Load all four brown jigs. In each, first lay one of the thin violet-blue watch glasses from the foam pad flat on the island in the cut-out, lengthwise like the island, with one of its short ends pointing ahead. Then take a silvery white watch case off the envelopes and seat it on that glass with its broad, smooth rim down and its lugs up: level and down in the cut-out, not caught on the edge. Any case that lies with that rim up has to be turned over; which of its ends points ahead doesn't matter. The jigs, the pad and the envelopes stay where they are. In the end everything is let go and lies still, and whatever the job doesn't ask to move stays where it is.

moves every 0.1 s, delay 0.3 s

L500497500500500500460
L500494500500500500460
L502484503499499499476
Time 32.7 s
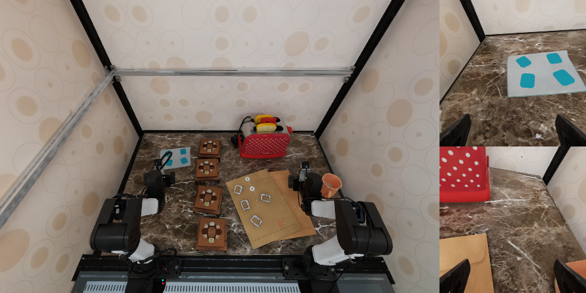C549 R604702376523546585596478485093 L426699380479542588598514516094

L504474506498498498495
L511467522492494493500
L519468533486490488500
L529491545474485481500
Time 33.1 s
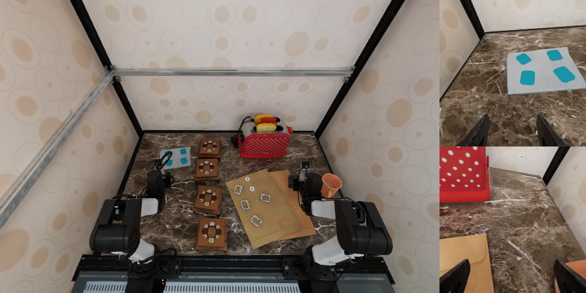C549 R604702376523546585596478485093 L426699380479545587598514516051

L533522545462480477500
L532556539452477476500
L531571527448476476500
L522569508454479481500
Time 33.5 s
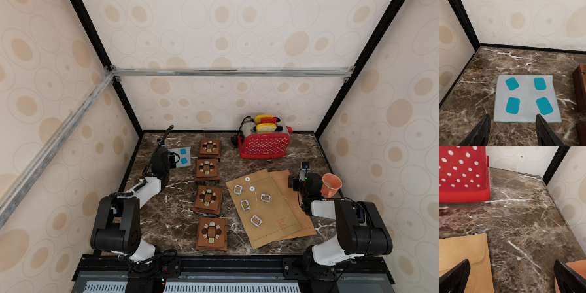C549 R604702376523546585596478485093 L436684401481555581597501523051

L517561495461482486500
L510546480471488491500
L506531479480492495500
L504516479488496498500
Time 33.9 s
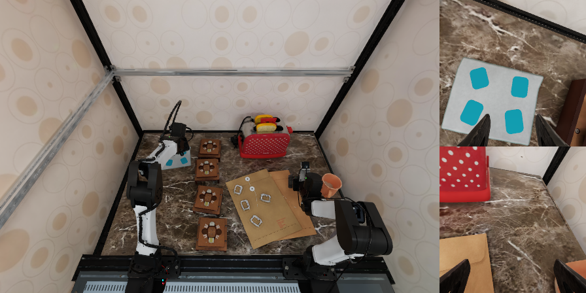C549 R604702376523546585596478485093 L445703417483586548591495541051

L503506487493497499500
L503502493496498500500
L503501495497499500500
L503501496
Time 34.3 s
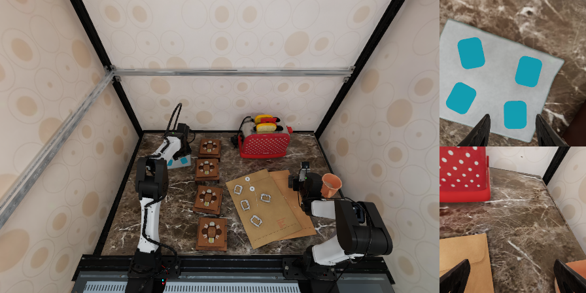C549 R604702376523546585596478485093 L446710413484592535588498547051

L503501496
L502501497
L501501498
L500502499
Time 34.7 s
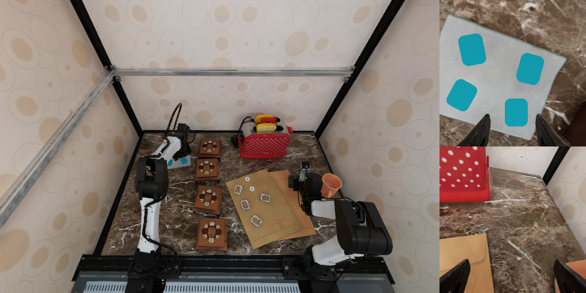C549 R604702376523546585596478485093 L446710412484593533588498548051

L499503499
L499502499
hold
hold
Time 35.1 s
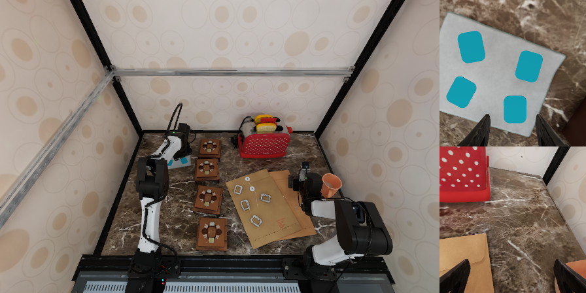C549 R604702376523546585596478485093 L446710411484593532588499548051

hold
L500500500
L502500499
L504500498
L507501497
L506505497499500500500
L505509497498500500500
L502516497497500500500
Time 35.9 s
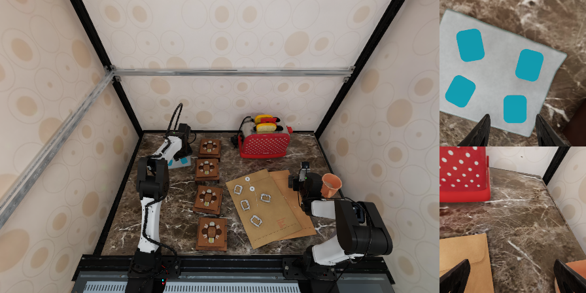C549 R604702376523546585596478485093 L447711411484593532588499548051

L500522497495500501500
L500523498495500501500
L500520499496500501500
L500511501
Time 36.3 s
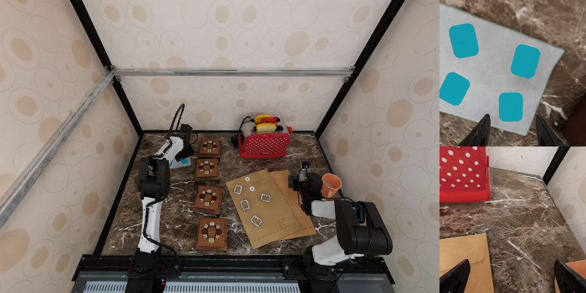C549 R604702376523546585596478485093 L449714410484594530588500548051

L500505502
L500504502
L500505502
L500505502
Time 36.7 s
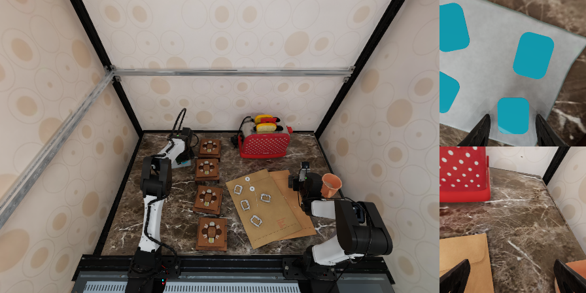C549 R604702376523546585596478485093 L448719410483595526588502548051

L500505502
L500505502
L500505502
L500505501
L500505501
L500505501
L500505499
L500505499
L500504499
L500505499499500500481
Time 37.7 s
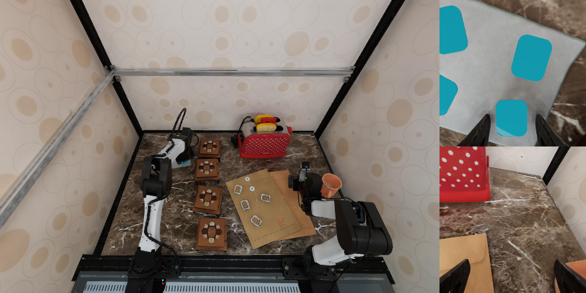C549 R604702376523546585596478485093 L449719410484595527588502548051

L500505499499500500481
L498505497498499500489
L497505495497499500500
L497501495497499500500
L497498495497499500500
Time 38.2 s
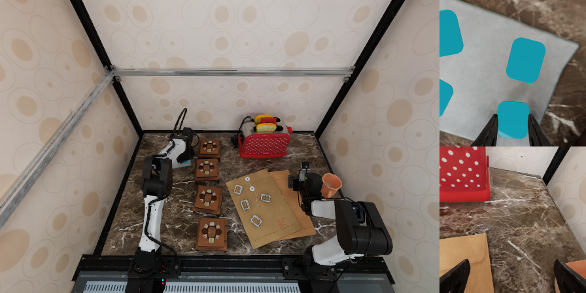C549 R604702376523546585596478485093 L449719411484594529588501547034

L497482494497499500500
L497465494497499500500
L499442491
L501422488499501499500
L506418474500503498500
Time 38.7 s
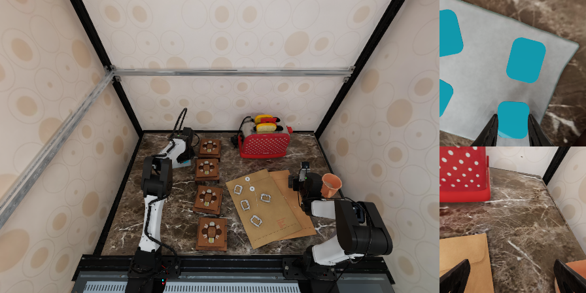C549 R604702376523546585596478485093 L449718411483595527588502547034

L511417460500504498500
L520428441502507496500
L527438431504509494500
L534455418506512492500
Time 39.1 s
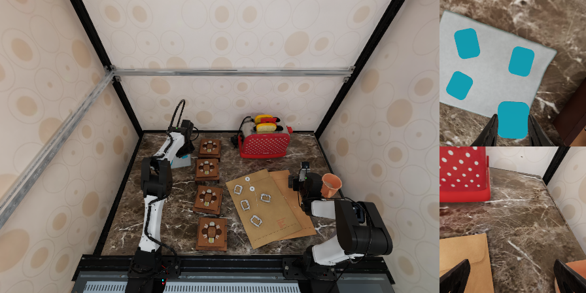C549 R604702376523546585596478485093 L450703409483595527588502547034

L539464419509513490500
L544470414511513489500
L547471413513513488500
L548472413513513487500
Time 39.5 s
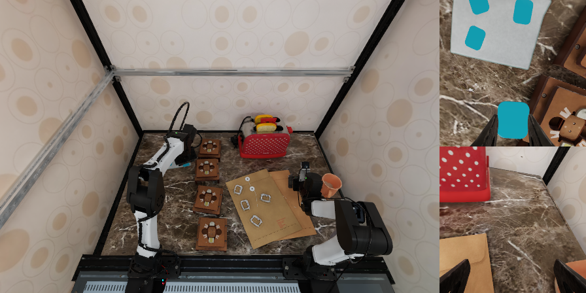C549 R604702376523546585596478485093 L459694382489596526593501536034

L547473413512512486500
L543476417510511486500
L537481421509509487500
L528484432507505490500
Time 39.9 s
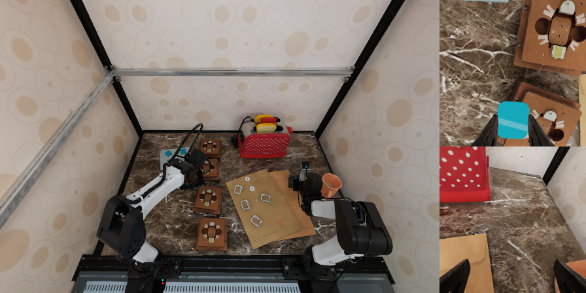C549 R604702376523546585596478485093 L474691350502594534598491517034

L521485442506502491500
L512490458505499494500
L504495467503497497500
L496505481501496502500
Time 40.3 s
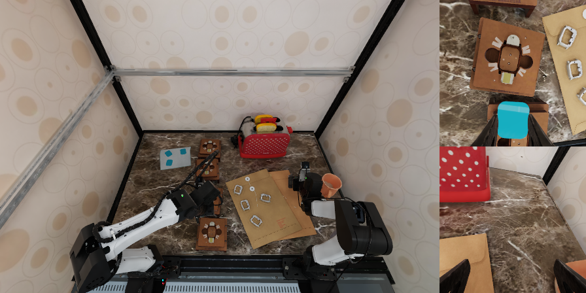C549 R604702376523546585596478485093 L488689324518591538598481500034

L493512490499496506500
L491520494498497509500
L493522494498499510500
L495514494499501506500
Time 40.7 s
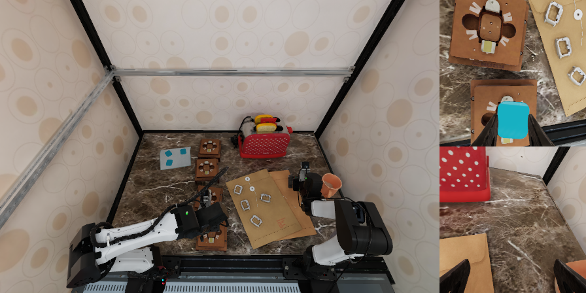C549 R604702376523546585596478485093 L491692316517591538598482499034

L497505496500501503500
L497496499
L497493500
L496492500
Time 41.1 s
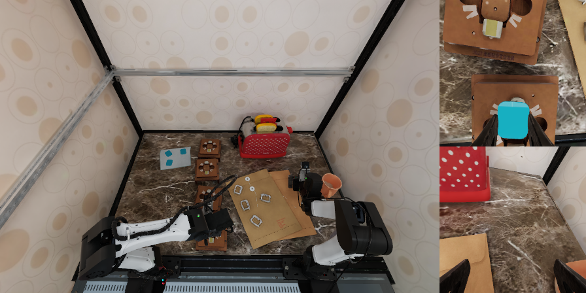C549 R604702376523546585596478485093 L490701314508593535600492499034

L495491500
L495491500
L495491500
L495492500
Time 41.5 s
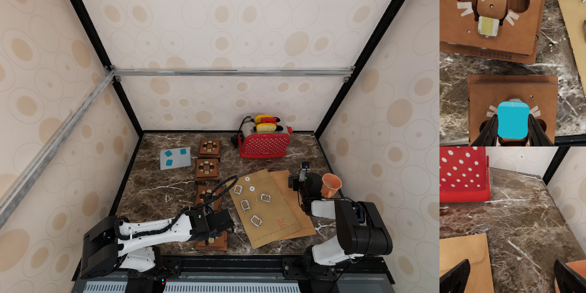C549 R604702376523546585596478485093 L491701314508593535600492499034

L496492500
L497493500
L499496500
L500498500
L502498500
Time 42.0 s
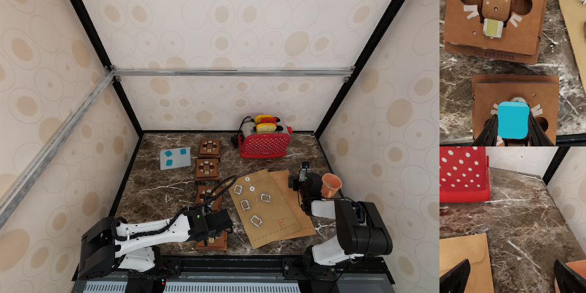C549 R604702376523546585596478485093 L490700314508593536600492499034

L502498501
L502498501
L503498501
L502499500
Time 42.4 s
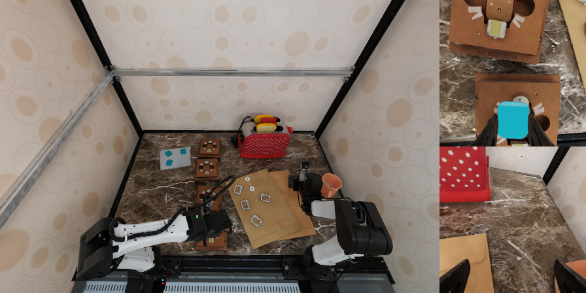C549 R604702376523546585596478485093 L489700313508593536600492499034

L502499500
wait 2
L502500498
L502500497
L504500492
L505501489
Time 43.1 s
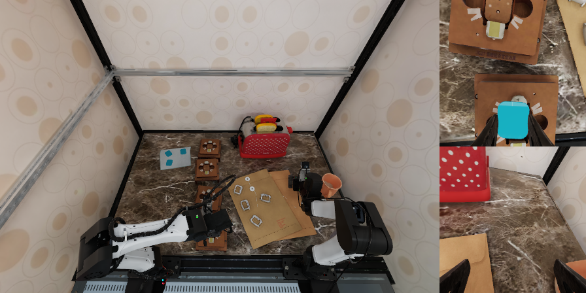C549 R604702376523546585596478485093 L490699313508593536600492499034

L504501490
L502502493
L499504497499498503500
L498506499499498504500
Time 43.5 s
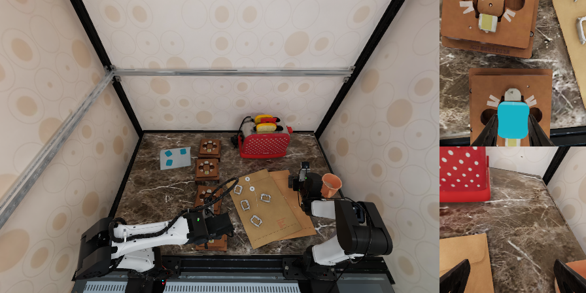C549 R604702376523546585596478485093 L492699310511593536599490497034

L497508499499499505500
L497509499498499505500
L497509499498500505500
L497509500498500505500
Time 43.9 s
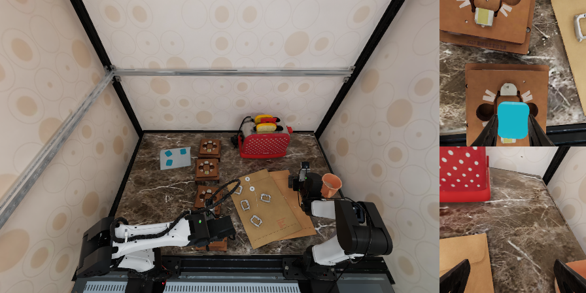C549 R604702376523546585596478485093 L492699310509593536600491499034

L497509500499500505500
L497508500499500504500
L497508500499500504500
L498507500499500504500
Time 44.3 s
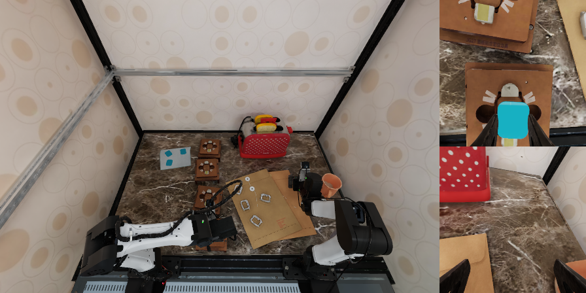C549 R604702376523546585596478485093 L492701309507593535600493499034

L498508500499500504500
L498507500499500504500
L498506500499500503500
L498505500
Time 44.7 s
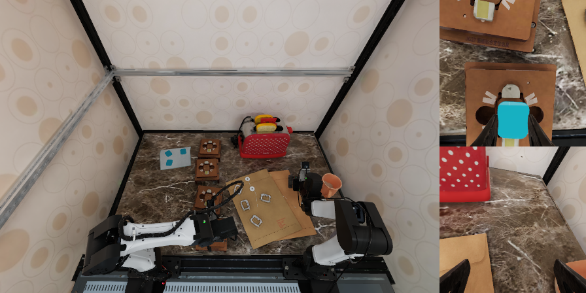C549 R604702376523546585596478485093 L492702309505594535600495499034

L498504500
L498504500
L498504500
L498504500
L498502500
L499501500
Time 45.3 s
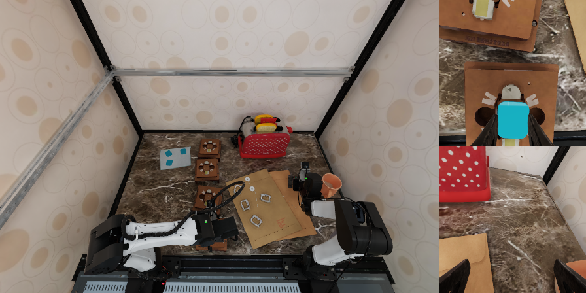C549 R604702376523546585596478485093 L492702309504594534600497499034

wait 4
L499500500
hold
L498500500
L498500500
L498500501
L498500501
L498500500
L498500500
L498500500
L498500501
L498501500
hold
hold
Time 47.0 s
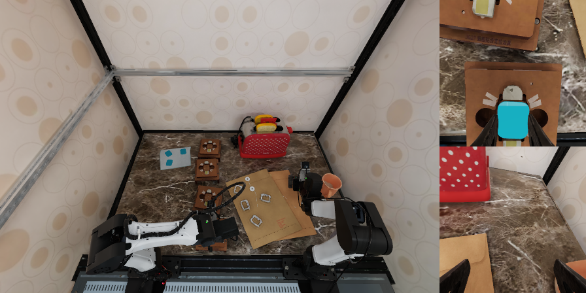C549 R604702376523546585596478485093 L492703309502594534600498499034

hold
hold
hold
hold
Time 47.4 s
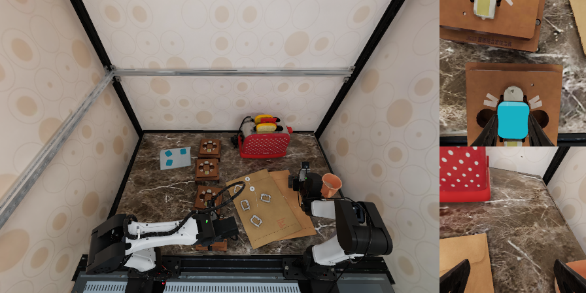C549 R604702376523546585596478485093 L491703310502594534600498499034

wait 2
L501500500500500500507
L501499500500500500507
L501500500500500500505
hold
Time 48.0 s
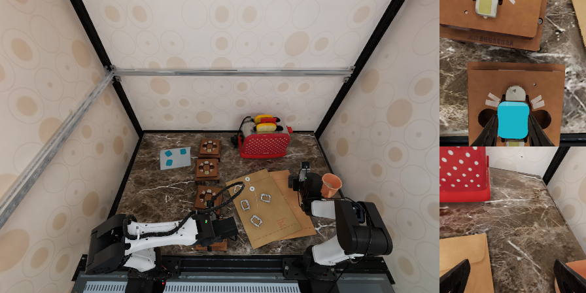C549 R604702376523546585596478485093 L491703309502594534600498499035

hold
hold
L501496500
L501492500
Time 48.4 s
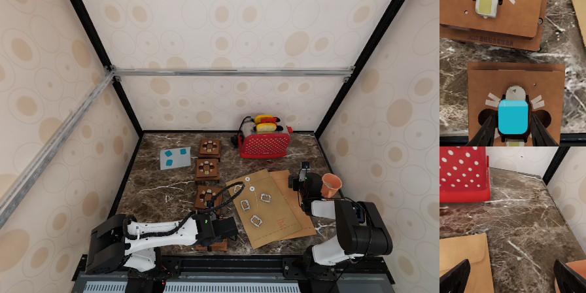C549 R604702376523546585596478485093 L491703309502594534600498499040

L501479502
L500465503
L498456509
L491454514501499500500
L482467526501498503511
L477479534501499504511
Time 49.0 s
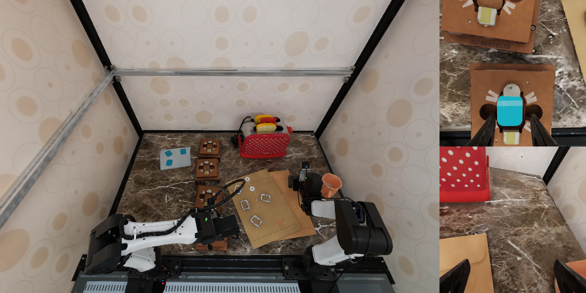C549 R604702376523546585596478485093 L493695311504594535600496499040

L471490550502499505506
L471494560504500503500
L471494575506500501500
L474495585507502500500
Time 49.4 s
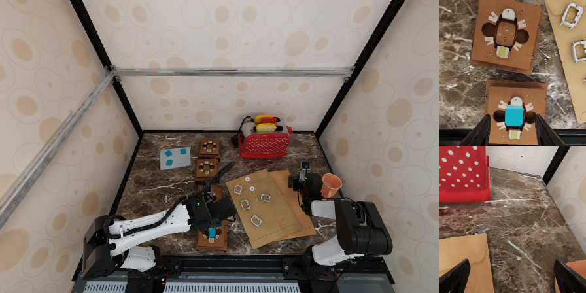C549 R604702376523546585596478485093 L486687322500593536600498505050

L474496598508502500500
L474496607509503500500
L473495613511504499500
L472494615512504499500
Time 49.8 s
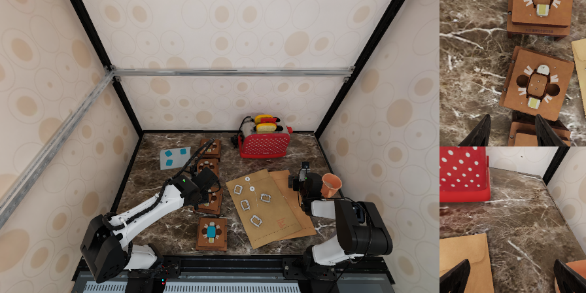C549 R604702376523546585596478485093 L472687347494592539599501514050

L473493613512503499500
L473493611512502500500
L475497601511502500500
L475502592509501500500
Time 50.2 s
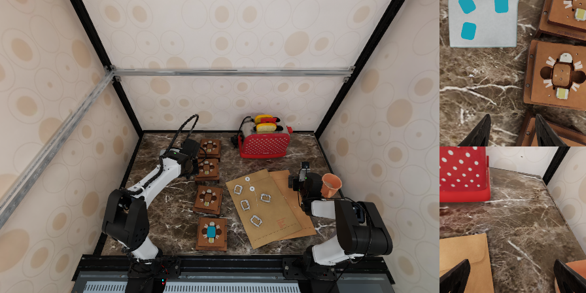C549 R604702376523546585596478485093 L460688382491589545598500519050

L478515577506501500500
L481526567504501500500
L486540550500501500500
L490547541
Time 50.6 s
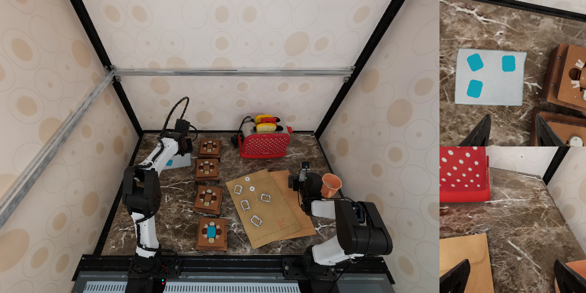C549 R604702376523546585596478485093 L450689412489584552598499522050

L495545529499501499500
L498540522500501499500
L500525517
L501514515503501499500
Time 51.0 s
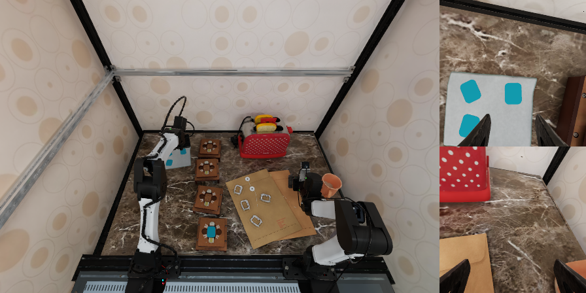C549 R604702376523546585596478485093 L445703424488586549597501522050

L501505513504501498500
L501504512503501498500
L500505511503500498500
L500505510
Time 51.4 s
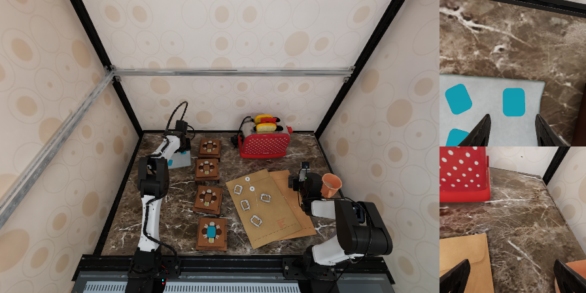C549 R604702376523546585596478485093 L445709425488587548598502522050

L500506510
L500506510
L500505508
L500503505
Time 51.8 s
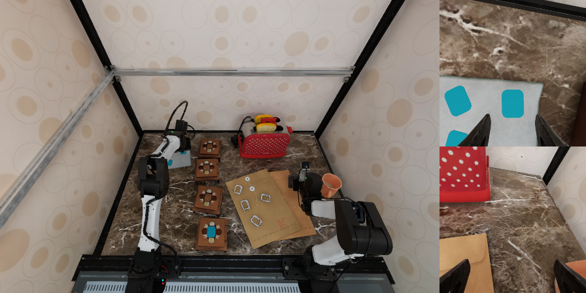C549 R604702376523546585596478485093 L446709426488587549598501522050

L500499503
L501498502
hold
hold
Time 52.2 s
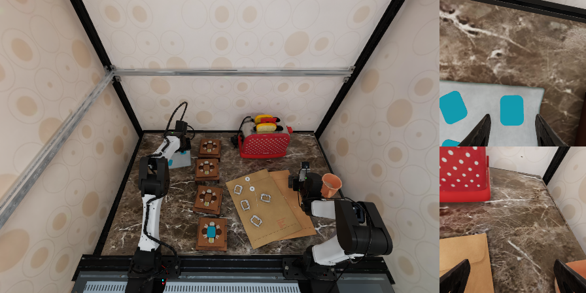C549 R604702376523546585596478485093 L445711428489586550598500522050

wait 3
L499501499
L498505499499499500500
L497509498498499500500
L497515498497498500500
L497521498496498500500
L497521499496498500500
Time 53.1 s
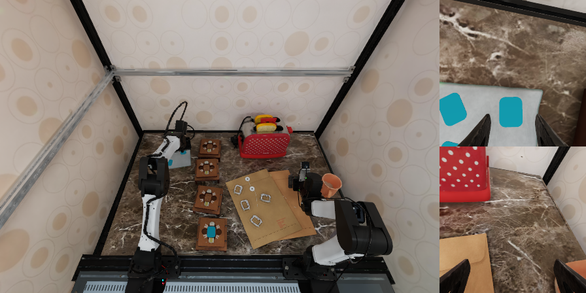C549 R604702376523546585596478485093 L446711428489586550598500522050

L498519499496499500500
L498513499
L498509498
L498507497
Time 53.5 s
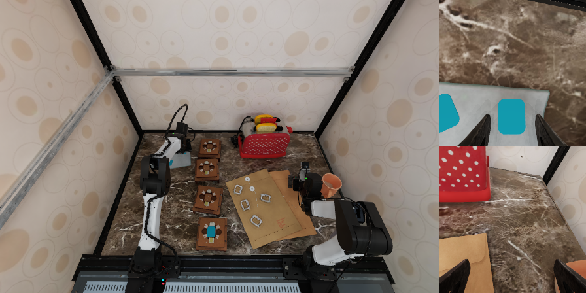C549 R604702376523546585596478485093 L445717428489588547597501522050

L498507498
L498507497
L498508497
L498508496
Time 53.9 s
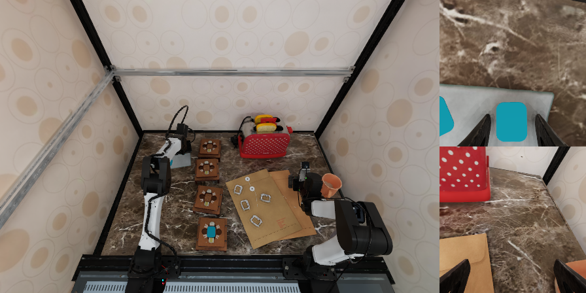C549 R604702376523546585596478485093 L445718428489588547597501522050

L498508496
L498508496
L499508495
L499508495
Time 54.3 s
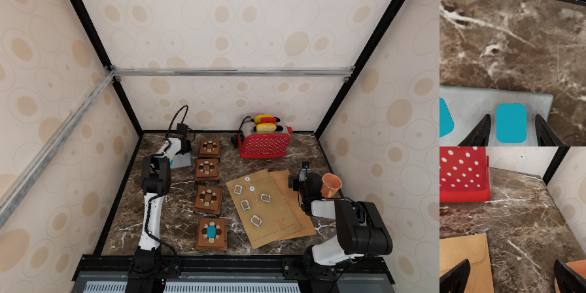C549 R604702376523546585596478485093 L445718429489587547597501522050

L499506496
L499505496
L499505496
L499505496
L500505496498499500481
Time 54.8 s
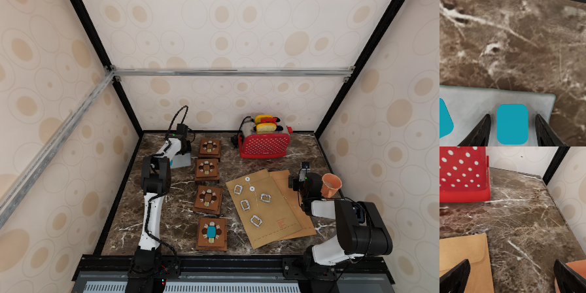C549 R604702376523546585596478485093 L445719428489588547597501523050

L499505496498499500481
L500505496497499500489
L500505495
L500505495
L500505495
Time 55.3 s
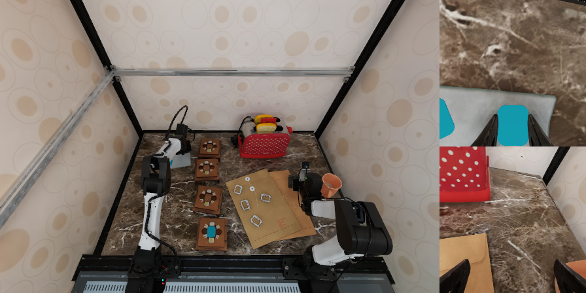C549 R604702376523546585596478485093 L445719429488587547597500523033

L501501496
L501497497
L501481497
L501465497
L502442497
L503423500503501500500
L508419492505503500500
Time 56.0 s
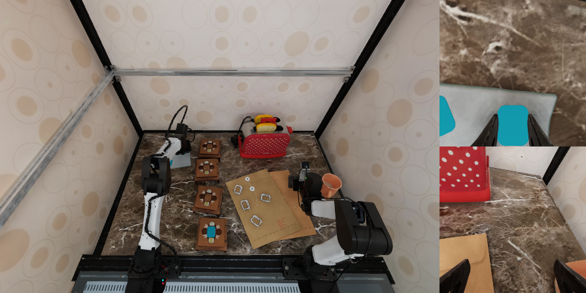C549 R604702376523546585596478485093 L444718426488590542597502524033

L512424481505504499500
L520439461505506499500
L530441452509508498500
L543446442514511496500
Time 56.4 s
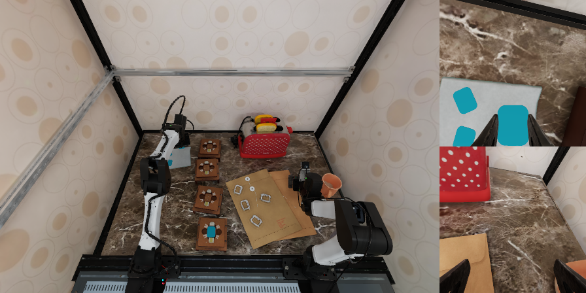C549 R604702376523546585596478485093 L444703425488590541597502524033

L551448444521512495500
L555454440524513493500
L556457439525512492500
L556458441525512491500
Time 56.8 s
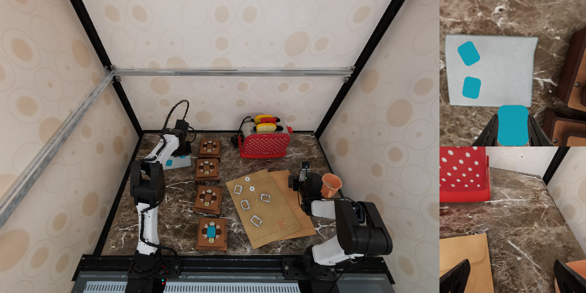C549 R604702376523546585596478485093 L453698399492593537599502515033

L554458442524511491500
L548461449523509491500
L541465453520507492500
L531471466517504493500
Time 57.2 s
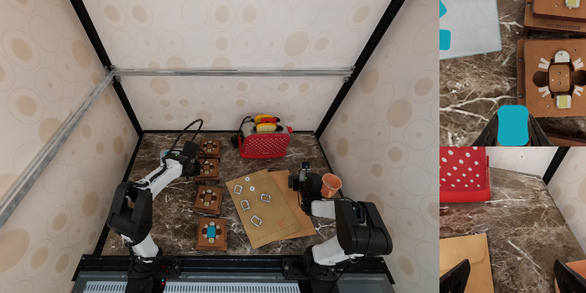C549 R604702376523546585596478485093 L470695371504589546600496499033

L524476474515502494500
L515487488511499497500
L510496496507498499500
L508501503505498501500
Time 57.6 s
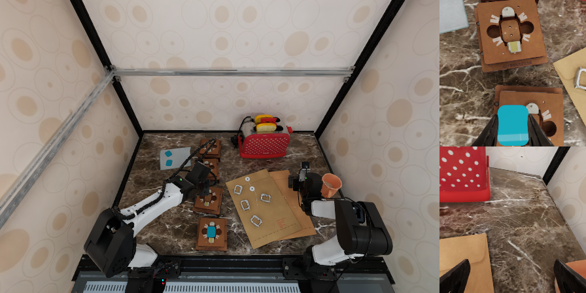C549 R604702376523546585596478485093 L481693353512585552599493488033

L507508505502500502500
L508507504502501502500
L508501504504502501500
L509492506506502498500
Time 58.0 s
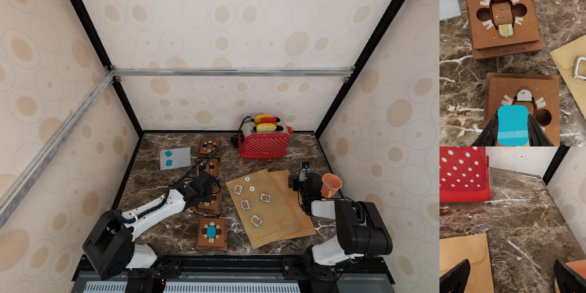C549 R604702376523546585596478485093 L482698349509586550599497489033

L508487508507501497500
L507485509508501497500
L506486508508501497500
L506485509508501497500
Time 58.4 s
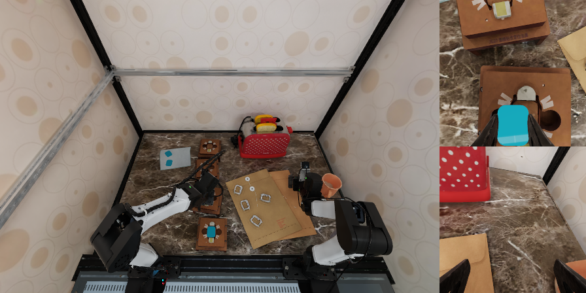C549 R604702376523546585596478485093 L483702348506588547599499488033

L506485508507501497500
L506485508507501498500
L504487506506501498500
L503488505505501498500
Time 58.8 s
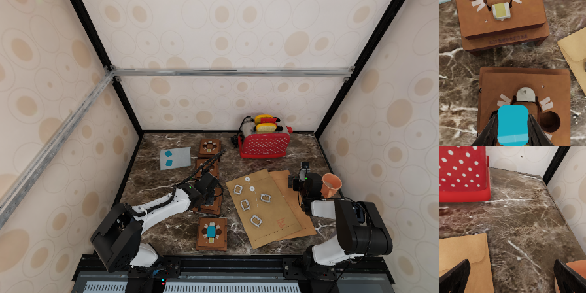C549 R604702376523546585596478485093 L483702349507588548599499488033

L502491503503500499500
L501496501
hold
hold
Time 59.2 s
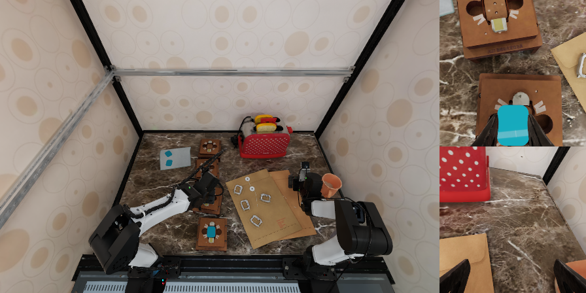C549 R604702376523546585596478485093 L484699350509585552599497487033

hold
L501500499
L502500499499501500500
L504500496499502500500
L506501494499503500500
L506502493499503500500
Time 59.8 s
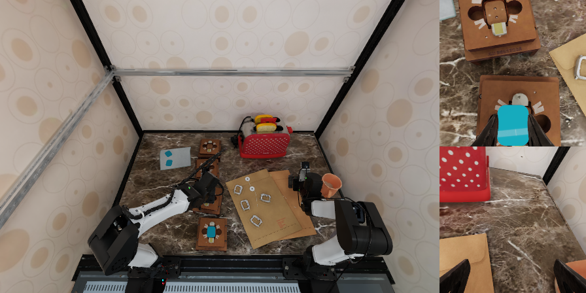C549 R604702376523546585596478485093 L485699350509585553599497487033

L505503495
L502505497498501501500
L500507498
L500509498497500502500
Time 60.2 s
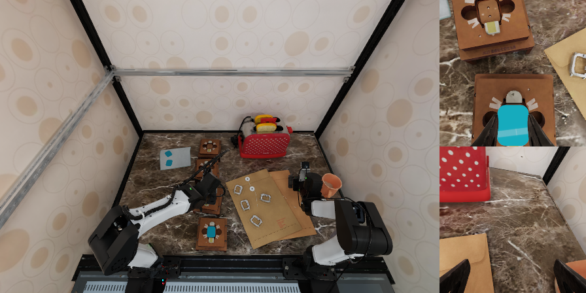C549 R604702376523546585596478485093 L487699349510585552599497485033

L500511498497500502500
L500512498497500503500
L499511498497500502500
L499510499497500502500
L499509499497500502500
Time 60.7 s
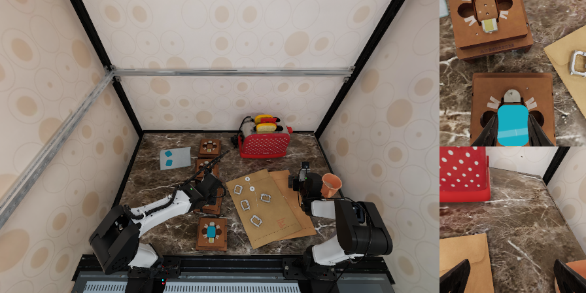C549 R604702376523546585596478485093 L487700349510585551599498484033

L499510499497500502500
L499509499497500502500
L499508499
L499507499
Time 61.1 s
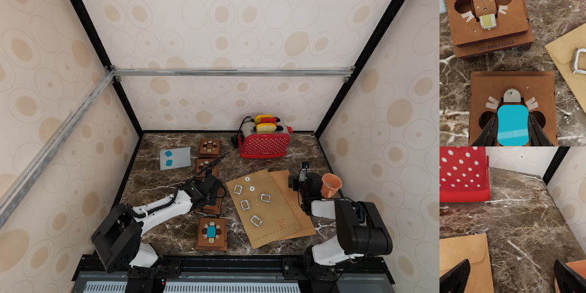C549 R604702376523546585596478485093 L487701349509586551599499484033

L499507499
L499507499
L499506499
L499505500
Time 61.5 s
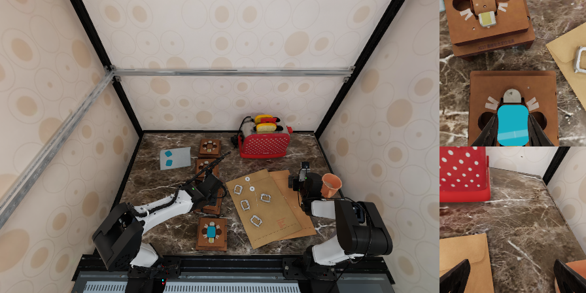C549 R604702376523546585596478485093 L487701349509586550599500484034

L500503500
hold
hold
hold
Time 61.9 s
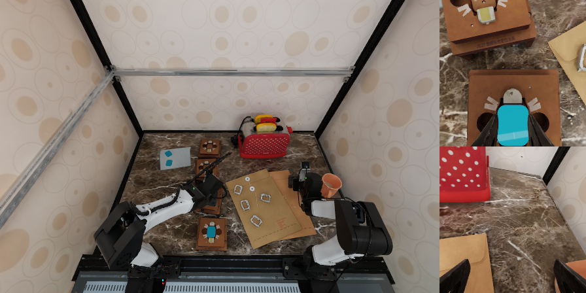C549 R604702376523546585596478485093 L487703349507587549599501484034

hold
L500500499500500500507
L500500499500500500507
L500500499500500500505
hold
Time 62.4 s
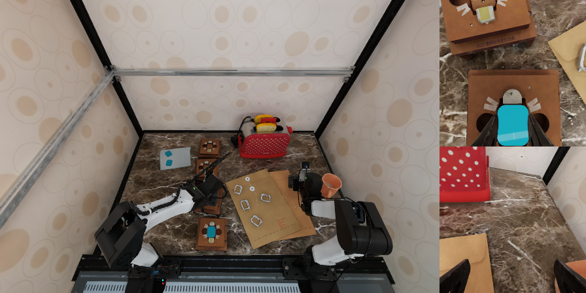C549 R604702376523546585596478485093 L487703349507587549599501484035

hold
hold
L500497500
L500493500
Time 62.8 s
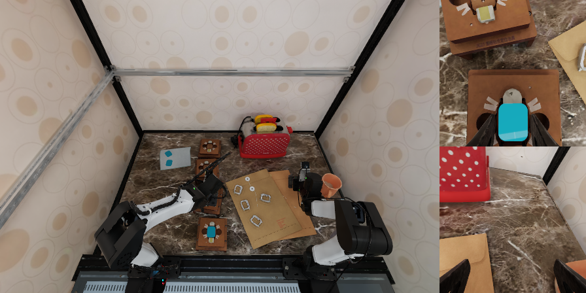C549 R604702376523546585596478485093 L487703348507587549599501484040

L500480500
L500467501
L495458504
L489454506
L476465515500499500511
L465478523500498501511
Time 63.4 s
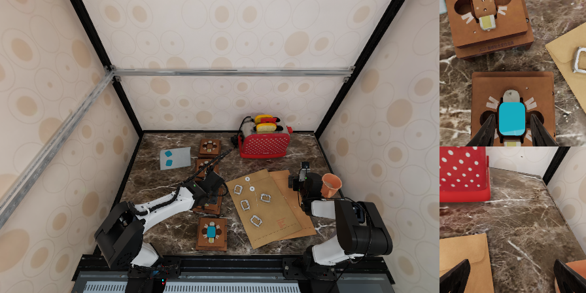C549 R604702376523546585596478485093 L488696350507587549599501484040

L452491535500497502506
L447496544501498502500
L441495558502499501500
L439497567503500501500
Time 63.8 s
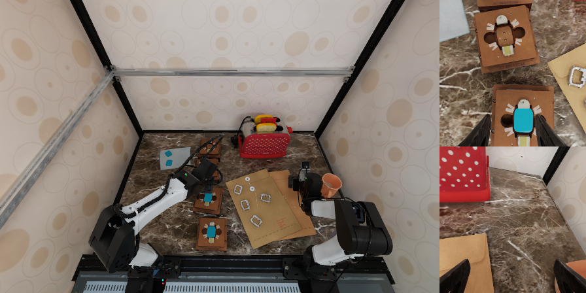C549 R604702376523546585596478485093 L478687358505587550599500489050

L438500573504501500500
L439502574505502500500
L444512570504503500500
L449520566503503500500
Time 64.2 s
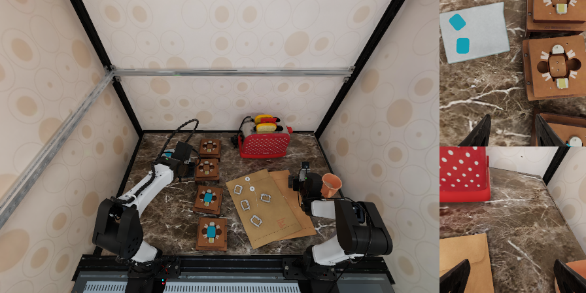C549 R604702376523546585596478485093 L455688378499587549600502499050

L459533554501504500500
L467540546500503499500
L479540532500503499500
L487536525500503499500
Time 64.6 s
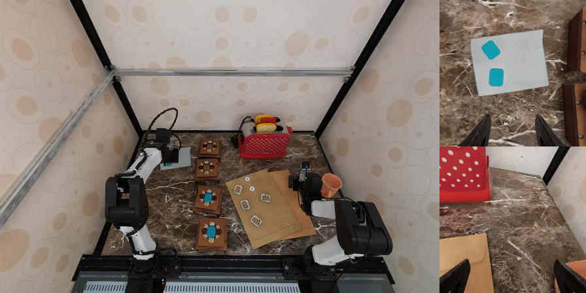C549 R604702376523546585596478485093 L434695399497587548600502503050

L495524516501503499500
L498514514503502499500
L499504511504502499500
L499500509504501499500
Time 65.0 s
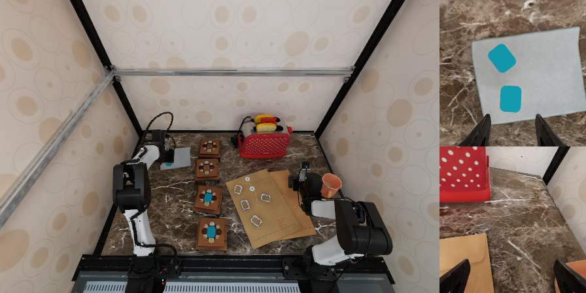C549 R604702376523546585596478485093 L429710405497590543600502502050

L499501507503501499500
L499501506
L499501505
L499502505
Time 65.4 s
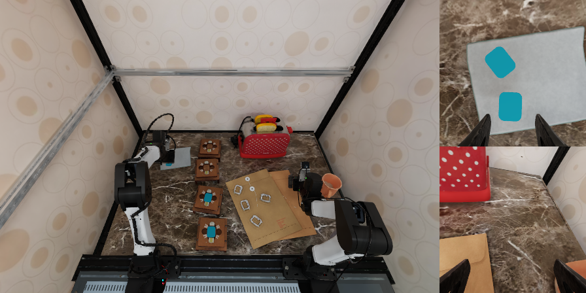C549 R604702376523546585596478485093 L429710406498589545600502501050

L499502504
L499502503
hold
hold
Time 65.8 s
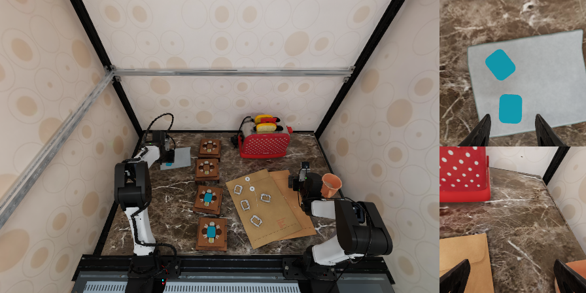C549 R604702376523546585596478485093 L428710407499589546600501500050

hold
hold
hold
hold
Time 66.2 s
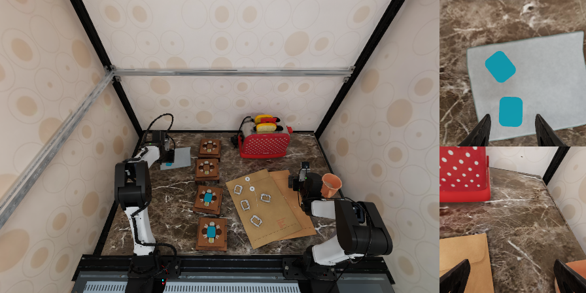C549 R604702376523546585596478485093 L428711408499589547600501500050

L499500499
L498503498499502501500
L497505497499503501500
L497512497498503501500
L498518496496502501500
L500522496495502500500
L501522496495501500500
L501516497496501500500
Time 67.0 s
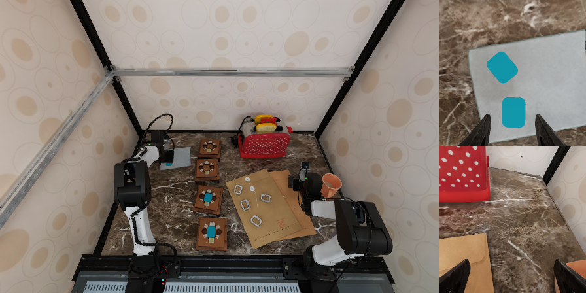C549 R604702376523546585596478485093 L427712408499589546600502498050

L500510499
L500506500
L500505500
L500505500
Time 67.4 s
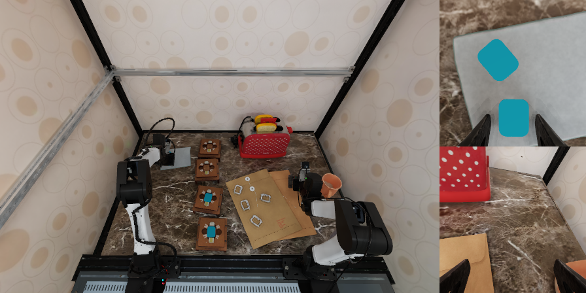C549 R604702376523546585596478485093 L427719406500591541600502497050

L500506500
L500505499
L500505498
L500505498
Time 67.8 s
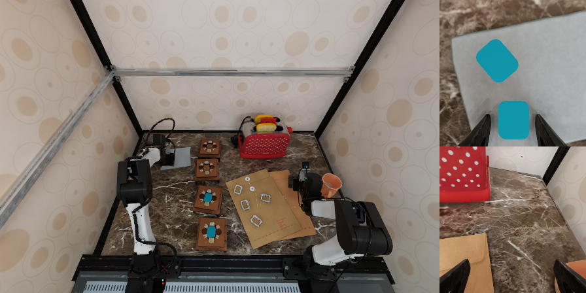C549 R604702376523546585596478485093 L427719407500591542600502497050

L500505498
L500505498
L500505498
L500505498
L500505498
L500505498
L500505498
L500505498499500500481
L500505498499500500481
L499505497498499501489
L499505495
L499501495
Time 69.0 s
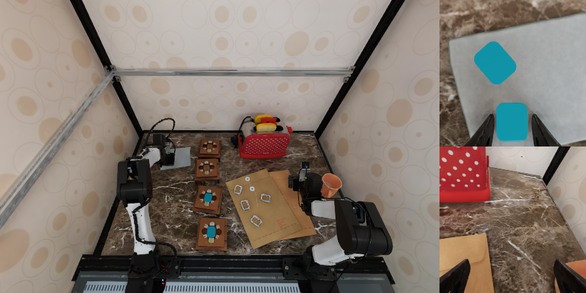C549 R604702376523546585596478485093 L428719408501590543600501496034

L499497495
L499481495
L499465496
L502442495
L505421498
L519411495504498499500
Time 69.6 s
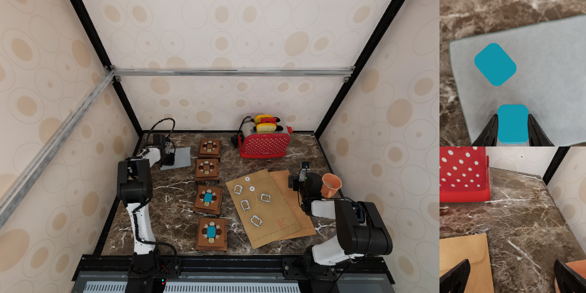C549 R604702376523546585596478485093 L428718407501591541600501496033

L531407489506497498500
L555421481507496497500
L570436479508495496500
L581454475509493495500
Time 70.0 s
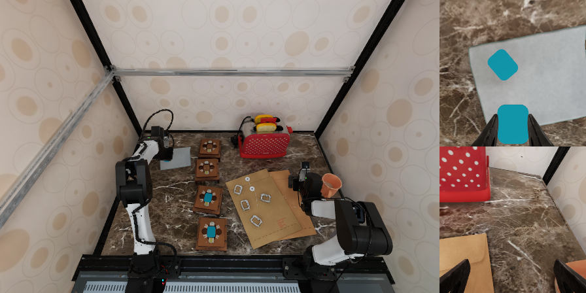C549 R604702376523546585596478485093 L429704407499592539600502498033

L583469471508491495500
L576473475510489495500
L569470482512487494500
L551471489512487495500
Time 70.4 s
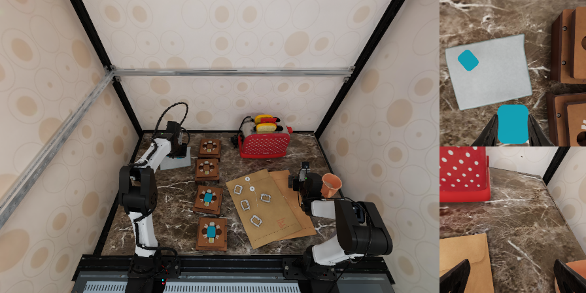C549 R604702376523546585596478485093 L455695399501591541600500497033

L537473493511488495500
L520483497508490497500
L508493499504492499500
L503500500502494500500
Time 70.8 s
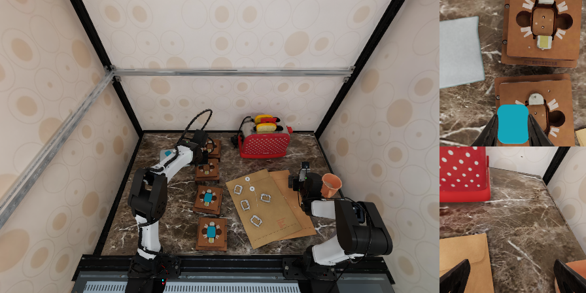C549 R604702376523546585596478485093 L478696392501589545600498501033

L504506499500497501500
L504504498
L505498498500499500500
L505490499
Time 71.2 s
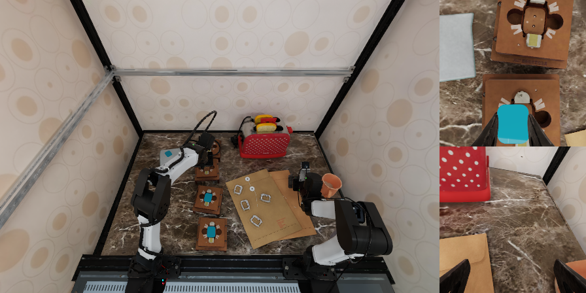C549 R604702376523546585596478485093 L479699392498589545600499506033

L504487500503499499500
L504485501503499499500
L504485501503499499500
L504485500503499499500
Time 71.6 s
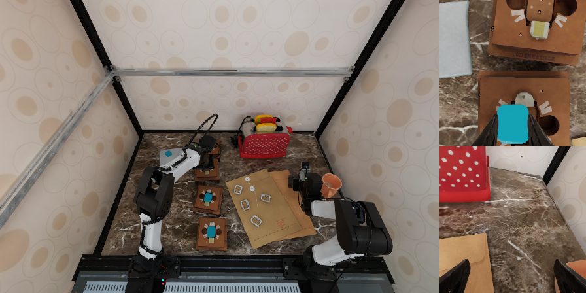C549 R604702376523546585596478485093 L479702391497590543600500506033

L504485500503499499500
L503486501503499499500
L502486501503499499500
L500486502
L500487502
L500488501
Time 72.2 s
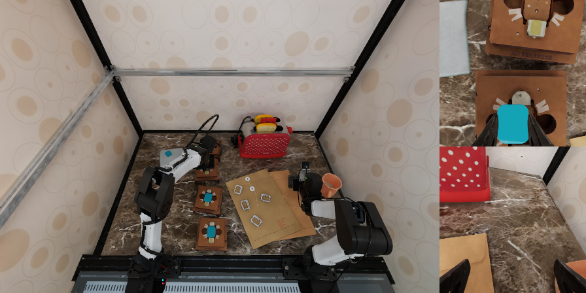C549 R604702376523546585596478485093 L480702391497590543600500507033

L500490501
L500493500
L500497500
hold
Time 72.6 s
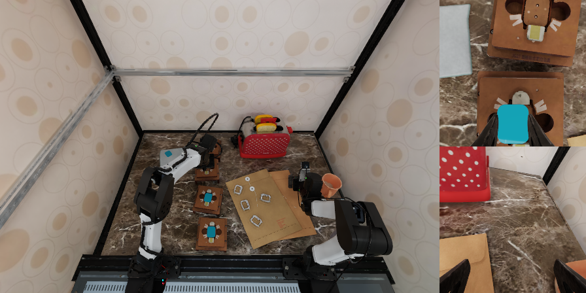C549 R604702376523546585596478485093 L480700391497590544600500507033

L500502500
L500502500
L500502500
L500502500
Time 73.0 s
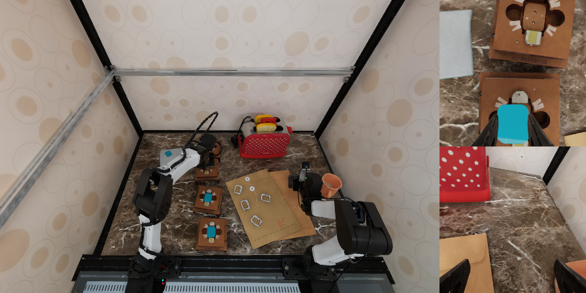C549 R604702376523546585596478485093 L480698391497589545600499507033

L500502500
L500502500
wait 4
L501502499
L502502499
L505502497499502501500
L508502496
L508502496
L506503497499502501500
L502505498
L500507499
L500510499498500502500
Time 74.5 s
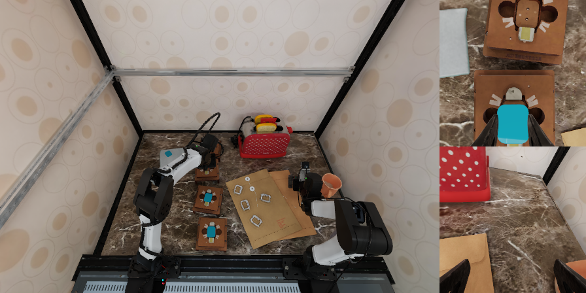C549 R604702376523546585596478485093 L483698390498589545600499505033

L500512499497500502500
L500513499497500502500
L500515500497501502500
L500515499497501502500
L500517499496500502500
L500517499496500502500
L500518499496500502500
L500516500497501502500
L500513500497501502500
L500513500497500502500
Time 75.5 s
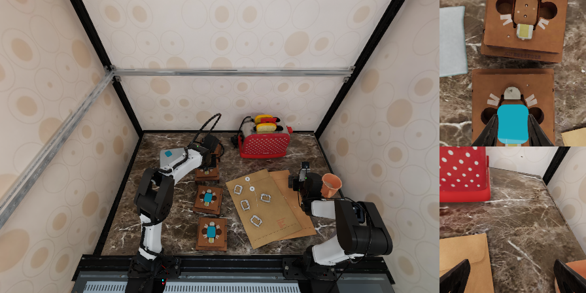C549 R604702376523546585596478485093 L483700390498590544600500505033

L500513500497500502500
L500513500497500502500
L500511499
L500505499
hold
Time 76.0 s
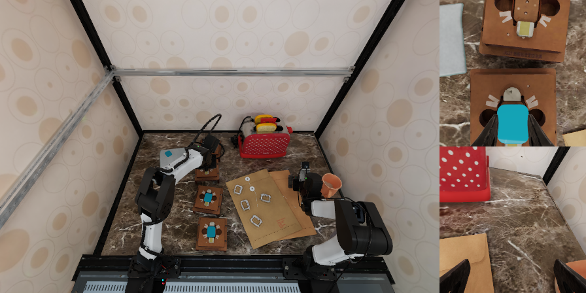C549 R604702376523546585596478485093 L483702390497590543600501505033

hold
hold
hold
hold
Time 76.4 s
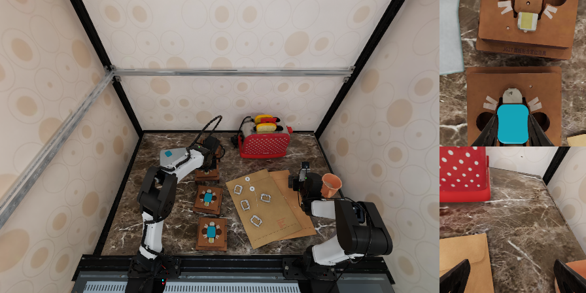C549 R604702376523546585596478485093 L483703390496591542600502505033

R500497500500500500478 L499500500500500500507
R500494500500500500478 L500500500500500500507
R498484500499499500488 L500500500500500500505
R496474500
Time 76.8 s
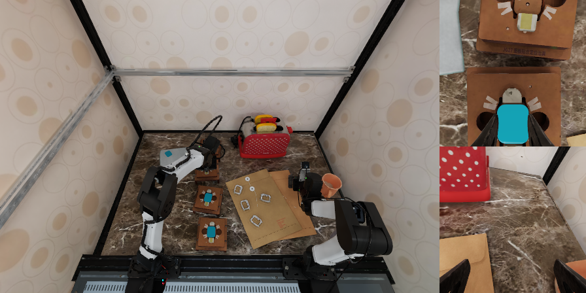C549 R604702376523546585596478485083 L483703390496591542600502505035

R485468500497494498500 L500497500
R474472499493489496500 L500493500
R453487493485481494500 L499480500
R439500489478475491500 L499468500
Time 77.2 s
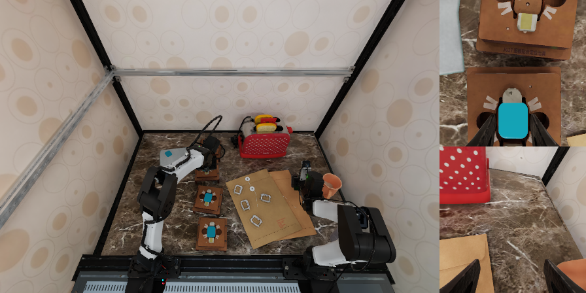C549 R603696376523546586597478486071 L483703390496591542600502505039

R421509483471467488500 L493460503501498500500
R412512479468463486500 L486457504502497500500
R405513476465459484500 L468468510503492500511
R403519472462457482500 L453477516504487501511
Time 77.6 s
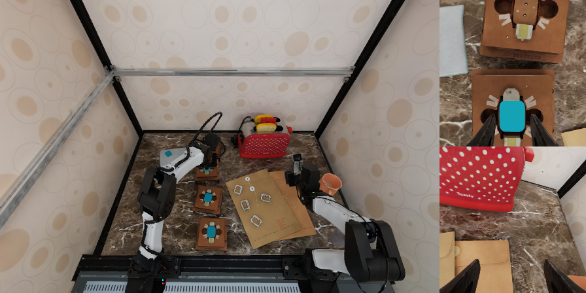C549 R585690377506556583595472512071 L484696392497590543600501505039

R408526469460457480500 L432484528507481501506
R415528465460459480500 L421484538511477501500
R431536464463464481500 L415489546514474500500
R444541464465468482500 L414495551516473500500
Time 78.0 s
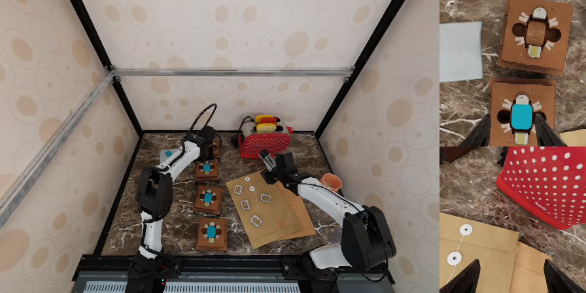C549 R550689376483578560574470560071 L473691396491590543599503514050

R465546465469476484500 L418511552514474501500
R478546470472481486500 L422527550512475501500
R493538474479488489500 L436539542509479501500
R499528480485493492500 L447542535507482501500
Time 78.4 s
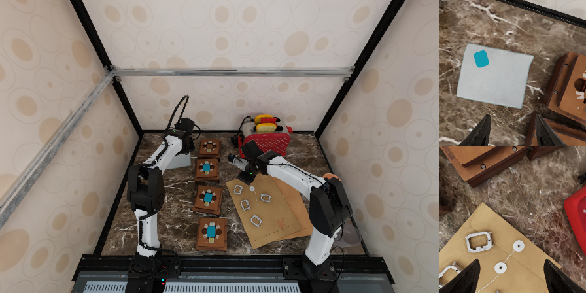C549 R525699372480594528545483588071 L445689411477584549591501541050

R502516483490495495500 L465535526506487501500
R501508487493496497500 L476528521506491500500
R499504489494497498500 L487515514506495500500
R499504490495497498500 L492507511505497500500
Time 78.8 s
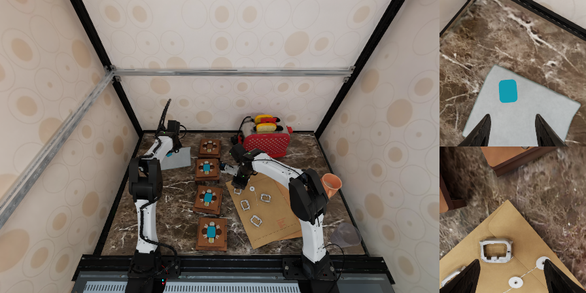C549 R524709368487598512537494593071 L426706421466582545581502558050

R500505490495498498500 L495501508505497500500
R500506490495498498500 L495501506503498500500
R500505491495498498500 L495502504503498500500
R500503494497499499500 L495503504
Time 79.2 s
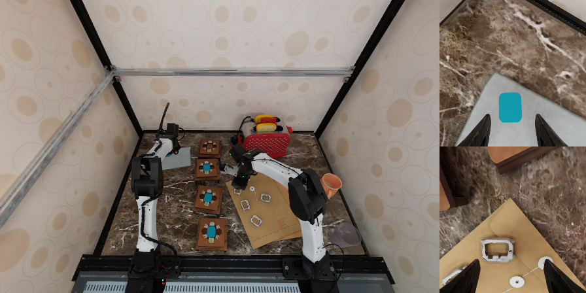C549 R524708368487598511536494593071 L425710423464581546580501560050

R500501497 L496502503
L496503502
L496504501
L496505500
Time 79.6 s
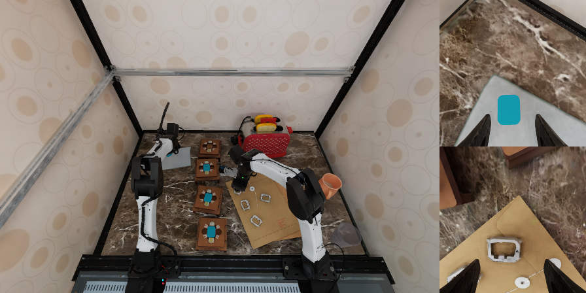C549 R523710365488599507534497594071 L425709424464580547580500560050

L497505498
L497505497
L498503498
hold
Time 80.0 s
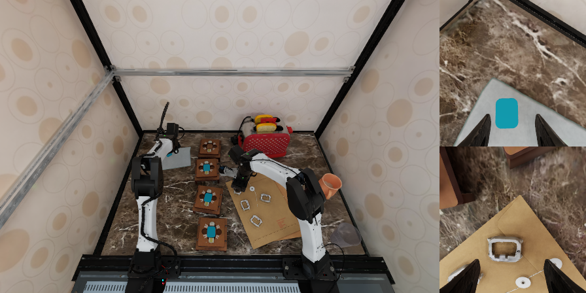C549 R523710365488599507534498594071 L424710425464579549579499561050

hold
hold
hold
hold
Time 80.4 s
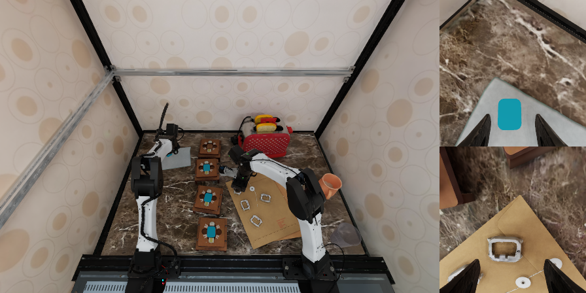C549 R523710365488599507534498594071 L424710424464580548579499562050

L500500499
L498502499499499500500
L497505498
L496511498497499500500
L496516498496499500500
L498519499496499500500
L499517500496500500500
L500508502
L500501503
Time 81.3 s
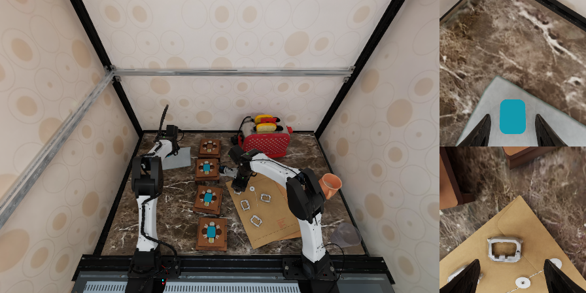C549 R523710366488599507534497594071 L423716423463582544578502562050

L500503502
L500505502
L500505502
L500505502
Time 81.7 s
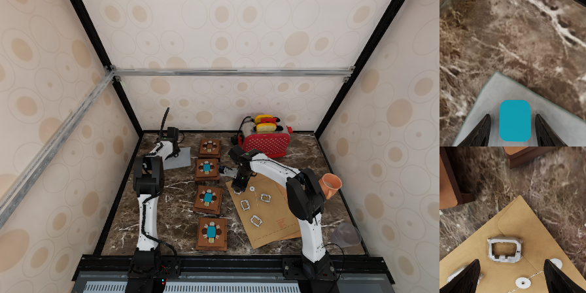C549 R523710365488599507534498594071 L423719423463582543578503562050

L500505502
L500505501
L500505501
L501504501
L501504500
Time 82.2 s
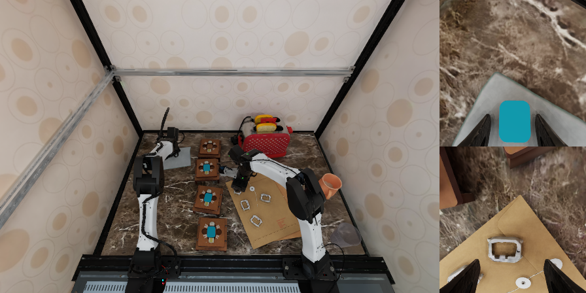C549 R523710365488599507534498594071 L422719423463582543578502562050

L500504500
L501504499
L501504499
L501504499498500499481
L501503499498500499481
L500504496497500500489
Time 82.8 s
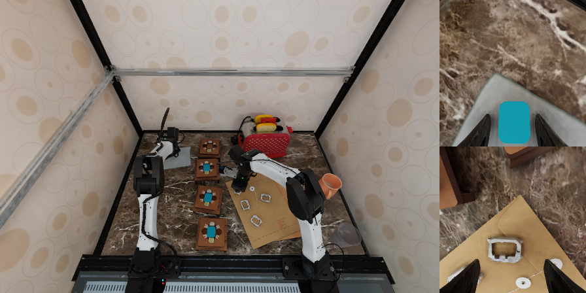C549 R523710365488599507534498594071 L422719424463582544578502563050

L500504493497500500500
L500504493497500500500
L500504493497500500500
L500500494497500500500
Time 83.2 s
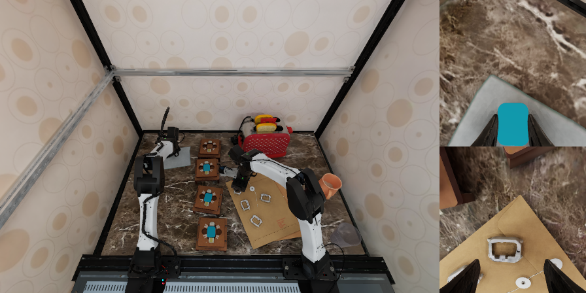C549 R523710365488599507534498594071 L423719425463581545578501562033

L500496494
L500480495
L500463495
L503441496
L506419501502502500500
L519409506506506499500
L533410505507511499500
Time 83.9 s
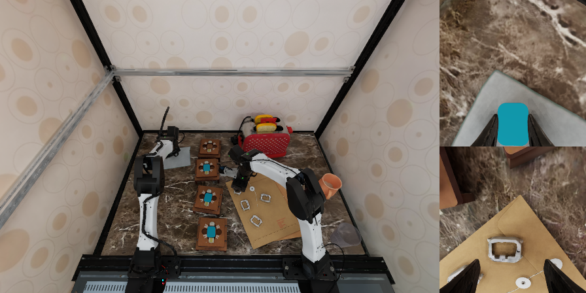C549 R523710365488599507534498594071 L422717422463584539578506562033

L555425504507519499500
L576435505509526499500
L594446508511532499500
L601452510514535498500
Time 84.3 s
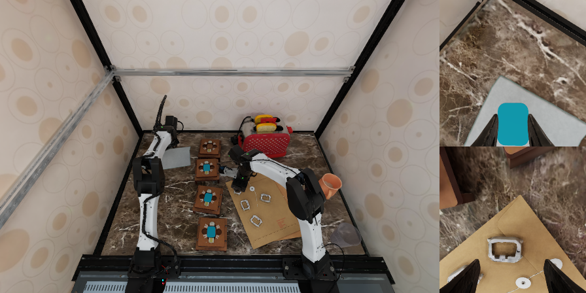C549 R523710365488599507534498594071 L427701424465584541581506558033

L598455514516535497500
L593456516517534496500
L579455518517529495500
L568458518516525495500
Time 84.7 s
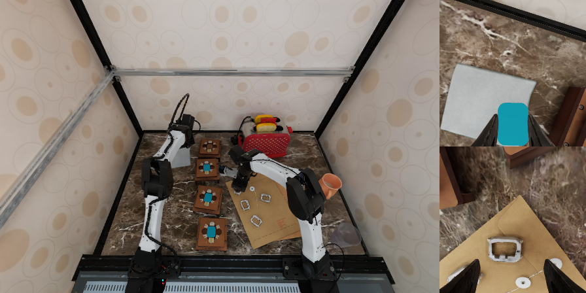C549 R523710365488599507534497594071 L456699423481585549596505529033

L549469516512518496500
L535481516510513497500
L525495512506509498500
L519503509504507499500
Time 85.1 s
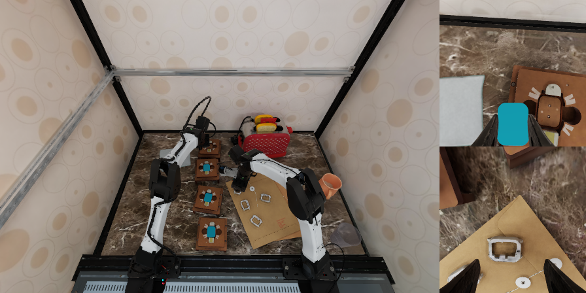C549 R523710365488599507534497594071 L476696425496582557600502504033

L519497508505505498500
L520489508506505497500
L519480509508505496500
L518480509508504496500
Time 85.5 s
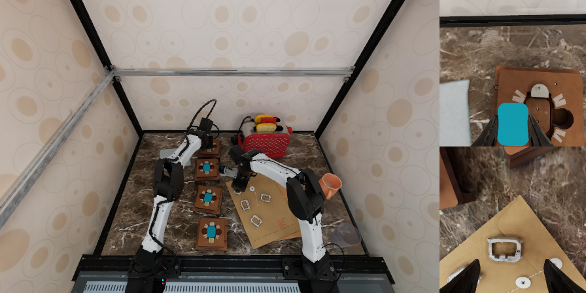C549 R523710365488599507534497594071 L478703425497584554600503500033

L518480509508504497500
L517480508507504497500
L516480508507504497500
L516480508507504497500
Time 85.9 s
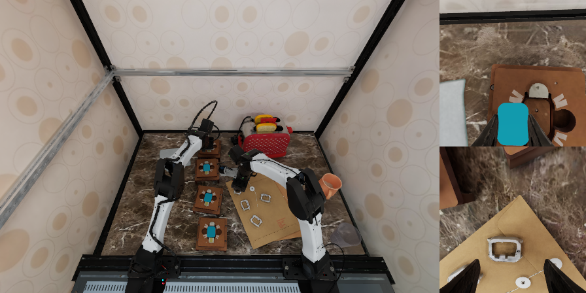C549 R523710365488599507534497594071 L479703425498584554600503499033

L514480508507503497500
L509481508506502497500
L503485506505501498500
L499490504503500499500
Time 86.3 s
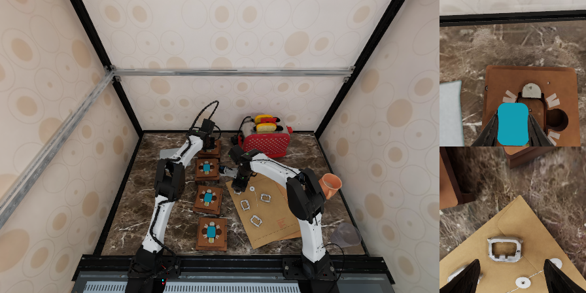C549 R523710365488599507534497594071 L482702426500583556600502496033

L497493501
L497495499
L497495499
L498495499
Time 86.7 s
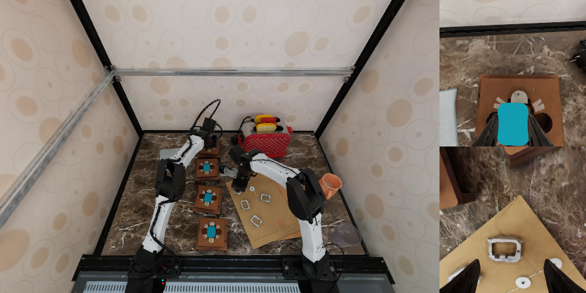C549 R523710365488599507534497594071 L484700427502581559600500495033

L499496499
L499496499
L499496499
L499496499
L500496499
L500496499
L499498499
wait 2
L500502499
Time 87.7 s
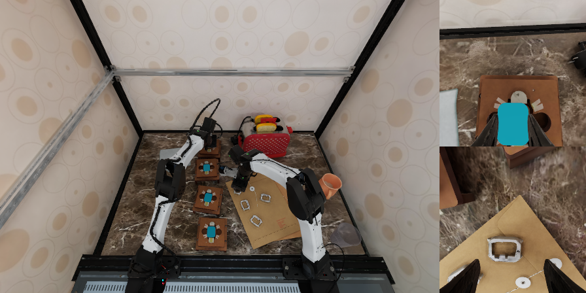C549 R523710365488599507534497594071 L484699427503580559600500495033

L500502499
R500500499 L500502498
R500500497 L501502498
R500500494499501500500 L504501497
R500500493498502500500 L506499498500501500500
R499502494498503500500 L506500498
R499506494497503499500 L507501498500501500500
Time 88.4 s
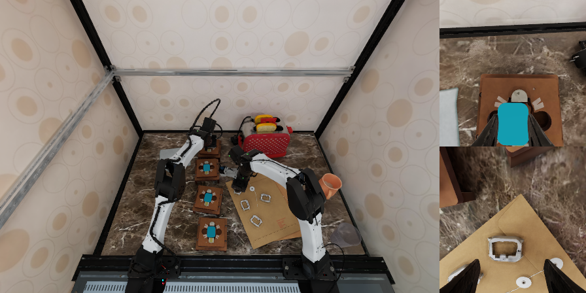C549 R524710365488599507534498594071 L484699427503581559600500495033

R499512495496502498500 L506503498499501501500
R499517496496501497500 L505505498
R499522497495501497500 L504507499
R500527497494501496500 L503508500
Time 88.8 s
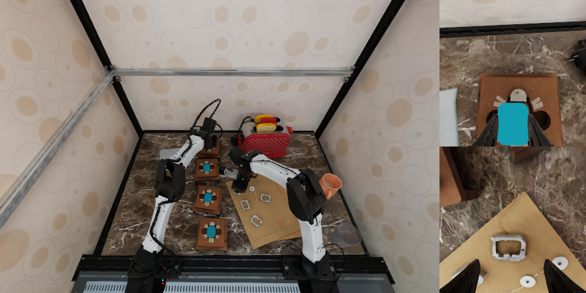C549 R524710364489599506536499593071 L485699427503581559600501495033

R500527497494501496500 L503509500499501501500
R500523498495501497500 L504510500
R499517499496501498500 L504509501
R499513500497501498500 L504510501499501501500
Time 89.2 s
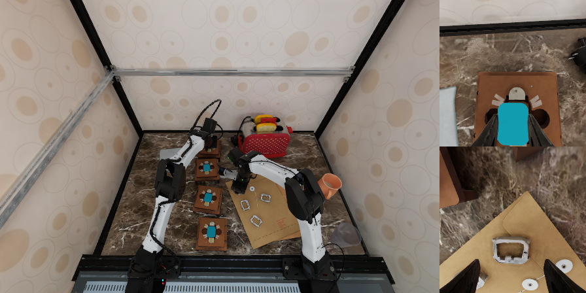C549 R524713363490599503536500593071 L485700426502582558600501494033

R498513500497501498500 L504510501
R498513500497500498500 L504510502
R498513500497500498500 L504510502
R498511500 L504510502
R499505500 L504510502
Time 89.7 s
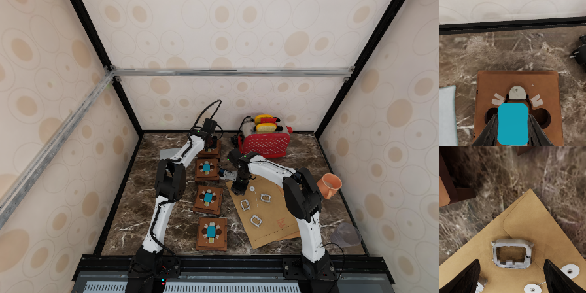C549 R524715363491600502537501593071 L485700426502582558600501494033

L504510502
L504510502
L503510502
L502510502
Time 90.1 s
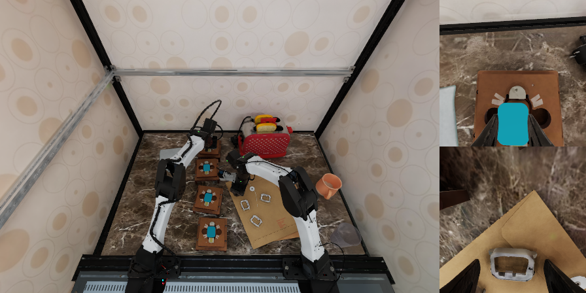C549 R523718363492600501537502593071 L485700426502582558600501494033

L501508501
L500504501
hold
L500497502
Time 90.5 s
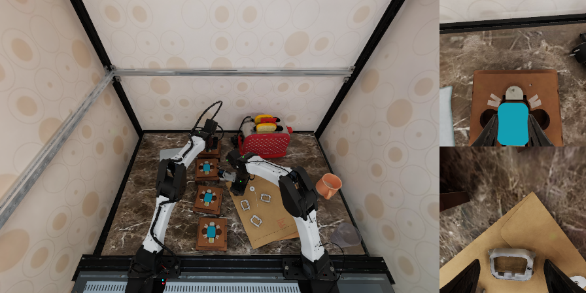C549 R523718363492600501537502593071 L485703426502582557600502493033

L500498501
L499498501
hold
hold
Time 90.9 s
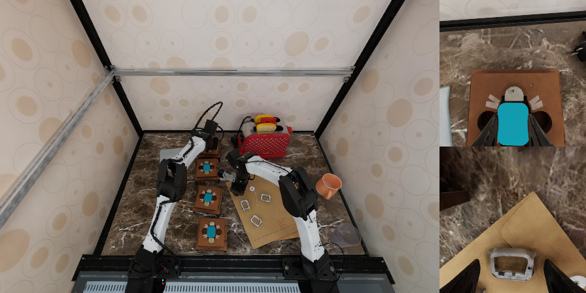C549 R523718363493600501537502593071 L486703426502582557600502493033

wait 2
R499501500
L500499500500499500507
R500502500 L499499500500499500507
L500499500500499500505
hold
R500502500500500501471 L500497499
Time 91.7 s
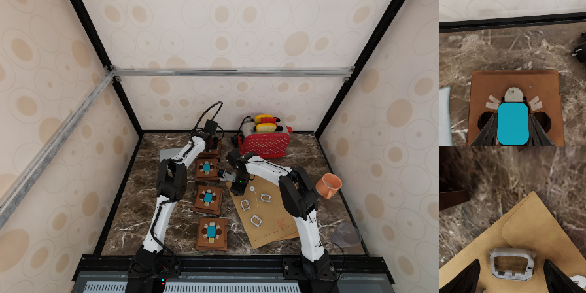C549 R523718363493600501537502593071 L486703427502582557600502494039

R500502500500500501471 L500495498
R500502500500500500485 L500480498
R500502499500500500494 L500467497499500499500
R501499499500500500495 L502451491501501494500
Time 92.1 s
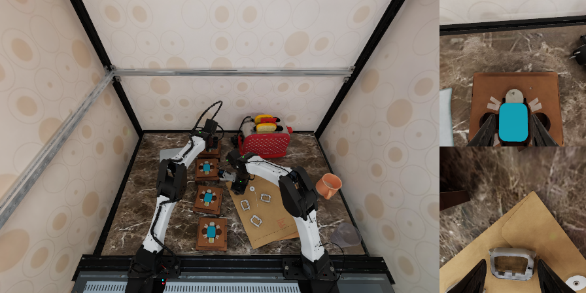C549 R523718363492600501537502593049 L486701427502581558600502494039

R501495499500500500495 L502446483500502490500
R501480499500500500504 L506451465492504482534
R500464499 L510442454488505473534
R498438500502500505500 L517447438487507460518
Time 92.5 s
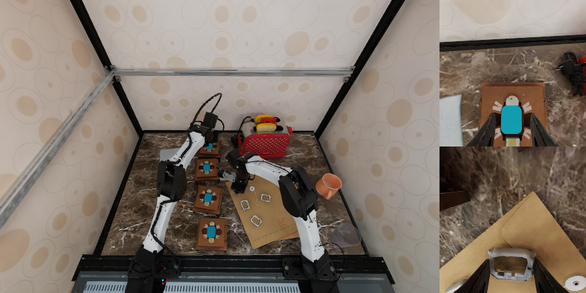C549 R523718363492600501537502593049 L487690428505579561600499493039

R497418500503499510500 L519458427487508449500
R496404497506498520500 L524473416486509439500
R495396496509497529500 L534472421490509430500
R494406495512496542500 L541469427493510426500
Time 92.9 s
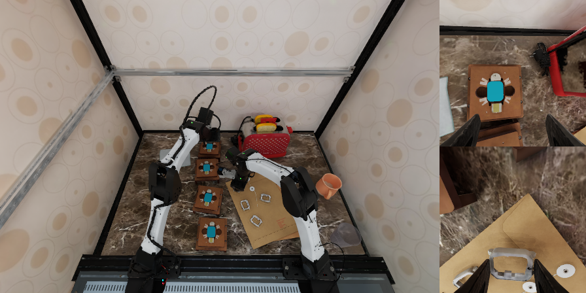C549 R522708364490600500537503593049 L489680410530583547595470491073

R489419495514495551500 L543462430495511425500
R483445495516492559500 L539454439498511431500
R473457500520491565500 L532448444501511437500
R468464505524491567500 L524447450503510447500
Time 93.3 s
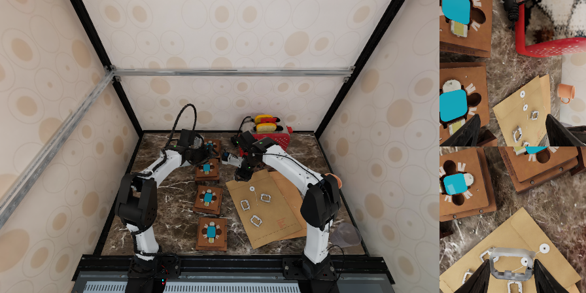C549 R522681362458590510536506593049 L495684383575557534560420504073

R467458510527491568500 L518450453504510454500
R470448512529493564500 L514453460506509465500
R476445509530493562500 L509460470506508475500
R483449504526494553500 L504471481506506485500
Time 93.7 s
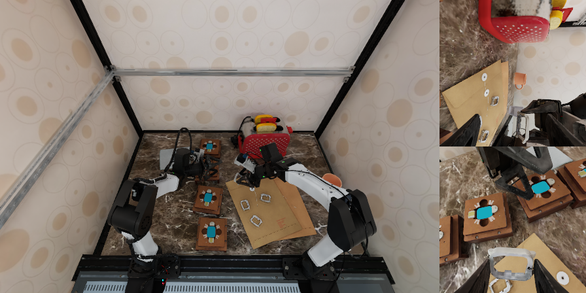C549 R518683360420557516530516594049 L501680373592521532519402509073

R490458501522495545500 L501480488504505492500
R496464496518495535500 L500490489503504496500
R499463494516496526500 L500496489501504498500
R502462495515497519500 L500499490500504498500
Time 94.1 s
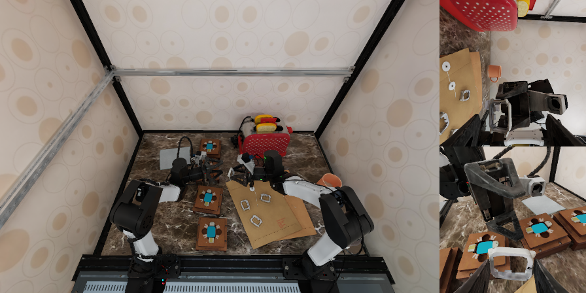C549 R511678364405522520523512596048 L504671368595501530499400504073

R502463498513499513500 L500500492500503499500
R503473499510500508500 L500500494
R503484500506501505500 L500501497
R503489500505501503500
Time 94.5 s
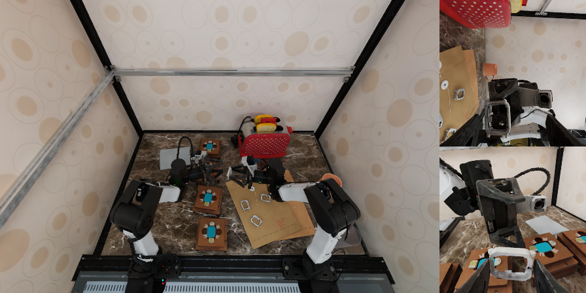C549 R510673362402502518518507598048 L504670366596498527497400504073

R503493500503501502500
R502495500
R501497500
R501498500
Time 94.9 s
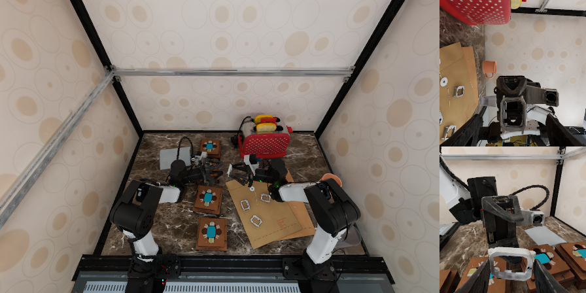C549 R511669362402498518518503598048 L504670365597498526497400504073

hold
hold
R500498500
R500498500
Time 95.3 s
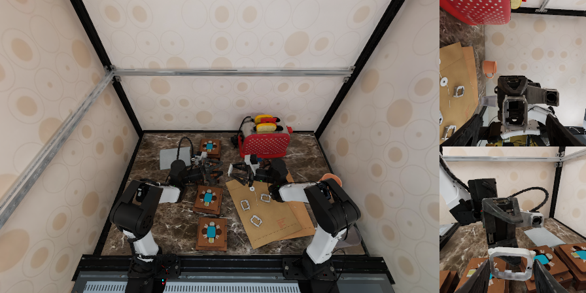C549 R511669362402497518518503598048 L504670365597498526497400504073

R500498500
R500498500
R500498500
hold
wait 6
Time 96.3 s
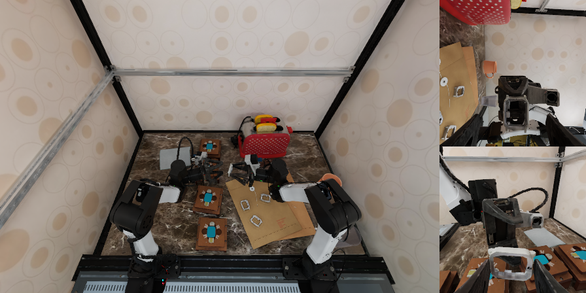C549 R511669362402497518518503598048 L504670365597498526497400504073

L500499500500501500500
L500499500500502499500
L501498499500504497500
L501498498500506496500
L506498498500506496500
L510497498500506496500
L514494498501504497500
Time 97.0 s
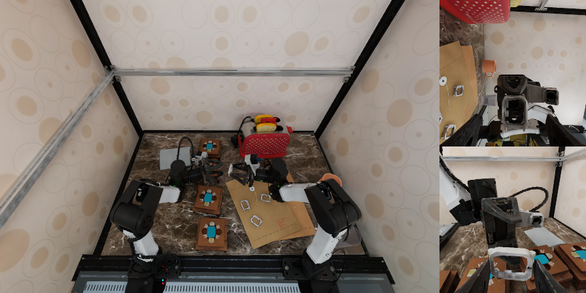C549 R511669362402497518518503598048 L504670364597497524496400503073

L519493497501503497500
L518494498
L516495501
L511496506
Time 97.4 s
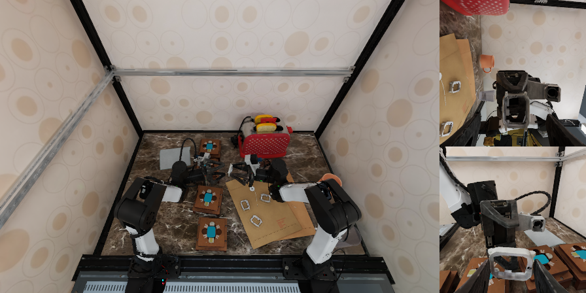C549 R511669362402497518518503598048 L508670362598495518494400504073

L507497508500497499500
L504498508499497499500
L502500508
L501500508
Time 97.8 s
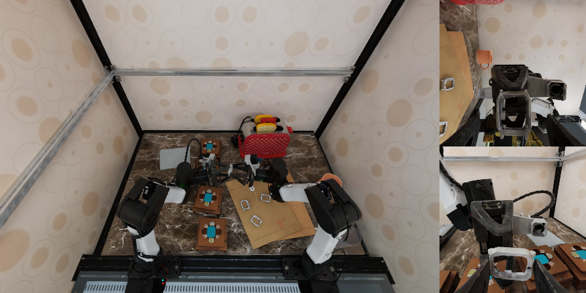C549 R511669362402497518518503598048 L512669360598494517494400503073

L501500507
L501500507
L501500506
L501502504
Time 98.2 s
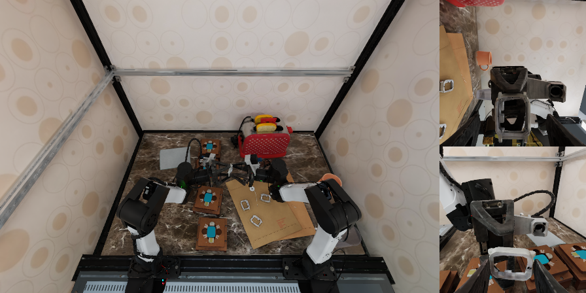C549 R511669362402497518518503598048 L512668361598494518493400503073

L501502502
hold
hold
hold
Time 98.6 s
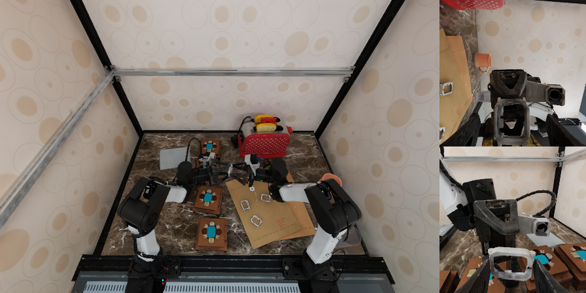C549 R511669362402497518518503598048 L512669362598494519493400504073

hold
L500499499501500500461
L500499500501500500461
L500499500501500500479
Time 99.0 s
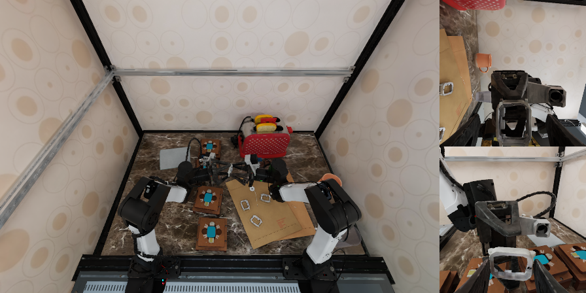C549 R511669362402497518518503598048 L512669362598494519493400504073

hold
hold
hold
hold
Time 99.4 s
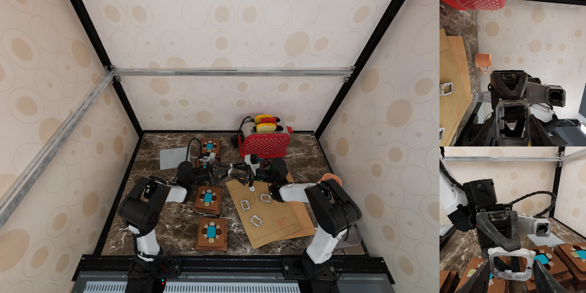C549 R511669362402497518518503598048 L512669362598494519493400504037

hold
hold
hold
R500500500500500500514
R500500500500500500514
R500500500500500500509
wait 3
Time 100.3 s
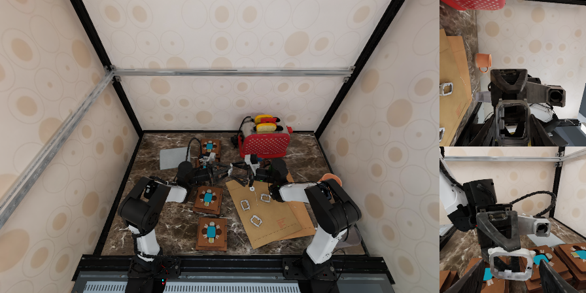C549 R511669362402497518518503598061 L512669362598494519493400504037

R502500499 L498500500
R504500499 L497500500
R511500498 L491501501
R518501497 L485502502
R521501494499501499500 L482502499500500502500
R521504491497502498500 L480501496500500505500
R518506490491505496500 L483501482501499513500
R516509491486508494500 L485499469502498520500
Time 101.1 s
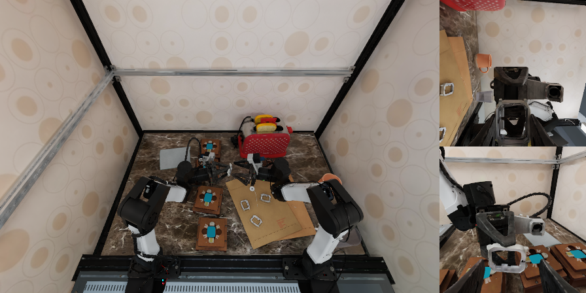C549 R516667363402497520520502598061 L510669364598494520493400503037

R519513493477516490510 L484501453504496532500
R523518496469522487510 L483512444503493542500
R531524497460531483505 L480528434500490554500
R536532498452536479500 L476537426498487564500
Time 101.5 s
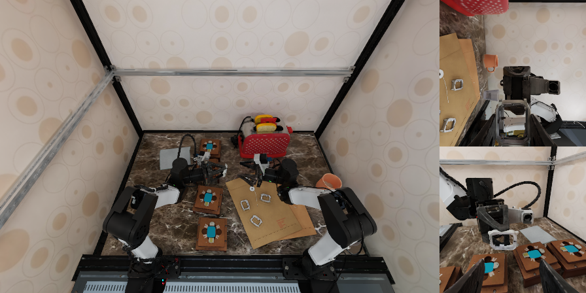C549 R521663360403500526526506596066 L505663358597506523507400496037

R543542497444542476500 L468538420500485570500
R546545495439545474500 L459538416502483575500
R551558490436547472500 L449547426503482574500
R555570485434548471500 L441557446504480570500
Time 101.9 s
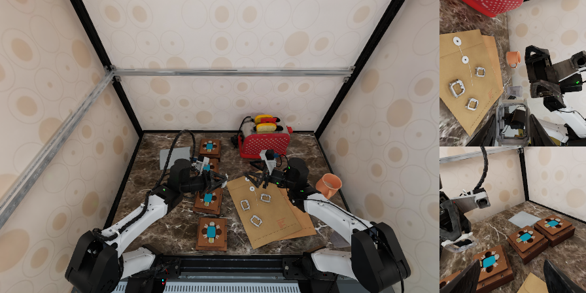C549 R530659360417523551555527579071 L507662339586542529546412492037

R556587479435546470500 L439571474503478560500
R555596476437544469500 L446571488504480550500
R550599472444538471500 L458562498504484535500
R544592472452533474500 L468558501504488525500
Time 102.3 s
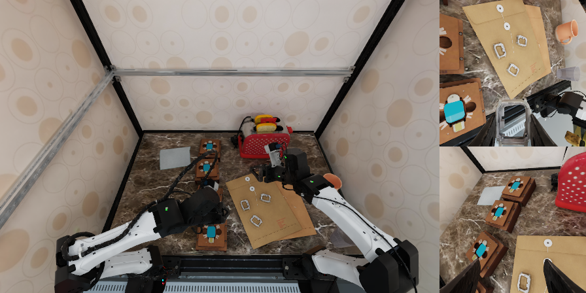C549 R541668361450567555586542528071 L502674312544583534590457488037

R535579475463526479500 L476548501503492517500
R528567481472520483500 L485538500502496511500
R519549487481513488500 L492522500502497505500
R514538490487509491500 L493513501502497503500
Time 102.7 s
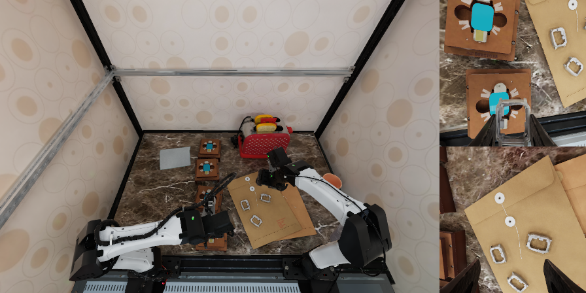C549 R552696355483596523596521480071 L493693310513591539599488496037

R511525491491505493500 L492507501502497502500
R509518491494504494500 L490506502502497503500
R509514491494503495500 L489507501502497504500
R509513490494502495500 L488507501502497504500
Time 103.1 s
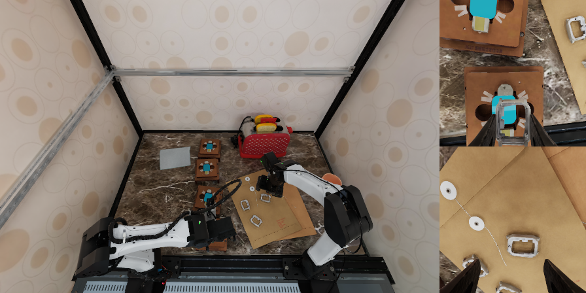C549 R555707354492599511594511469071 L494697310512591539599489495037

R509514489494502495500 L488507501502497504500
R509514489494502495500 L489505502501497503500
R508512489494501496500 L493502501501498502500
R506509490495501497500 L495500501
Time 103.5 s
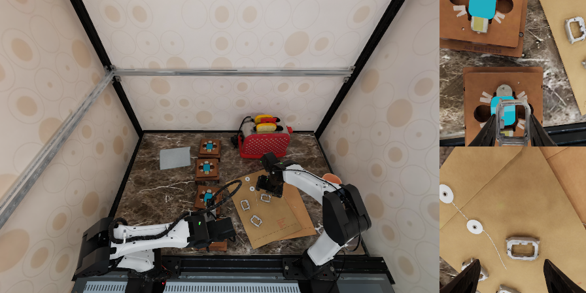C549 R555707354493599512594511468071 L493698310511591540599490496037

R504505493497500498500 L496500500
R503502496 L497500500
R501501498 L498500500
hold
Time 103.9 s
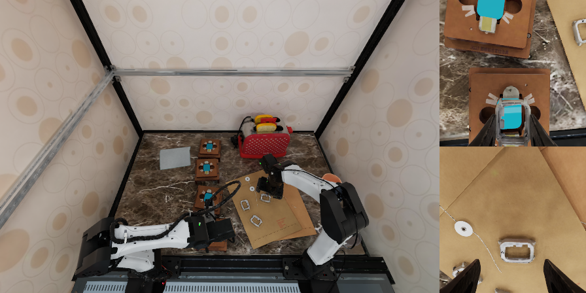C549 R557710352496600508594507467071 L491698311509591541600492497037

hold
hold
hold
R499500499 L501499499
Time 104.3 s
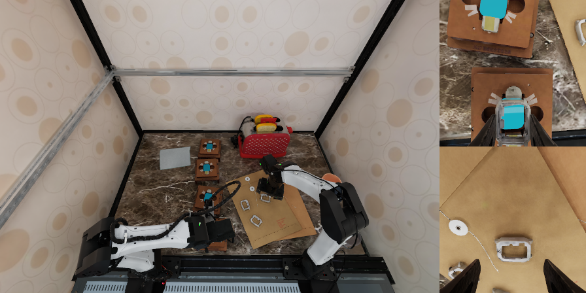C549 R557711352496600507594506467071 L491699310508591541600493497037

hold
R498501497499497500500 L501500497501501501500
R498502496499496500500 L502501497
R498507495497496499500 L502503496501501502500
R498512496496496498500 L502505498501500503500
R498516497495497498500 L501507499501500504500
R497516498495497498500 L501509500500500505500
R496512500496497499500 L501509500500500505500
R496507502498498499500 L501508500500500504500
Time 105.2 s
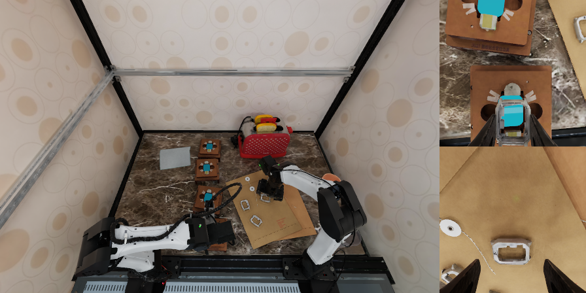C549 R557714350498600503595502468071 L491699309507591542600494496037

R495502504 L502506500500500503500
R495499505 L502505500
R494498505 L502505500500500503500
R494498505 L502506500
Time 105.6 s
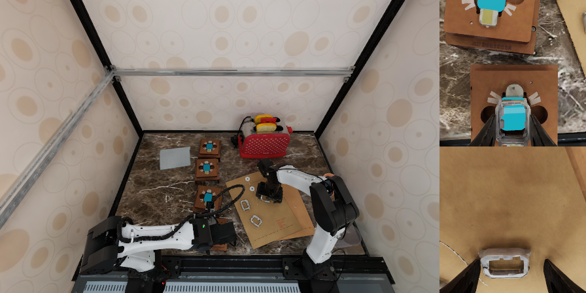C549 R558718349500600498595499468071 L491701309504591541600497496037

R495498505 L502505500
R495498505 L503504500
R495499504 L503503500
R495499504 L503503500
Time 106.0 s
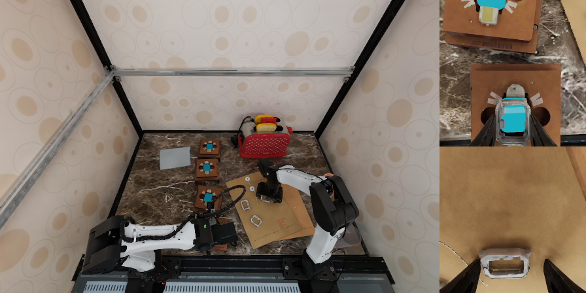C549 R558718349501600498595498468071 L491702309502591541600499496037

R496499503 L503503500
R497499503 L503503500
R498499502 L503502500
L503500500
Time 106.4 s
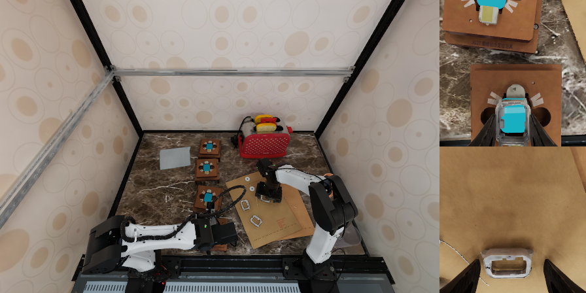C549 R557718349501600498595498469071 L491702309502591541600500496037

L503499501
L502499501
L502499501
L502499500
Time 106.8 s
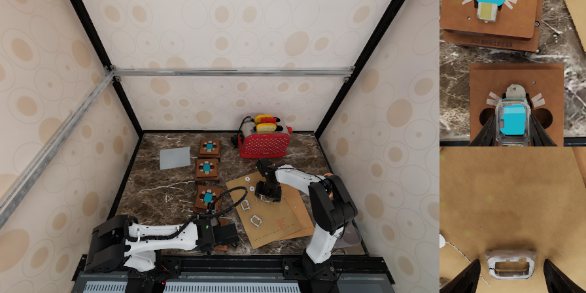C549 R557718350501600499595499470071 L491703309501591541600501496037

hold
hold
L501498500
hold
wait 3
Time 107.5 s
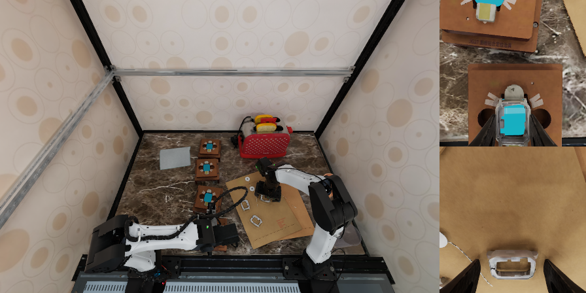C549 R556718350500600499595500470071 L491703309501591541600500496037

hold
R501500499500500500472 L500500500500500501509
R501500499500500500472 L500500500500500501509
R501500499500500500485 L499500500500500501506
R501500499500500500493 L498501500
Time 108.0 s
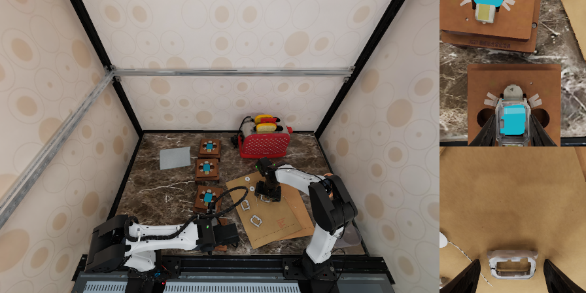C549 R556718350500600499595500470058 L491703309502591541600500496039

R501500499500500500493 L497502500
R501500499500500500493 L498501500
R501496499 L498498500
R501493499 L498494500
R500477500 L499477500
R500462500501499501490 L500462501
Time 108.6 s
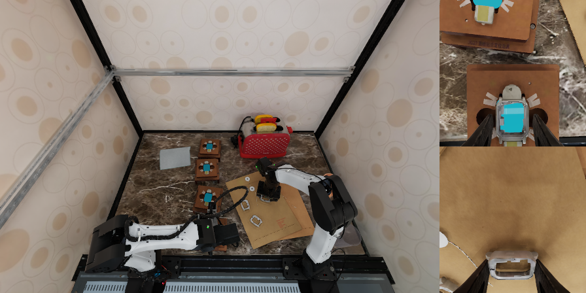C549 R556718350500600499595500470050 L491703309501591541600501496045

R495438502506495504490 L501444506499500494500
R492421501509492506504 L498434510499500491500
R485412500515486509500 L497436522497502482529
R479412499520481512490 L498443531496504474529
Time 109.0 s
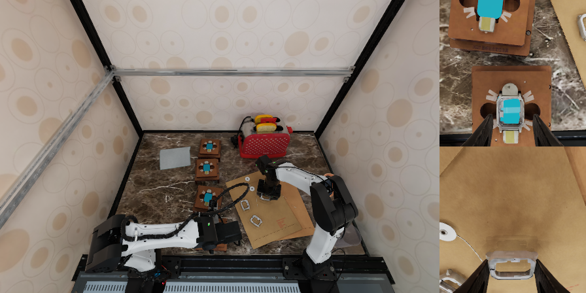C549 R556711352499600500596501471050 L494693310503591542600499496045

R472426499526473516490 L504463544494507462515
R466438502531468519490 L517475553495511451500
R457458509539462524504 L531485562497515439500
R449473513545458527500 L542487566500519432500
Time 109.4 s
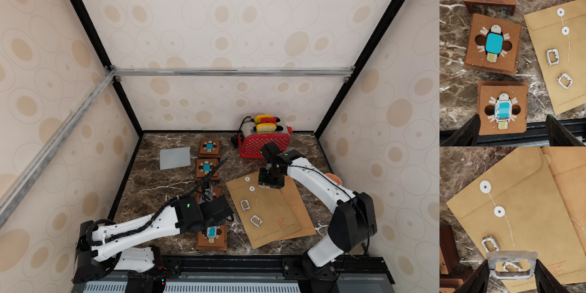C549 R550683354485597520598518489050 L491674322521589541597475504073

R442482518550455530490 L548478567505520427500
R436477525556454534490 L550466566510520426500
R435468528559454537490 L544456558513518431500
R438459527560456538504 L535451553514515435500
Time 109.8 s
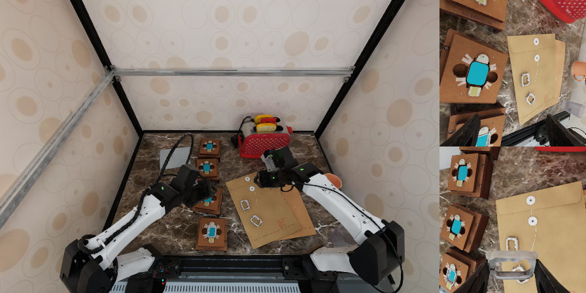C549 R539679353453579539587535533050 L491681345562571534570430516073

R443457522558458536500 L524453543513513445500
R449459515555461534490 L515458534512511454500
R460461507548466529490 L509462519512510465500
R469461501543472525504 L505464505513509474500
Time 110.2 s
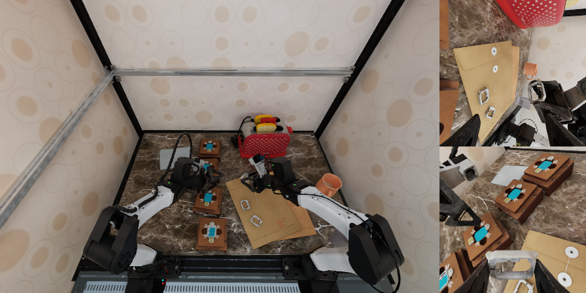C549 R523680360419544540556535575050 L502679360589534531532406514073

R481463497534480519500 L502465495513508483500
R489464496526487514490 L500467490513507489500
R494467497519492510490 L499476490511506493500
R497475499514495507504 L498483491509505496500
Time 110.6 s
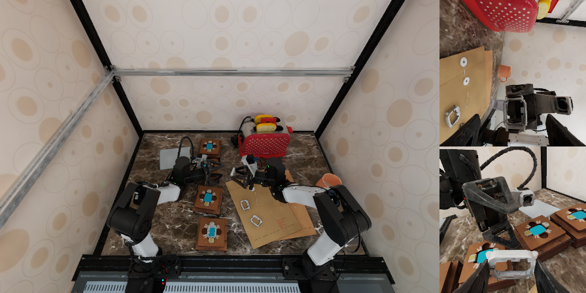C549 R512678363404514525527517595050 L505676367595510530507401513073

R499484500509497504500 L498488491508505497500
R499490501506498503490 L498490493507504498500
R499492502504499502490 L499492495506503498500
R500494502503500502504 L499494497504501499500
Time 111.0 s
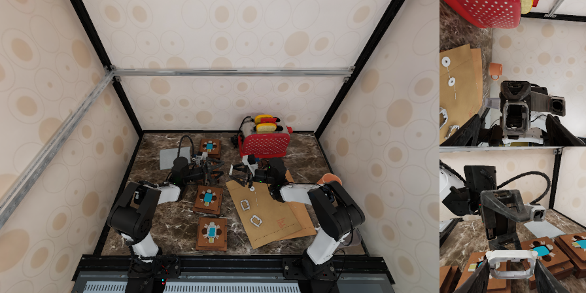C549 R511671362402504520520506598050 L505672366596505528503400508073

R501496501 L499496499
R501499501501500501490
hold
R500502501499500500504
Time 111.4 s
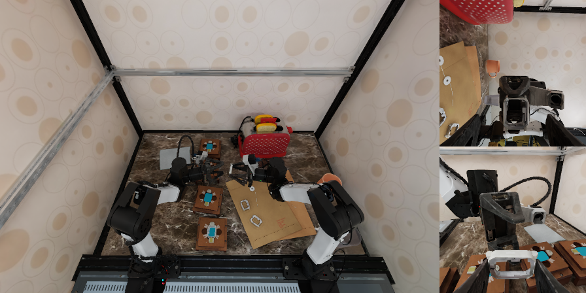C549 R510669362402501519519502598050 L504670365597502525501400503073

hold
R500500500499500500490
hold
R500500500499500500504
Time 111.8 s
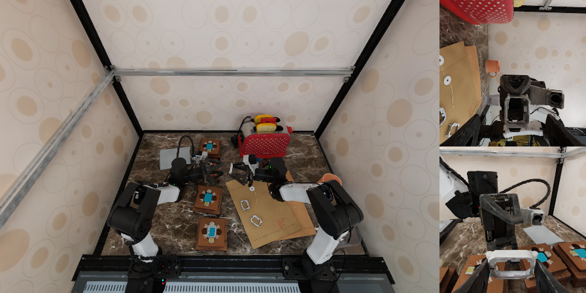C549 R510669362402501519519501598050 L504670365597502525501400503073

hold
R500500500499500500490
hold
R500500500500500500504
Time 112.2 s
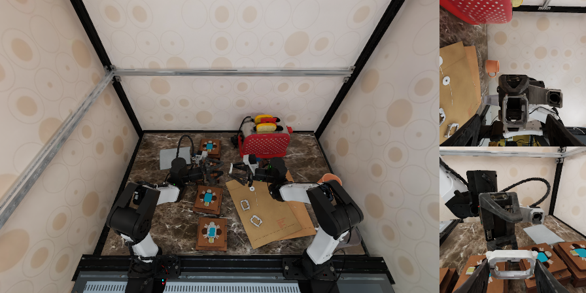C549 R510669362402501519519502598050 L504669365597502525501400503073

hold
R500500500500500499490
hold
R500500500500500500504
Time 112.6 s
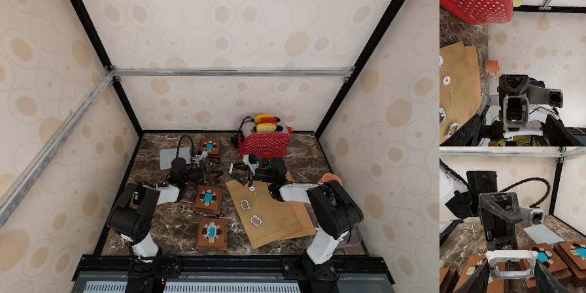C549 R510669362402501519519502598050 L504670365597502525501400503073

hold
R500499499501500500490
L500499500
R500500499501500500504 L500499499
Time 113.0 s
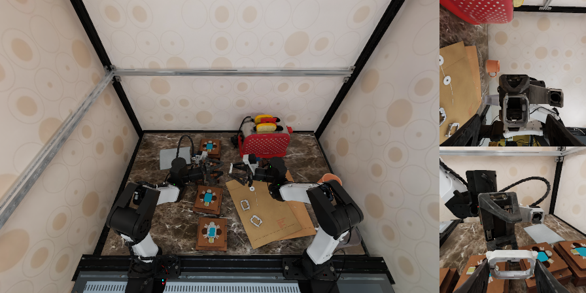C549 R510670363402501519519503598050 L504670365597502525501400503073

L501498497500498501500
R500500499501500500490 L502497496500497502500
L507498494500497502500
R500500499500500500504 L511502495499497502500
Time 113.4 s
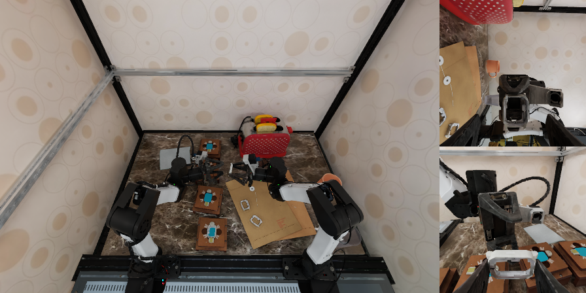C549 R510670363402501519519503598050 L504669365597502526501400503073

L518506494498499502500
R500500500500500500490 L521508495498499502500
L519507496
R501500500500500500504 L518505498
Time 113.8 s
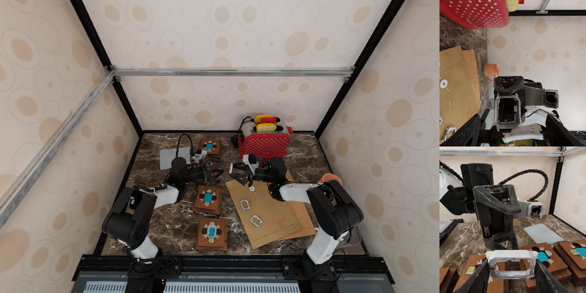C549 R510670363402501519519503598050 L506667364596503529503400501073

L513504500
R500500499500500500490 L510504501
L507504502
R500500500500500500504 L506504501
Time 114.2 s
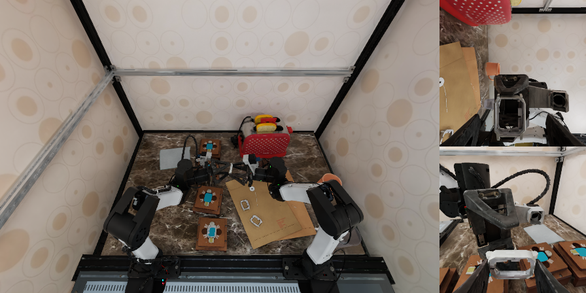C549 R510670363402501519519503598050 L511668362595504530504400502073

L506504501
R500500500500500500490 L506504500
L506504500
R500500500500500500504 L505504500
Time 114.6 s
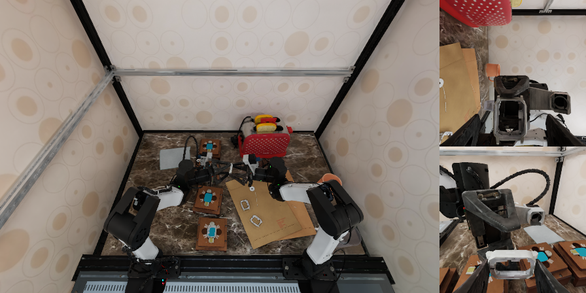C549 R510670363402501519519503598050 L511668363595504531504400502073

L503503501
R500500500500500500490 L502502501
hold
R500500500500500500504
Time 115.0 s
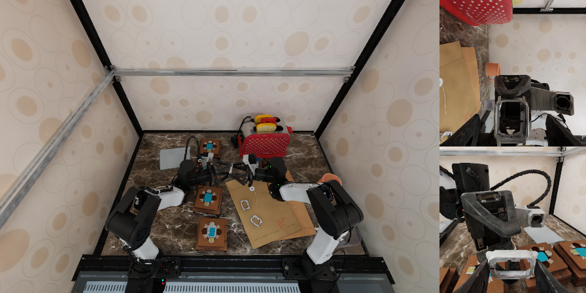C549 R510670363402501519519503598050 L512669362595505530504400502073

hold
R500500500500500500490
hold
R500500499500500500504 L500499500500500500461
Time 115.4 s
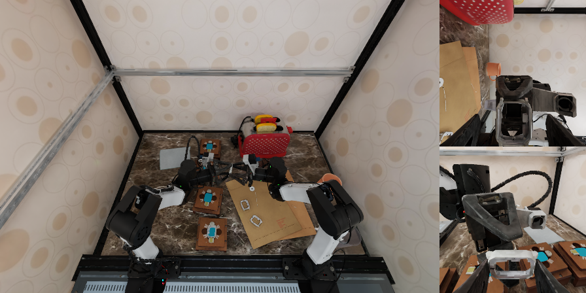C549 R510670363402501519519503598050 L513669363595505530504400502073

L500499500500500500461
R500500500500500500490 L500499500500500500479
hold
R500500500500500500504
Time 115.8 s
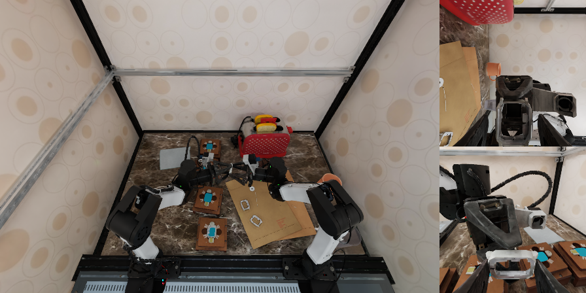C549 R510670363402501519519503598050 L513669363595505530504400502037

R500500500
R500499500500500500490
hold
R500500500500500500504
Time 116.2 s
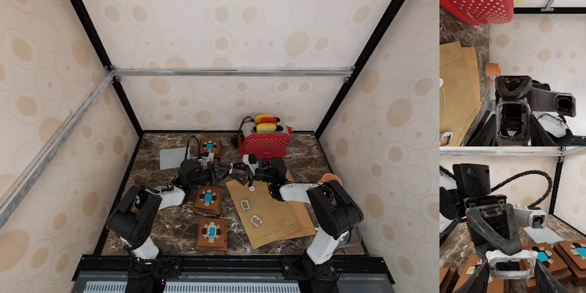C549 R510670363402501519519503598050 L513669363595505530504400502037

hold
R500499500500500500514 L499501500
R500499500500500500513 L498502499500500502500
R500500500500500500508 L495506497501500508500
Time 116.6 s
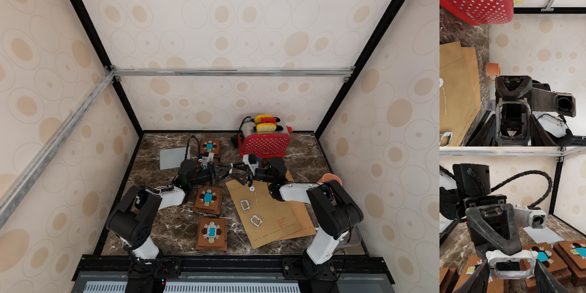C549 R510670363402501519519503598050 L513669363595505530504400502037

L492509495503500513500
R502500499 L485513491505499523500
R504500499 L480516489508499530500
R511500498 L473527485509498541500
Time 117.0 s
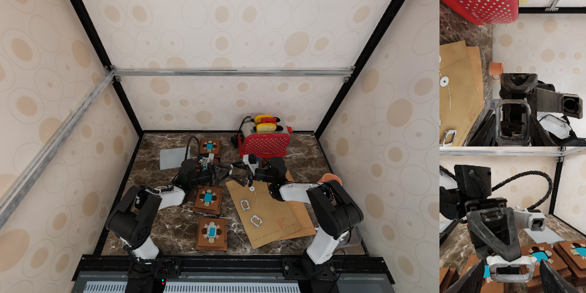C549 R510670363402501519519503598062 L512672362595511529510401504037

R519500497 L467541481509498550500
R522499496501501498500 L461553478507497558500
R521498493502499495500 L457559474507497563500
R517499488503496486500 L454558474507497564500
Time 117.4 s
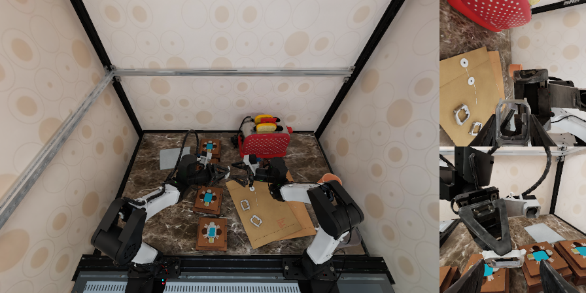C549 R513670362402502519519503598062 L507673360586536535541409493037

R516505485503495478500 L450553477508496563500
R518509481504493465509 L450543483508495556500
R522515478504492454509 L453533488509495549500
R530532471503491441505 L459523494508495538500
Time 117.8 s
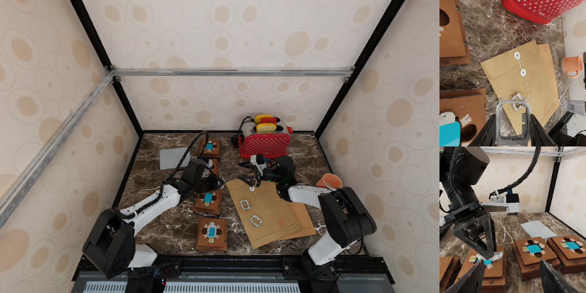C549 R520667360402509520519496598062 L499689352554575540584447485037

R538545463502490429500 L467518497506495530500
R546559455501488420500 L475513500504495520500
R551569447501485414500 L481509500502496514500
R554581446497484417500 L486505501501497508500
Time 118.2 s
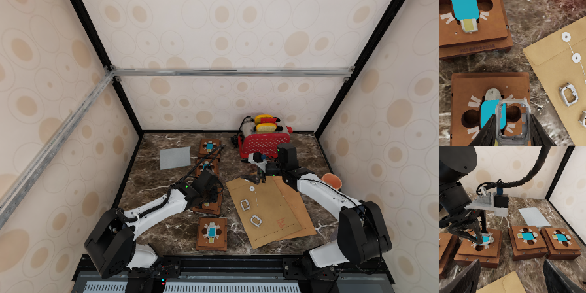C549 R523666361410538520514481597070 L490696348521585547597485483037

R557590453493486425500 L490504500500498506500
R552586469490491442500 L492504500500498504500
R542572481492494457500 L493504500500498504500
R530550487494496472500 L495503499499498503500
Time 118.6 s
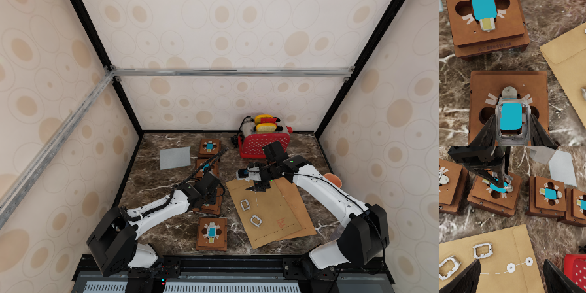C549 R530682348453587513484477596070 L487698348513586550599494484037

R519534491495498483500 L496503499
R512519494496499490500 L498502499
R507514494496499494500
R506511492495499495500
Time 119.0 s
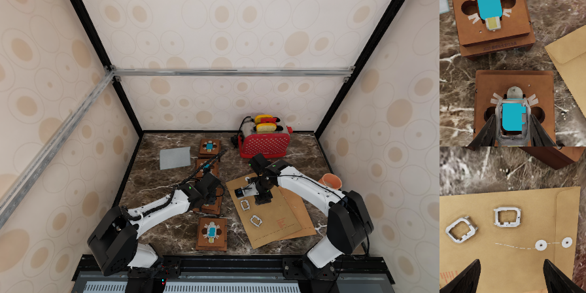C549 R540699344484598507474489596070 L485699348509586549599498485037

R505511491495499495500
R505511491495499495500
R505511491495499495500
R505510491495499496500
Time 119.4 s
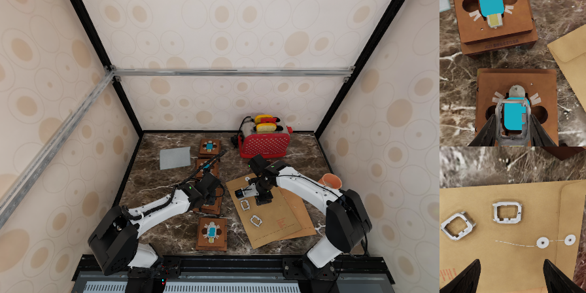C549 R540700345486599508474488596070 L485699348509587549599498486037

R503506493496499497500
R503503495497500499500
R501500497
hold
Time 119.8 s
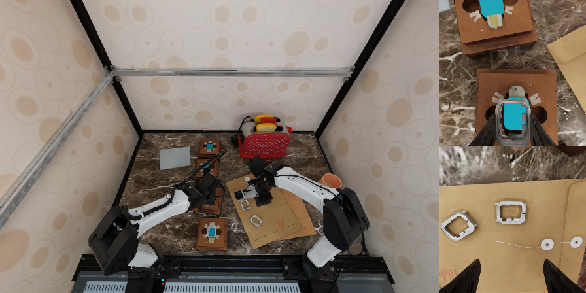C549 R541702344488599505473492596070 L485699348509587549599498486037

hold
hold
hold
hold
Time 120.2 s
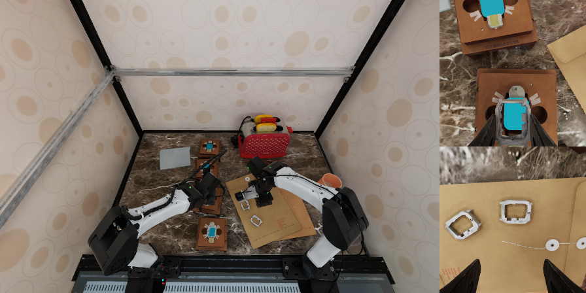C549 R541703343489599504473494596070 L485699348509587549599498486037

L501500500
L502500500
L503500498500501500500
L504501497
L504503497
L503505497499501501500
L501507499
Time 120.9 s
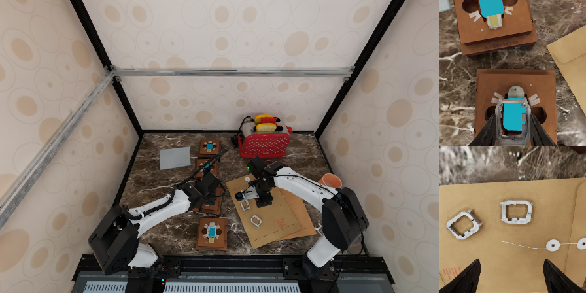C549 R541703343489599503473494596070 L486699348509586549599498486037

L501508499498501502500
L501507499
L501506500
L501504500499501501500
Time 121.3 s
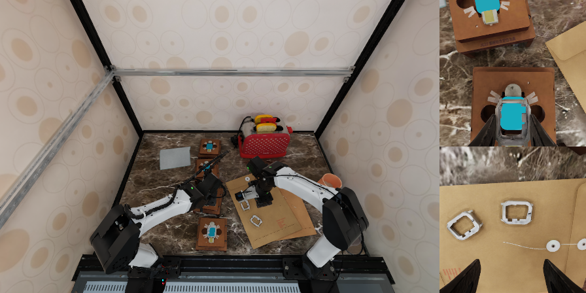C549 R541703343489599503473494596070 L486700347508587548599499485037

L501504500
L501504500
L501503500
L501503500
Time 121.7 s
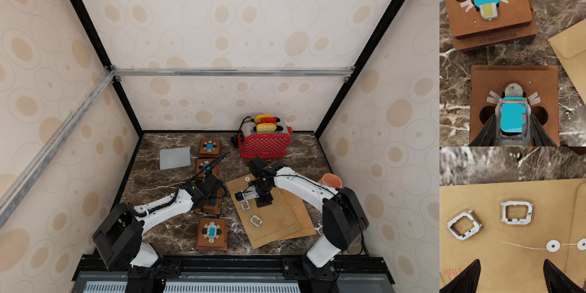C549 R541703343489599503473494596070 L486702347507588547599500485037

L501503500
L501503500
L501503499
L501503499
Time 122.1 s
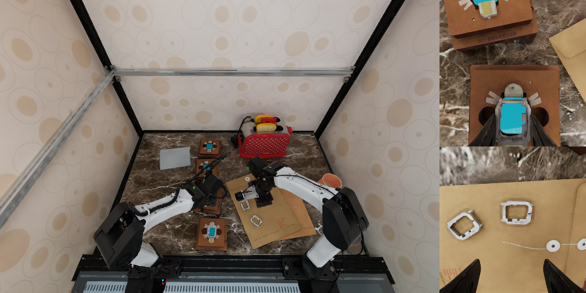C549 R541703343489599503473494596070 L486702347507588547599500485037

L500503499
L500503499
L499503498
L499503498
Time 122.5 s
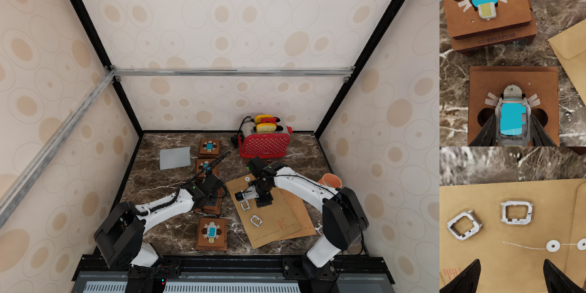C549 R541703343489599503473494596070 L487702348507588547599500485037

L499503497
L499502498
L499501498
L500501499
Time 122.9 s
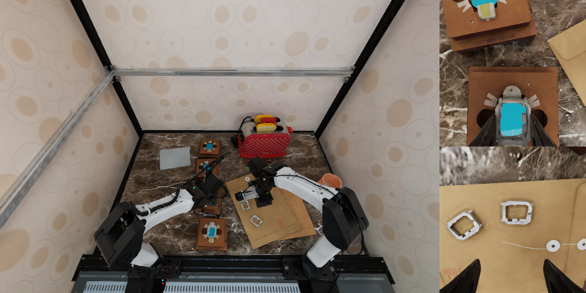C549 R541703343489599503473494596070 L486702348507588547599500485037

hold
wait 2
R498501500 L500500500499500500509
R497503500 L500500500499500500509
R491507501 L500500500499500501506
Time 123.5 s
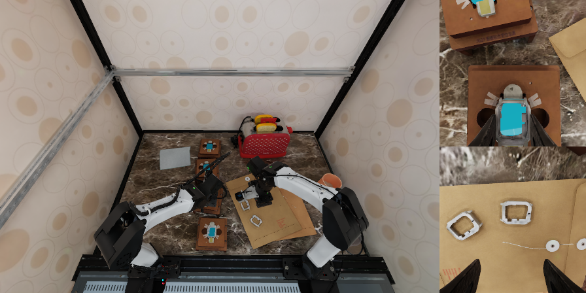C549 R541702343489599503473494596070 L486703347507588547599500485037

R485512500
R479518499 L500495500
R476522499 L500490501
R479520501 L501473502
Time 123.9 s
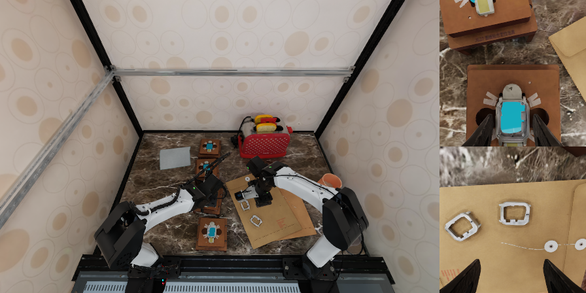C549 R539703343488599504473493596070 L486704347507589546599500484045

R483516502 L502457503501499499500
R490510503 L501439504501500494500
R494506503 L497428503500500490500
R497505502 L491430503497500480529
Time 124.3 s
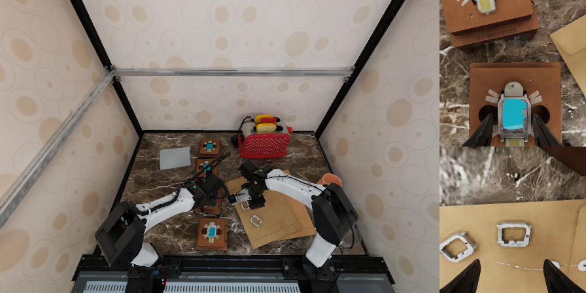C549 R533708342488599503472494596070 L487700347506589545599501484045

R498505501 L487437505494501472529
R500506499 L486459507490503461515
R500506499 L492472508489506451500
R500505499 L498481511490508440500
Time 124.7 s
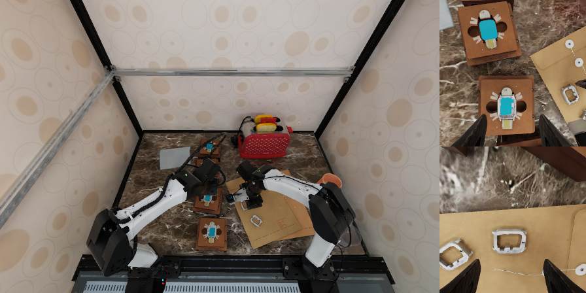C549 R532709343487599504473493596070 L486678352520587545598484486073

R501503500 L504484512491510432500
L509479514495511430500
L511471517498511429500
L509468515500511437500
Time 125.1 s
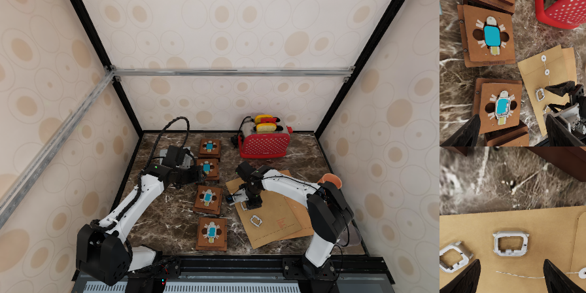C549 R531710343489599503473494596070 L477677357558573535579438499073

L505464513502510444500
L503460509506509459500
L501461506508508468500
L499467502508507478500
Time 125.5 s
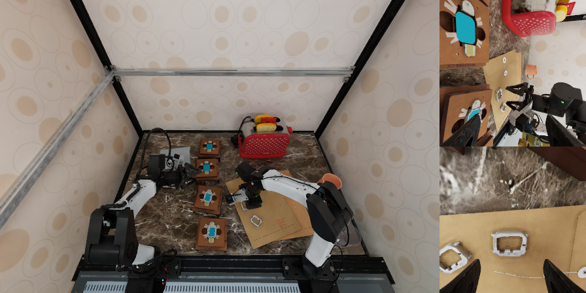C549 R531710343489599504473494596070 L477679362590530531528405510073

L498473499507505485500
L498476496507504491500
L498478496507503496500
L498485496506502498500
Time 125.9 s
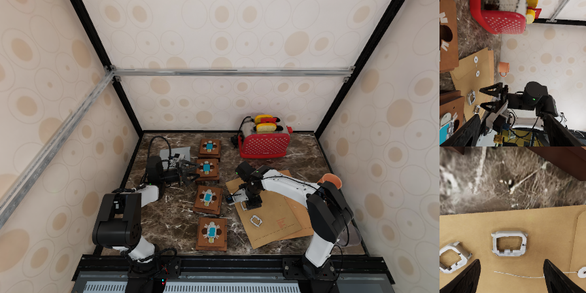C549 R531710343489599504473494596070 L478674365596507528504401509073

L497491497503502499500
L497492497503501499500
L497494498
L499496499
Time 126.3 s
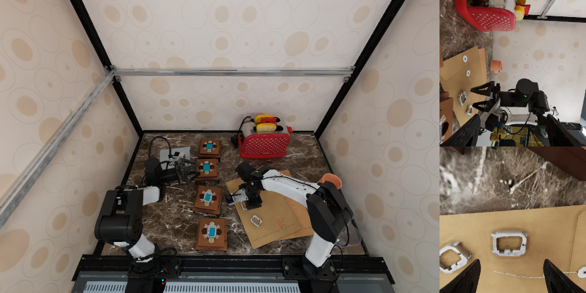C549 R531710343489599504473494596070 L478670365596502526501400505073

L500498499
hold
hold
hold
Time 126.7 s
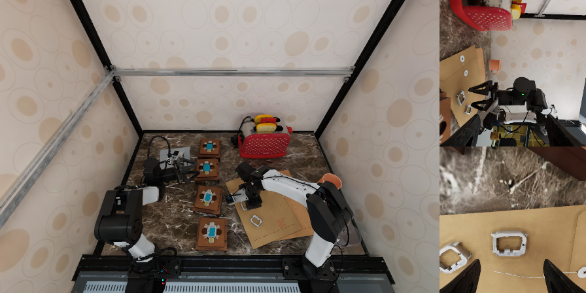C549 R531710343489599504473494596070 L478669364597501526500400503073

R500500499
R499501499
R498503498499502499500
R498506498498503499500
R498512498497503497500
R498516499496503497500
R498517500496502496500
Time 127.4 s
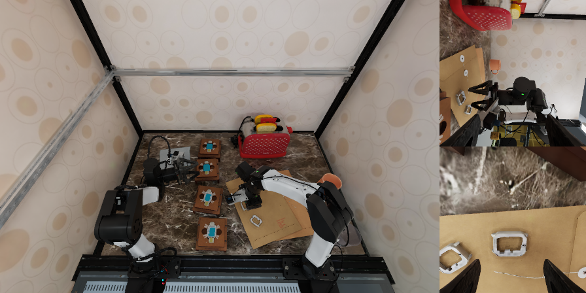C549 R531710343489599503474494596070 L478669364597501526500400503073

R498516502496502497500
R497510503498501498500
R498507502
R498502502
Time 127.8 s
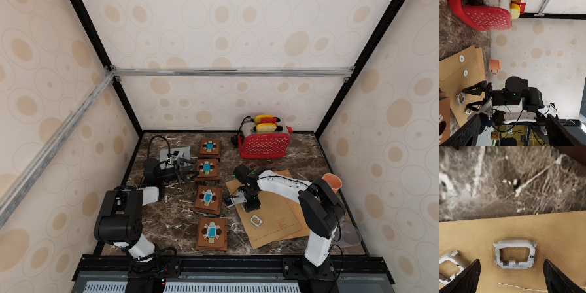C549 R531716342493600498475500597070 L478669364597501526500400503073

R498500502
R499500501
hold
R499501501 L502500500
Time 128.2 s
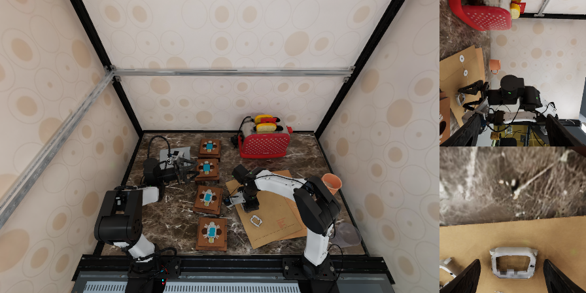C549 R531718342494600497476501597070 L478669364597501526500400503073

L505500500
R499502501 L515500500
L525500502
L540500502500500498500
L547501504
R500500500500500499472 L548501507500498497500
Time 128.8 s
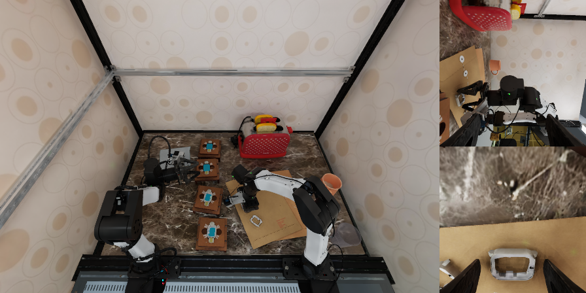C549 R531718342494600497476501597070 L481669364597501525500400503073

R500500500499500499472 L546503511498496497500
R500500499499500500485 L536501514499495497500
R502500498499500500493 L528497515500495497500
R503497497499500499494 L516496514501496498500
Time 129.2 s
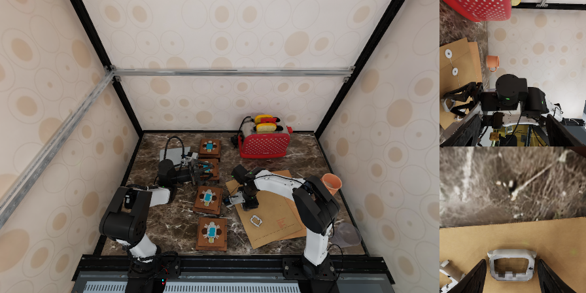C549 R530718343494600497476501597050 L497670362598501522500400504073

R503494497499500499494 L509497512501497498500
R502478498 L505498510
R501462500 L504499508
R498439502500501505490 L504499506
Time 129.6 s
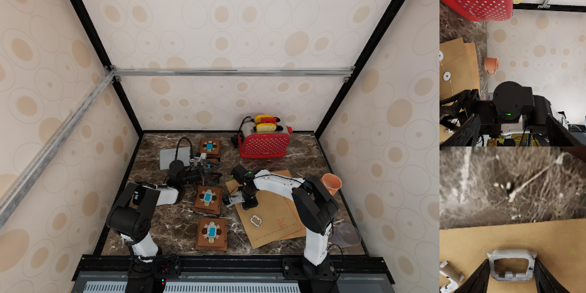C549 R530718342495600497476502597050 L503670363597500525499400503073

R498422502500502509490 L504498506
R496409503499505520504 L504499504
R493406504497506529500 L503499502
R489418506495509541500
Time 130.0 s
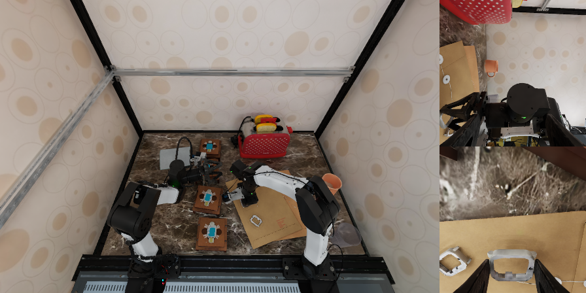C549 R528706345493600498476501597050 L503670365597499526498400503073

R481430507494509550500
R473450510495509560500
R465462515496510567500
R461471520499510570500
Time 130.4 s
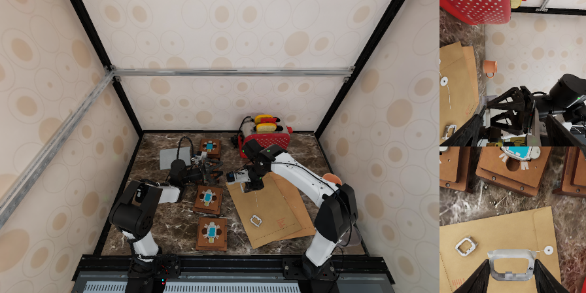C549 R527680350461592501489495599050 L504669365597498526498400503073

R459466527503510572500
R462458530508509567500
R467451530510509566500
R475454524510508558500
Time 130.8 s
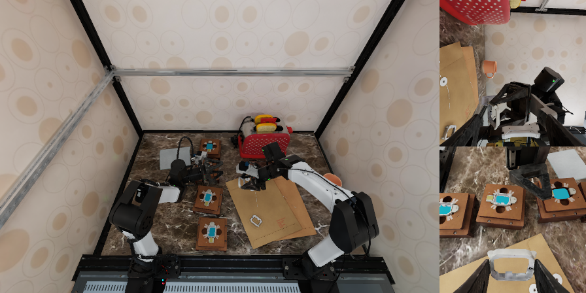C549 R521682353420560505509504599050 L504669365597498526498400503073

R481460518509506552500
R488467510507504542500
R494467503508502535500
R498464499509501527500
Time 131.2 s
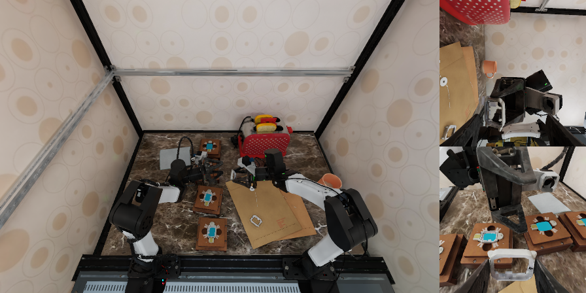C549 R513678361405528516518504598049 L504669365597498526498400503073

R500464496510499520500
R501467495510499513500
R501475495509499508500
R501485495506499505500
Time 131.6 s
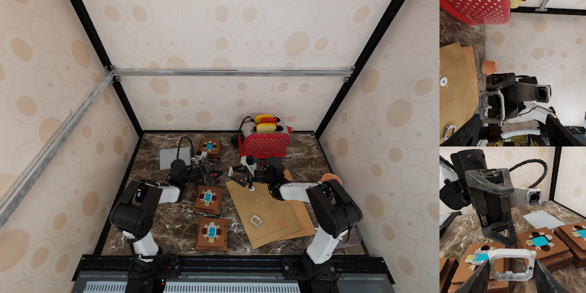C549 R511675364402507520521509597049 L504669365597498526498400503073

R502490495505499504500
R501492495505499503500
R501494496504499502500
R501495498503500501500
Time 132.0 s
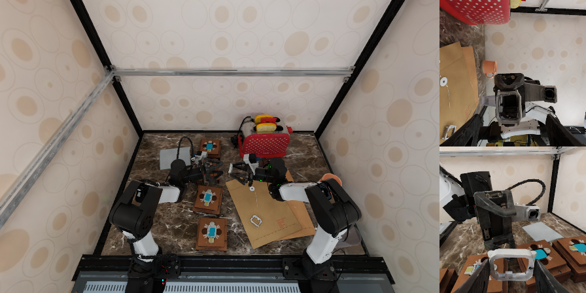C549 R511671364402500520520506598049 L504669365597498526498400503073

R501497499
hold
hold
hold
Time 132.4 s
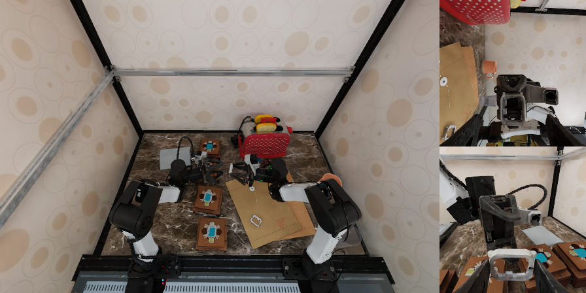C549 R511669363402498519519503598049 L504669365597498526498400503073

hold
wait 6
L501501499499500498500
L502501498499500497500
L506500497499499496500
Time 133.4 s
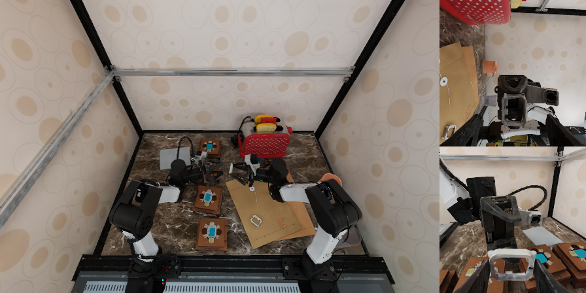C549 R511669363402498519519502598049 L504670365597499526498400503073

L510497496500499496500
L514496495500499497500
L516497495
L515497497
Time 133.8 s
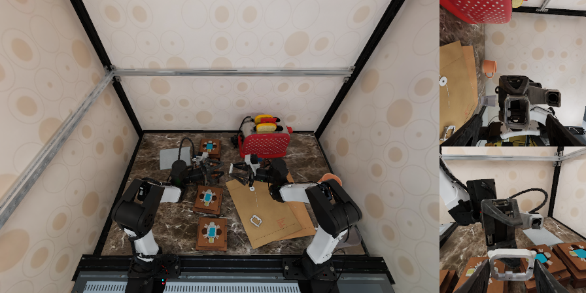C549 R511669363402498519519503598049 L506670365597497525496400504073

L513497499
L508497501
L505498502
L501499503
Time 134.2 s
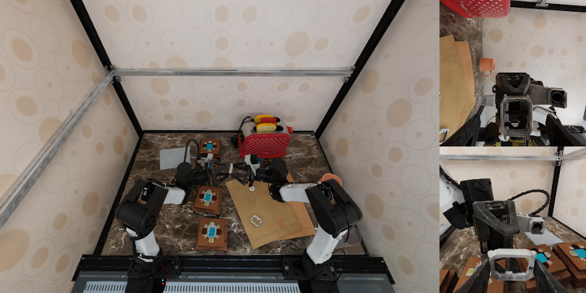C549 R511669363402498519519503598049 L512670363597496524495400504073

L500499503
L500499502
hold
hold
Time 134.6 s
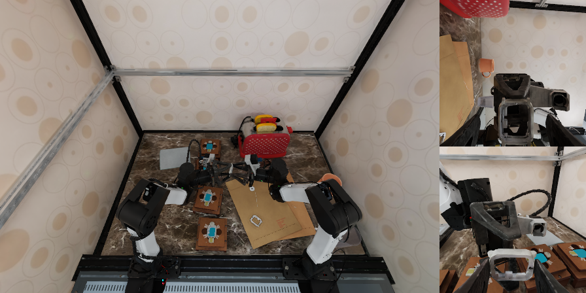C549 R511669363402498519519503598049 L513670363597496526495400504073

hold
hold
hold
hold
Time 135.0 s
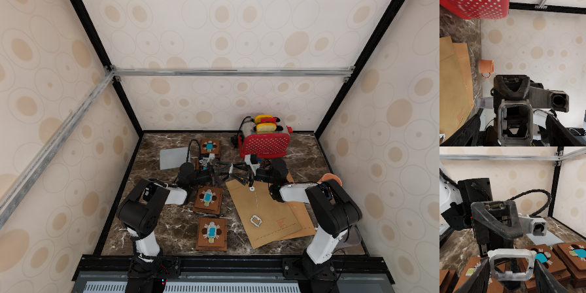C549 R511669363402498519519503598049 L513670363596496526495400504073

L500499500500500500461
L500499500500500500461
L500499500500500500479
hold
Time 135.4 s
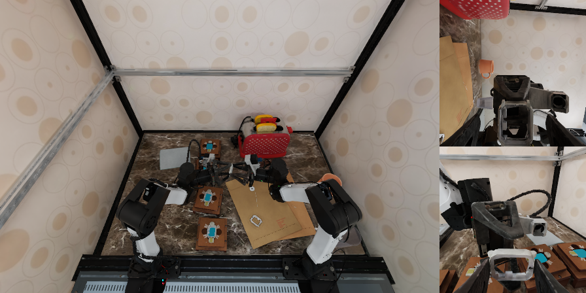C549 R511669363402498519519503598049 L513670363596496527495400505056

hold
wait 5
R500499500501500501514
R500499500501500501513
R499499500500500500509
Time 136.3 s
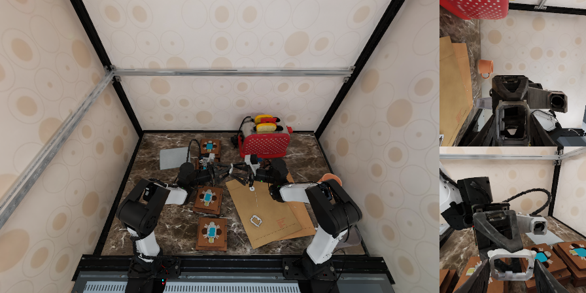C549 R511669363402499519519503598049 L513669363596496527494400504037

L499498499
R499502500 L499497499
R499502500 L499497499
R502502499 L498497500
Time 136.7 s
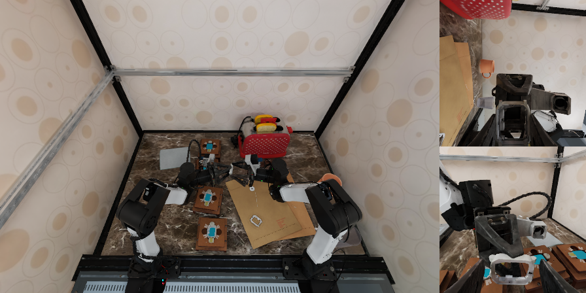C549 R512669363402497519519502598062 L513670363596497527495400506037

R504502499 L496497500
R511501498 L490498501
R517502496 L485499502
R521501494501499498500 L481499503502500502500
R521501492502498497500 L479499503502500504500
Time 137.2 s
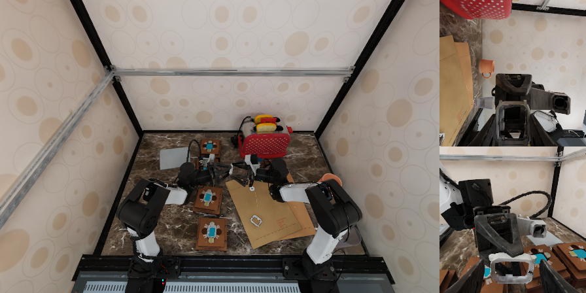C549 R512669362402498519519502598062 L513670363596497527495400506037

R517500487506494490500 L480500505503499513500
R514503481509491484500 L481500508503498521500
R515506473514487473509 L479502516504495534500
R517509468517484466509 L475507522504493544500
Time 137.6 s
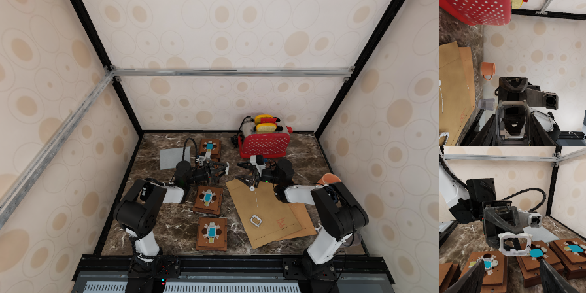C549 R518668361402500519519500598062 L507670366596500529498400505037

R523518459520481455505 L467521525502490557500
R530529447522478444500 L458535527499487567500
R538543435526474433500 L450541527498485575500
R546550425530470423500 L445541526498484580500
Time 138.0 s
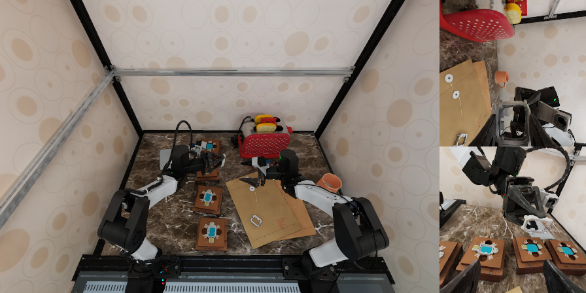C549 R521664357403519513508478597070 L504662375590523537527404494037

R550564417530465418500 L446552520495486577500
R556578418527464417500 L446562511492487571500
R558588435519469426500 L448571506490489560500
R557591458514478437500 L453567506491491550500
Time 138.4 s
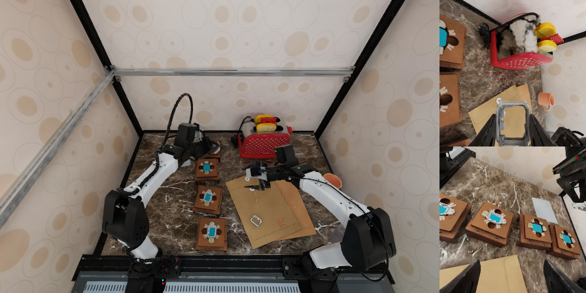C549 R525672345421561510478458588071 L495661388553564555578438496037

R547582476509485451500 L464563503492494536500
R535568487507489463500 L475559502493497526500
R522548498504494477500 L486552499494499517500
R513534502503497486500 L493551497494501512500
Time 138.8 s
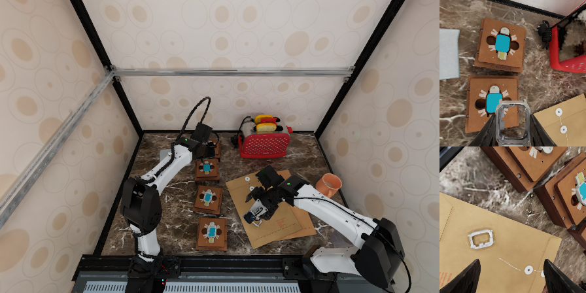C549 R537697324472596506429475566071 L484681391511585552598483507037

R508520503501498492500 L497541496495501508500
R505513500500499495500 L499530497496501506500
R505509497498499495500 L498519498498501504500
R506509495497499495500 L497514498498501504500
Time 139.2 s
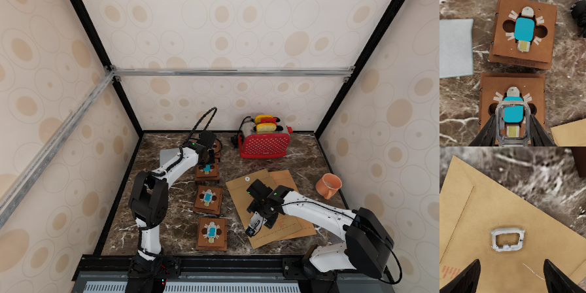C549 R541708325488599510423485562071 L482693391500588548600495507037

R507509493496499495500 L495514497497501504500
R507509493496499495500 L495514496497500504500
R506507493497499496500 L495514496497500504500
R505505494497499497500 L495514496497500504500
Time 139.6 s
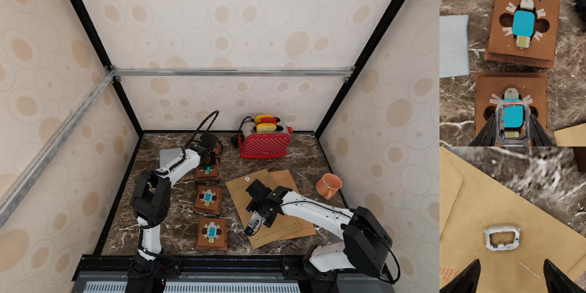C549 R541709326489599512423484562071 L483695391501587549600495507037

R504503495498499498500 L496513496497500504500
R503501497 L497510497497500503500
R502501498 L498506498
R501500499 L499502498
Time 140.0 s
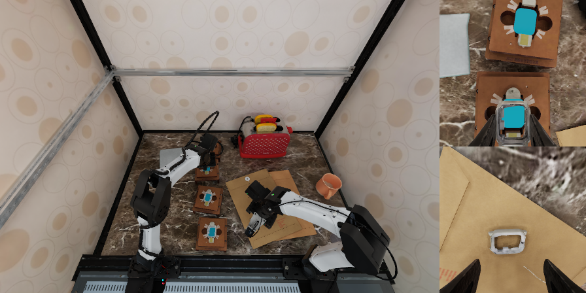C549 R542710324492599509422488561071 L482697391499588548600498507037

L499500498
hold
hold
hold
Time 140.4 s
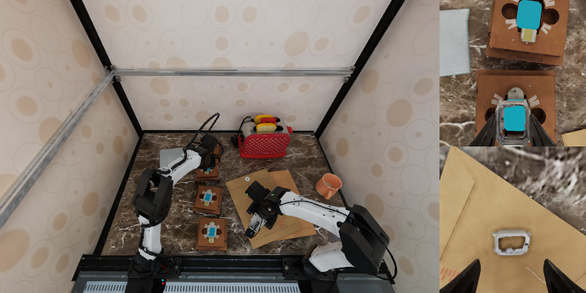C549 R543711324492599508422489561071 L482698390497588547600499507037

hold
hold
hold
hold
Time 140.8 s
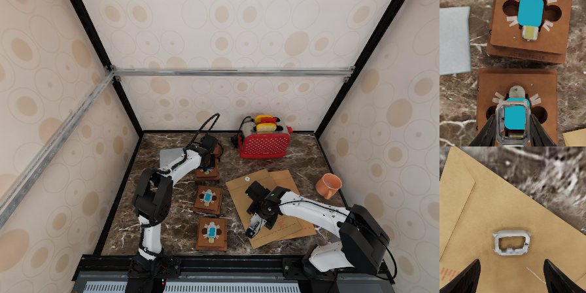C549 R543711324492599508422489561071 L481698390497589546600500507037

L501498501
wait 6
R499499501
R499499501500502500500 L502499501
R497501500499503500500 L503500500501501500500
R496503499498505500500 L504500499
R496508499497505498500 L504503499500501500500
R495513499495504496500 L503505499
R495517500494503494500 L501507500499501501500
R494517502494502495500 L500509501
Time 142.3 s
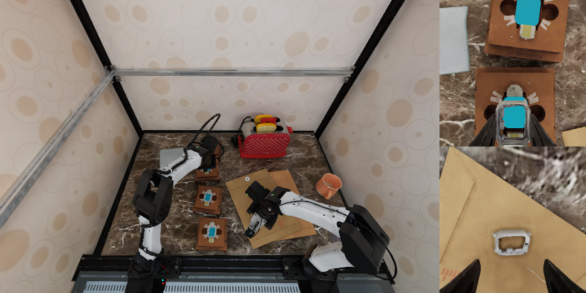C549 R543711324493599508423489563071 L483698389498589546600500506037

R494512503496501496500 L500511501498500501500
R494508504497501498500 L500511501
R494504504 L500509501
R494501504 L500506501
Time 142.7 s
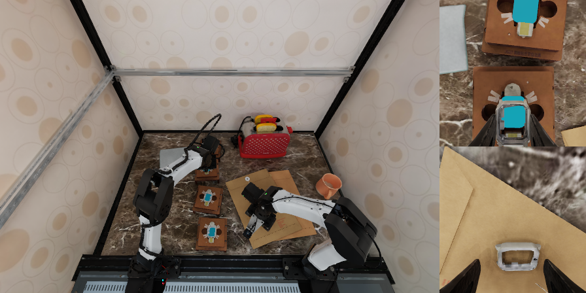C549 R543717323500600501424499565071 L483700389497589545600500505037

R494500503 L500505501499500500500
R494500503 L500507501
R494500503 L500507501
R494500503 L500506501
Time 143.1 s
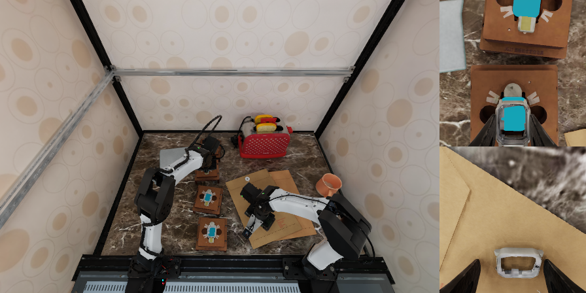C549 R543718323501600500424501565071 L483701389497590544600501505037

R495500503 L500504501
R497501501 L501503501
L500503501
L500503501
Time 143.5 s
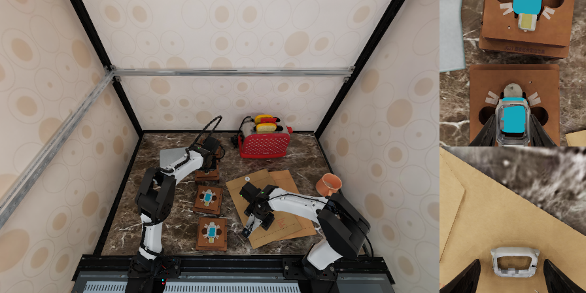C549 R542718324500600500424501565071 L483702389496590543600501505037

L501503501
L500503501
L500502501
hold
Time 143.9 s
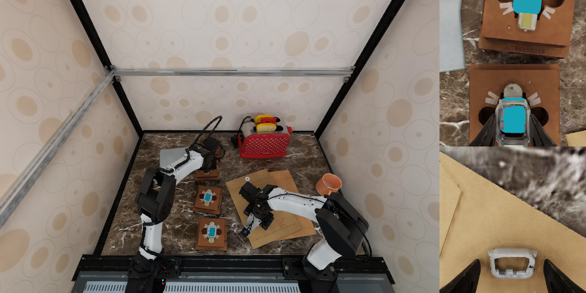C549 R542718324500600499425501566071 L483702389496590543600502505037

hold
hold
hold
R500500500500500499472 L500501499500500500509
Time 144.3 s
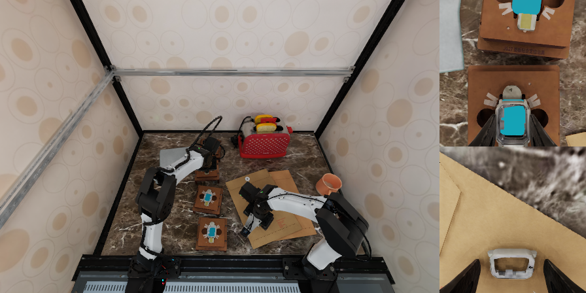C549 R542718324500600499424501566071 L483703389496590544600501505037

R500500500500500499472 L500501499500500500509
R500500500500500500485 L500501499499500500506
R502500500500500500494
R502500500500500499494 L499501499
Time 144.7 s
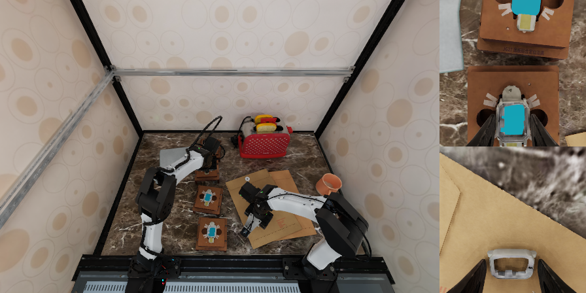C549 R541718324500600499424501565049 L483702390497590544600501505045

R502500500500500500494
R502496500500500500504 L500497499
R502493500 L500493499
R501478500 L500476499
R500462502500501502500 L500460501
R495439507498504508500 L502442499501500495500
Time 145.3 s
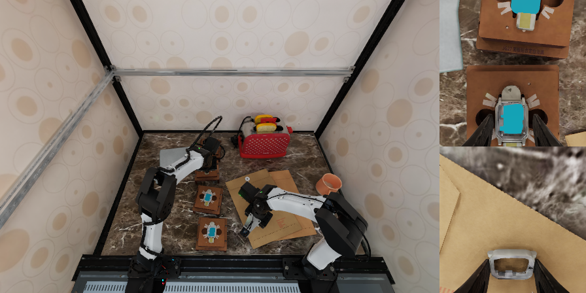C549 R541718323501600499424501565049 L483703389497590543600501505045

R494423508496507513500 L503432494501501491500
R490416513490512522500 L507433484500501481529
R487415513485515529500 L510431477501501471529
R480427516480518538500 L515443471501501457515
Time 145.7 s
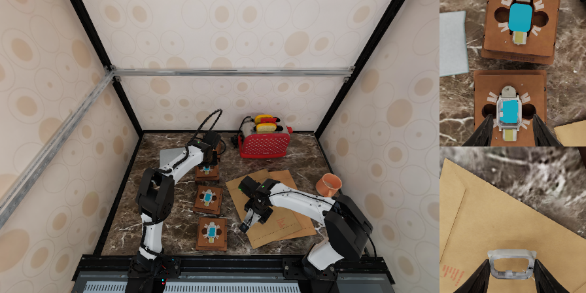C549 R538703328493600501427495568049 L485691391500590543600498504045

R471437518477520546500 L522458467502501447500
R463458522474523554500 L531475465501502437500
R455471530473525560500 L541477470503503430500
R451480536475526562500 L546469476507503427500
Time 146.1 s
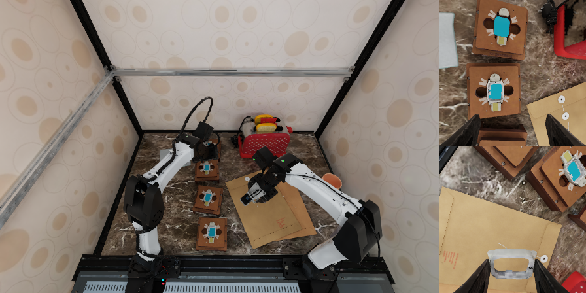C549 R534678339459591497448479583049 L486677382528586542594467505073

R451481542478526563500 L546456481511503427500
R455475544484523559500 L541445487514503433500
R459466547489523557500 L535439489516502438500
R466466543492520552500 L526440488515502448500
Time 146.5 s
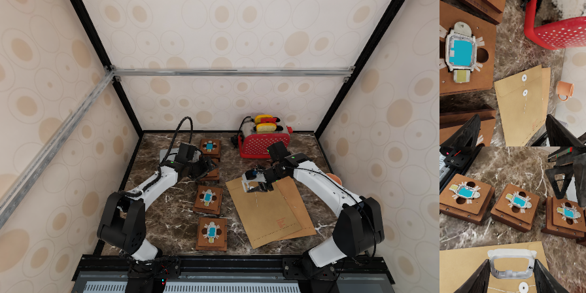C549 R524678347418558497488488598049 L494685369570560538559421515073

R472470538492519548500 L520447488514503457500
R478471527494515541500 L515456489511504468500
R483469518497511535500 L510460493510504479500
R488467511500508528500 L505461496510502486500
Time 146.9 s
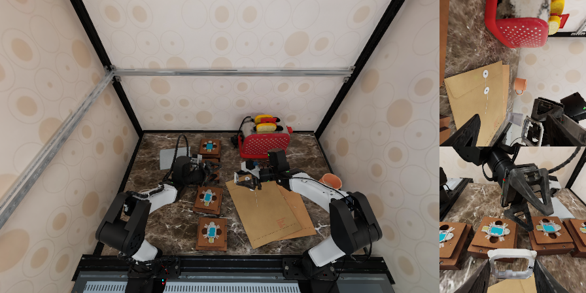C549 R516677358405530510509496599049 L501680368587523544520403512073

R493467507503505521500 L503470496509502491500
R497470504506504514500 L502479495506502494500
R500476503507503509500 L502485495505502496500
R501485501505502506500 L502489495504502498500
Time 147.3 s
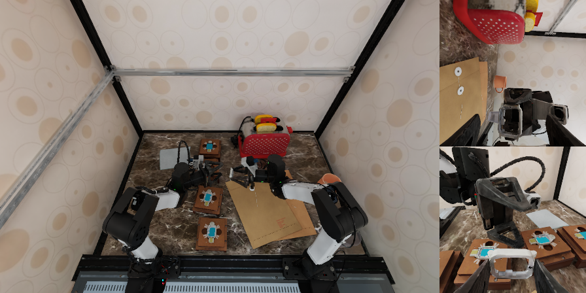C549 R512675362402510517517507598049 L503673367589507544505400507073

R501491500504502504500 L501492496503501499500
R501494499503502503500 L500495497
R500496500503501502500 L500496498
R500496501503501501500 L500496499
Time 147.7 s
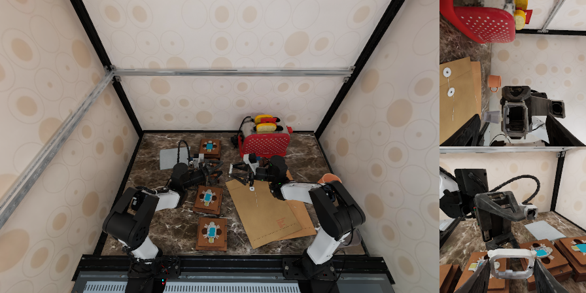C549 R512670362402503518518505598049 L504671367590503543502400504073

R500497501 L500496500
L499498500
hold
hold
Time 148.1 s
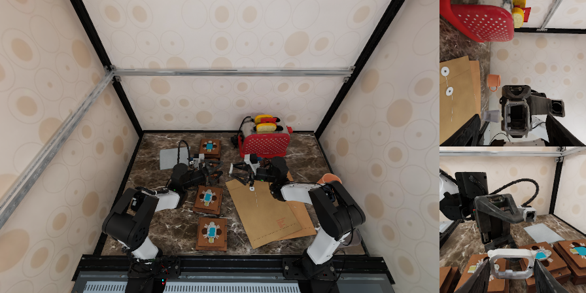C549 R512669362402501519519503598049 L504670366591503542501400503073

hold
hold
hold
hold
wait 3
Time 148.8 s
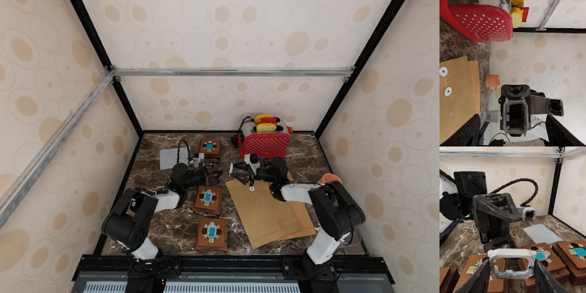C549 R512669362402501519519502598049 L504669366591502542501400503073

L499500500499499499500
L500499499
L501498498499498497500
L507496497499499497500
L512495496499499496500
L517494497500499497500
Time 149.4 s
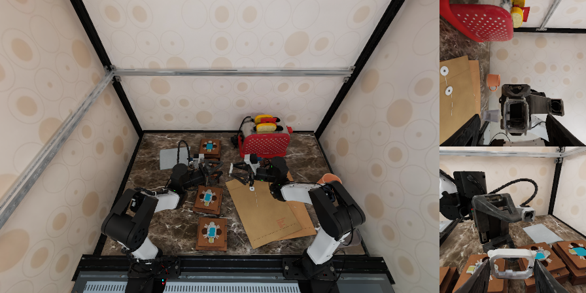C549 R512669362402501519519502598049 L504670365590503543501400503073

L518494499500498497500
L517496501500498498500
L516496503500498498500
L512495505500498498500
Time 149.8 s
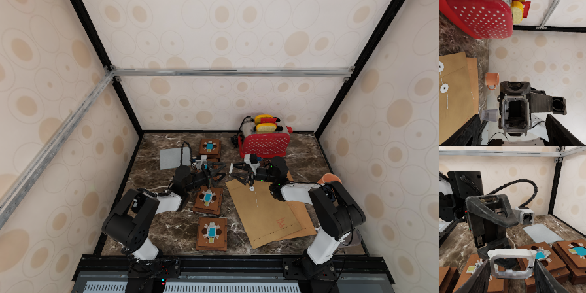C549 R512669362402502519519502598049 L508670363591502542500400504073

L509495507500498498500
L506497508
L504499507
L504499506
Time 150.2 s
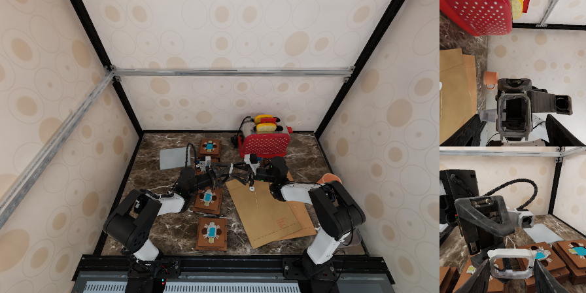C549 R512669362402502519519502598049 L512669362591501543500400503073

L504500506
L504500506
L504500505
L502499503
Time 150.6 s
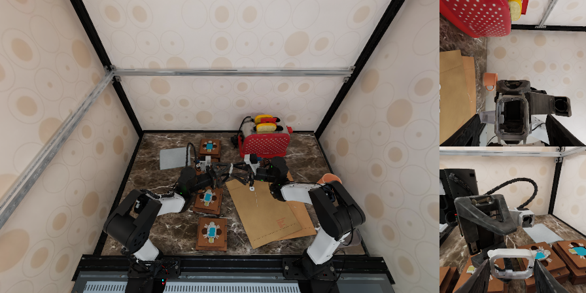C549 R512669362402502519519502598049 L512669362590501543500400503073

L501498501
L500498500
hold
hold
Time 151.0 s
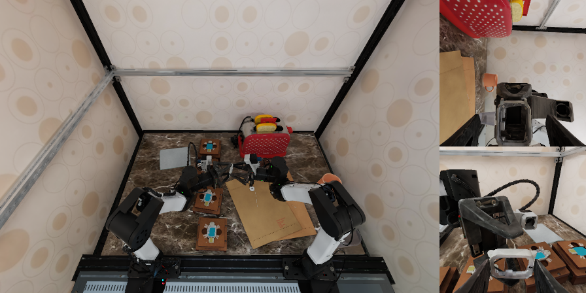C549 R512669362402502519519502598049 L513669363590501544499400504073

hold
hold
L500501500500500500461
L500501500500500500461
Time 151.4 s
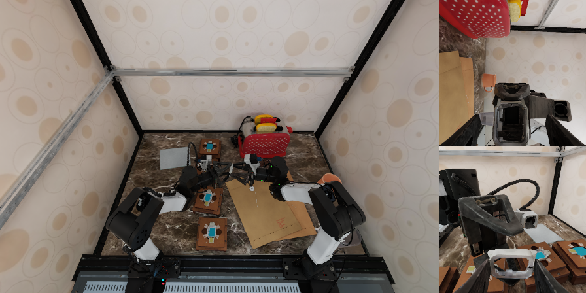C549 R512669362402502519519502598049 L513668363590500544498400504073

L500500500500500500479
hold
hold
hold
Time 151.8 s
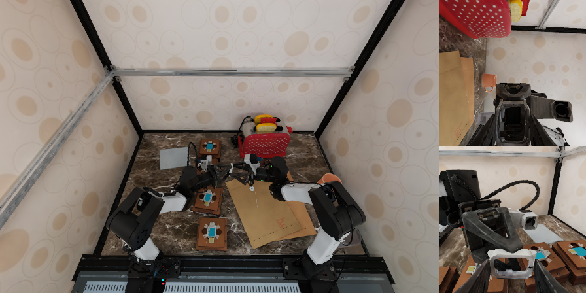C549 R512669363402501519519502598049 L513669364590500544499400504037

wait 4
R500500500500500500514
R500500500500500500514
R500500500500500500509
hold
hold
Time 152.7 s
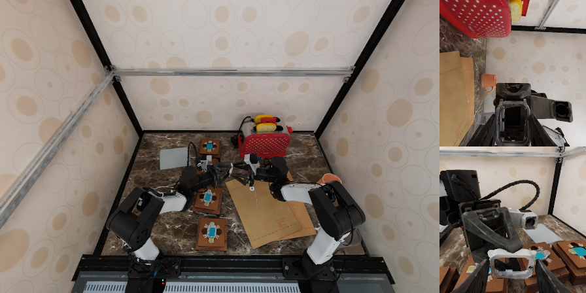C549 R512669363402501519519502598061 L513669364590500544499400504037

hold
R502500500 L498500500
R504500499 L497500500
R511500498 L491500501
R518500497 L485500503
R528500494 L482500506501500502500
R535499493 L480501508501500505500
R542499489 L482501516503500514500
R546499486 L485501525504500523500
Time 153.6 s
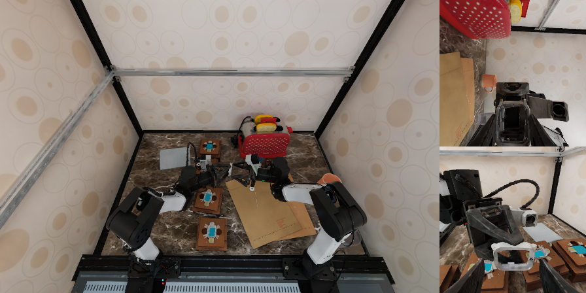C549 R515669362402502520520503598061 L510669365589500545498400504037

R543499485501497501500 L484502542507498536500
R538499485501496501500 L481511552506497547500
R523499487501496500500 L475524562505495559500
R512499489501496500500 L469541569502492568500
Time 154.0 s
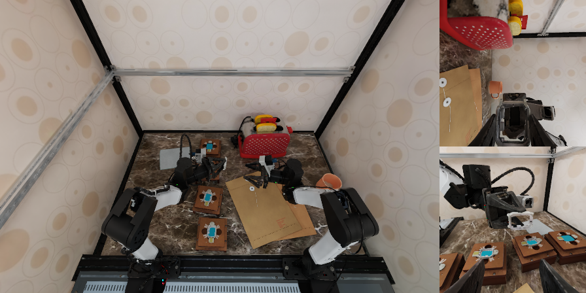C549 R530669360403501523523504597061 L506664375587510548513401496037

R504499491501496500500 L463559570498490573500
R503502493 L457567567496489576500
R502503495 L456569555495490572500
R502503496 L456566546495492567500
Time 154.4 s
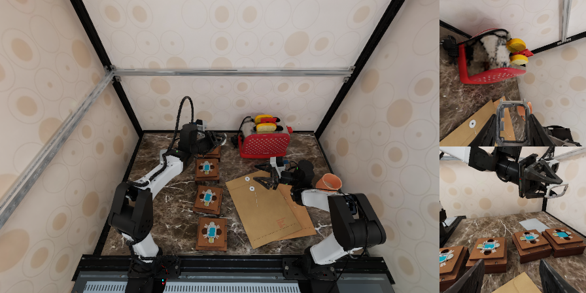C549 R536668358402501520520502598061 L503656402569540561560422483037

R502503497 L463572529492494556500
R503503497 L468575520491496546500
R502502498 L473579507489497534500
R502501499 L478575501489498524500
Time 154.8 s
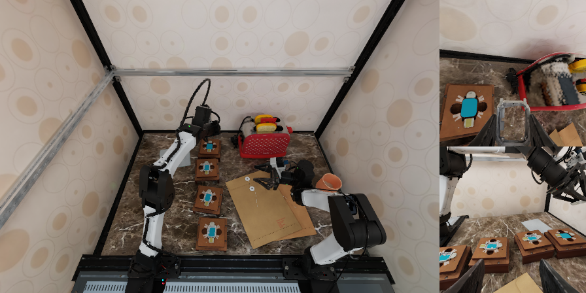C549 R536668357402501519519503598061 L495668424529566570595470489037

L482563498491499515500
L485556498492499510500
L488544499494499507500
L490535501495499505500
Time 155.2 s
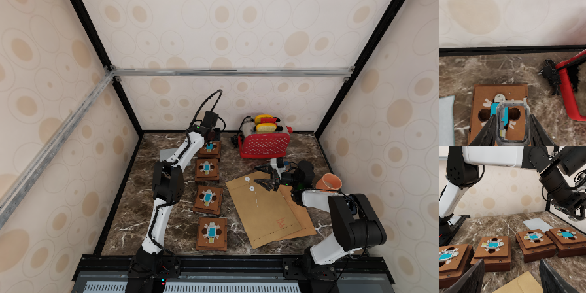C549 R536669357402501518518503598061 L490686426509575565600495492037

L491527499496499504500
L492523499496499504500
L492523497495499504500
L492522497495499504500
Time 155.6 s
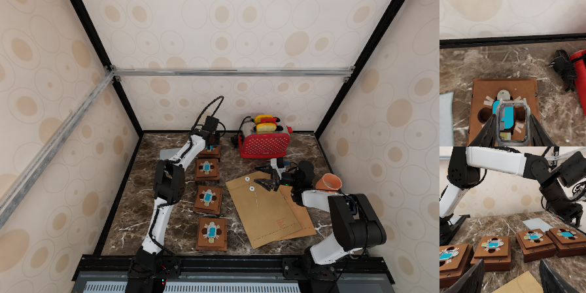C549 R536669357402501518518503598061 L489692426508576564600497492037

L492522497495499504500
L493521497495500504500
L494517497496500503500
L495510497497500502500
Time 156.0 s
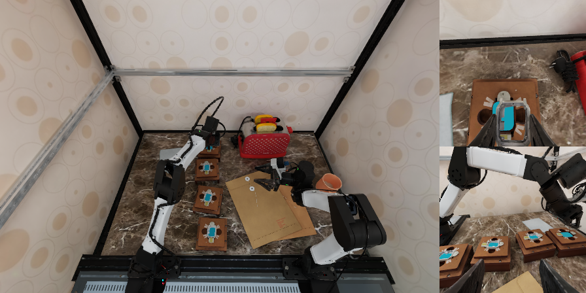C549 R536668357402501518518503598061 L489693426507577564600498492037

L496504497
L498500499
hold
hold
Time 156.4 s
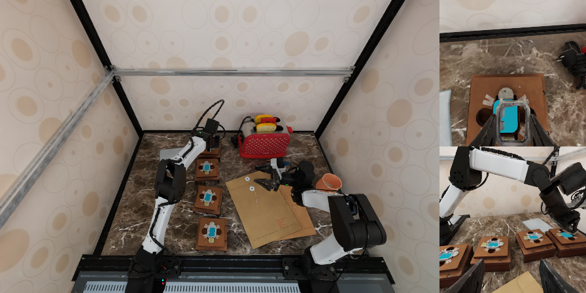C549 R536668357402501518518503598061 L488698426505579561600500492037

hold
hold
L500499500
L499499500
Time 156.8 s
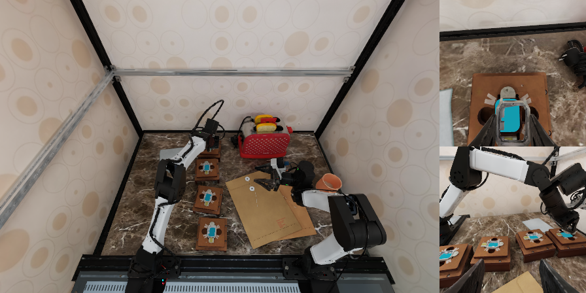C549 R536668357402501518518503598061 L488698425504579561600501492037

L497499501500499500500
L495499502
L495500502
L495501502
L498504501499499500500
L500505501
L501505502
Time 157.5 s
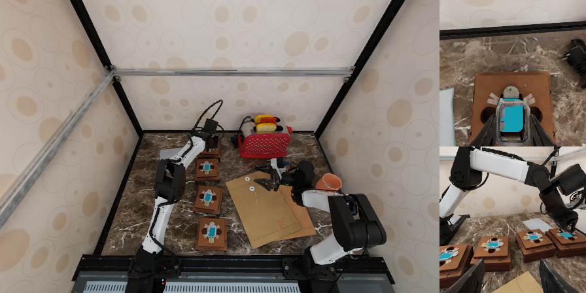C549 R536668357402501518518503598061 L486699426503580560600501493037

L501506502
L501506502500500500500
L501506502
L501506502
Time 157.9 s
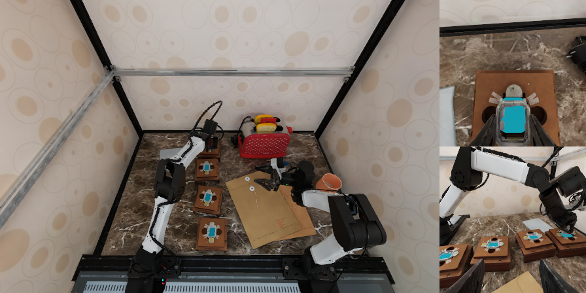C549 R536668357402501518518503598061 L485700425503580559600501493037

L501506502
L502505503
L502504503500500500500
L502503504
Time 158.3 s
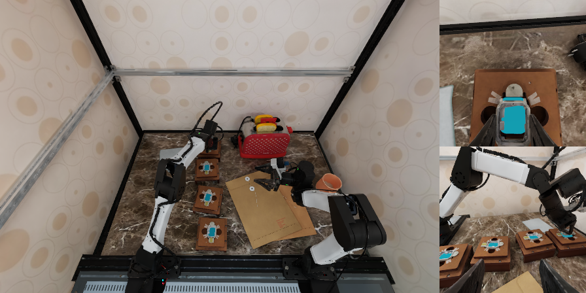C549 R536668357402501518518503598061 L485701425503581559600501493037

L502501504
L502496504
L502497504
L502497504
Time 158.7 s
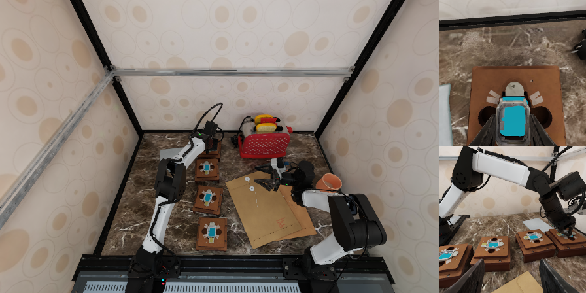C549 R536668357402501518518503598061 L485703425502582558600502493037

L502497503
L501497502
L501497501
L501498500
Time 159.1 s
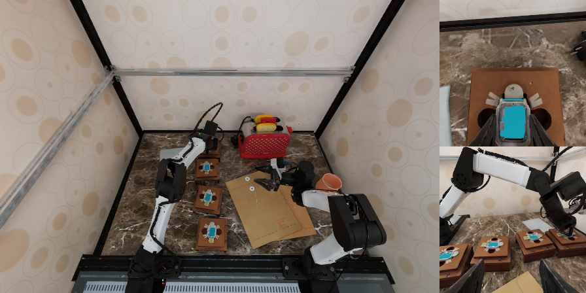C549 R536668357402501518518503598061 L486703426502581558600502493037

hold
hold
hold
L500500500500500500509
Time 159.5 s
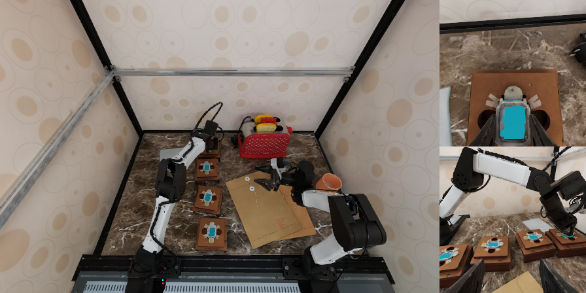C549 R536668357402501518518503598061 L486703426503581559600502493037

L500500500500500500509
L500500500500500500506
hold
hold
hold
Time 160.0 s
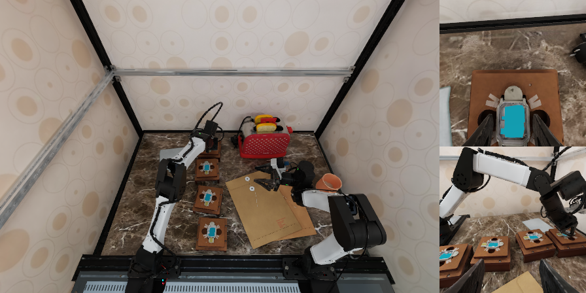C549 R536668357402501518518503598061 L486703426503581559600502493045

L500496500
L500492500
L500478500
L500466499
L495457493
L489457484497499500500
L475471467491499501500
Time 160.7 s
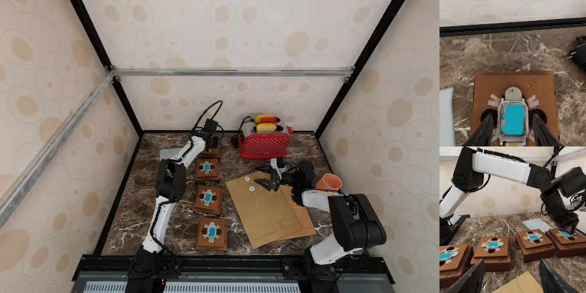C549 R536668357402501518518503598061 L486696427503580560600501493045

L464471455490499501500
L450471440489498499500
L443470432490499498500
L442475428490499497500
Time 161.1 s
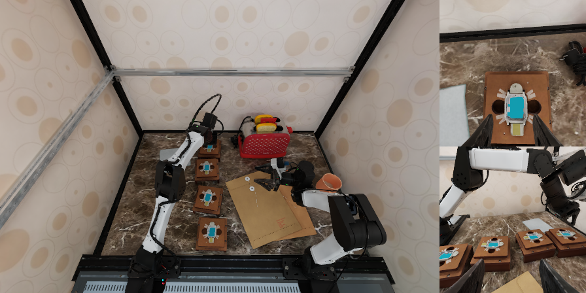C549 R536668357402501518518503598061 L481691421500584554600503494045

L443481427489500497500
L451488432489501498500
L456492435489502498500
L469494448491503498500
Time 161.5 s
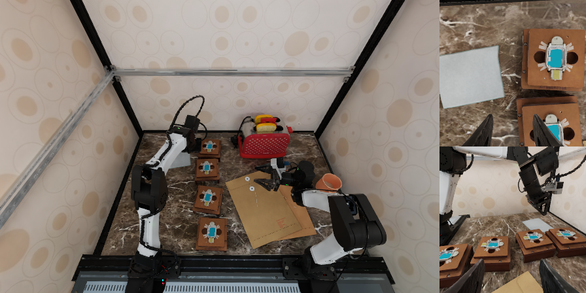C549 R536668357402501518518503598061 L460685400498590543600503499045

L478495457493503497500
L490495472496503497500
L497496480497503497500
L501495487499503498500
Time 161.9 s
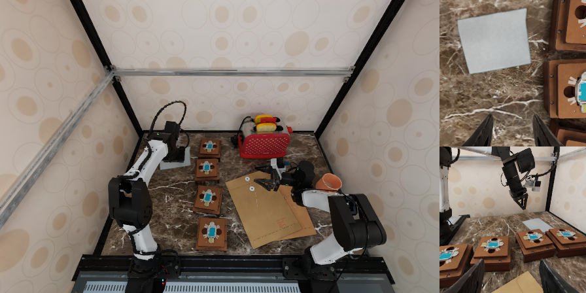C549 R536668357402501518518503598061 L446683384496594534600503501045

L502495489499502498500
L502494489
L502494490
L502493491
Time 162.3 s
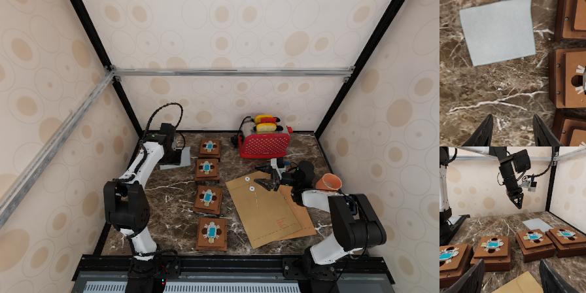C549 R536668357402501518518503598061 L444684382497595532600503499045

L502494492
L501496495
L500499497
hold
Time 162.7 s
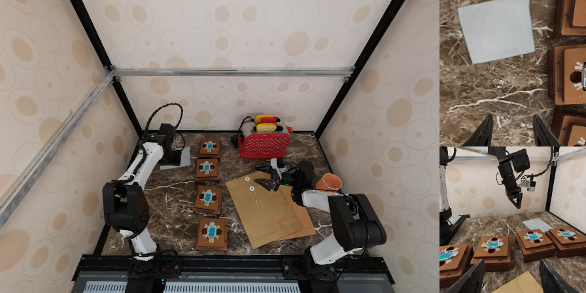C549 R536668357402501518518503598061 L445682380499595532600502498045

L499502500
hold
hold
hold
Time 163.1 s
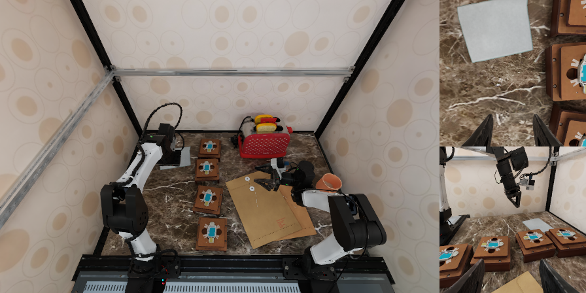C549 R536668357402501518518503598061 L445682379499595531600501498045

hold
hold
hold
hold
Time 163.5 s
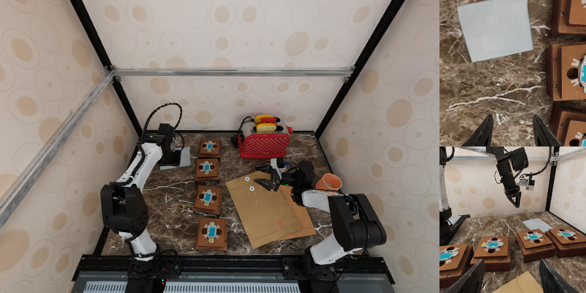C549 R536668357402501518518503598061 L445682379499595531600501498045

hold
hold
hold
hold
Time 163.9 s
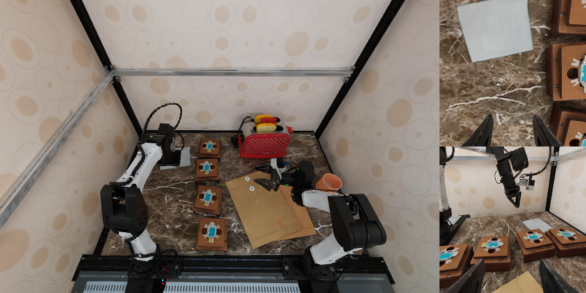C549 R536668357402501518518503598061 L445682379499595531600501498045

hold
hold
hold
hold
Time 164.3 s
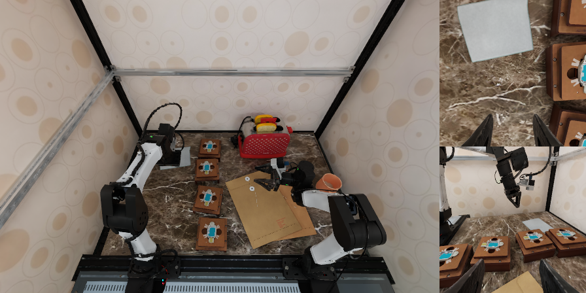C549 R536668357402501518518503598061 L445682379499595531600501498045

done
